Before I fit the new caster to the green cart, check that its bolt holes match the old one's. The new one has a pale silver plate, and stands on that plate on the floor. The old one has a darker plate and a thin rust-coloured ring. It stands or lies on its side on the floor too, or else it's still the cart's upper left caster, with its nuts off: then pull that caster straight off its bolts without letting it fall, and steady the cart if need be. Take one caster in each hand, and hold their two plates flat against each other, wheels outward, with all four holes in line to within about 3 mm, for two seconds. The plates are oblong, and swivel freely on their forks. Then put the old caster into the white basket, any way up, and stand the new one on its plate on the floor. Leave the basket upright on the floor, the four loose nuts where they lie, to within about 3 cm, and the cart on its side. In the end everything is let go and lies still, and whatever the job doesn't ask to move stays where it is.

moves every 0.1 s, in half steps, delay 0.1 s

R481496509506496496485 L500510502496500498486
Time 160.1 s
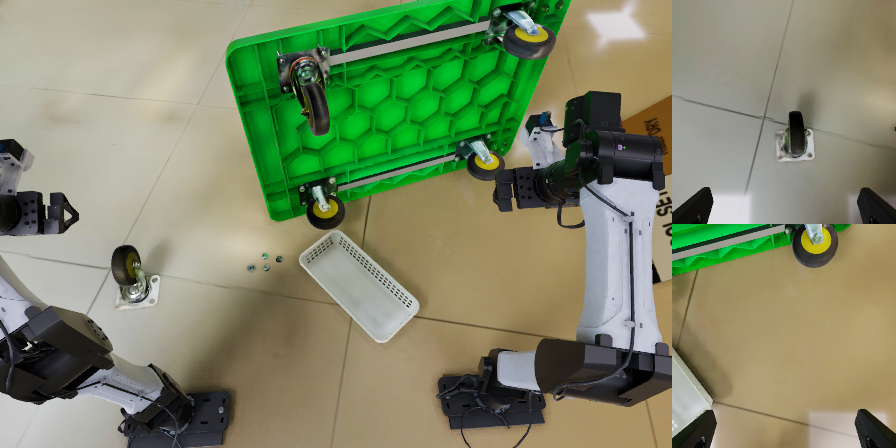C557 R581646358498589546600499506095 L373643347497587549600500505095

R465490518513494493485 L502518502492498497486
R421476537531486486492 L504542506480496495492
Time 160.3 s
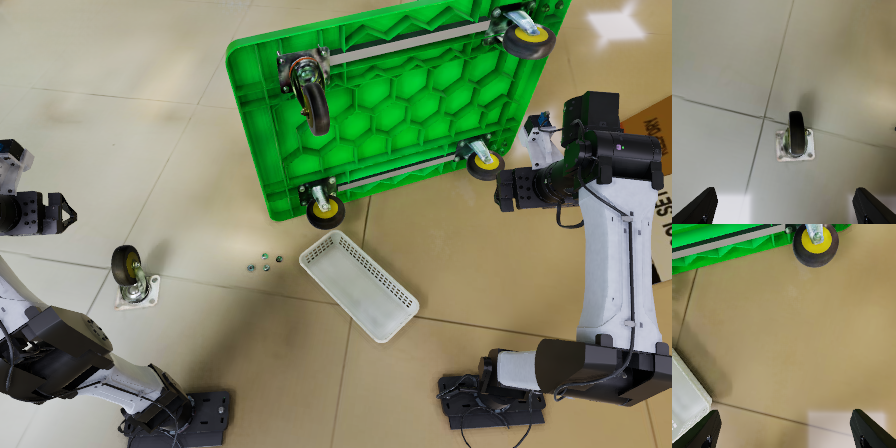C557 R578647358498589545600498509080 L373644347497587549600501506082

R394458553549484481500 L505564510471496490500
R369442563565486484500 L507582511463494487500
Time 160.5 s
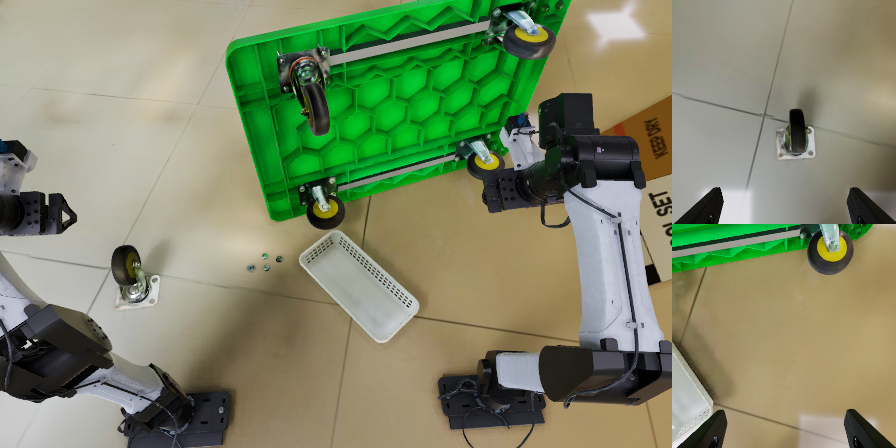C557 R568647360497586551598492518080 L373647348498590544600500505081

R367430575575492489500 L508590507459490487500
R364422579578498501500 L510590501455488491500
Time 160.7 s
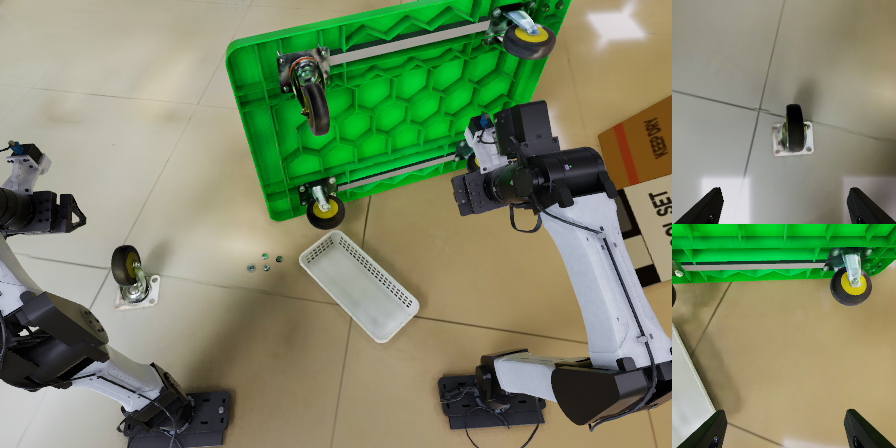C557 R556645363495578562595485526080 L374654350501594535600497506081

R362416581580500509500 L512586499454490495500
R357408573581502521500 L512586497454490497500
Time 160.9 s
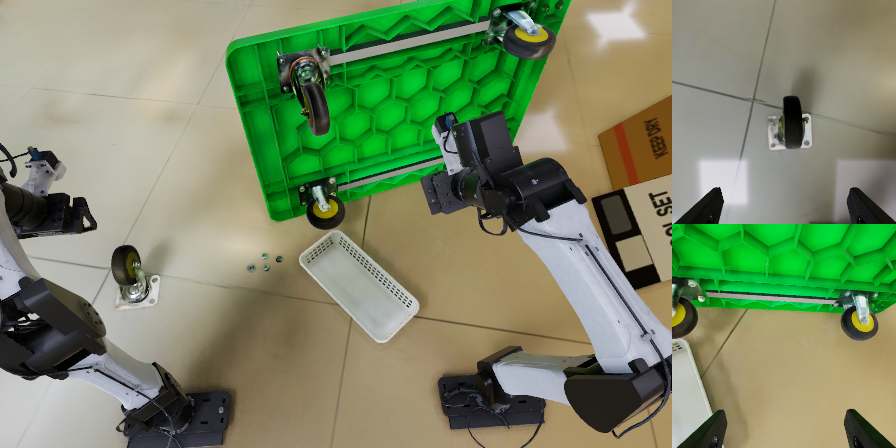C557 R543643367492568573593479529080 L375660352502597525600497507081

R351404566578500529500 L511586493452490499500
R344404558573500541500 L511584491452490501500
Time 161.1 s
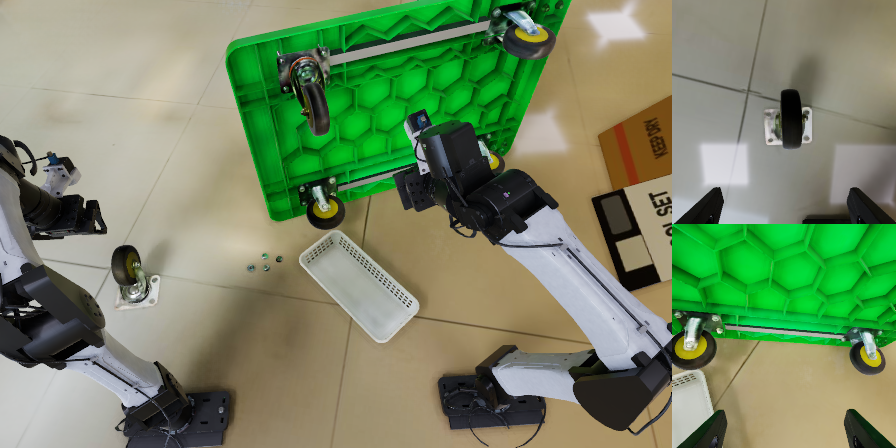C557 R530639371486554583593478530080 L376667352502599515600497508081

R342402550571498551500 L511584491452492503500
R345398538564498558500 L511580489454494505500
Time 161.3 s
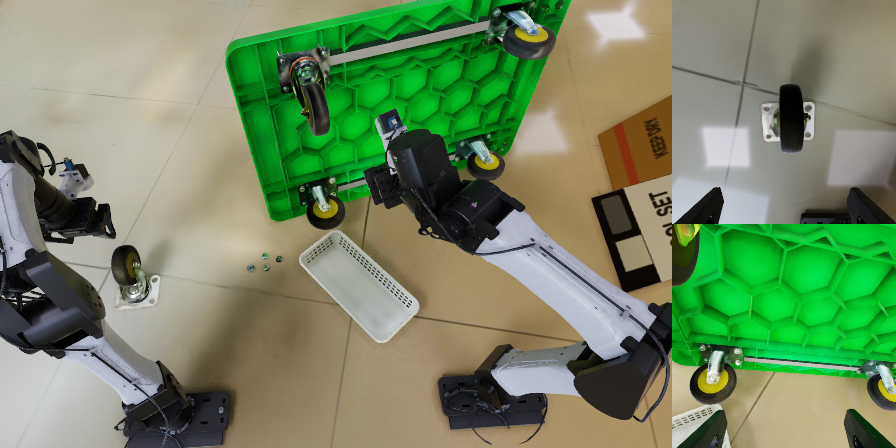C557 R517636374480541589593480531080 L377674354502600504600498509081

R350396528560496566500 L509576489453494509500
R383402518550498561500 L507560486461496507500
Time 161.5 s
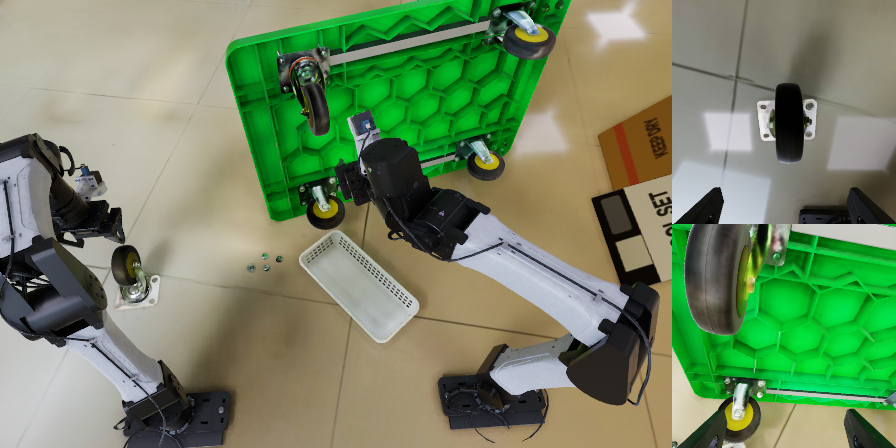C557 R504633376473527592594487532080 L377680355500600495600500509081

R415414510538498555500 L505544482467496508500
R459428507527502540500 L503524478478496505500
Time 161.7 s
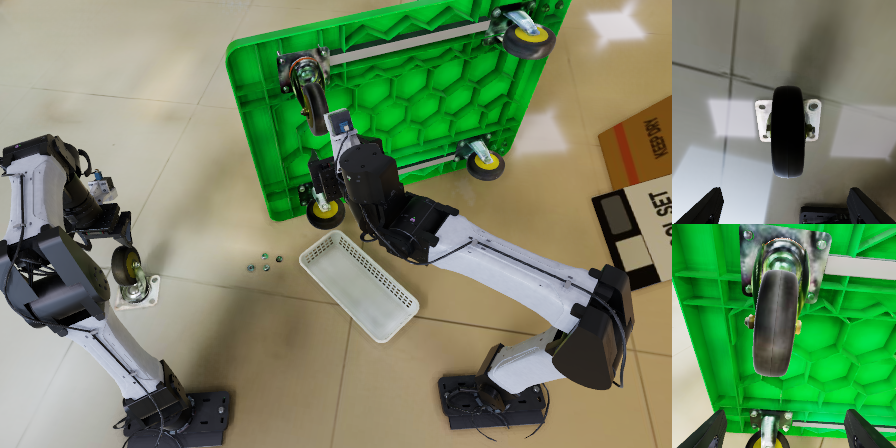C557 R495629377468516593594494533080 L378684355498599488600503509081

R486440505518504531500 L503510478484496503500
R498454502513504521500 L503506478488496501500
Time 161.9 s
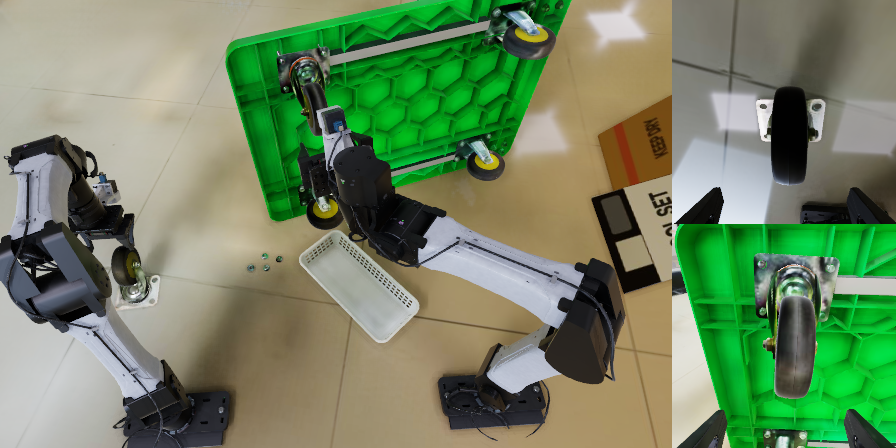C557 R493626377468510594594498533080 L377685355497599486599505509081

R498466500509502517500 L505506480488496499500
R498472500507502513500 L507506480488498499500
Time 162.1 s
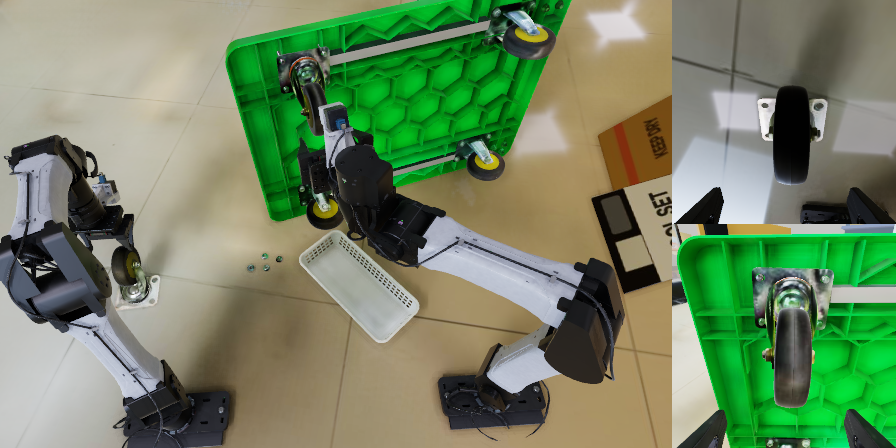C557 R493625377468509594595500532080 L377685355496599486599505510081

R498476500507502513500 L507504480488498499500
R496480500505502508500 L507504482490498497500
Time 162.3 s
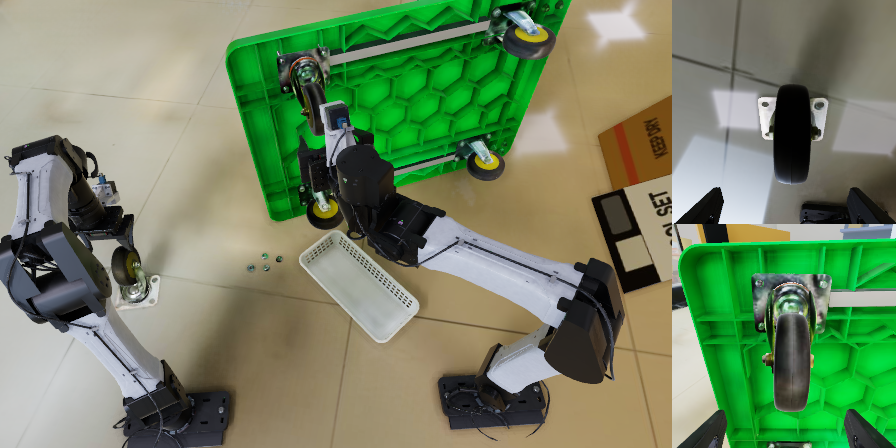C557 R493624378468506595595502532080 L377685354496599484599506510081

R496486500504500506500 L505504486492498497500
R498494500 L503504492
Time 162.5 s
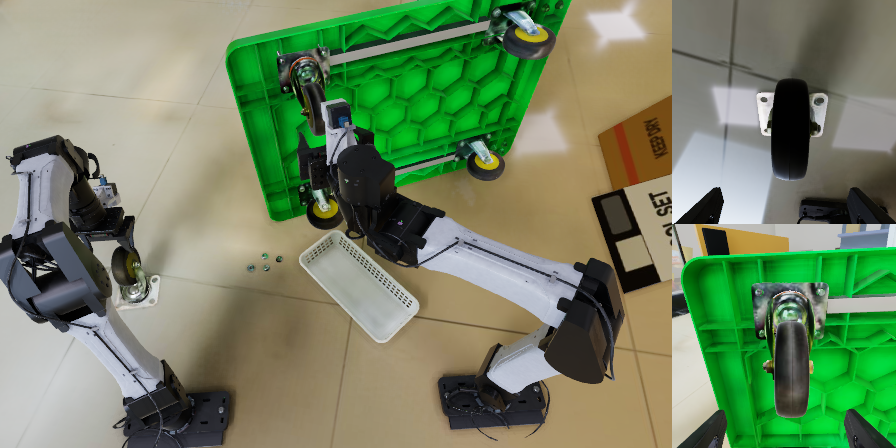C557 R493623377468504595595503531080 L378685353497598482599505511081

L500502496
hold
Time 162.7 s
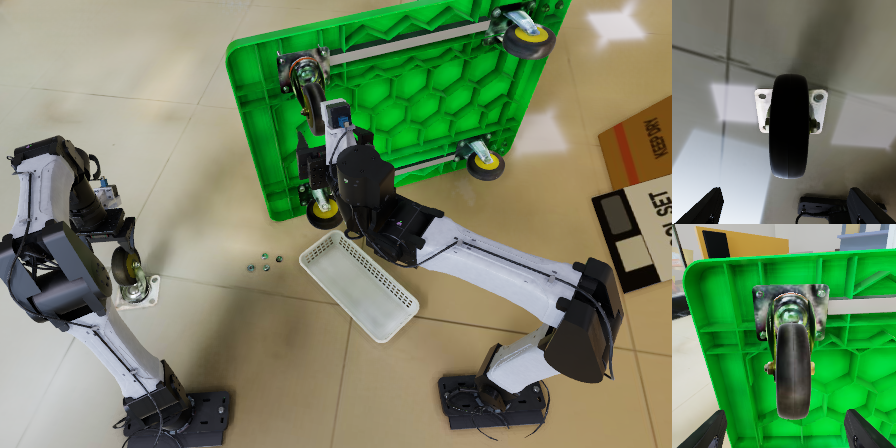C557 R493622377468504595595504531080 L378685352497598481599505511081

hold
hold
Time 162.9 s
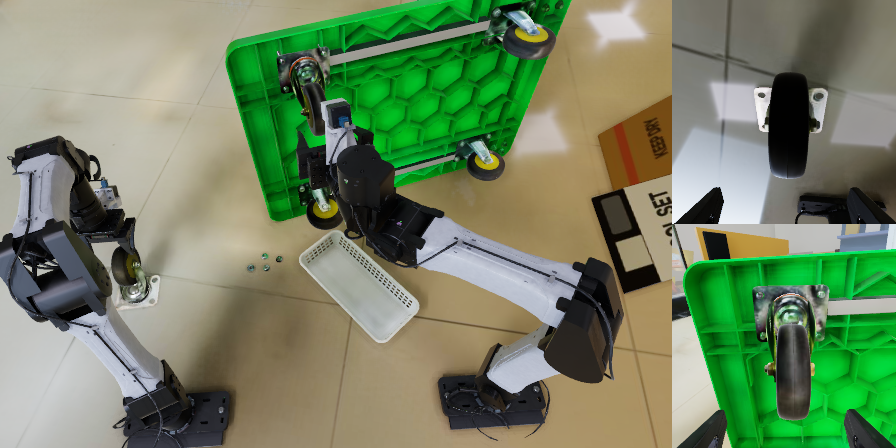C557 R493622377468504595595504531080 L378686352497598480599505511081

hold
R499496512 L500512500496500498500
R498496526498500500500 L500524498492500495500
R493494552 L500550496486500493500
R491496568496502498500 L502564494483500491500
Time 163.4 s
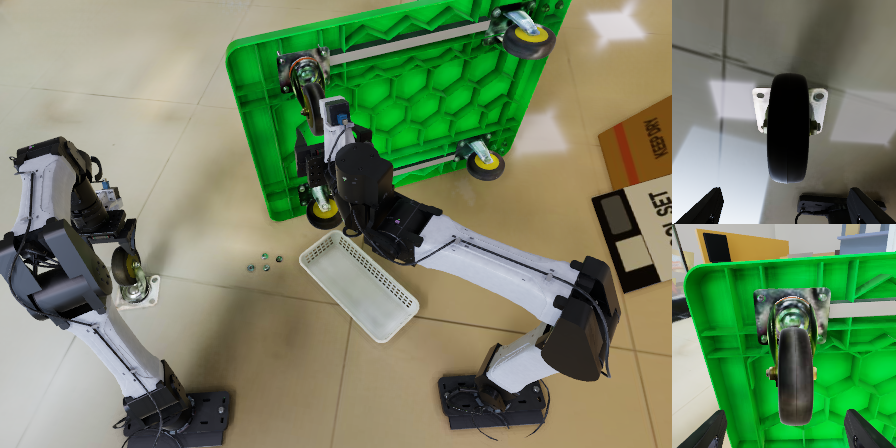C557 R492621380469503595595505531080 L378688352499597477599503511081

R492504558 L500556498486502493500
R487510545494498496500 L498548506494502496500
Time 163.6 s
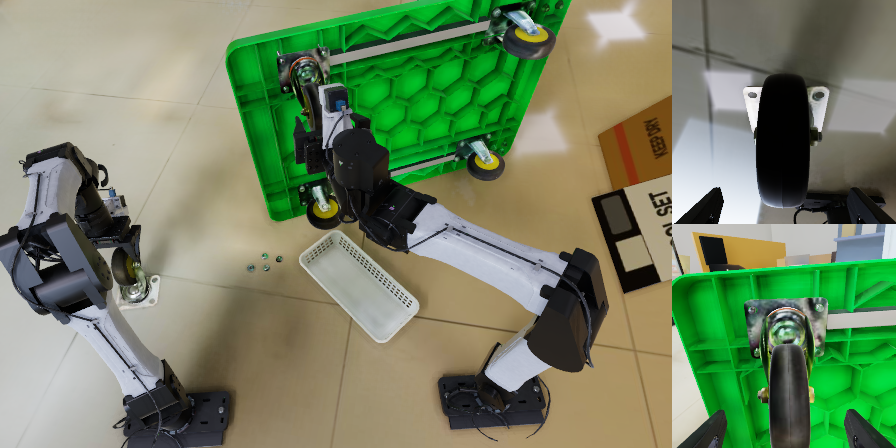C557 R492620386471503596596505529080 L379694351502595470599501510081

R485512537496496496500 L495540508498502498500
R485510537496496496500 L497538508500502498500
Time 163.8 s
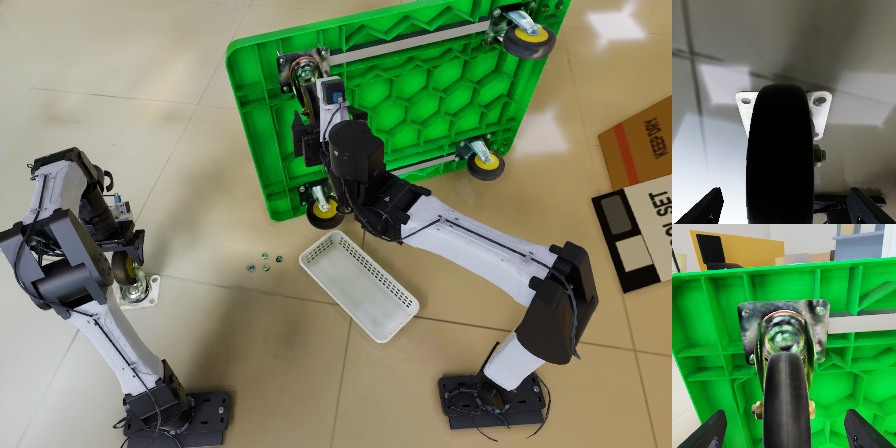C557 R490620389470503595595505530080 L379697350503595469599500510081

R492510536 L497536508498502498500
R492510528 L497532508
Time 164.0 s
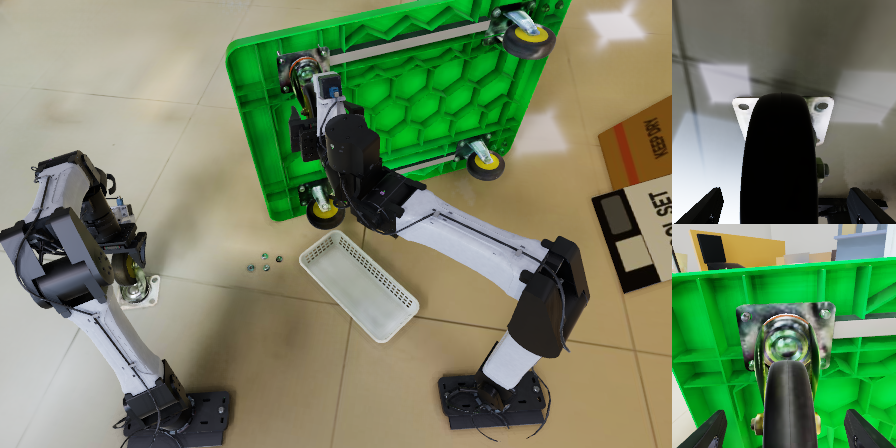C557 R489621392470504595595505530080 L379700350504594467599500510081

R493508522 L495526508
R493508520 L497524508
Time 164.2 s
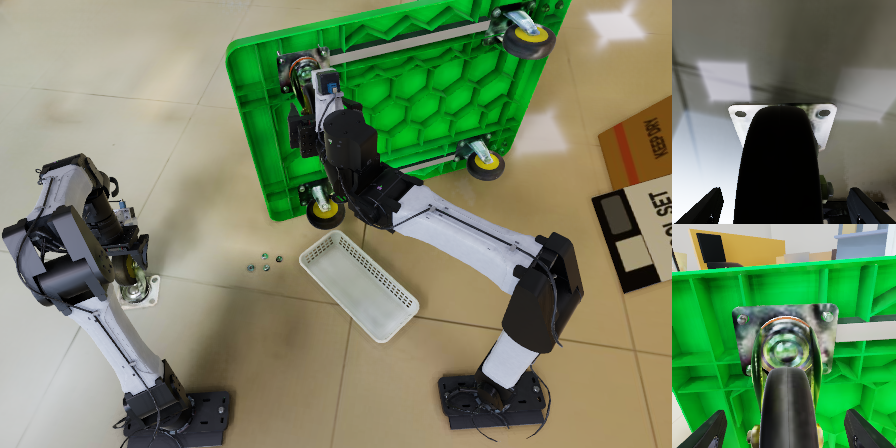C557 R489620393470504595595505530080 L379702350504594466599499510081

R495510522 L497522508502500498500
R497510520 L497520508
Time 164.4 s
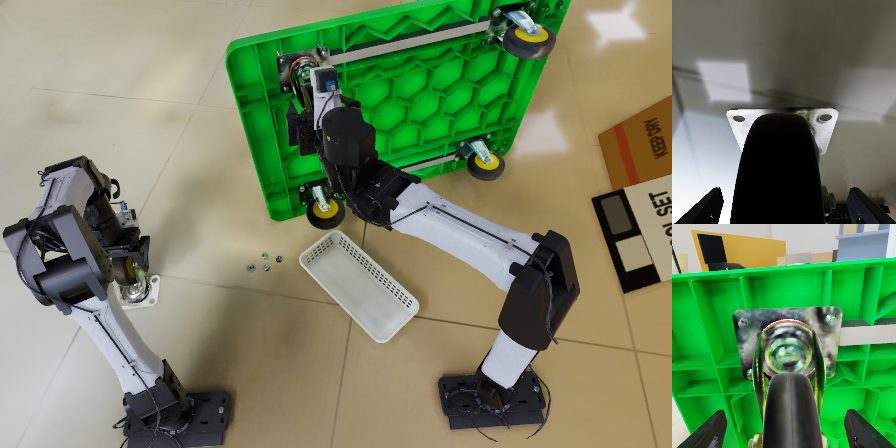C557 R488620395470504595595506530080 L379703351504594466599499510081

R499512518 L498518506
R497512516 L500516506
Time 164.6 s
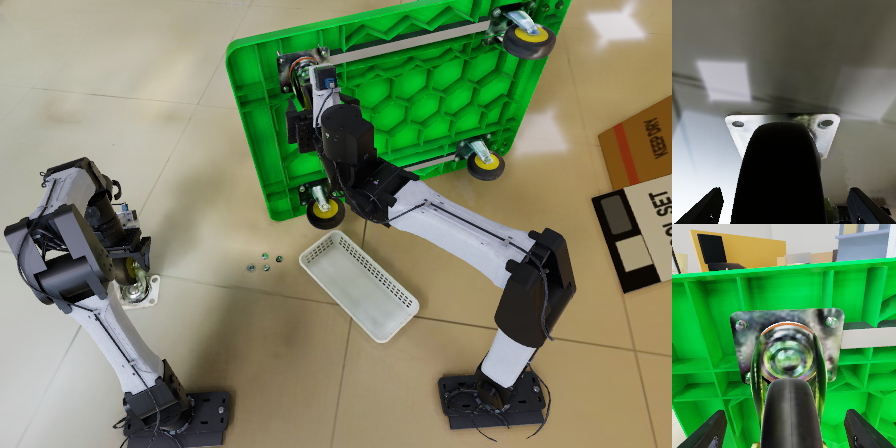C557 R488620396470504595595505530080 L379705351504594466599499510081

R497510512 L500512506
R499510508 L500508506
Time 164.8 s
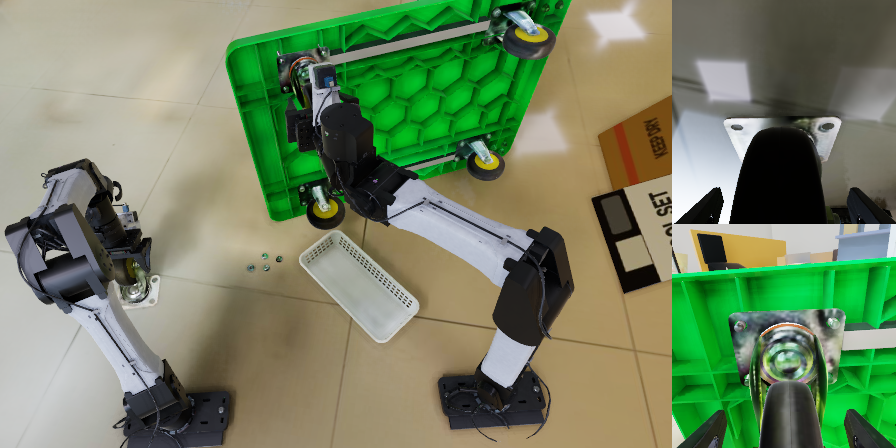C557 R487620397470504595595506530080 L379705351504594466599499510081

R502510506 L500506506
R502510506 L500506506
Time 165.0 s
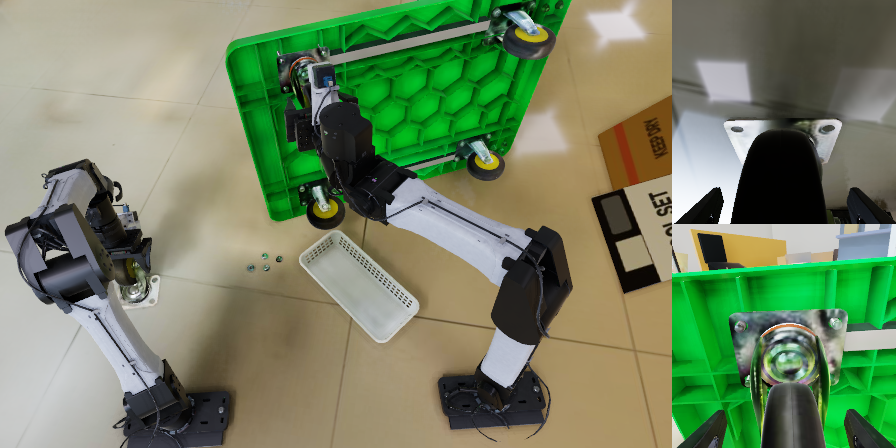C557 R487621397470504595595505530080 L379705351504594466599499510081

R502510506496498496460 L500506504502502498460
R502508504498500496460 L500506504502502498460
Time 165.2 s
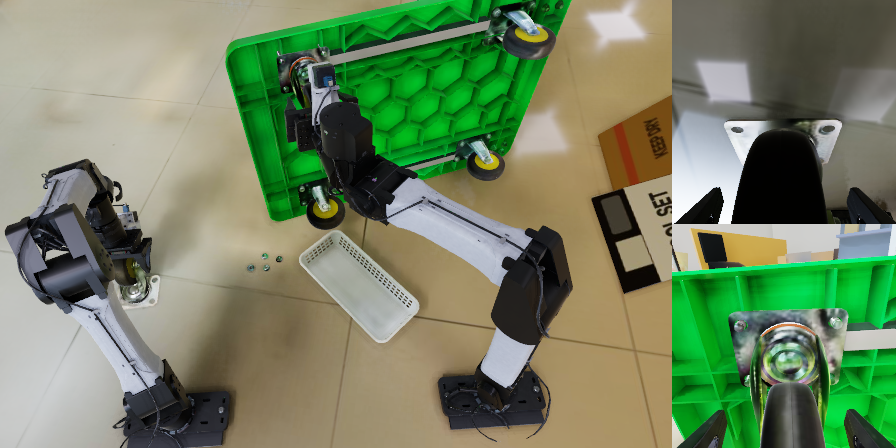C557 R488621397469504595595505530062 L379706351504594466599499510063

R500506502498500498460 L502504504502502498460
R496508502498498498460 L502504504502502498460
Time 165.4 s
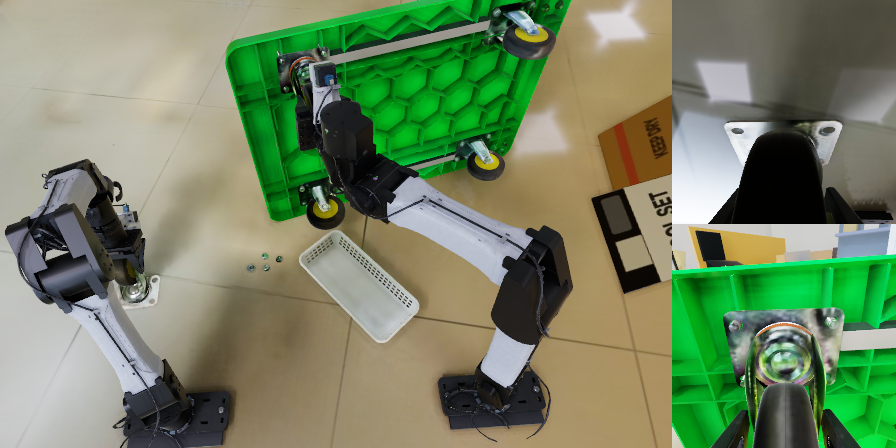C557 R488621397470505595595505530050 L379706351504594466599500510052

R496508500498498498460 L502504504502500498460
R496508500498498498460 L500504504502500498460
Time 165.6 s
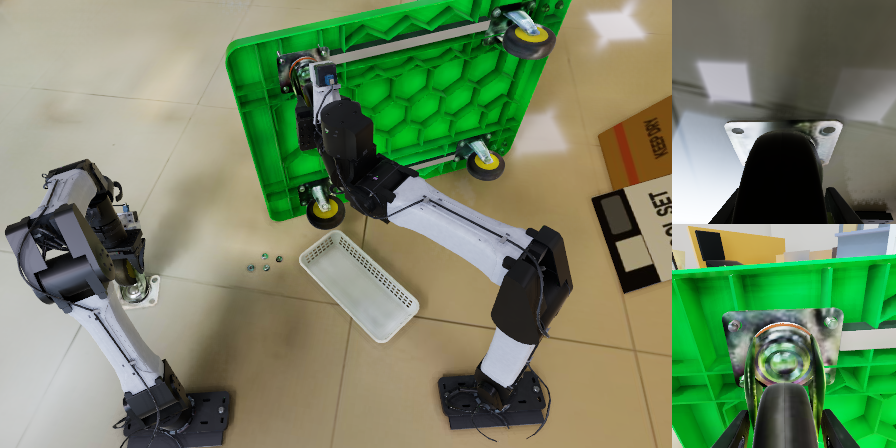C557 R488621397470505595595505530050 L379706351504594466599500510052

R496506500 L500504504
R496506500 L500504502
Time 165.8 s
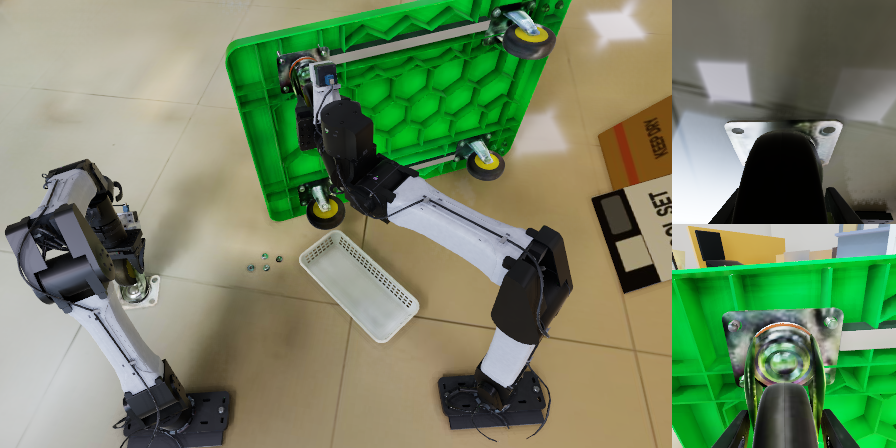C557 R488621397470505595595505530050 L379706351504594466599500510052

R496506500 L500504502
R496506500 L500504502
R496506500 L500504502
R496506500 L500504502
R496506500 L500504502
R496506500 L500504502
R496506500 L500504502
R496506500 L500504502
R496506500 L500504502
R496506500 L500502502
R496506500 L500504502
R498506500 L500504502
R498506500 L500504502
R498506502 L500504502
R496506500 L500504502
R498506500 L500504502
R498502498 L500504502
R500498496 L500504502
R501496490 L500504502
R505496486 L500504502
R507496482 L500504502
R511496479 L500504502
R512496477 L500504502
R514496473 L500504502
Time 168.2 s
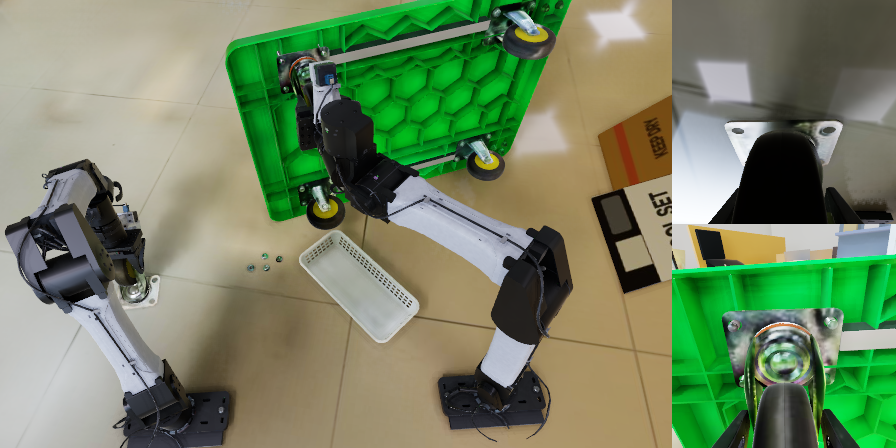C557 R488621397470505595595505530050 L379706351504594466599500510052

R514496467 L500504502
R514494465 L500504502
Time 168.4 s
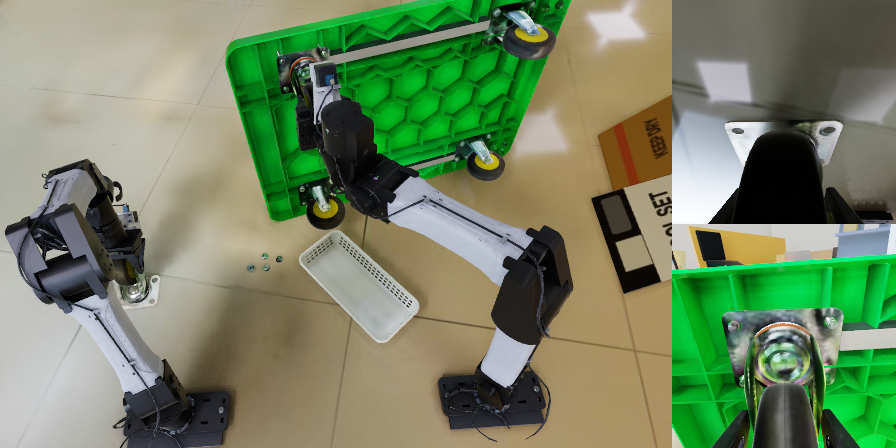C557 R488621397470504595595505530050 L379706351504594466599500510052

R517494461 L500504502
R519494457 L500504502
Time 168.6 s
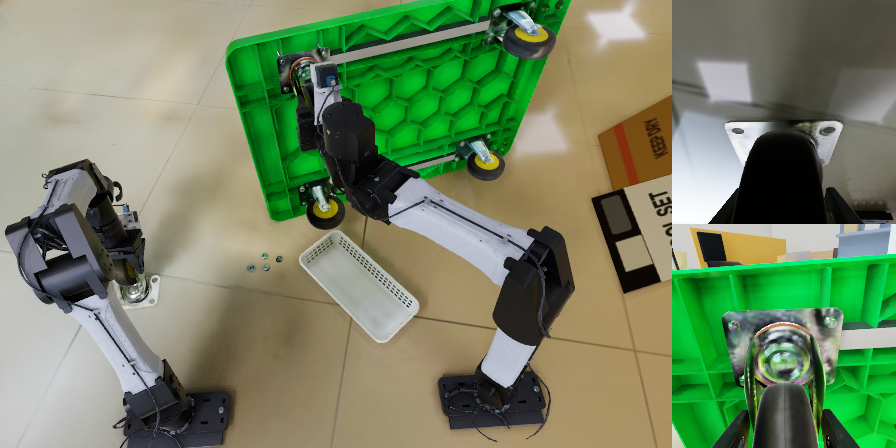C557 R489621397469504595595505530050 L379706351504594466599500510052

R517494459 L500504502
R516490473 L500504502
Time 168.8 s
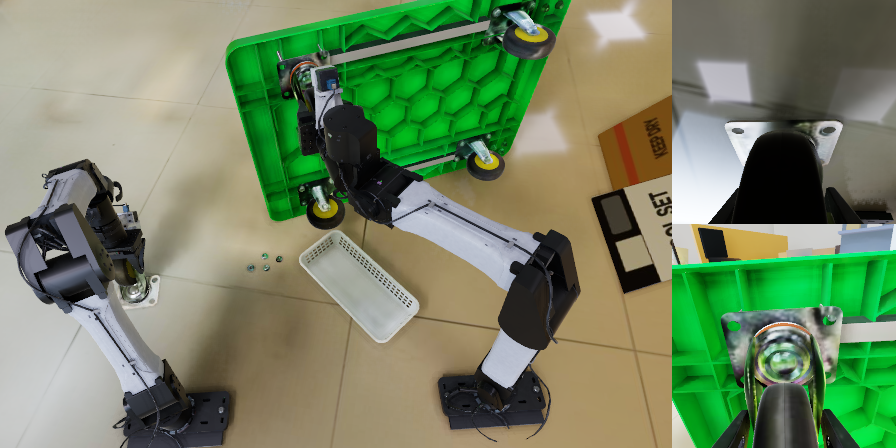C557 R488627393467512594594501533050 L379706351504594466599500510052

R521450481511506511490 L500504502
R529402490524510524490 L500504502
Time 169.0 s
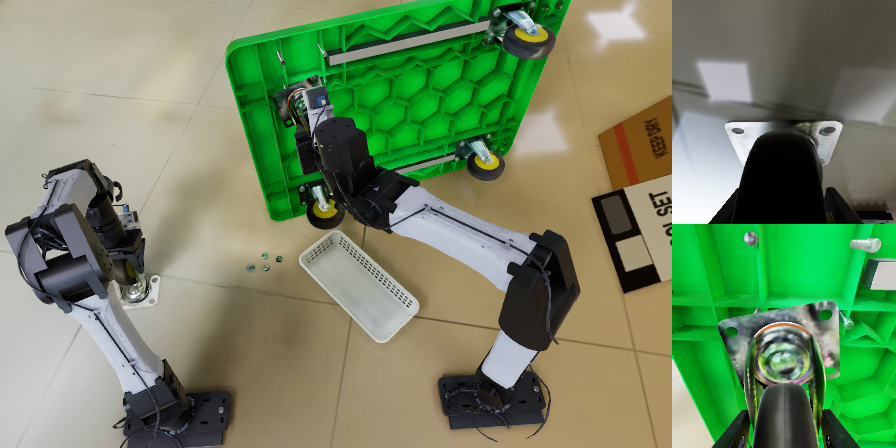C557 R487636392466523591593496536050 L379706351504594466599500510052

R532378494530514532490 L500504502
R532372494532514534490 L500504502
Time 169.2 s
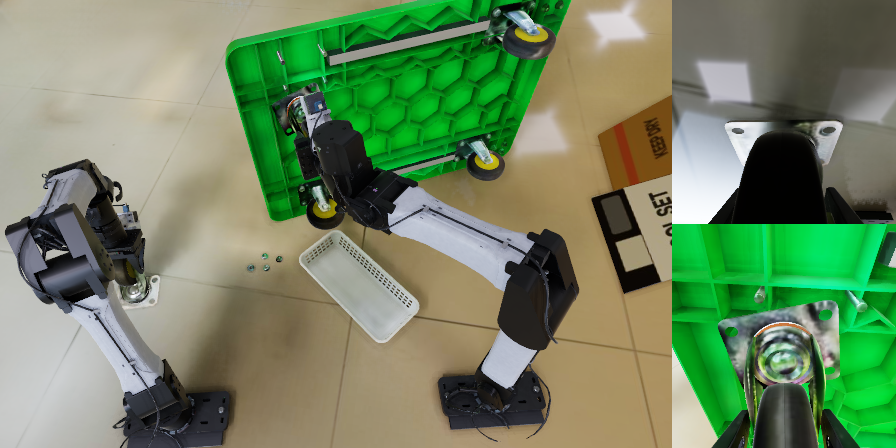C557 R486636392465524591593496536050 L379706351504594466599500510052

R532374494532514532490 L500504502
R532376494532514532490 L500504502
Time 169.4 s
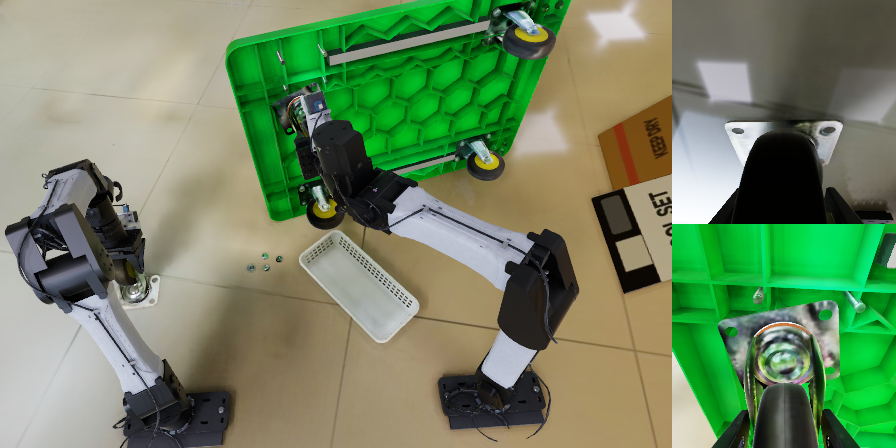C557 R487635392467522592594496535050 L379706351504594466599500510052

R526384494530512530490 L500504502
R518406497524508528490 L500504502
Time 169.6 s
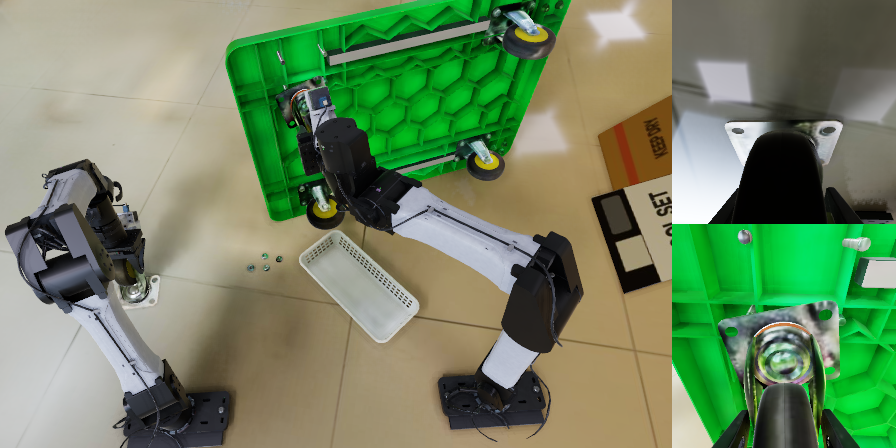C557 R490628391469516594595499532050 L379706351504594466599500510052

R504438500517504519490 L500504502
R494470504509500513490 L500504502
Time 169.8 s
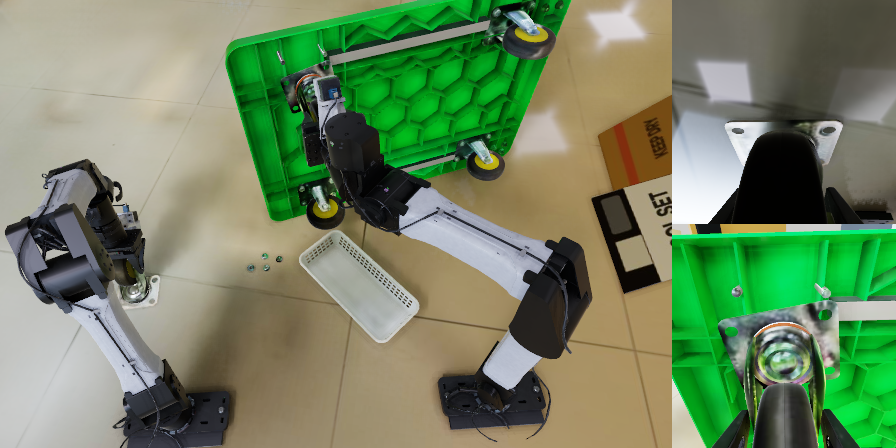C557 R492622391471509595596502529050 L379706351504594466599500510052

R488486505506496506490 L500504502
R488492505504496504490 L500504502
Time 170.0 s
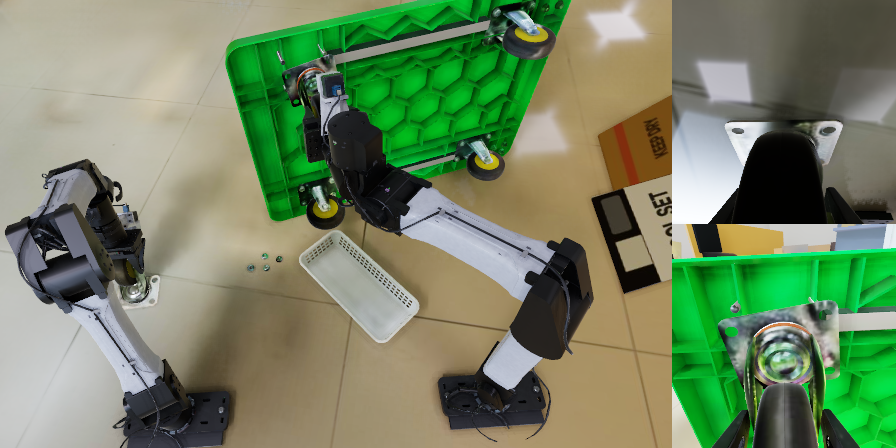C557 R492621391471507595596503529049 L379706351504594466599500510052

R488498505 L500504502
R490504503 L500504502
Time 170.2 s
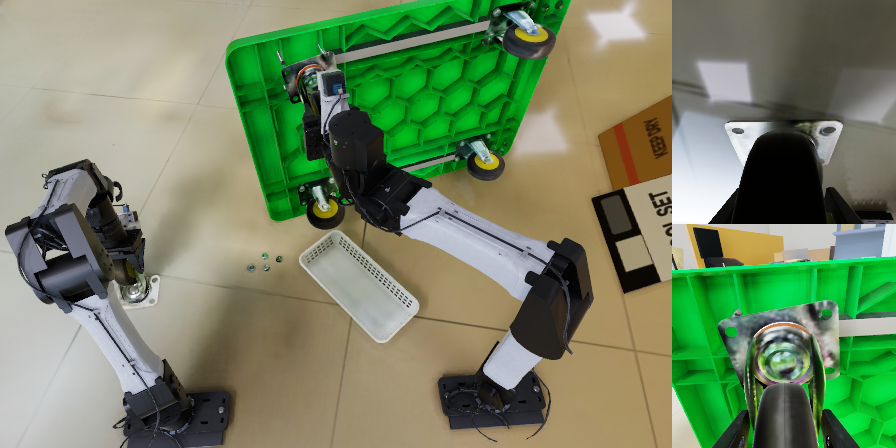C557 R492619391471505596596505529049 L379706351504594466599500510052

R490510503 L500504502
R490516505 L500504502
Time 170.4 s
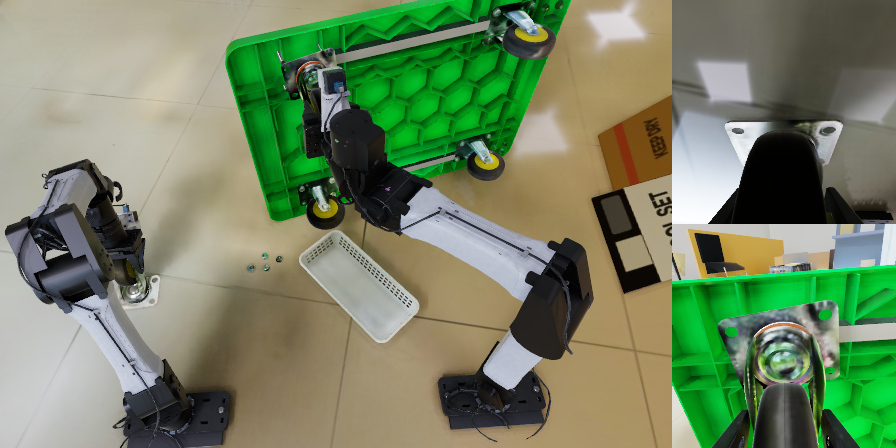C557 R492618391471504596596505529049 L379706351504594466599500510052

R492516503 L500504502
R494514504 L500504502
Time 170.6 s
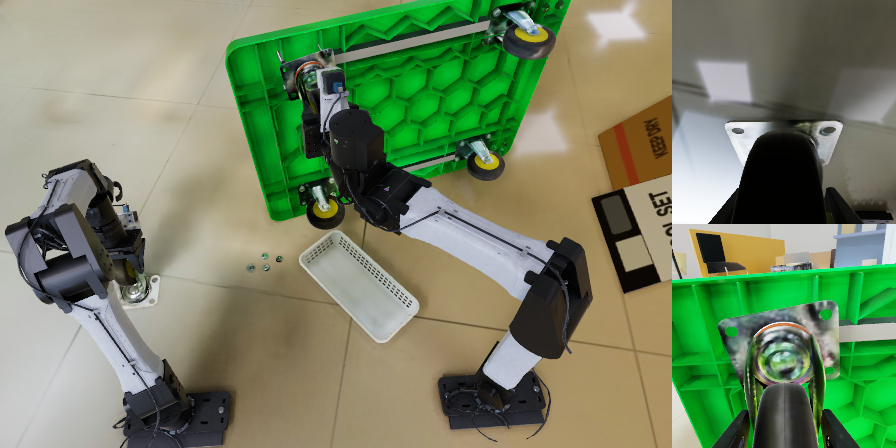C557 R491620391470505595595505530049 L379706351504594466599500510052

R500508502 L500504502
L500504502
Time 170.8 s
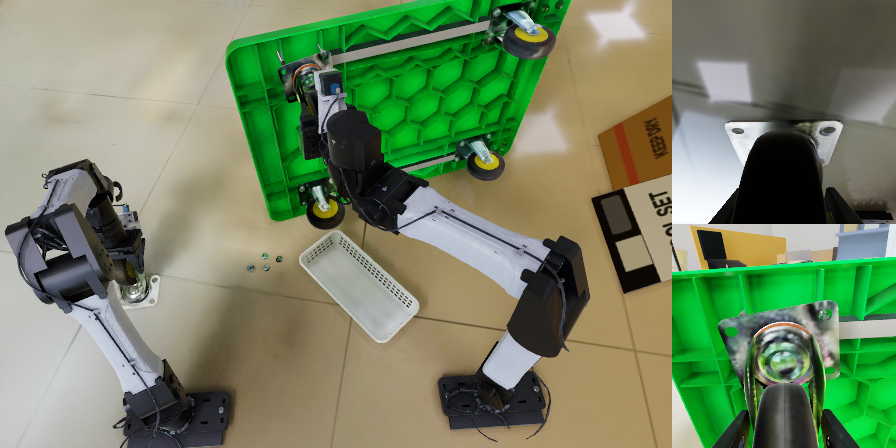C557 R490620391469505595595505530049 L379706351504594466599500510052

L500504502
L500504502
R504502500 L500504502
L500504502
R507502492 L500490504
R507502484 L500476502504502500490
R514512469500494500490 L510448505508506499490
R519522455500488502490 L518420507514510497490
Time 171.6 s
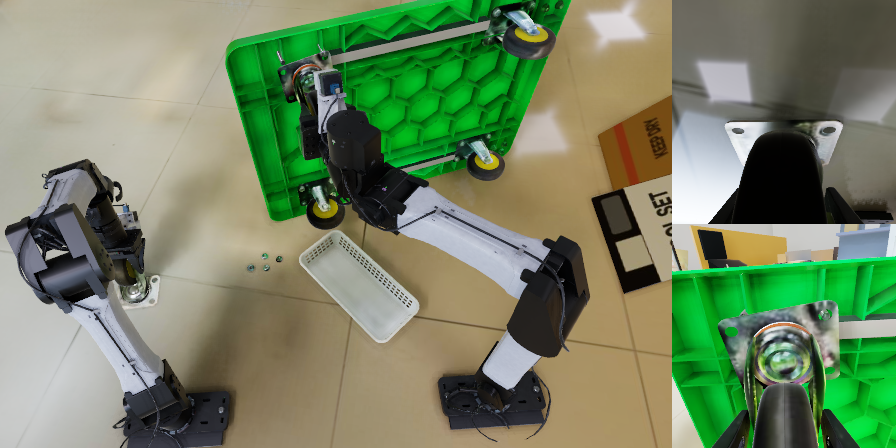C557 R490621391469505595595504531049 L379706351504594466599500510052

R526538444500476506490 L549404513525522486490
R526536442505466512490 L577388517534534474490
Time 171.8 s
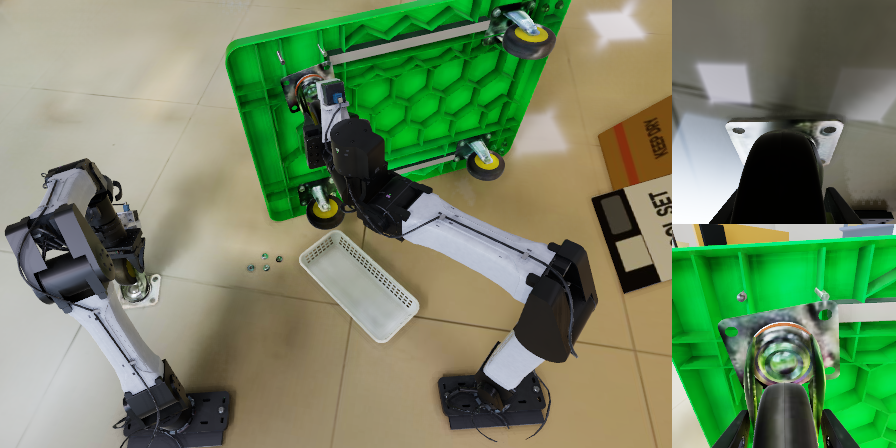C557 R492627387466509594594503534049 L380704352505595469600497508051

R526534442509456519490 L609380517540546465490
R526534444511452523490 L629384513543554457490
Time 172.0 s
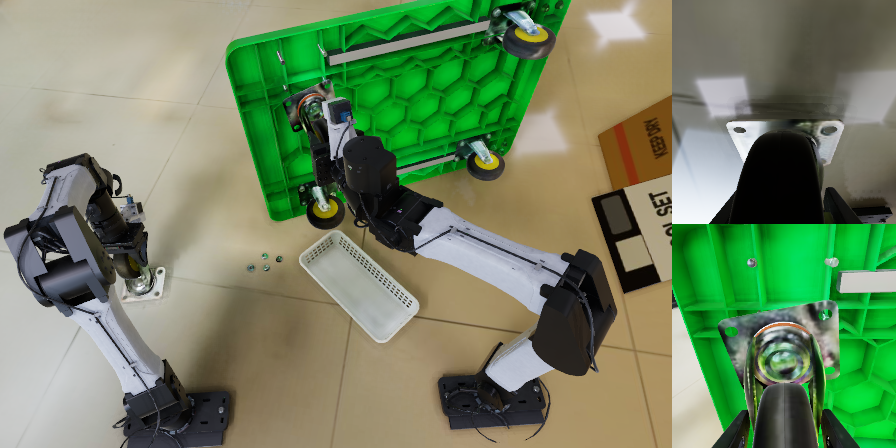C557 R494633382456510589590504544049 L386698355509597477599490497051

R526532444510450525490 L638396507543558453490
R522528437512446525490 L640406503541560451490
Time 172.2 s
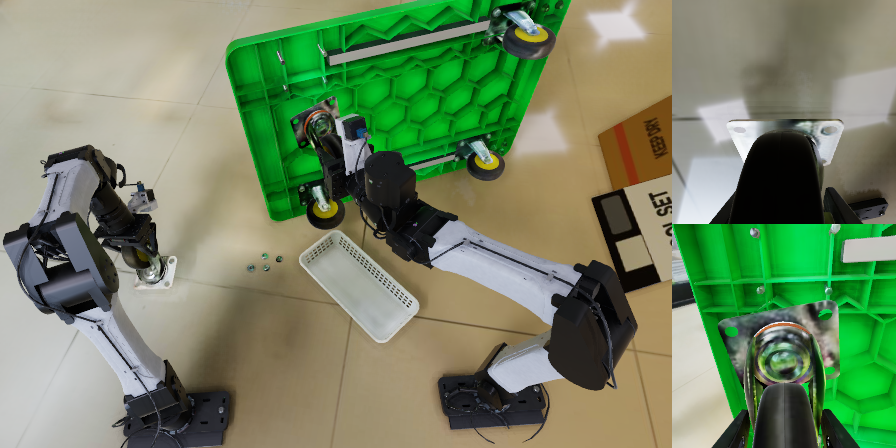C557 R498640380448510585585507552049 L395693357516598485597482482051

R517524427514442523490 L638408503543560451490
R517522421516440523490 L638406505548560449490
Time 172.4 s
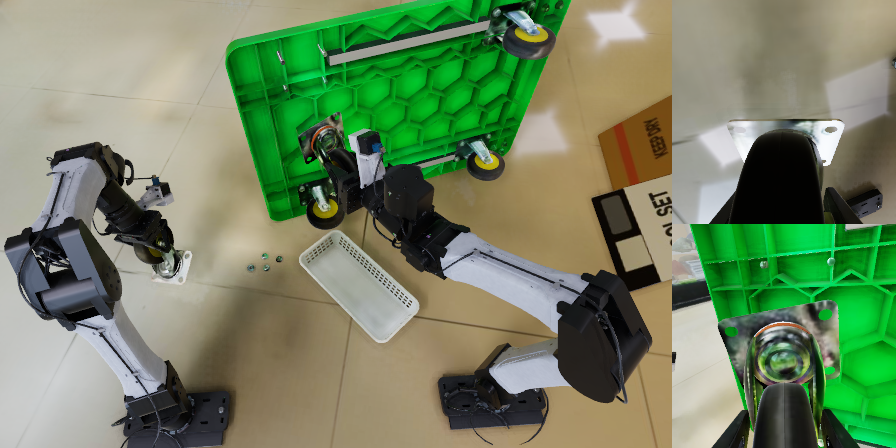C557 R500646377438509578579510561049 L404689358524596490590473466051

R518520415517440521490 L640400503552560449490
R518520411517440519490 L640398505554562447490
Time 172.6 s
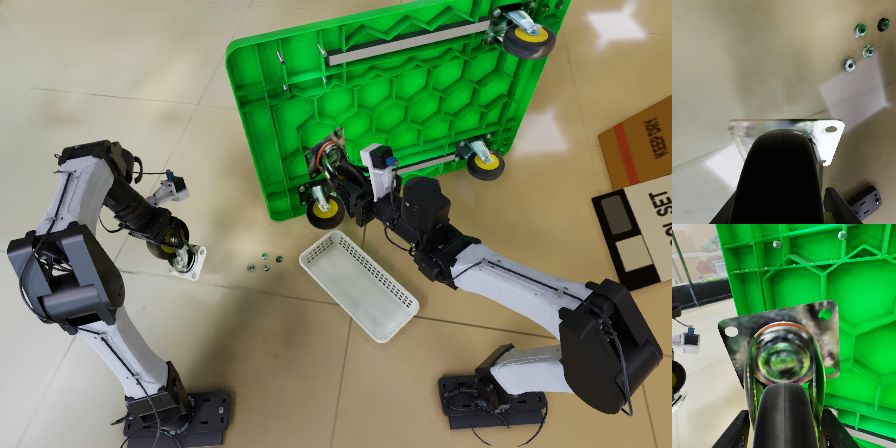C557 R503651372429506570570513570049 L413686359533594494581468451051

R520522407517440517490 L642394506556560446490
R520526405519440515490 L642392506558560444490
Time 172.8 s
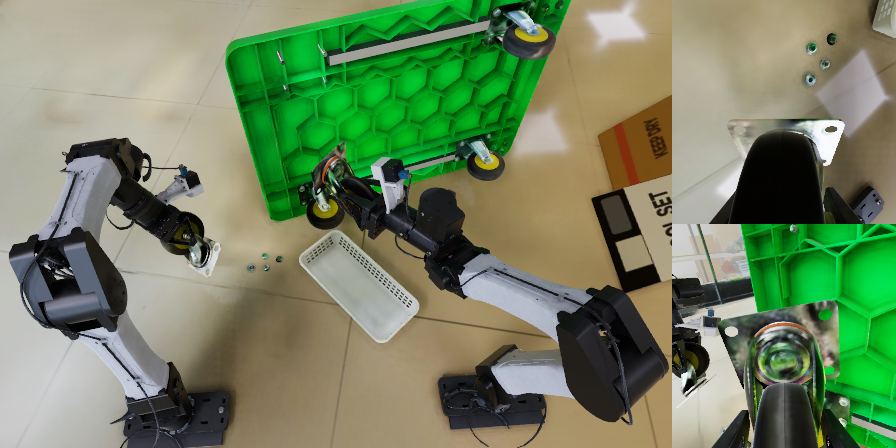C557 R506656368421504561561514578049 L422682360542591496569466436051

R523530401517440513490 L640390503560560444490
R525534397517440509490 L640386503562558442490
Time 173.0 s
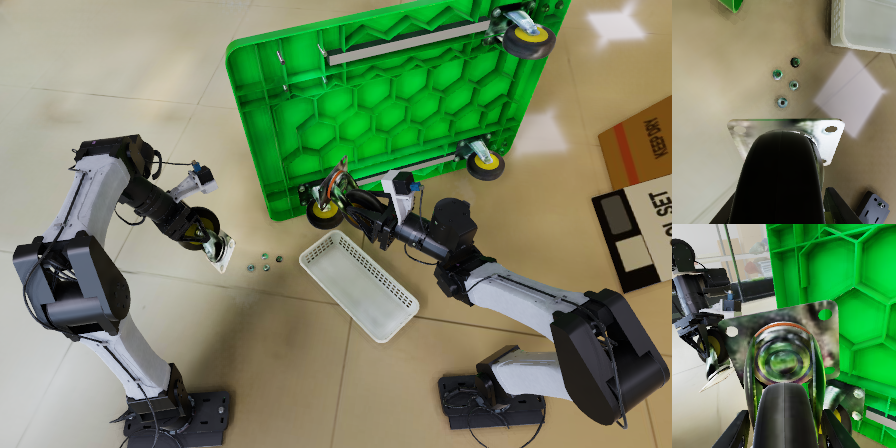C557 R508659362414500551550514585049 L431678361551586498555466424051

R525540397516442507490 L640380501564558438490
R525550397514442503490 L640376499564556436490
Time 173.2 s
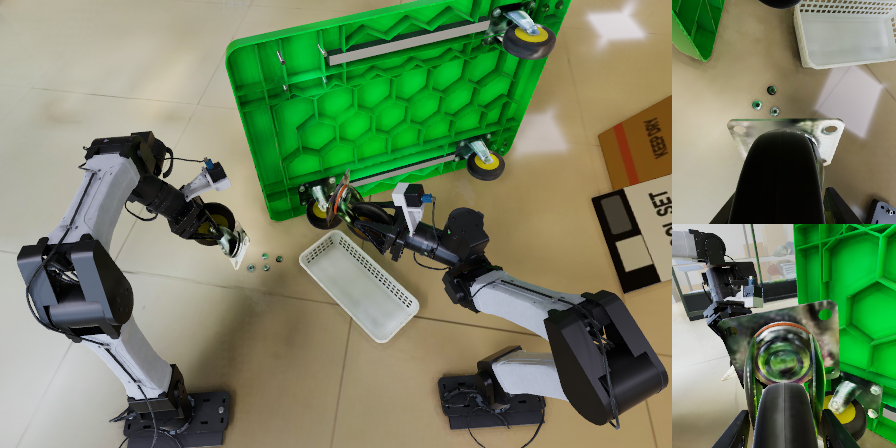C557 R511661356408496540539512591049 L441675361559581498539469414051

R518552411508450499490 L638370497567556432490
R513548423506456498490 L637362495569556430490
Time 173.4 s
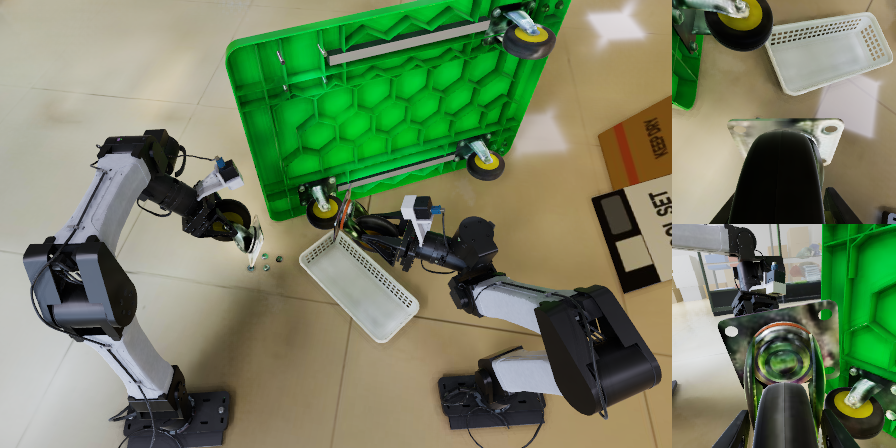C557 R513665351404495528527510596049 L450672361567574497524474406051

R501528450504470498490 L633358493569554428490
R494522472498480498490 L631352493569552426490
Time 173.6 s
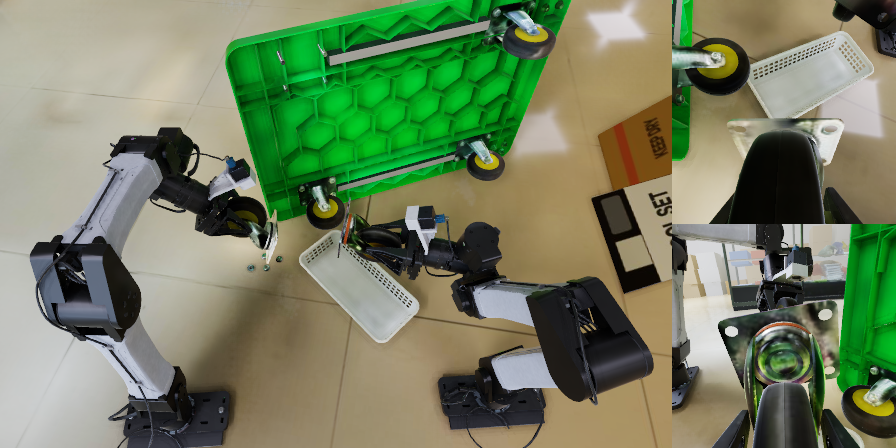C557 R513666347402493518518506598049 L459668360574566494508482402051

R489514491494490498490 L619360494561544432490
R486512505490496497490 L605370493552536439490
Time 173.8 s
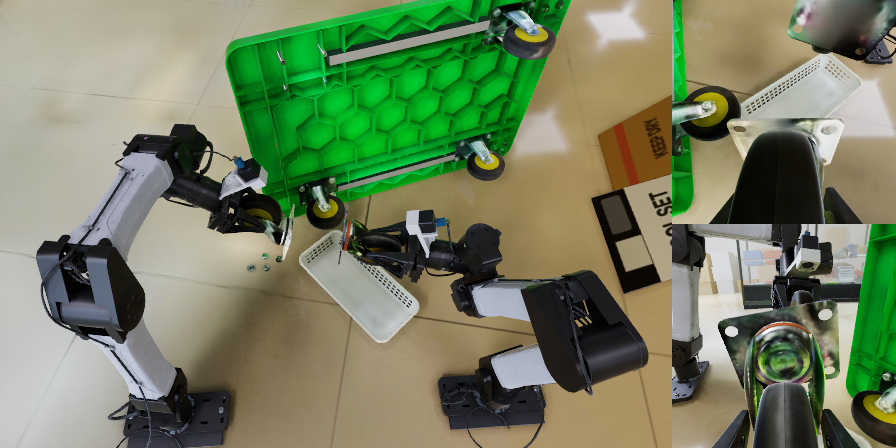C557 R513666346401493514514504599049 L467664360581559492495494400051

R485514513488500497490 L578390495537522450490
R487516511488500497490 L558406496529514460490
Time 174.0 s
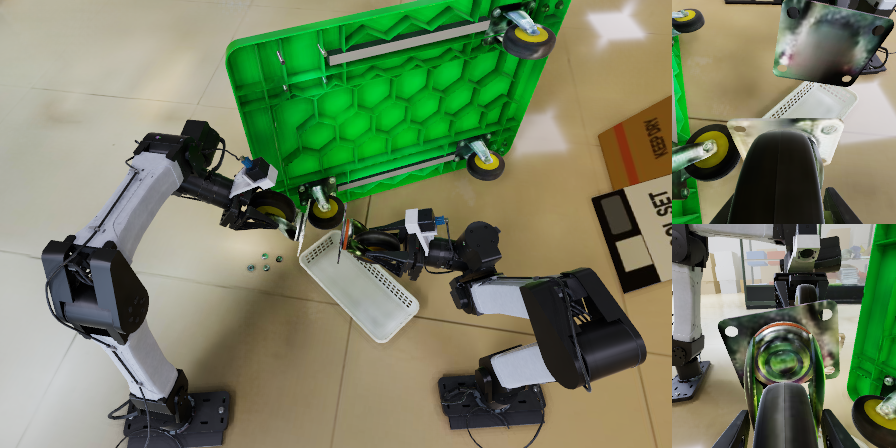C557 R512664346401492513513502599049 L473661359584554490488501401051

R491524509484502497490 L538414497522508465490
R495528510484504495490 L526418494516506469490
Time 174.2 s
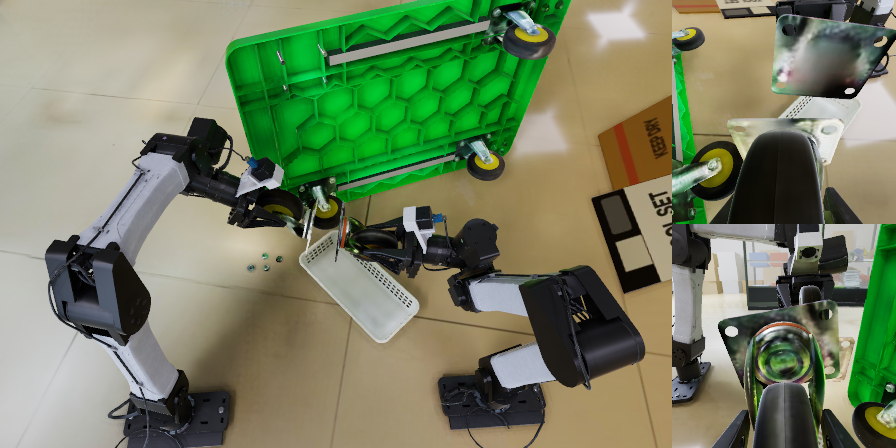C557 R511664347401492513512502599049 L475660361585553491487505401051

R498526506484504497490 L521420489512506471490
R498524506486504497490 L519420485510506471490
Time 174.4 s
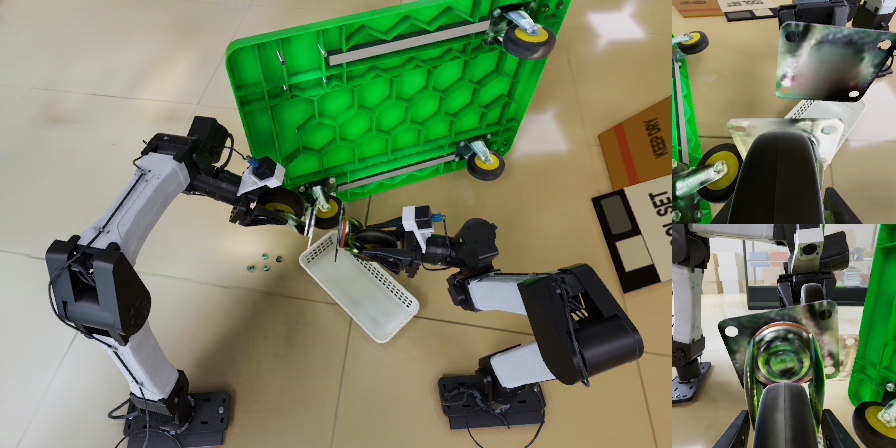C557 R511664347401492512512502599049 L475660361585552492487506401051

R498524506484504497490 L521420485510506471490
R498524506486504497490 L519420485510506471490
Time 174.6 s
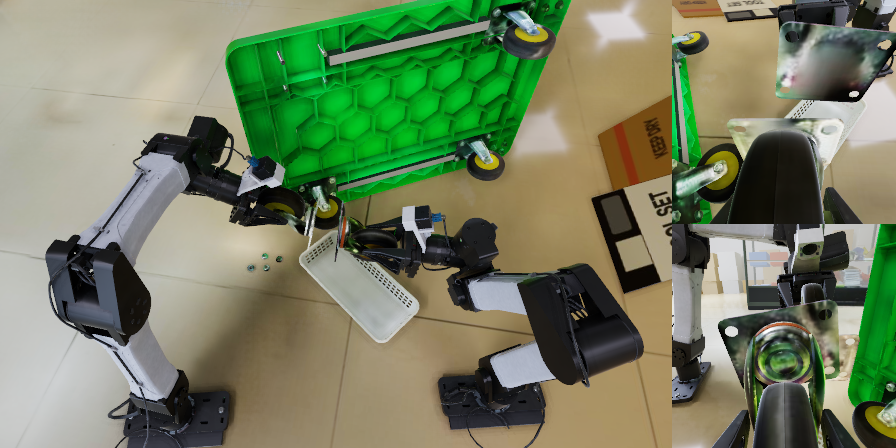C557 R511664347401492512512502599049 L475660361585552492487505401051

R500522506486504497490 L519424485512506473490
R500522504486504497490 L515430485512506475490
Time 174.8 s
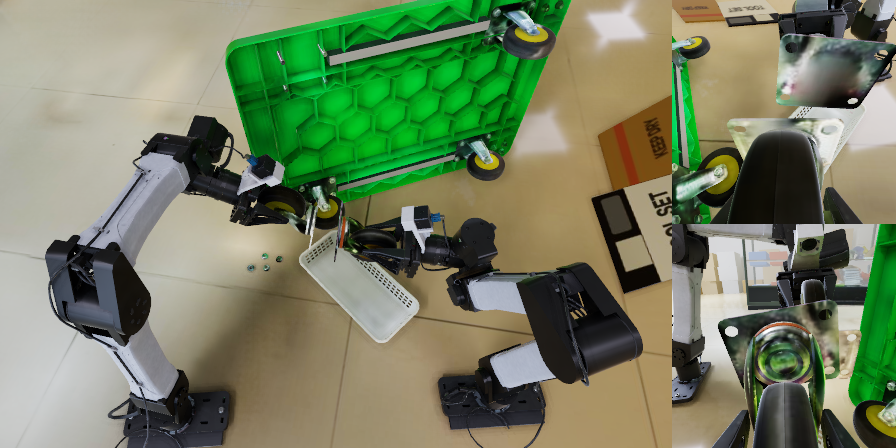C557 R511665347401493513513504599049 L476658361587549492487506401051

R502518502488502497490 L513440487509506479490
R500514500492502497490 L511458493505504484490
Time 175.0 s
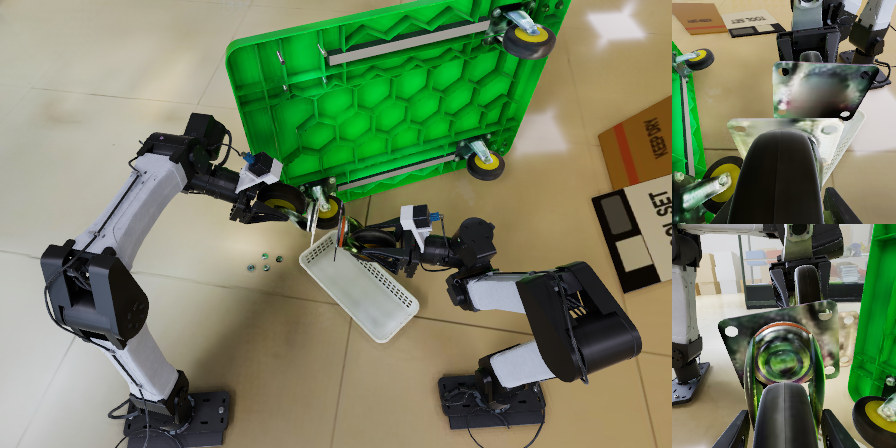C557 R511666348401493515514506599049 L477653360589545493487511402051

R500510496 L508480497501504490490
R500508496
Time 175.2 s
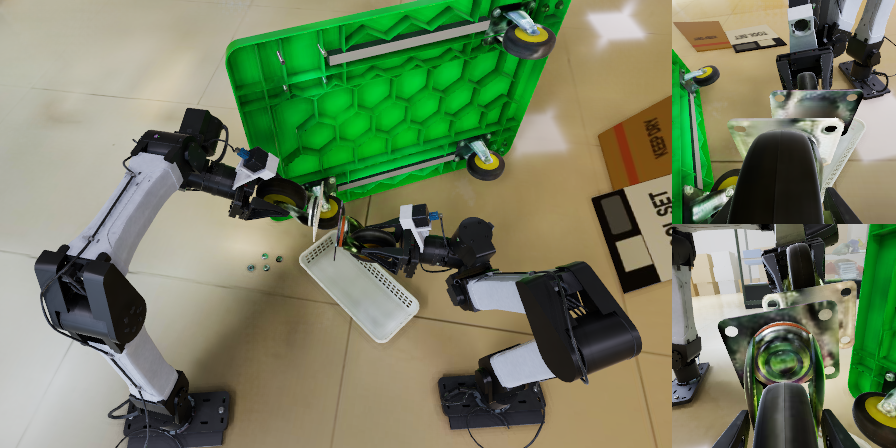C557 R511667348401494515515508599049 L478649359591542492486513402051

R500504494 L500506502
R500498496 L498508502
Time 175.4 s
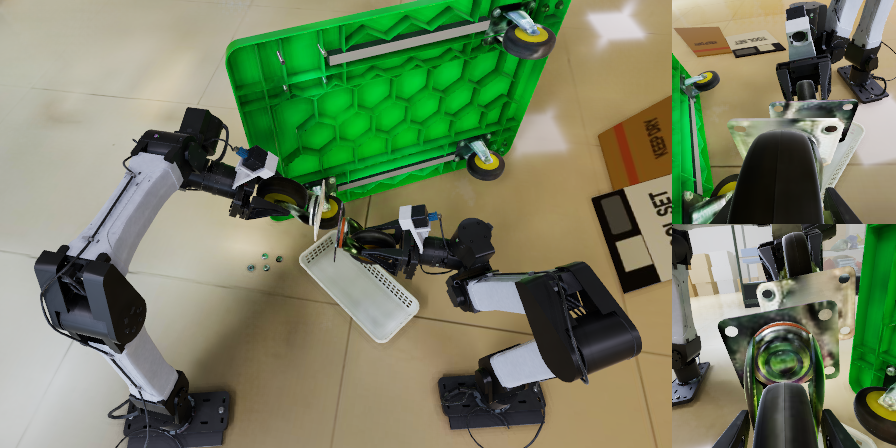C557 R511668348401495516515510598049 L478649359591541492486513402051

R500496496 L498510502
R500494496 L498510502
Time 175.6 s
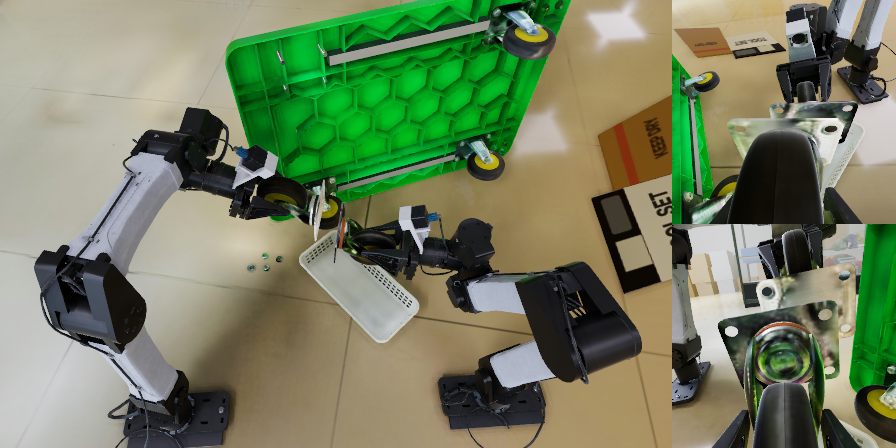C557 R511668348401495516515510598049 L478649359591541492486513402051

R500494498 L498510502
R500496498 L498510502
R500496498 L500508504
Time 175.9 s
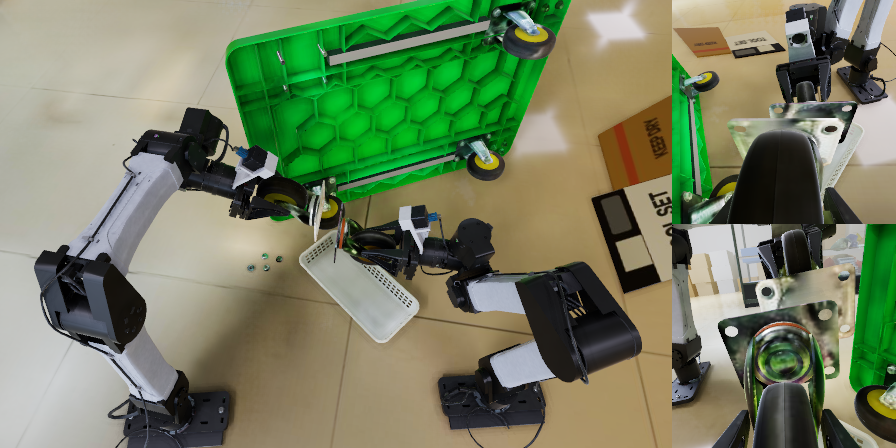C557 R511668348401495516515510598049 L478649359591541492485512402051

R500496498 L500508504
R500496498 L500508504
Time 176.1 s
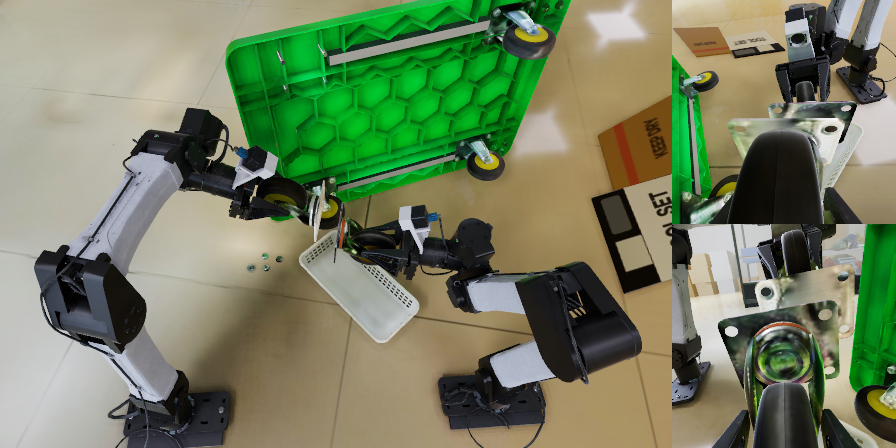C557 R511668348401495516515510598049 L478649359591541492485512402051

R500496498 L500508504
R500496498 L500506504
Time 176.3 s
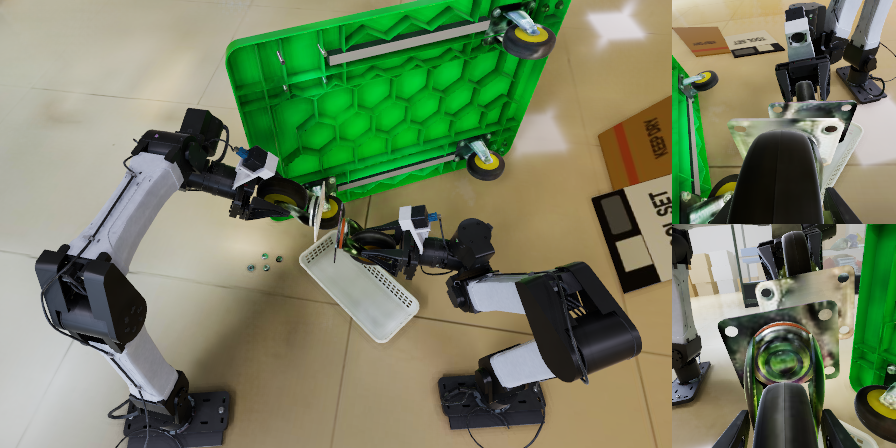C557 R511668348401495516515510598049 L478650359591541491485512402051

R500496498 L500504502
R500496498
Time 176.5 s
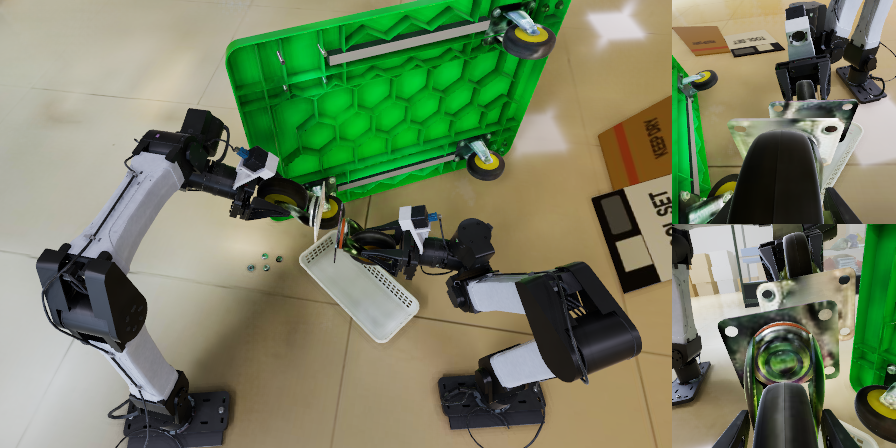C557 R511668348401495515515510598049 L478650359591541491485512402051

R500496498
R500496498
R500496498
R498494504
R493492510
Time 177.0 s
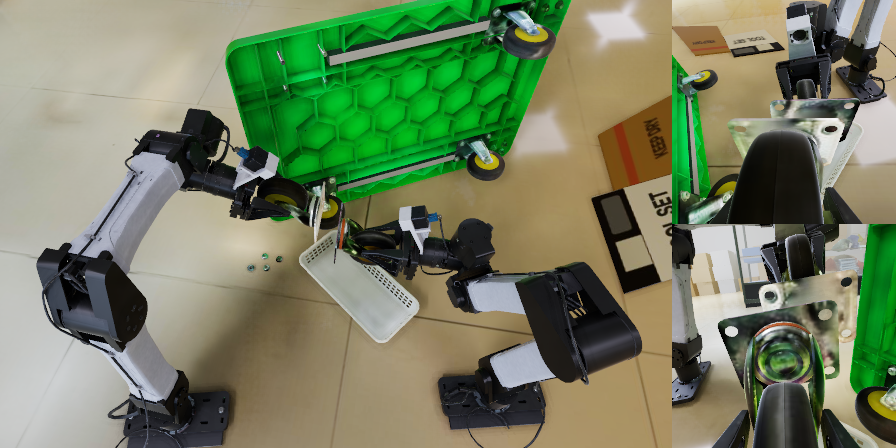C557 R511668348401495515515509599049 L478650359591541491485512402051

R485486521500502500490
R480480531498504500490
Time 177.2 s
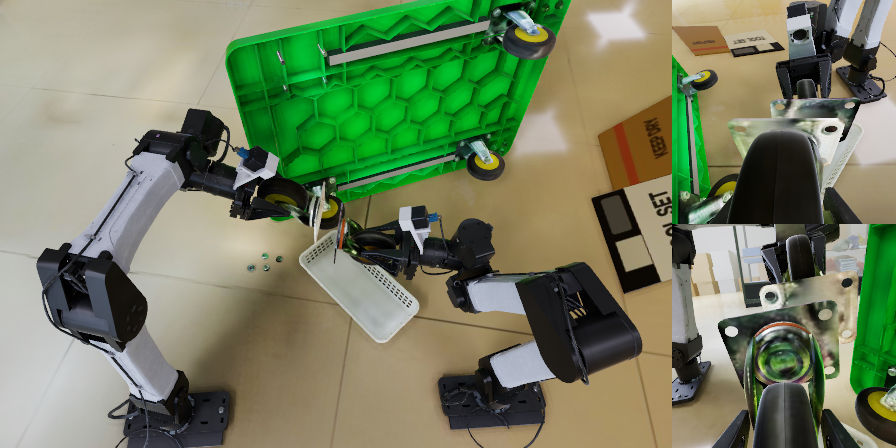C557 R510667347401495514514508599049 L478650359591541491485512402051

R479480537498506500490
R483488541494510500490
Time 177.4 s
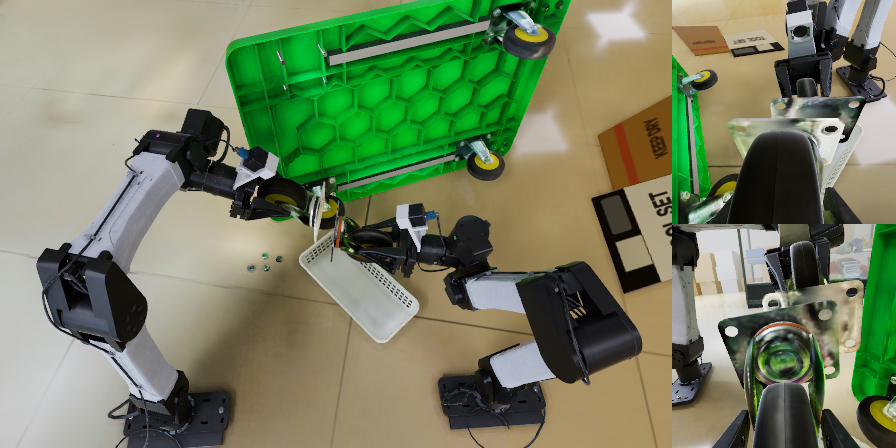C557 R508664349401494513513506599049 L478650359591541491485512402051

R485496539492510499490
R485500537490508499490
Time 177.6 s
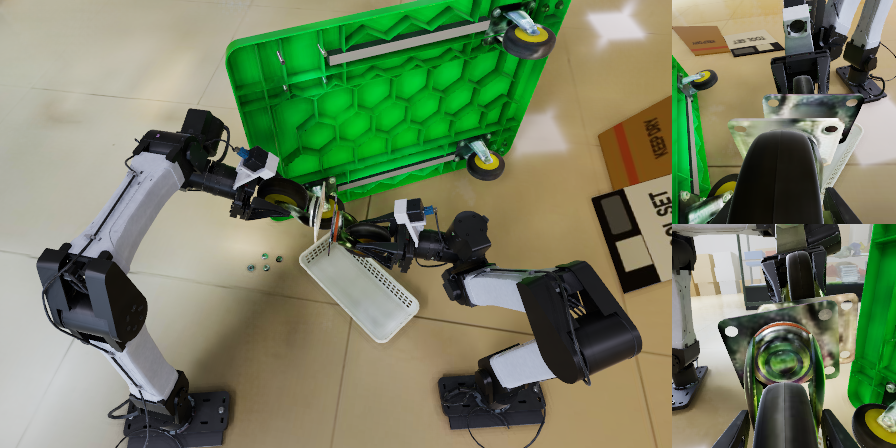C557 R508663350401493515514506599049 L478650359591541491485512402051

R485502537490508499490
R488504533490508497490
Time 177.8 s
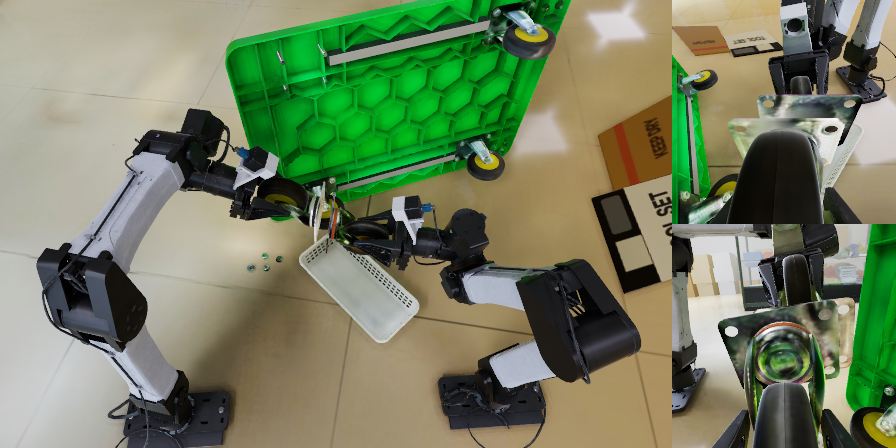C557 R507663351401493515515506599049 L478650359591541491485512402051

R488504531490508497490
R486504531490508497490
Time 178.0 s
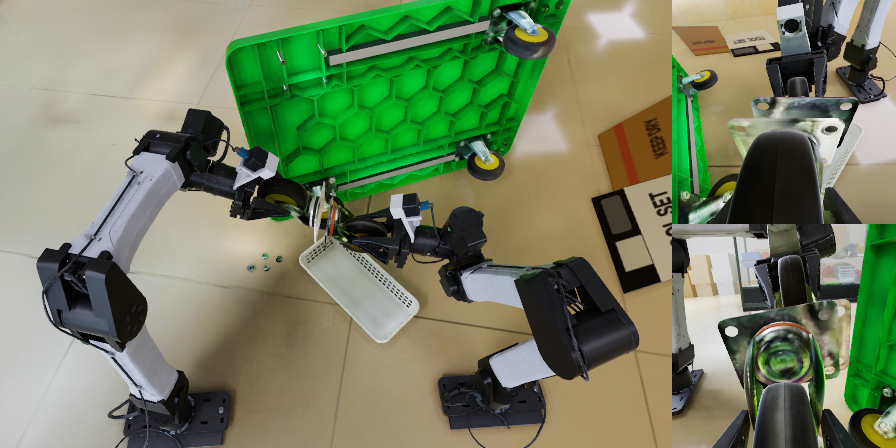C557 R506663352401493516515507599049 L478650359591541491485512402051

R488502529492506499490
R488504527492506499490
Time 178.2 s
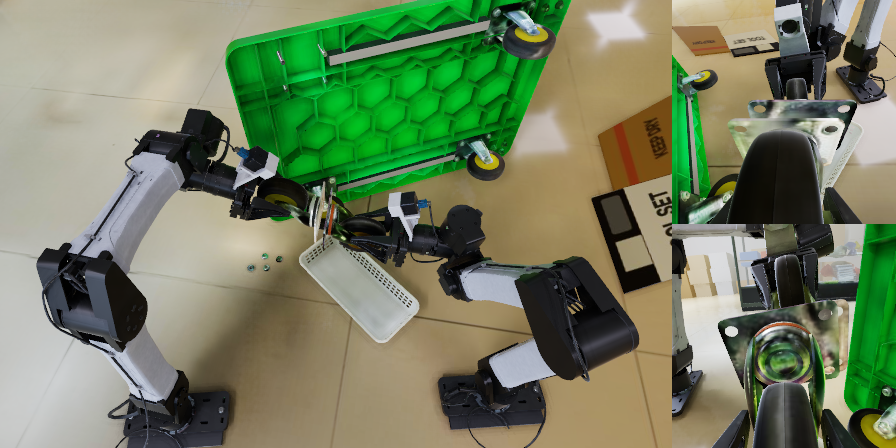C557 R505662352402494516516507599049 L478650359591541491485512402051

R492506526492506497490
R495504522494506500490
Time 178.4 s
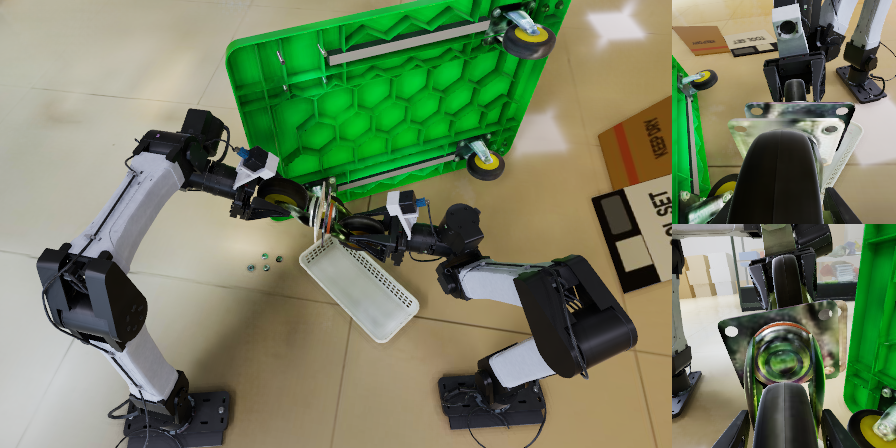C557 R505663353402494516516508598049 L478650359591541491485512402051

R495502520494504500490
R495502520494504500490
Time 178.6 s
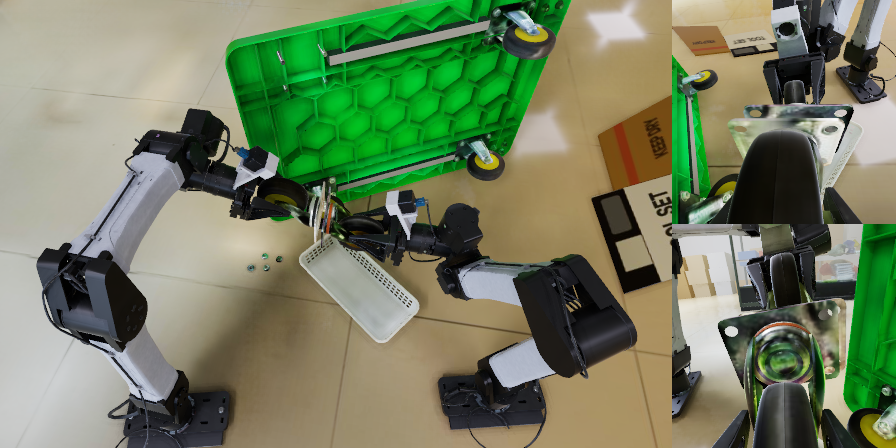C557 R505663353402494517516508598049 L478650359591541491485512402051

R495500520496504500490
R497502518496504500490
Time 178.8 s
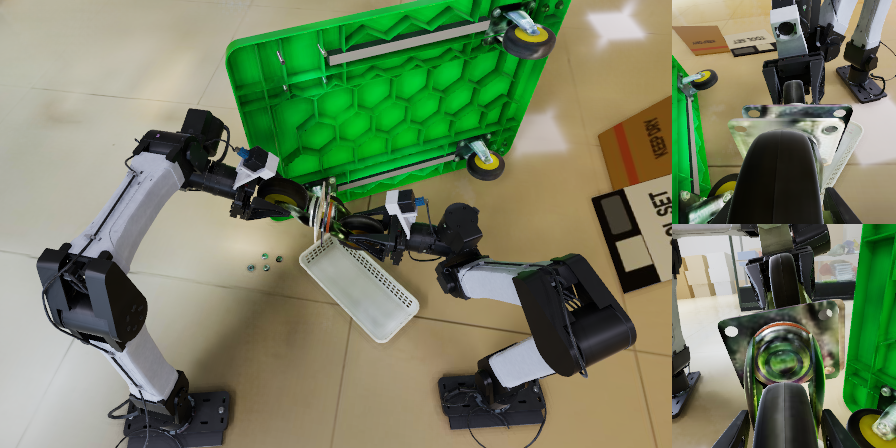C557 R505662354402494517517508598049 L478650359591541491485512402051

R499504512
R500504504
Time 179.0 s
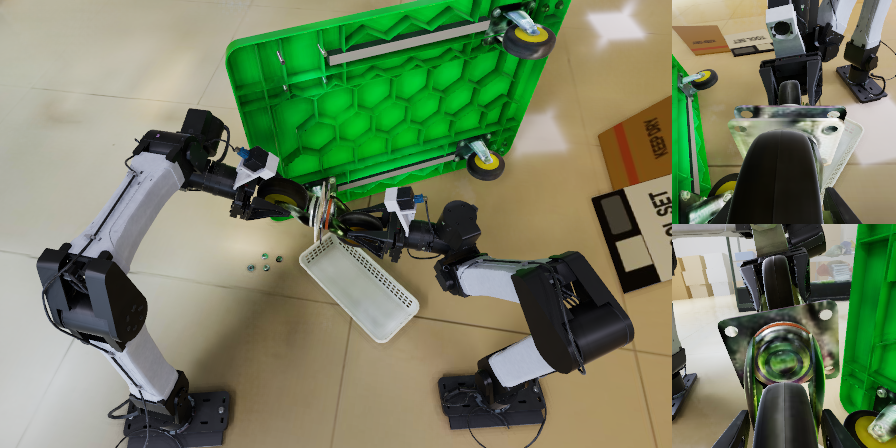C557 R504663355402494518518508598049 L478650359591541491485512402051

hold
hold
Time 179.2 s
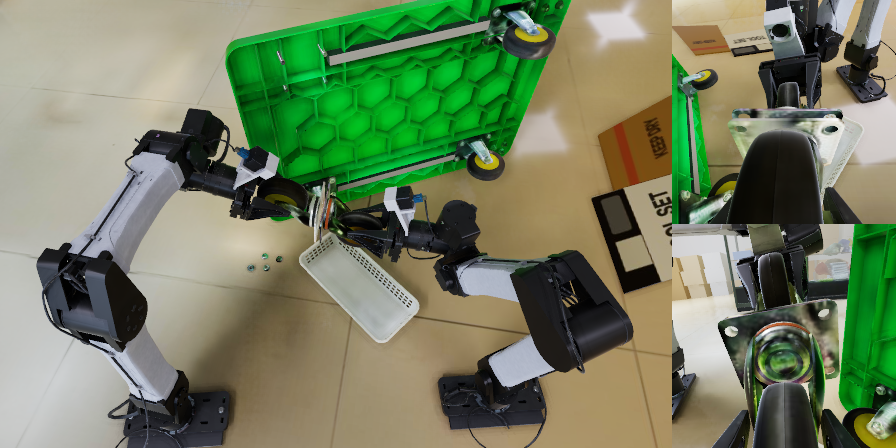C557 R504663356402495519518509598049 L478650359591541491485512402051

hold
hold
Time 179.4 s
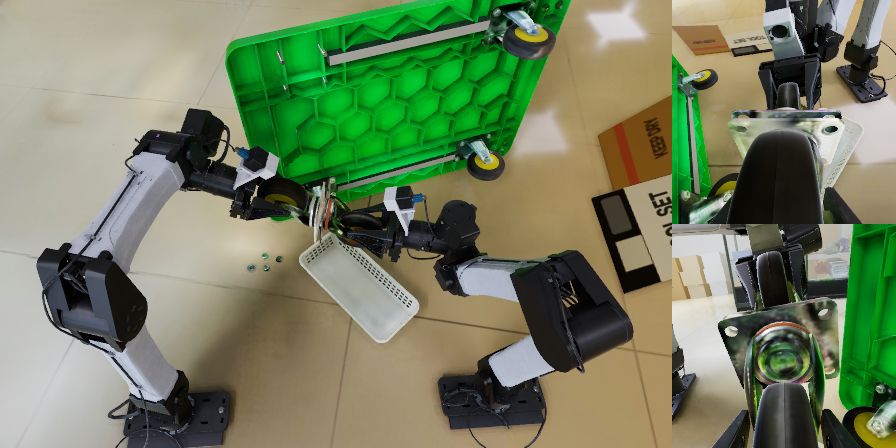C557 R504663356402495519518510598049 L478650359591541491485512402051

hold
R494498500
R488498501
R486498503
R488500503
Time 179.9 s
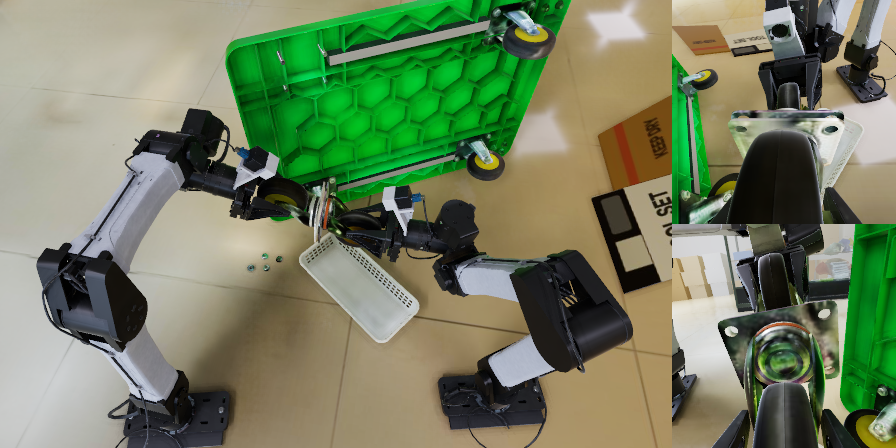C557 R503662355402494518517509598049 L478650359591541491485512402051

R496502504
R498504504
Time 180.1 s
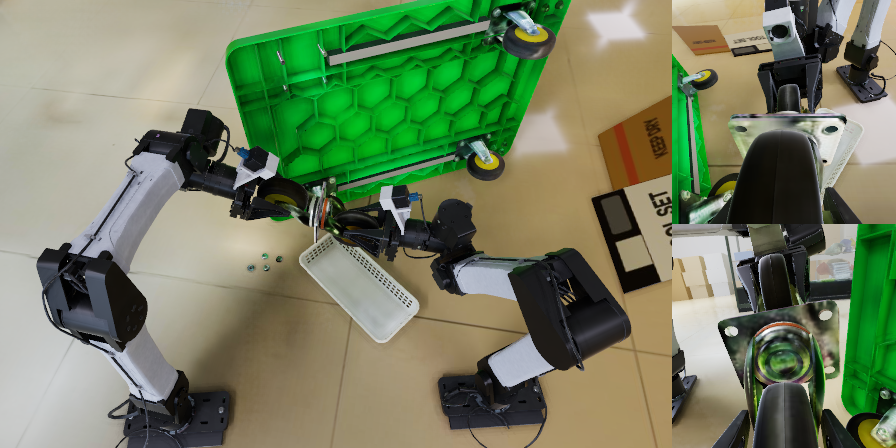C557 R502662356402494518517510598049 L478650359591541491485512402051

R500504502
hold
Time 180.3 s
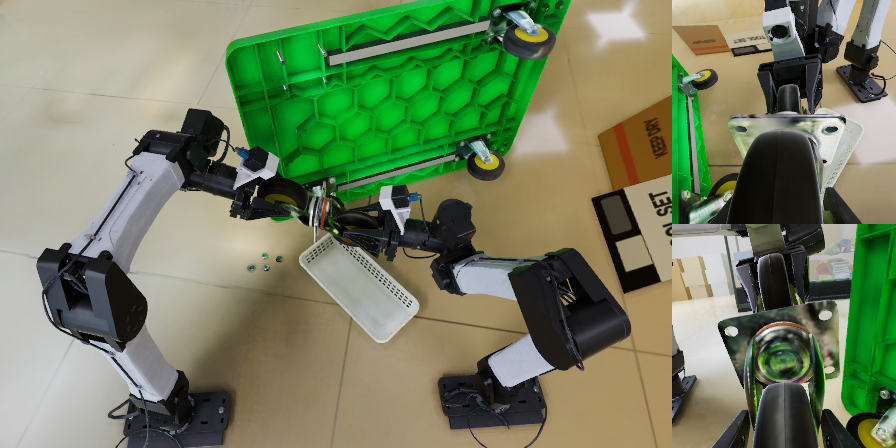C557 R502663356402495518518510598049 L478650359591541491485512402051

hold
hold
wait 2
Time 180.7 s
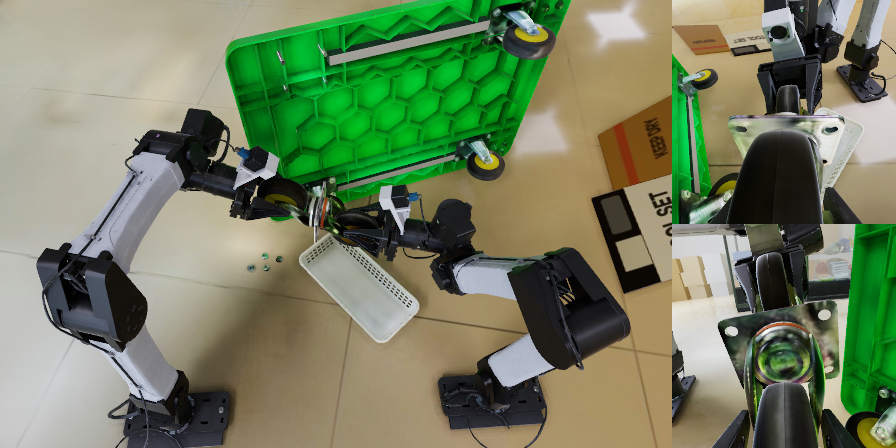C557 R502663356402495519518510598049 L478650359591541491485512402051

hold
hold
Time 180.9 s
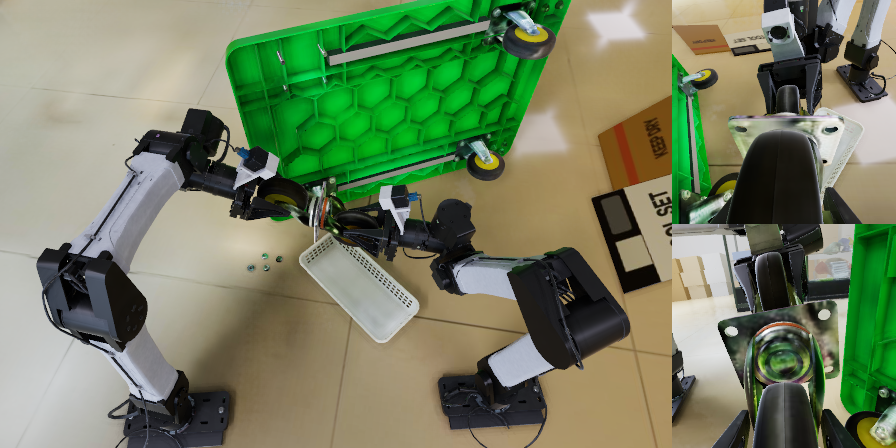C557 R502663356402495519518510598049 L478650359591541491485512402051

hold
hold
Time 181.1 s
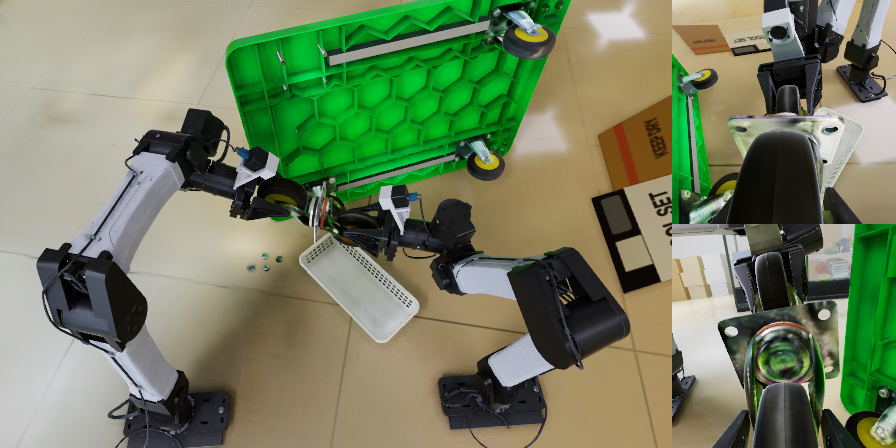C557 R502663356402495519518510598049 L478650359591541491485512402051

hold
hold
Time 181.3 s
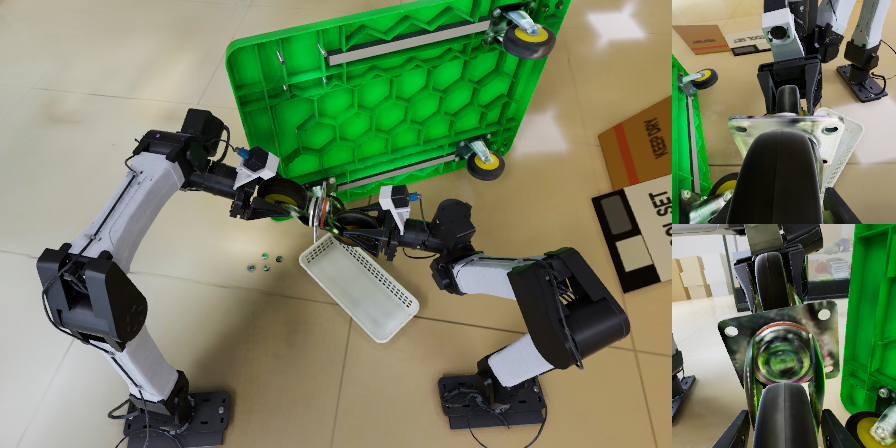C557 R502663356402495519518510598049 L478650359591541491485512402051

hold
hold
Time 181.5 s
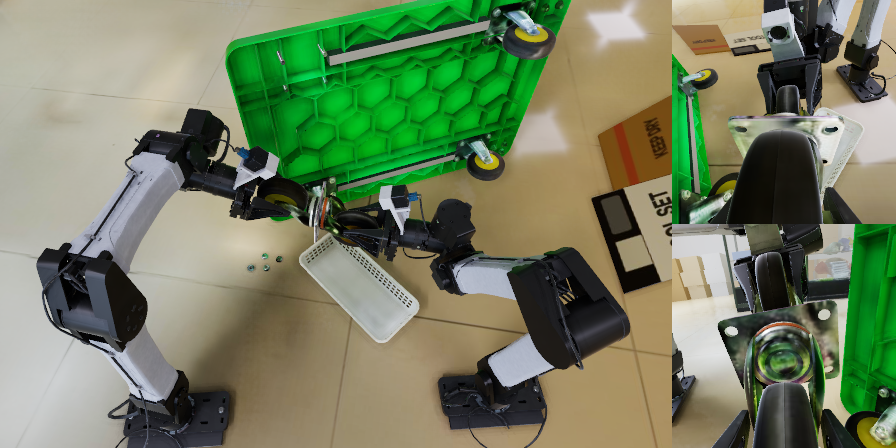C557 R502663356402495519518510598049 L478650359591541491485512402051

hold
hold
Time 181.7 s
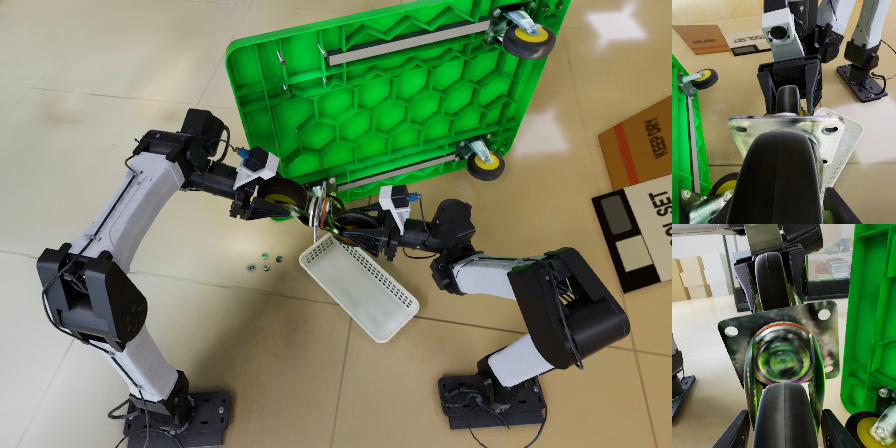C557 R502663356402495519518510598049 L478650359591541491485512402051

hold
hold
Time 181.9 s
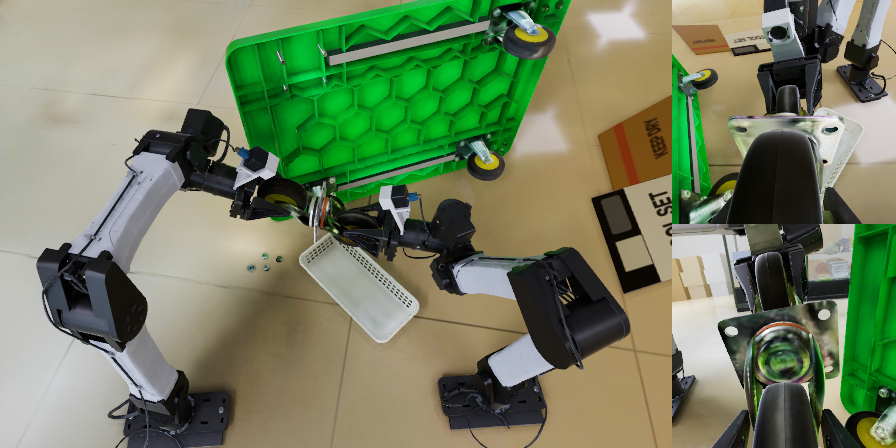C557 R502663356402495519518510598049 L478650359591541491485512402051

hold
hold
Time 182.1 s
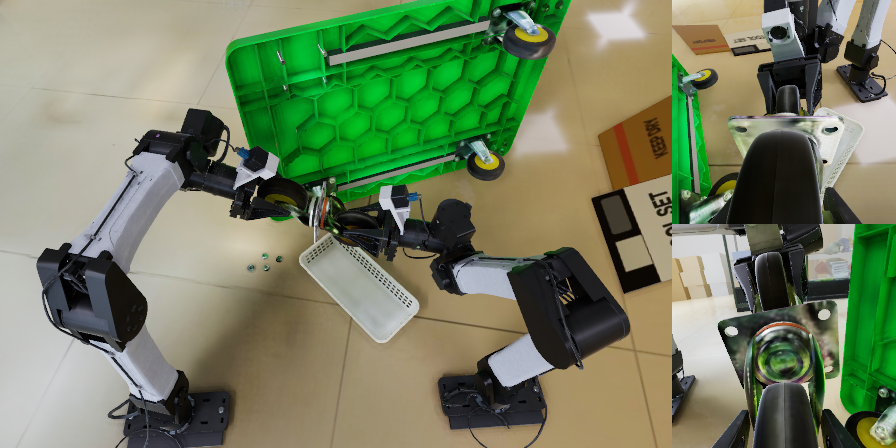C557 R502663356402495519518510598049 L478650359591541491485512402051

hold
hold
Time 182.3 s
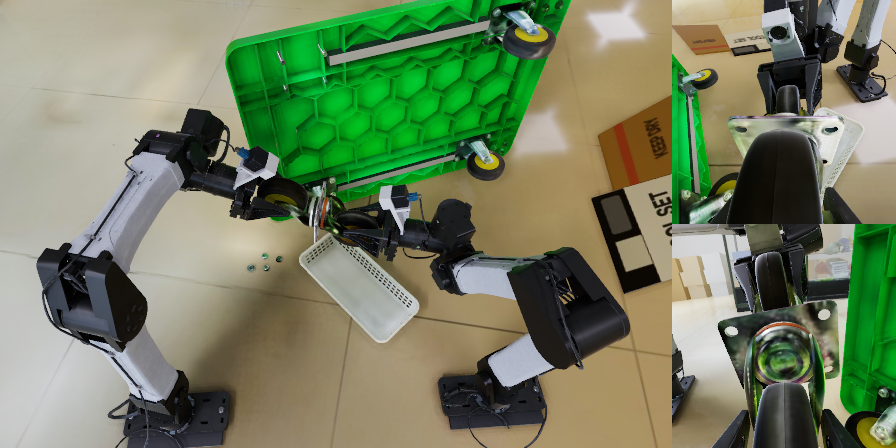C557 R502663356402495519518510598049 L478650359591541491485512402051

hold
hold
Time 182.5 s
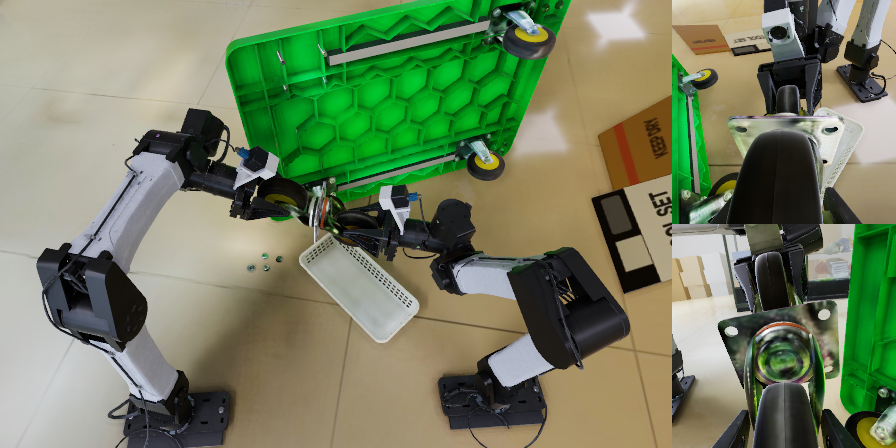C557 R502663356402495519518510598049 L478650359591541491485512402051

hold
R506500498 L492498501
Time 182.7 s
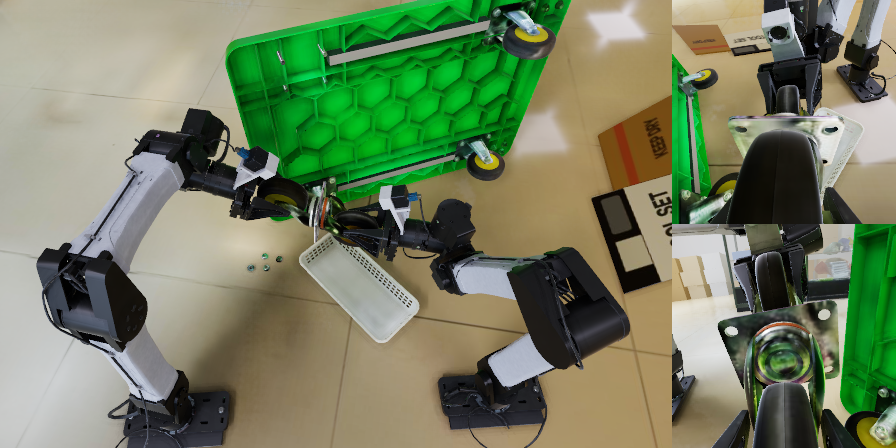C557 R502663356402495519518510598049 L478650359591541491485512402051

R512500497 L484498503
R524504496496500500490 L460504503498496506490
R536506494492500497490 L437512508495492514490
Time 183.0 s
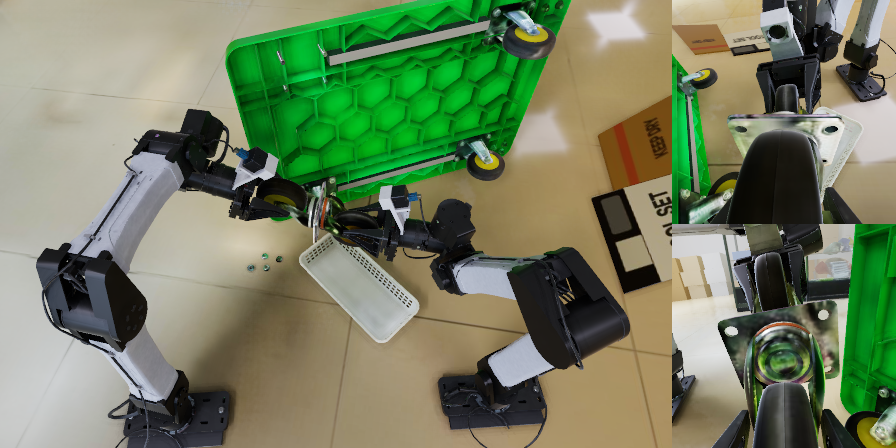C557 R503663356402495518518510598049 L476650359590542492485512402051

R534510496478504493490 L409534506488482531490
R524508500467508490490 L392558501481476549490
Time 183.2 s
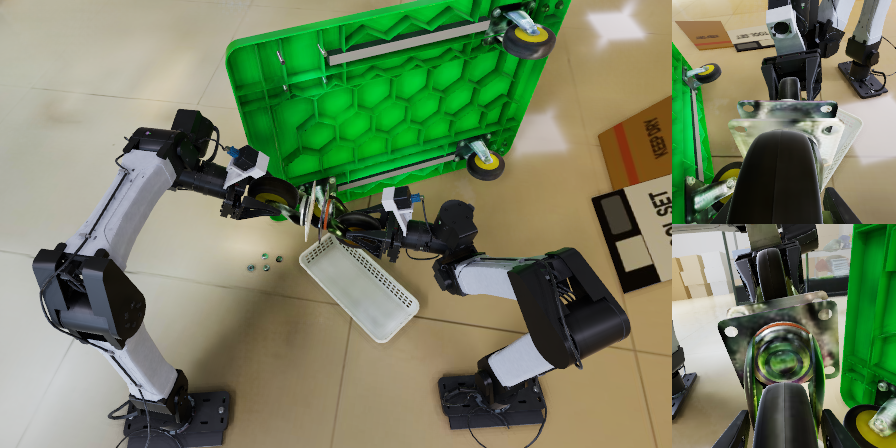C557 R505665356402497520519512597049 L470651361590544495490511401051

R510514501453510483490 L376580492474468562490
R501526508441514476490 L367588483469466572490
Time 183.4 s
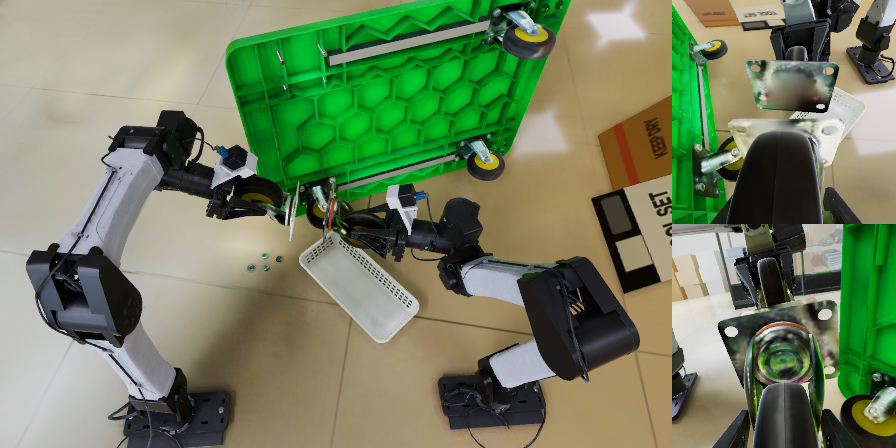C557 R507664356402500522521518596049 L462655362584555500497505400051

R495534514434516470490 L357590474467462576490
R493536512430516465490 L352588466463458580490
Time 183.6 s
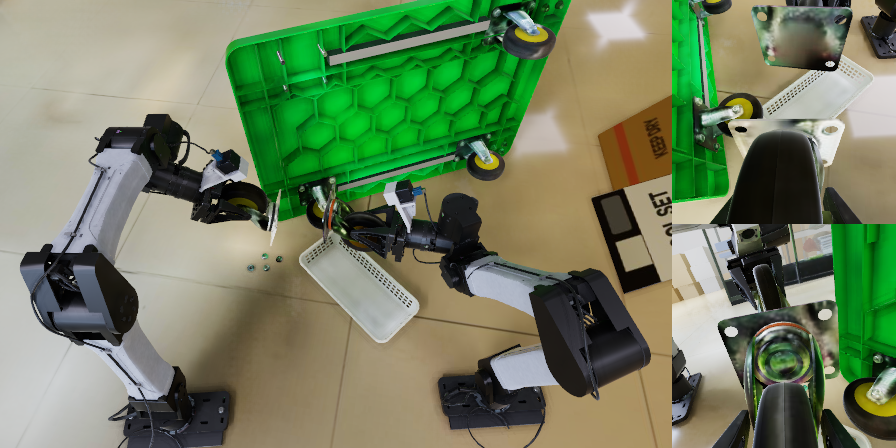C557 R506666358404510525527530592049 L452662363574567503505499400051

R498540504432516461490 L346584460463456580490
R502542494433514457490 L342578457462454582490
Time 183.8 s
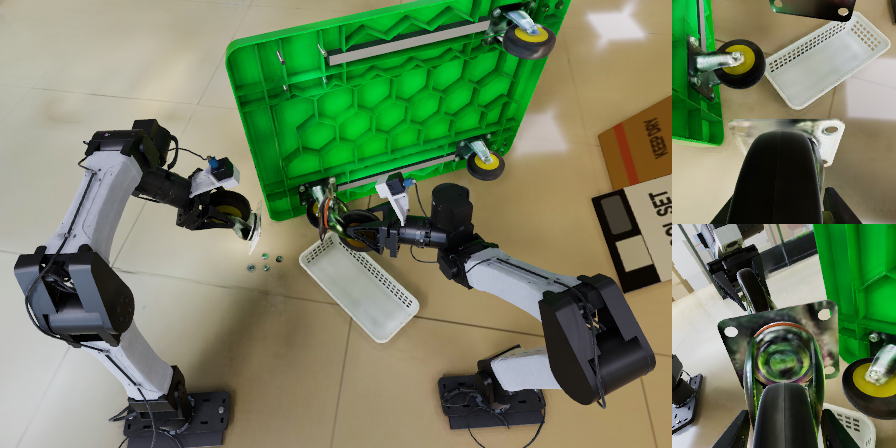C557 R505668359406522527534541585049 L441669362561579505516494402051

R505542484435512454490 L339576455462454582490
R508540476437510454490 L335574453462454584490
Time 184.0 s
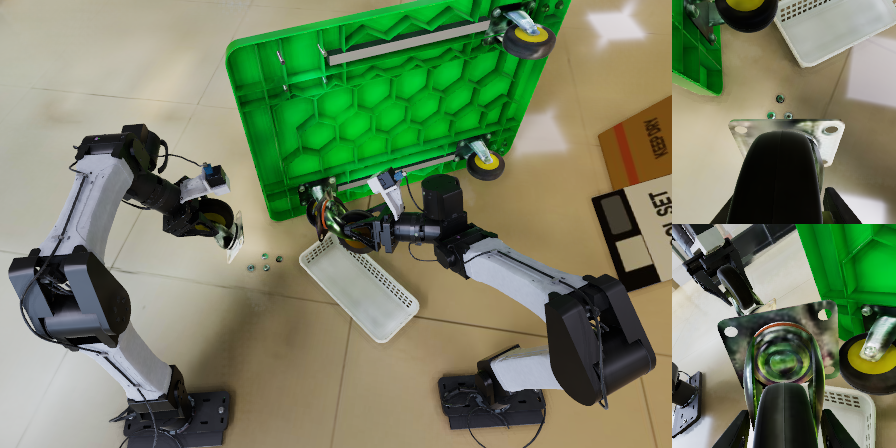C557 R504671360410536526542549577049 L431674361546589504528490405051

R510542473439508450490 L329570448462454586490
R512550467437506448490 L325566448464454588490
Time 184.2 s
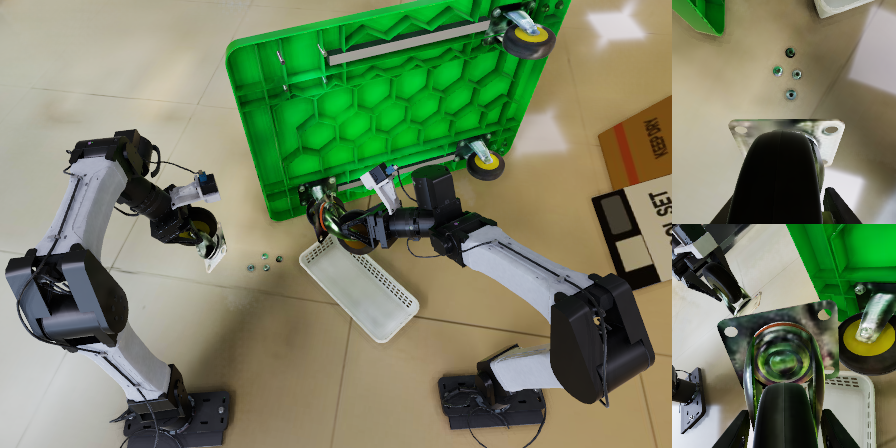C557 R503672360416548524549552569049 L420680359531595501541488409051

R517550459437504446490 L321564448464454590490
R521546453440502444490 L319562448462456590490
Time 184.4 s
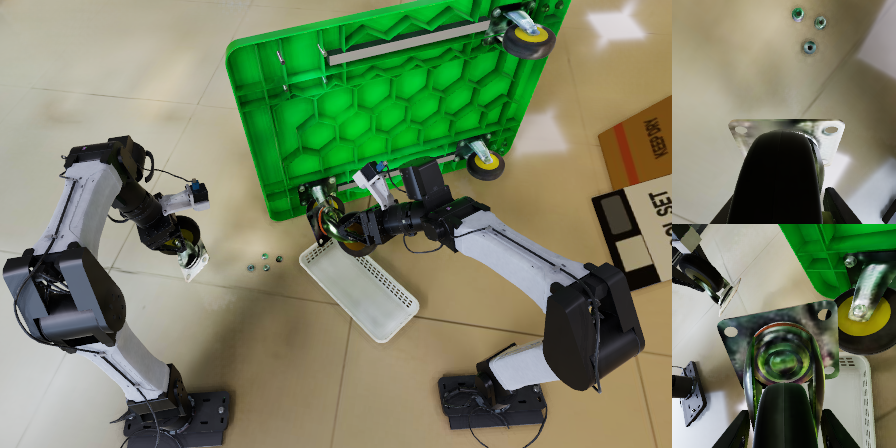C557 R503675360423562519558553561049 L409684356514599497552490415051

R526538448442500444490 L333566451464462584490
R528534442444498442490 L349574454465466576490
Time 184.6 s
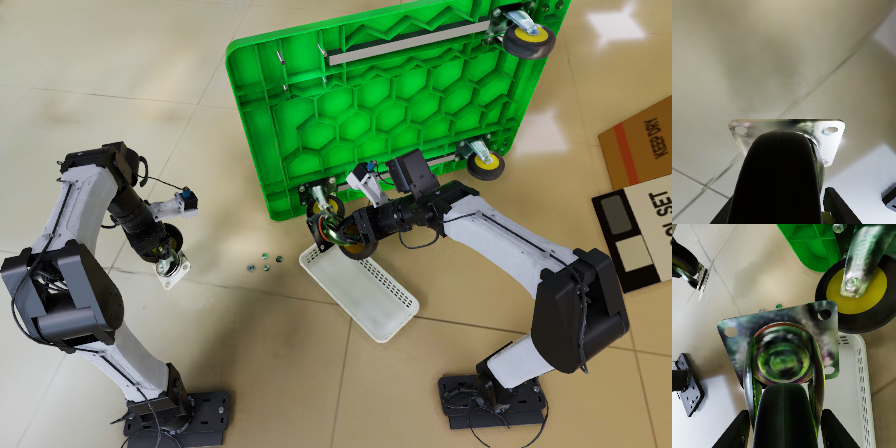C557 R503677359433573512566551555049 L399689355499600492562495422051

R534530436444498440490 L387576458470478560490
R539526430442496440490 L418574466477486547490
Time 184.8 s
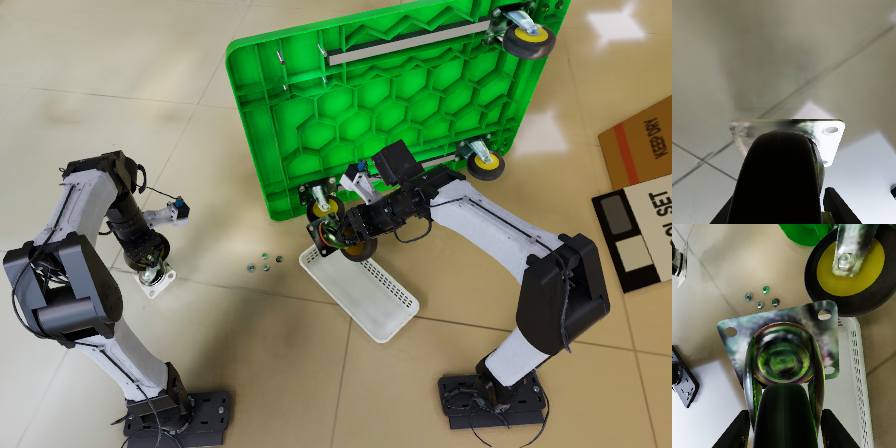C557 R503679358443582505572547551049 L392696353489598486568497427051

R543522427444494438490 L442558472483494537490
R549518423444494438490 L453544477486496531490
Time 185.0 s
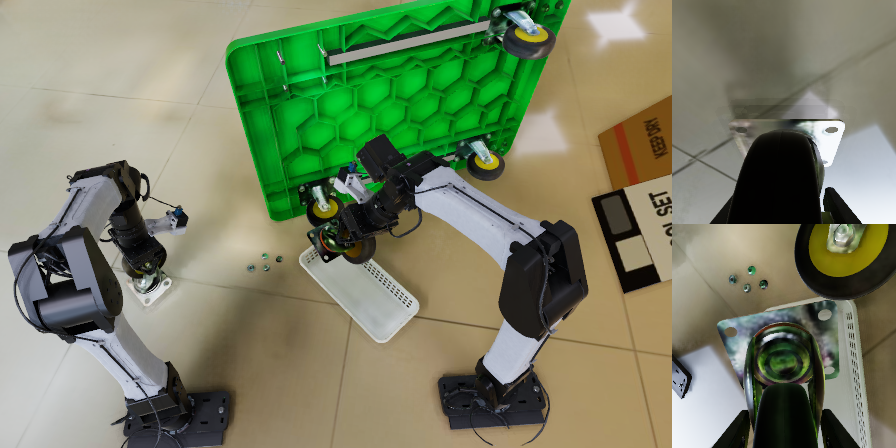C557 R503681358455589497578541548049 L390701352486598484570499428051

R549514423449494447490 L457528477486498527490
R551508425455496457490 L459518477484498525490
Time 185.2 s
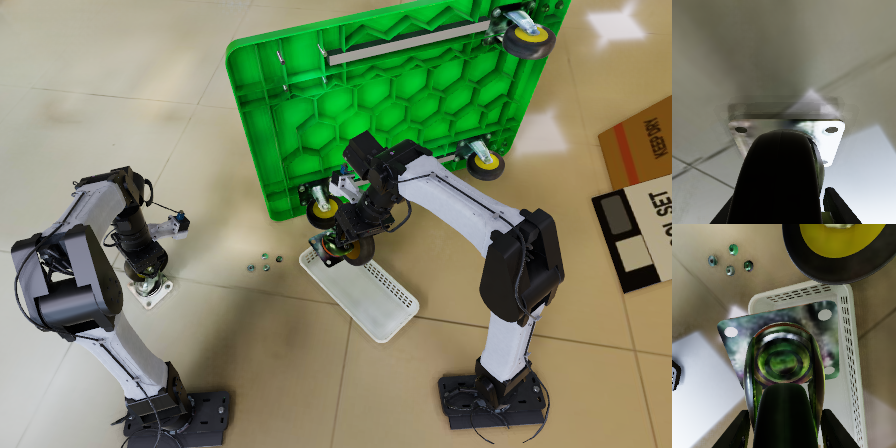C557 R503682356466593490581535547049 L389703353484598485570501429051

R549500431462500469490 L464514472482498523490
R544494439467502478490 L468512468481498521490
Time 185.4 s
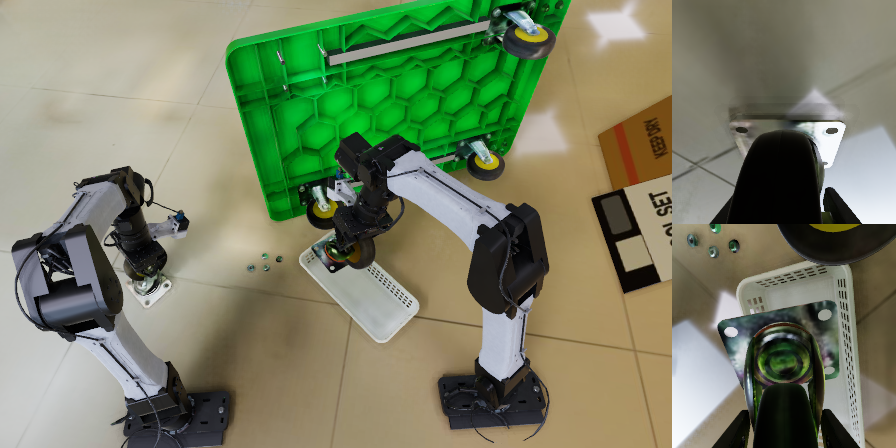C557 R505684354472595486583531546049 L388704353482597486570503429051

R536492444471502484490 L470512466481500519490
R529492450475502486490 L470512466481500519490
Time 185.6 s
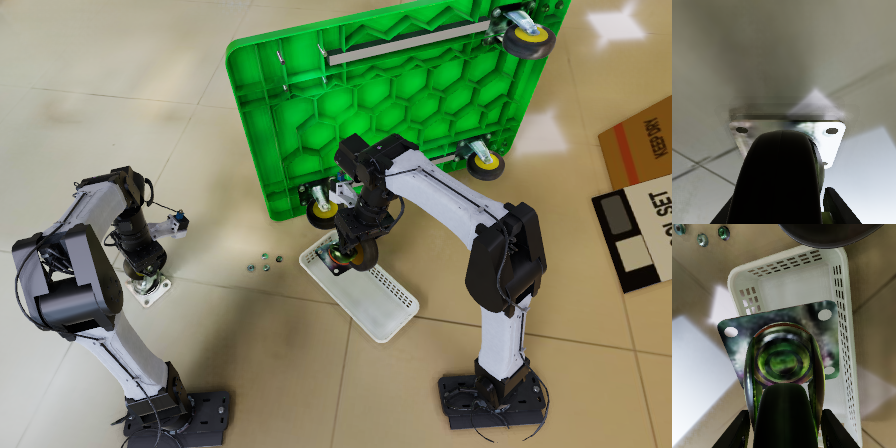C557 R506683354474595485584530546049 L388704353482597486570503429051

R527492452475502488490 L470512466481500519490
R527492452475502488490 L474510468481500517490
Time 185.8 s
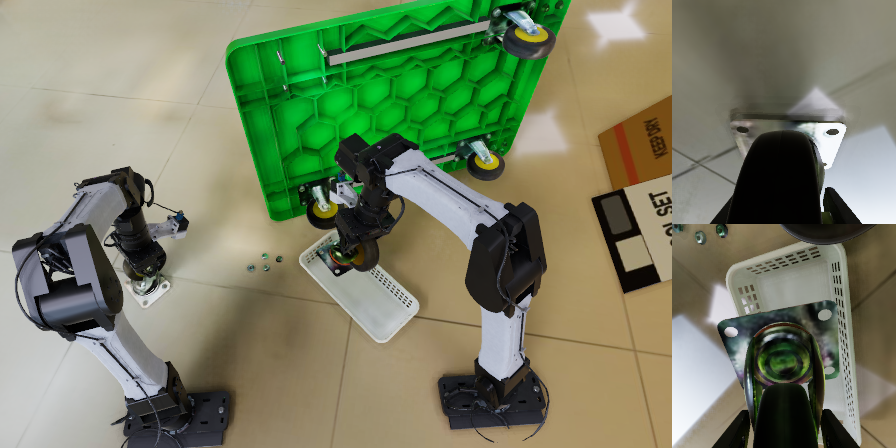C557 R506683354475595485584530546049 L387704353480597485570503429051

R525494454477502490490 L478506472485500513490
R523496457479502491490 L485502479489500509490
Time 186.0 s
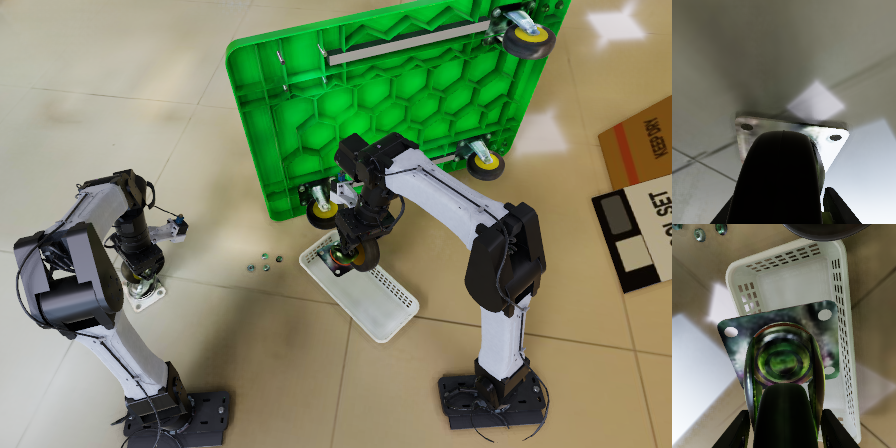C557 R507683353475595483584530545049 L385705351477596482570503429050

R521498463480502493490 L491498483492500505490
R516498469482502495490 L495498486492500503490
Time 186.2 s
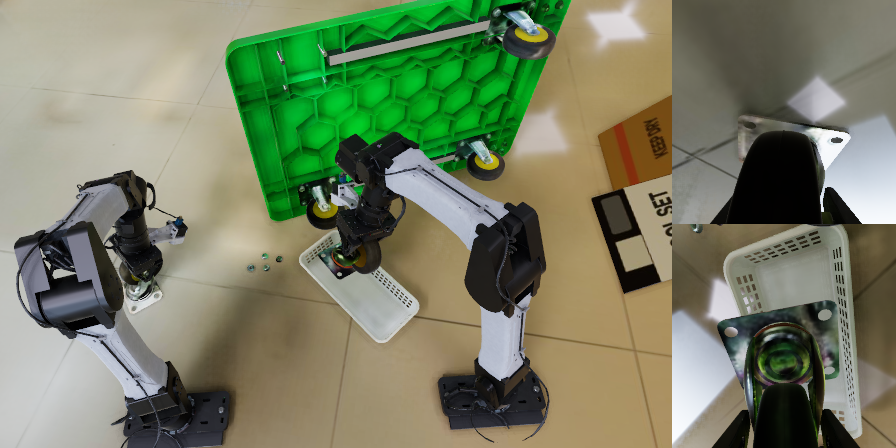C557 R508683351477595480584530544049 L385705351476595481570504429050

R514498477488500495490 L497498488494500504490
R509500485492500497490 L497498488494500502490
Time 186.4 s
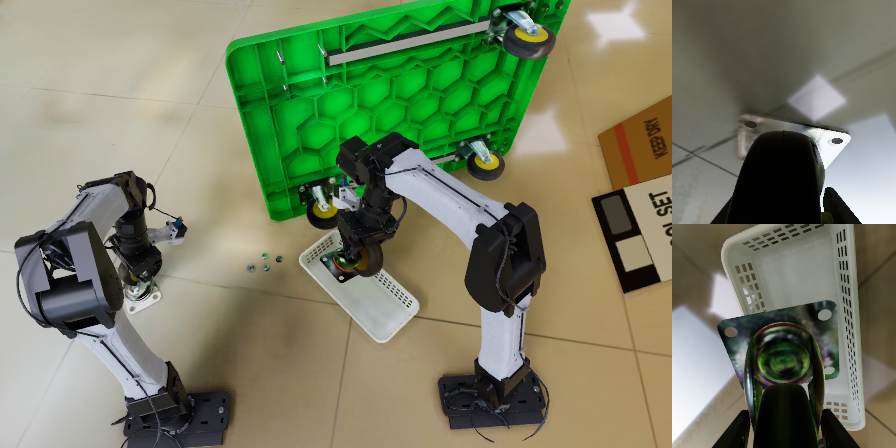C557 R508682349477595477585531543049 L384705350475595480570504429050

R507500492 L499498490
L500498494
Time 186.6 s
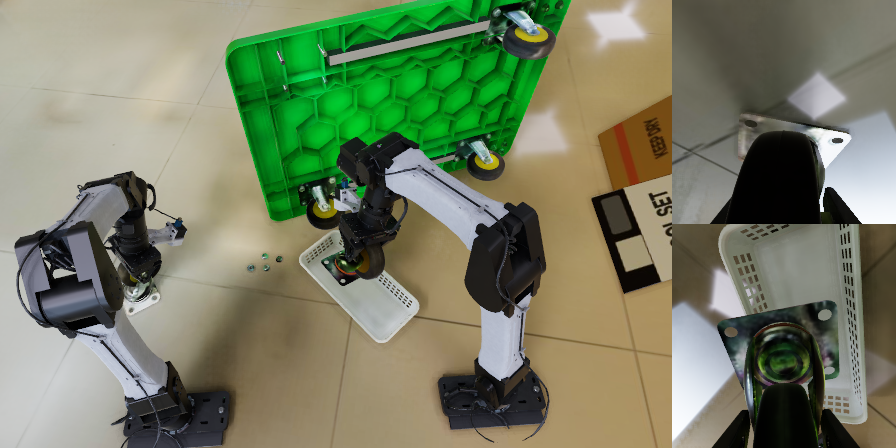C557 R509682348478594475585531543049 L384705350474594479570504429050

hold
hold
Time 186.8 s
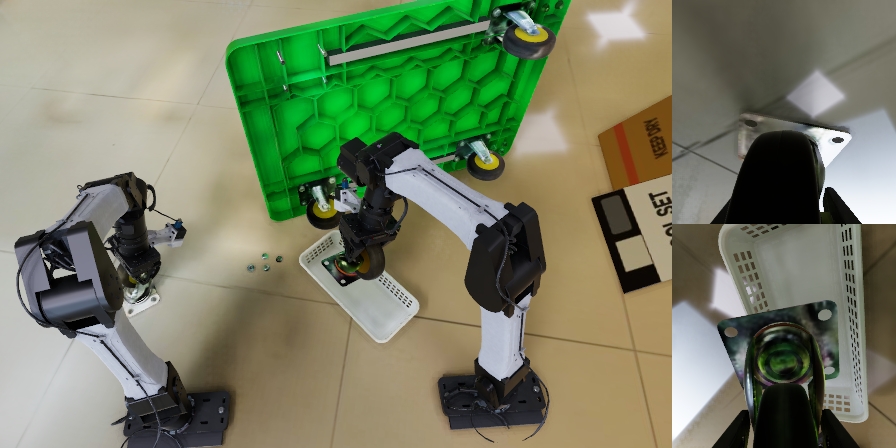C557 R509682348478594475585531542049 L384705349474594478570503429050

hold
hold
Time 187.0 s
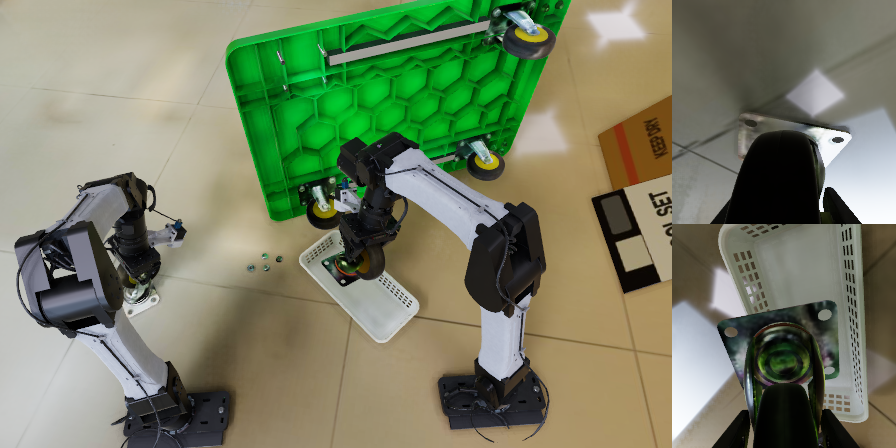C557 R509682348478594475585531542049 L384705349474594478570503429050

hold
R502512500
R502522498
R502546498
R500556500
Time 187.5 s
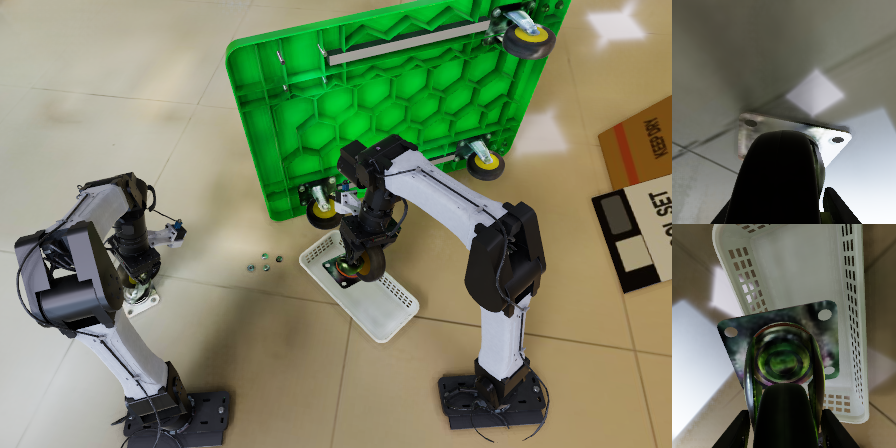C557 R510686347479594473586531542049 L384705349474594478570503429050

R498546504
R493536510508500505490
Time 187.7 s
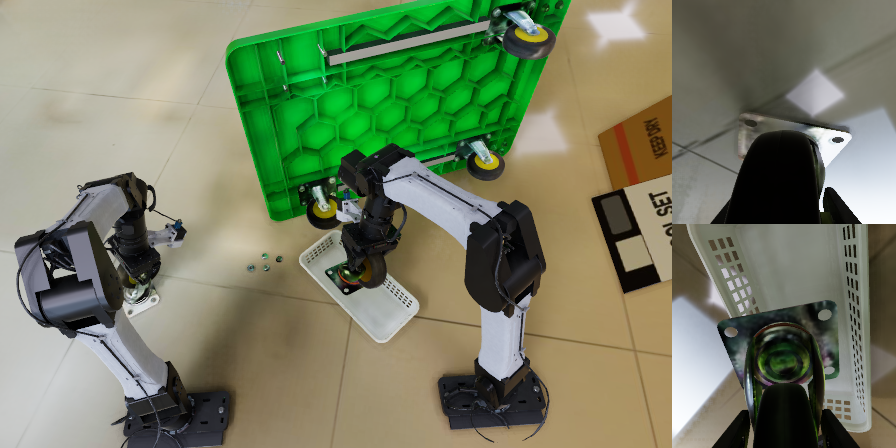C557 R511691345481594471586530541049 L384705349474594478570503429050

R491528513510500507490
R493528512508500505490
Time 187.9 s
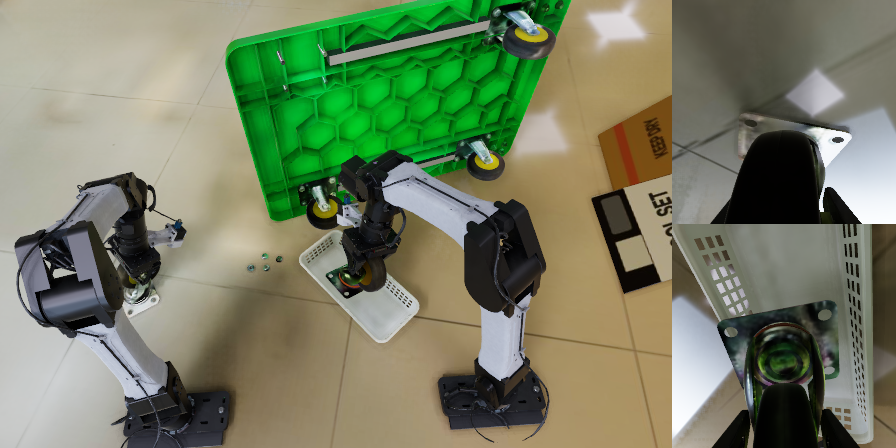C557 R510694346480594472586530542049 L384705349474594478570503429050

R495526508506500504490
R495516508506500504490
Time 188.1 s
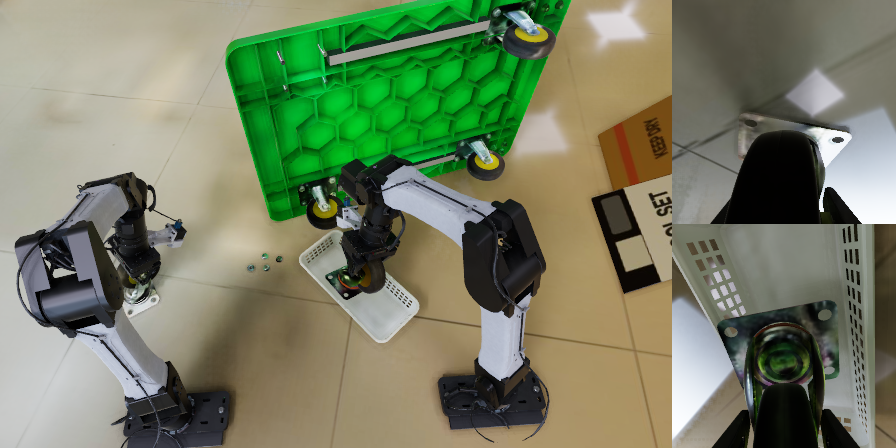C557 R510696346480594473586531542049 L384705349474594478570503429050

R495516508506500502490
R496514506
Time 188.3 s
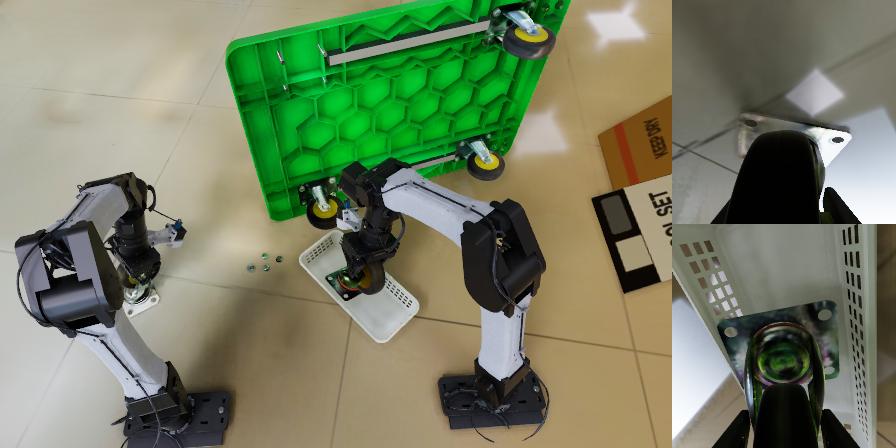C557 R510697346479594473585531542049 L384705349474594478570503429050

R498516506
R500518504
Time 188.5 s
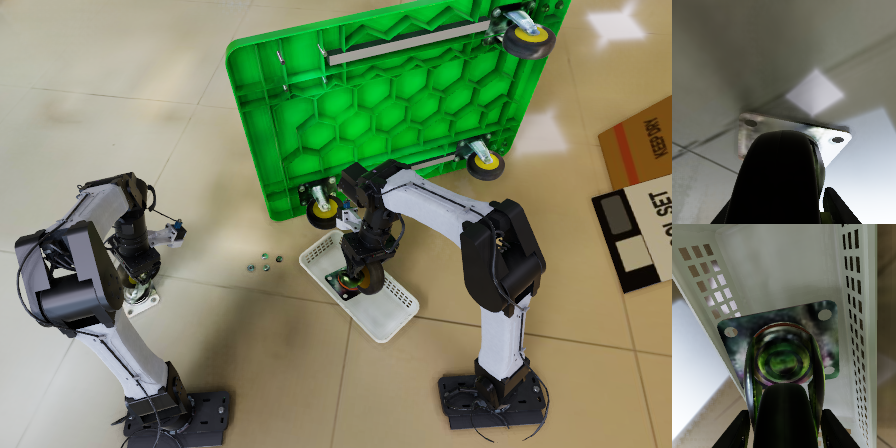C557 R510698346479594474585531542049 L384705349474594478570503429050

R500516504
R500514504
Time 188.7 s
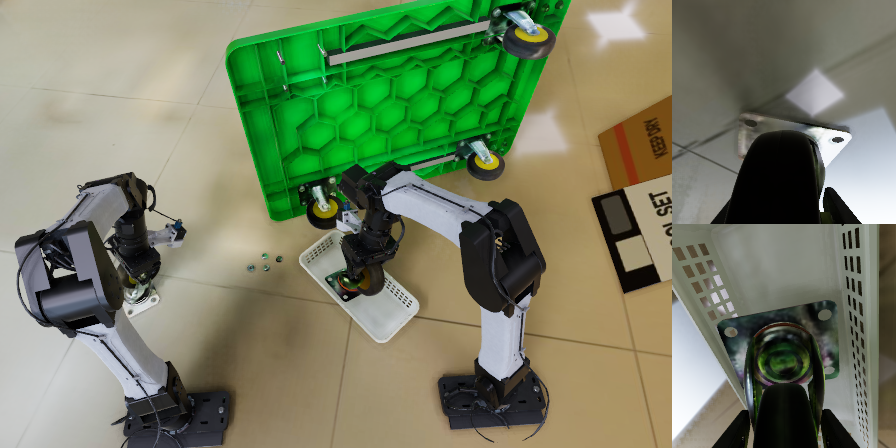C557 R510699346479594474585531542049 L384705349474594478570503429050

R500510506
R500506506
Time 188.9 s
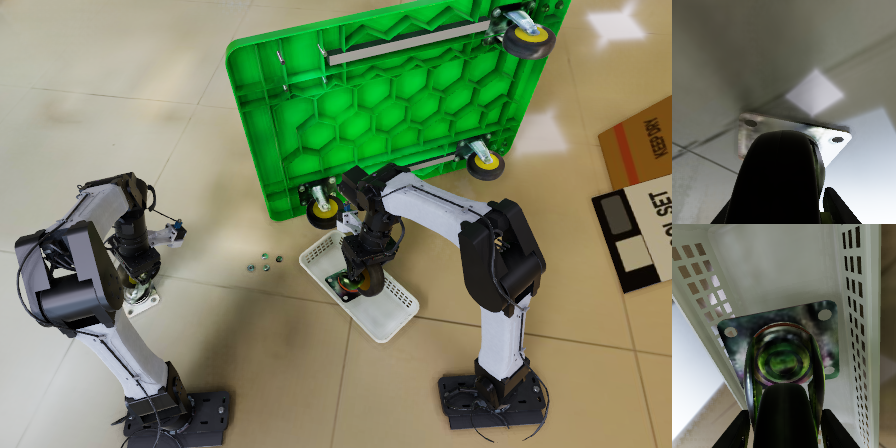C557 R510700346479594474585531542049 L384705349474594478570502429050

R500506504
R500504504
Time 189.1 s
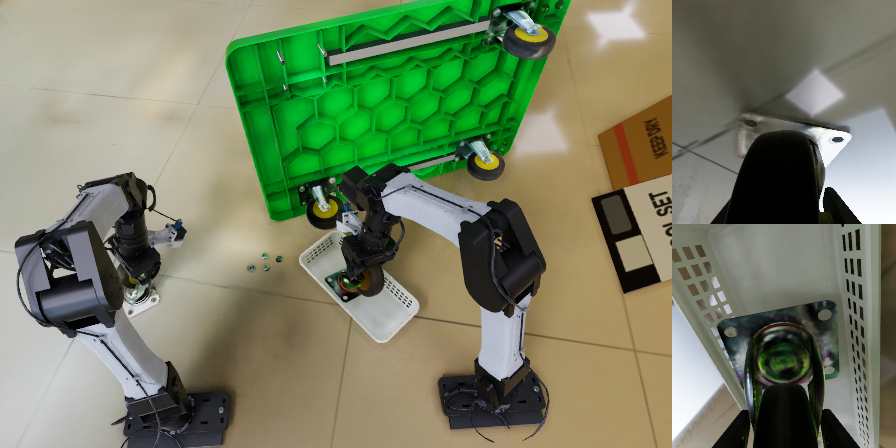C557 R510700347479594474585531542049 L384705349474594478570502429050

R500504504
R500504504
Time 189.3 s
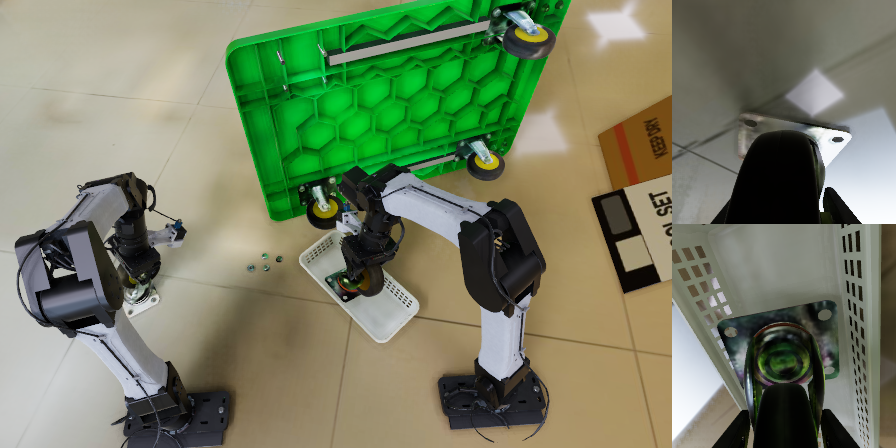C557 R510700347478594475585531542049 L384705349474594478570502429050

R502504502
hold
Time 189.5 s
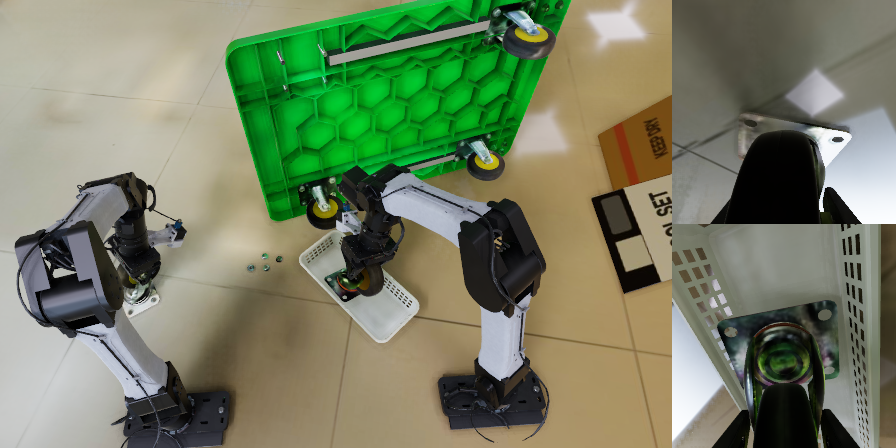C557 R510700347478594475585531542049 L384705349474594478570502429050

hold
hold
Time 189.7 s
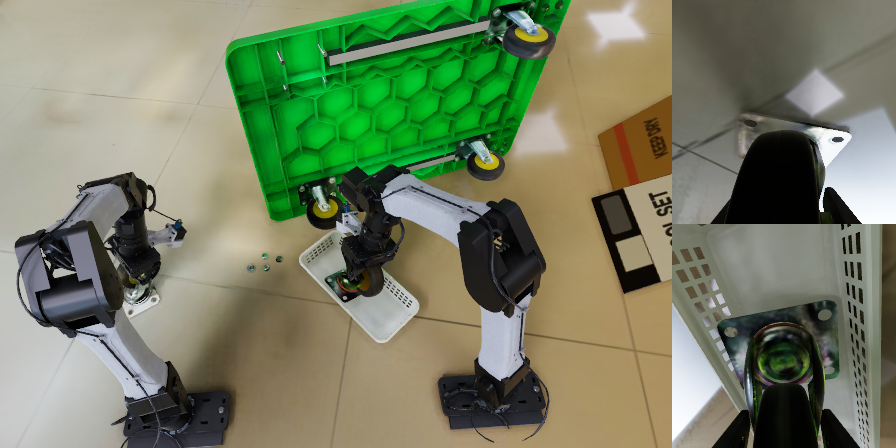C557 R510701347478594475585531542049 L384705349474594478570502429050

hold
R502498502500500500536 L500500502502500500536
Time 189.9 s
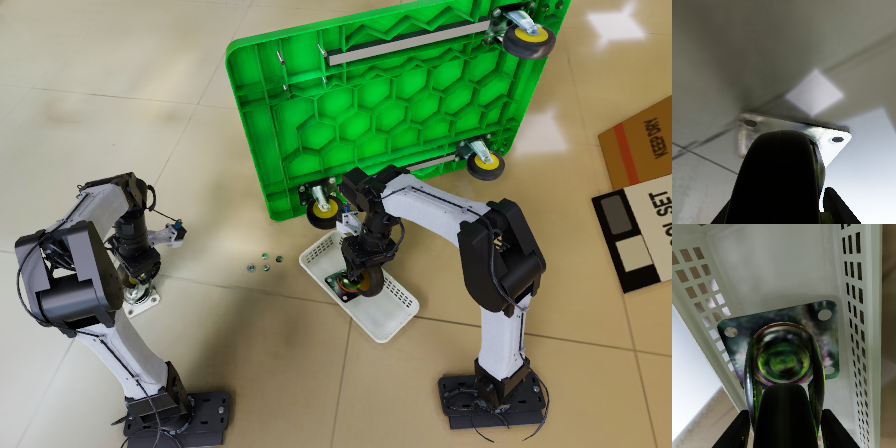C557 R510701347478594475585531542049 L384705349474594478570502429050

R500498502500500500536 L500500502502500500536
R500498502500500500532 L500500502502500500530
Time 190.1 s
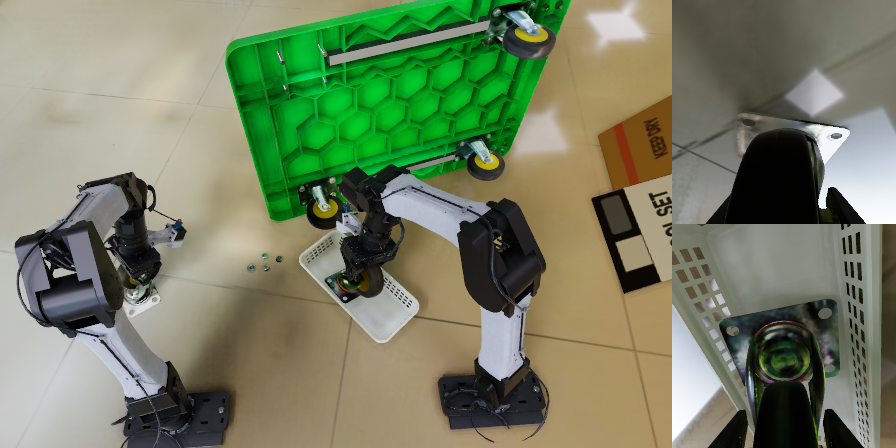C557 R510701347478594475585531542082 L384705349474594477570502429083

hold
hold
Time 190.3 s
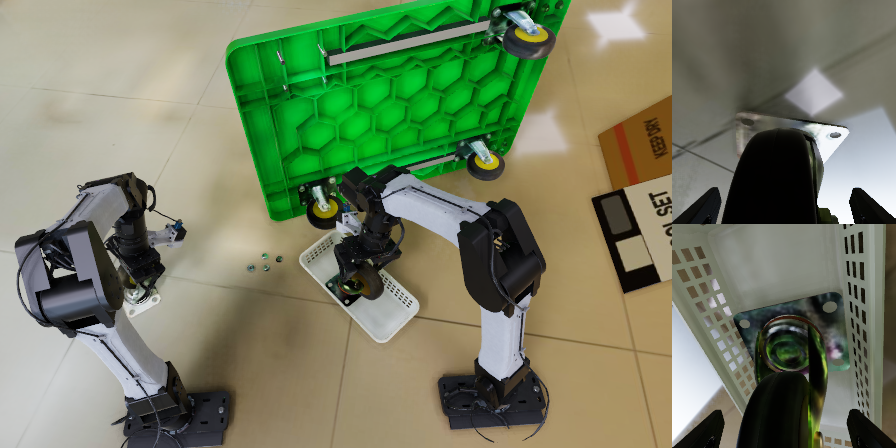C557 R510701347478594475585531542085 L384705349474594477570502429084

hold
hold
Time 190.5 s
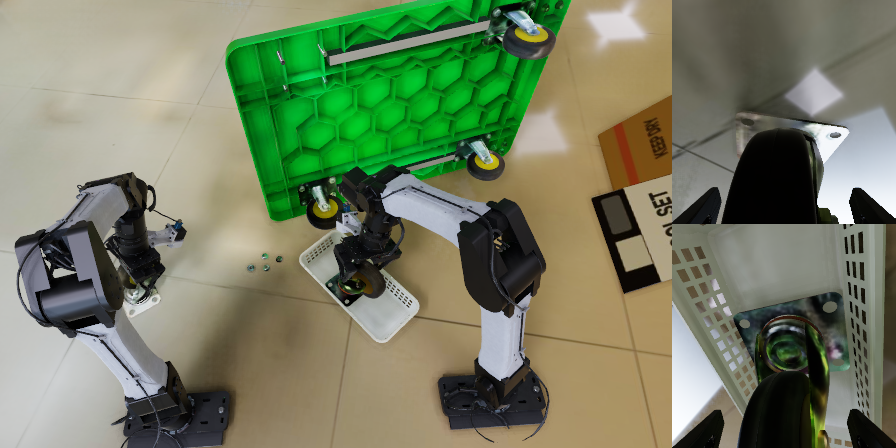C557 R510701347478594475585531542085 L384705349474594477570502429084

hold
hold
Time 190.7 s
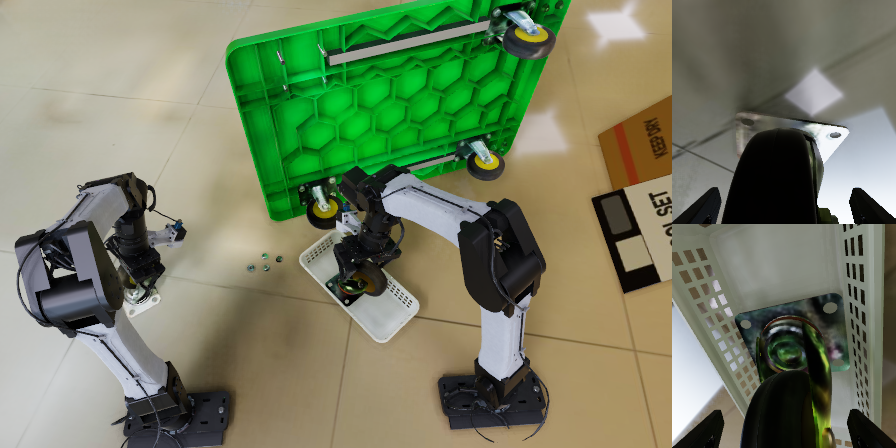C557 R509700347478594475585531542085 L384705349474594477570502429084

R502492498 L498490502
R502482498 L498480500
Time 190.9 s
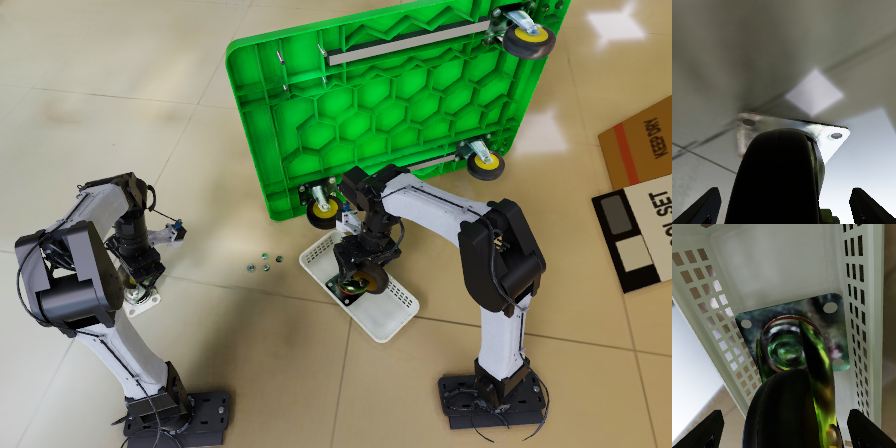C557 R509700347478594475585531542085 L384705349474594478570502429084

R500444500502500502500 L500442500
R502410500 L500404500
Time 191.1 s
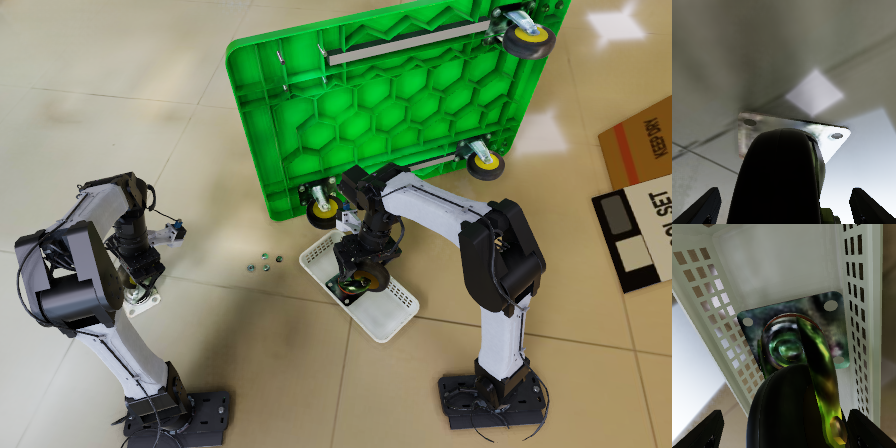C557 R509698347478594475585531542085 L384704349474594478570503429084

R502380498504500504500 L500370496
R507362492504500504500 L503354486
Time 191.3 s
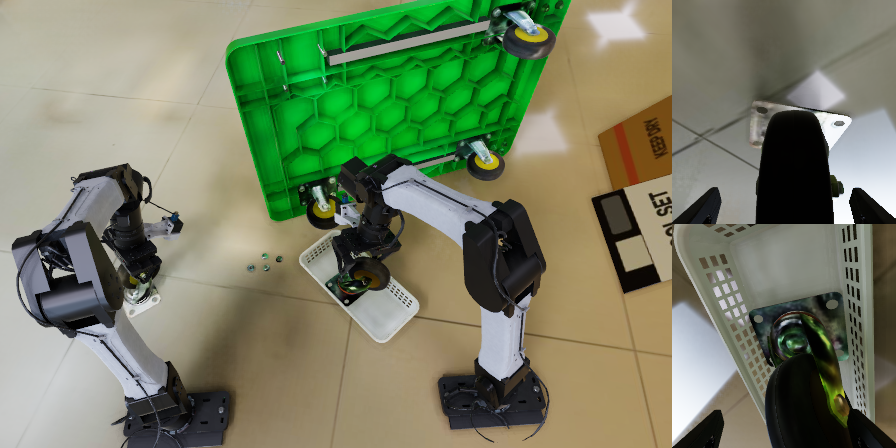C557 R508690349476594477585532543085 L383695352473594481570505429084

R513386483 L506378474494500500500
R515416479 L508408466490500497500
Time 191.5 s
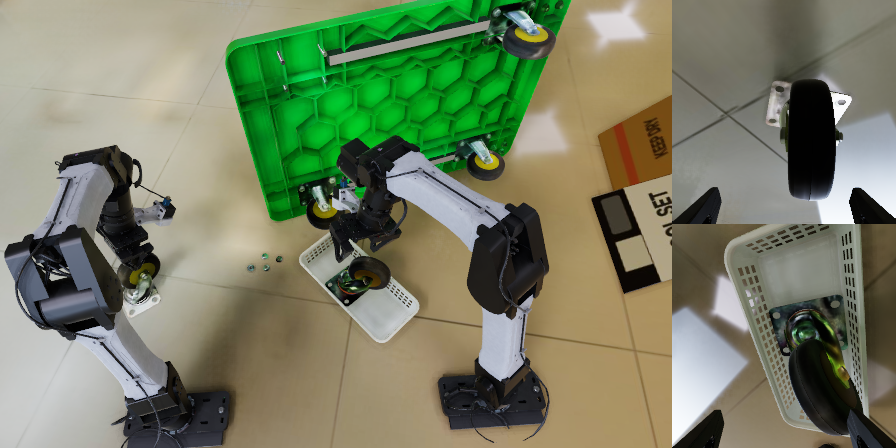C557 R507678350473594481584533544085 L383684354473595484570508429084

R518460477492500495500 L511450461486500497500
R515488481492500495500 L508474468488500497500
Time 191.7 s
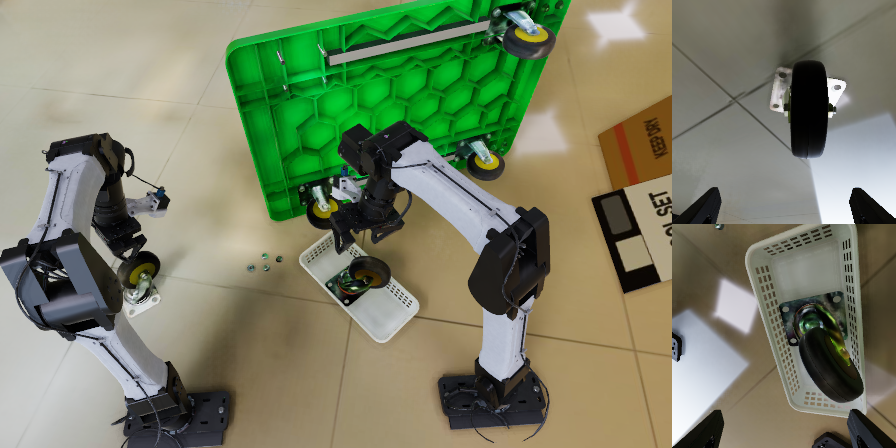C557 R508673349474594480584533544085 L383679352473595482570506429084

R511504487494500496500 L506486476490500497500
R507504492 L503490484
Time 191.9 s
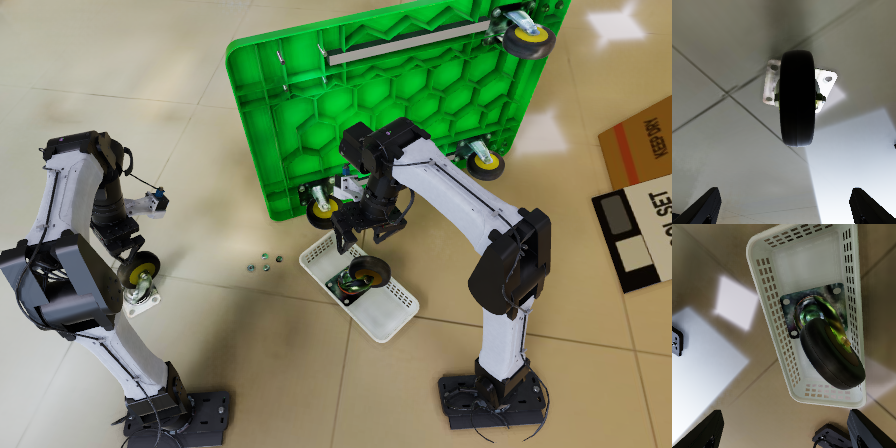C557 R509672348475594479584532544085 L384679351474594479570504429084

R504504494 L503490490
R504504496 L503492492
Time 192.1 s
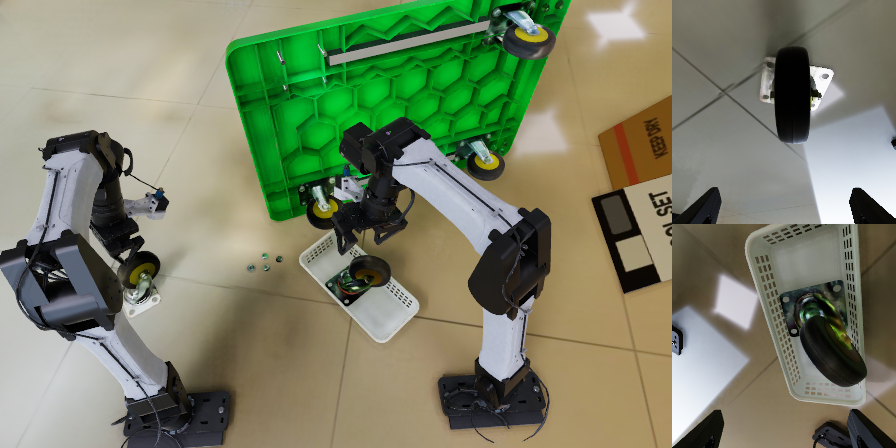C557 R509672348475594478584532544085 L384678350474594478570503429084

R504504496 L500494494
R502504496 L500496496
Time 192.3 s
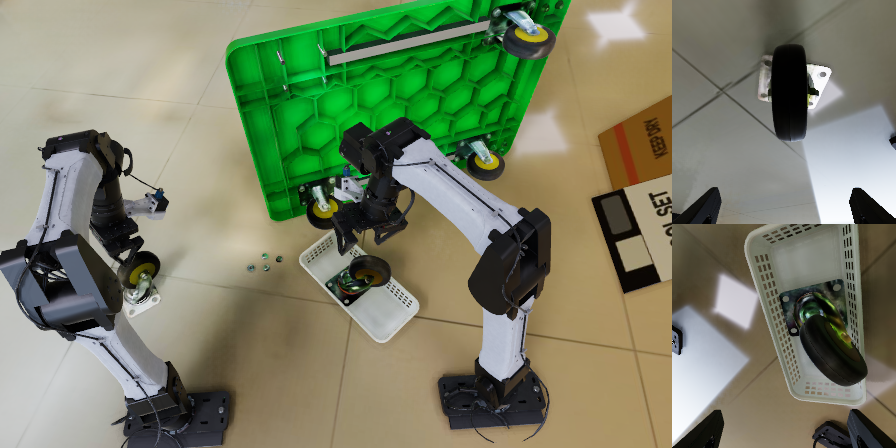C557 R509673347475594478584532543085 L384678350474594478570502429084

hold
hold
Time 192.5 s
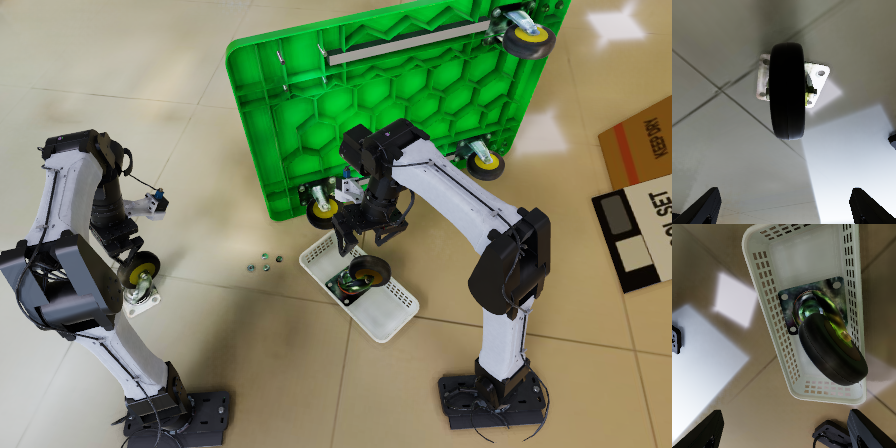C557 R509673347476594477584532543085 L384678349474594477570502429084

hold
hold
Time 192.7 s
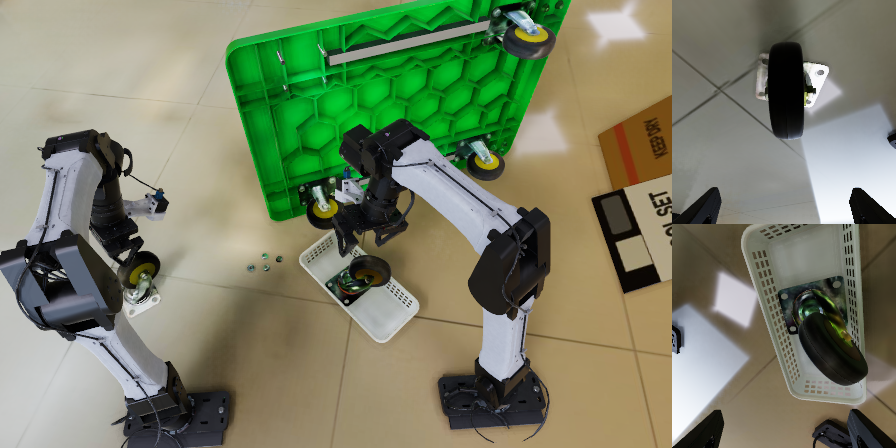C557 R509673347476594477584532543085 L384678349474594477570502429084

hold
hold
hold
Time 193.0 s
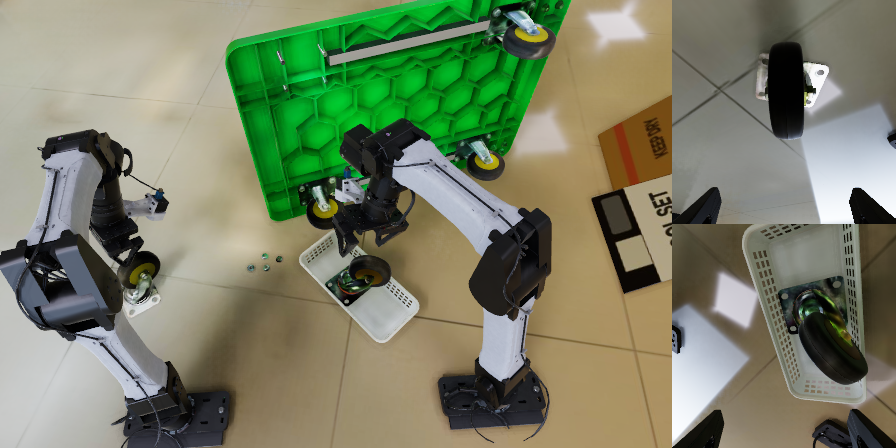C557 R509673347476594478584532543085 L384678349474594477570502429084

hold
hold
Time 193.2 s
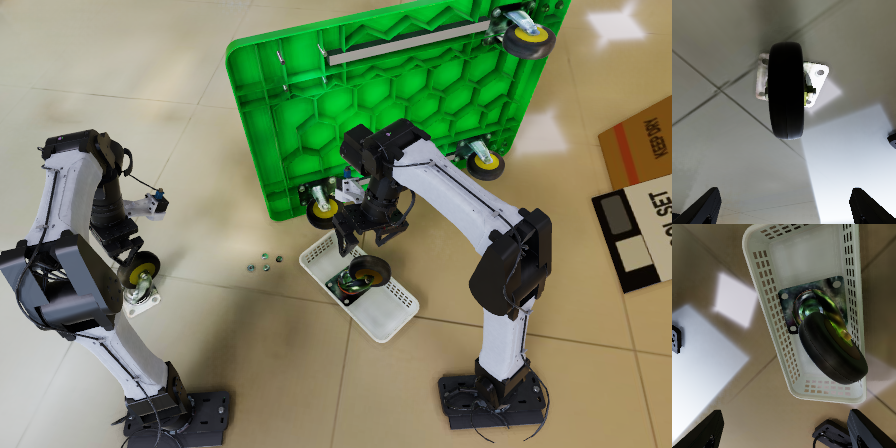C557 R509673347476594478584532543085 L384678349474594477570502429084

hold
hold
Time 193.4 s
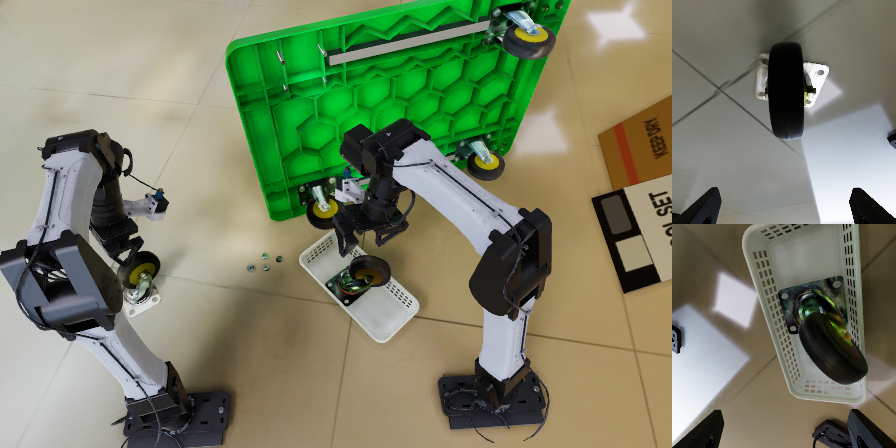C557 R509673347476594478584532543085 L384678349474594477570502429084

hold
hold
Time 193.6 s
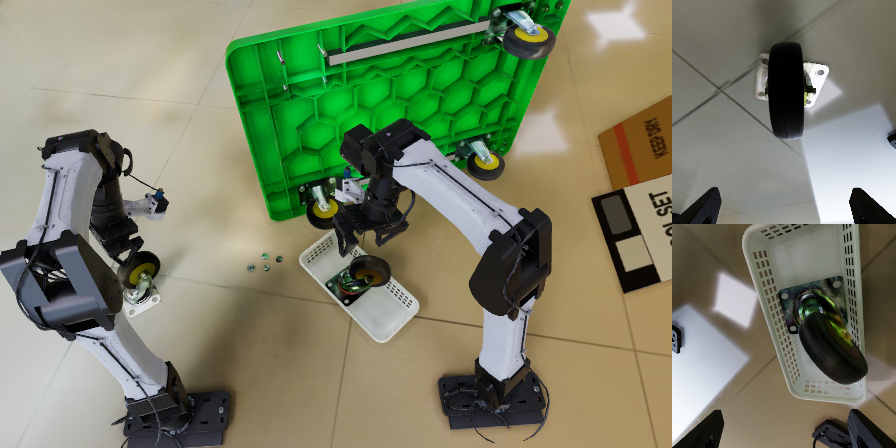C557 R509673347476594478584532543085 L384678349474594477570502429084

hold
hold
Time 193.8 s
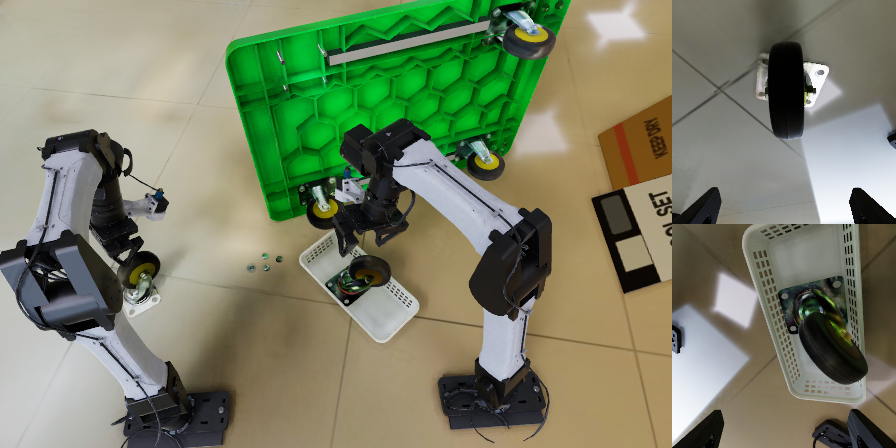C557 R509673347476594478584532543085 L384678349474594477571502429084

done
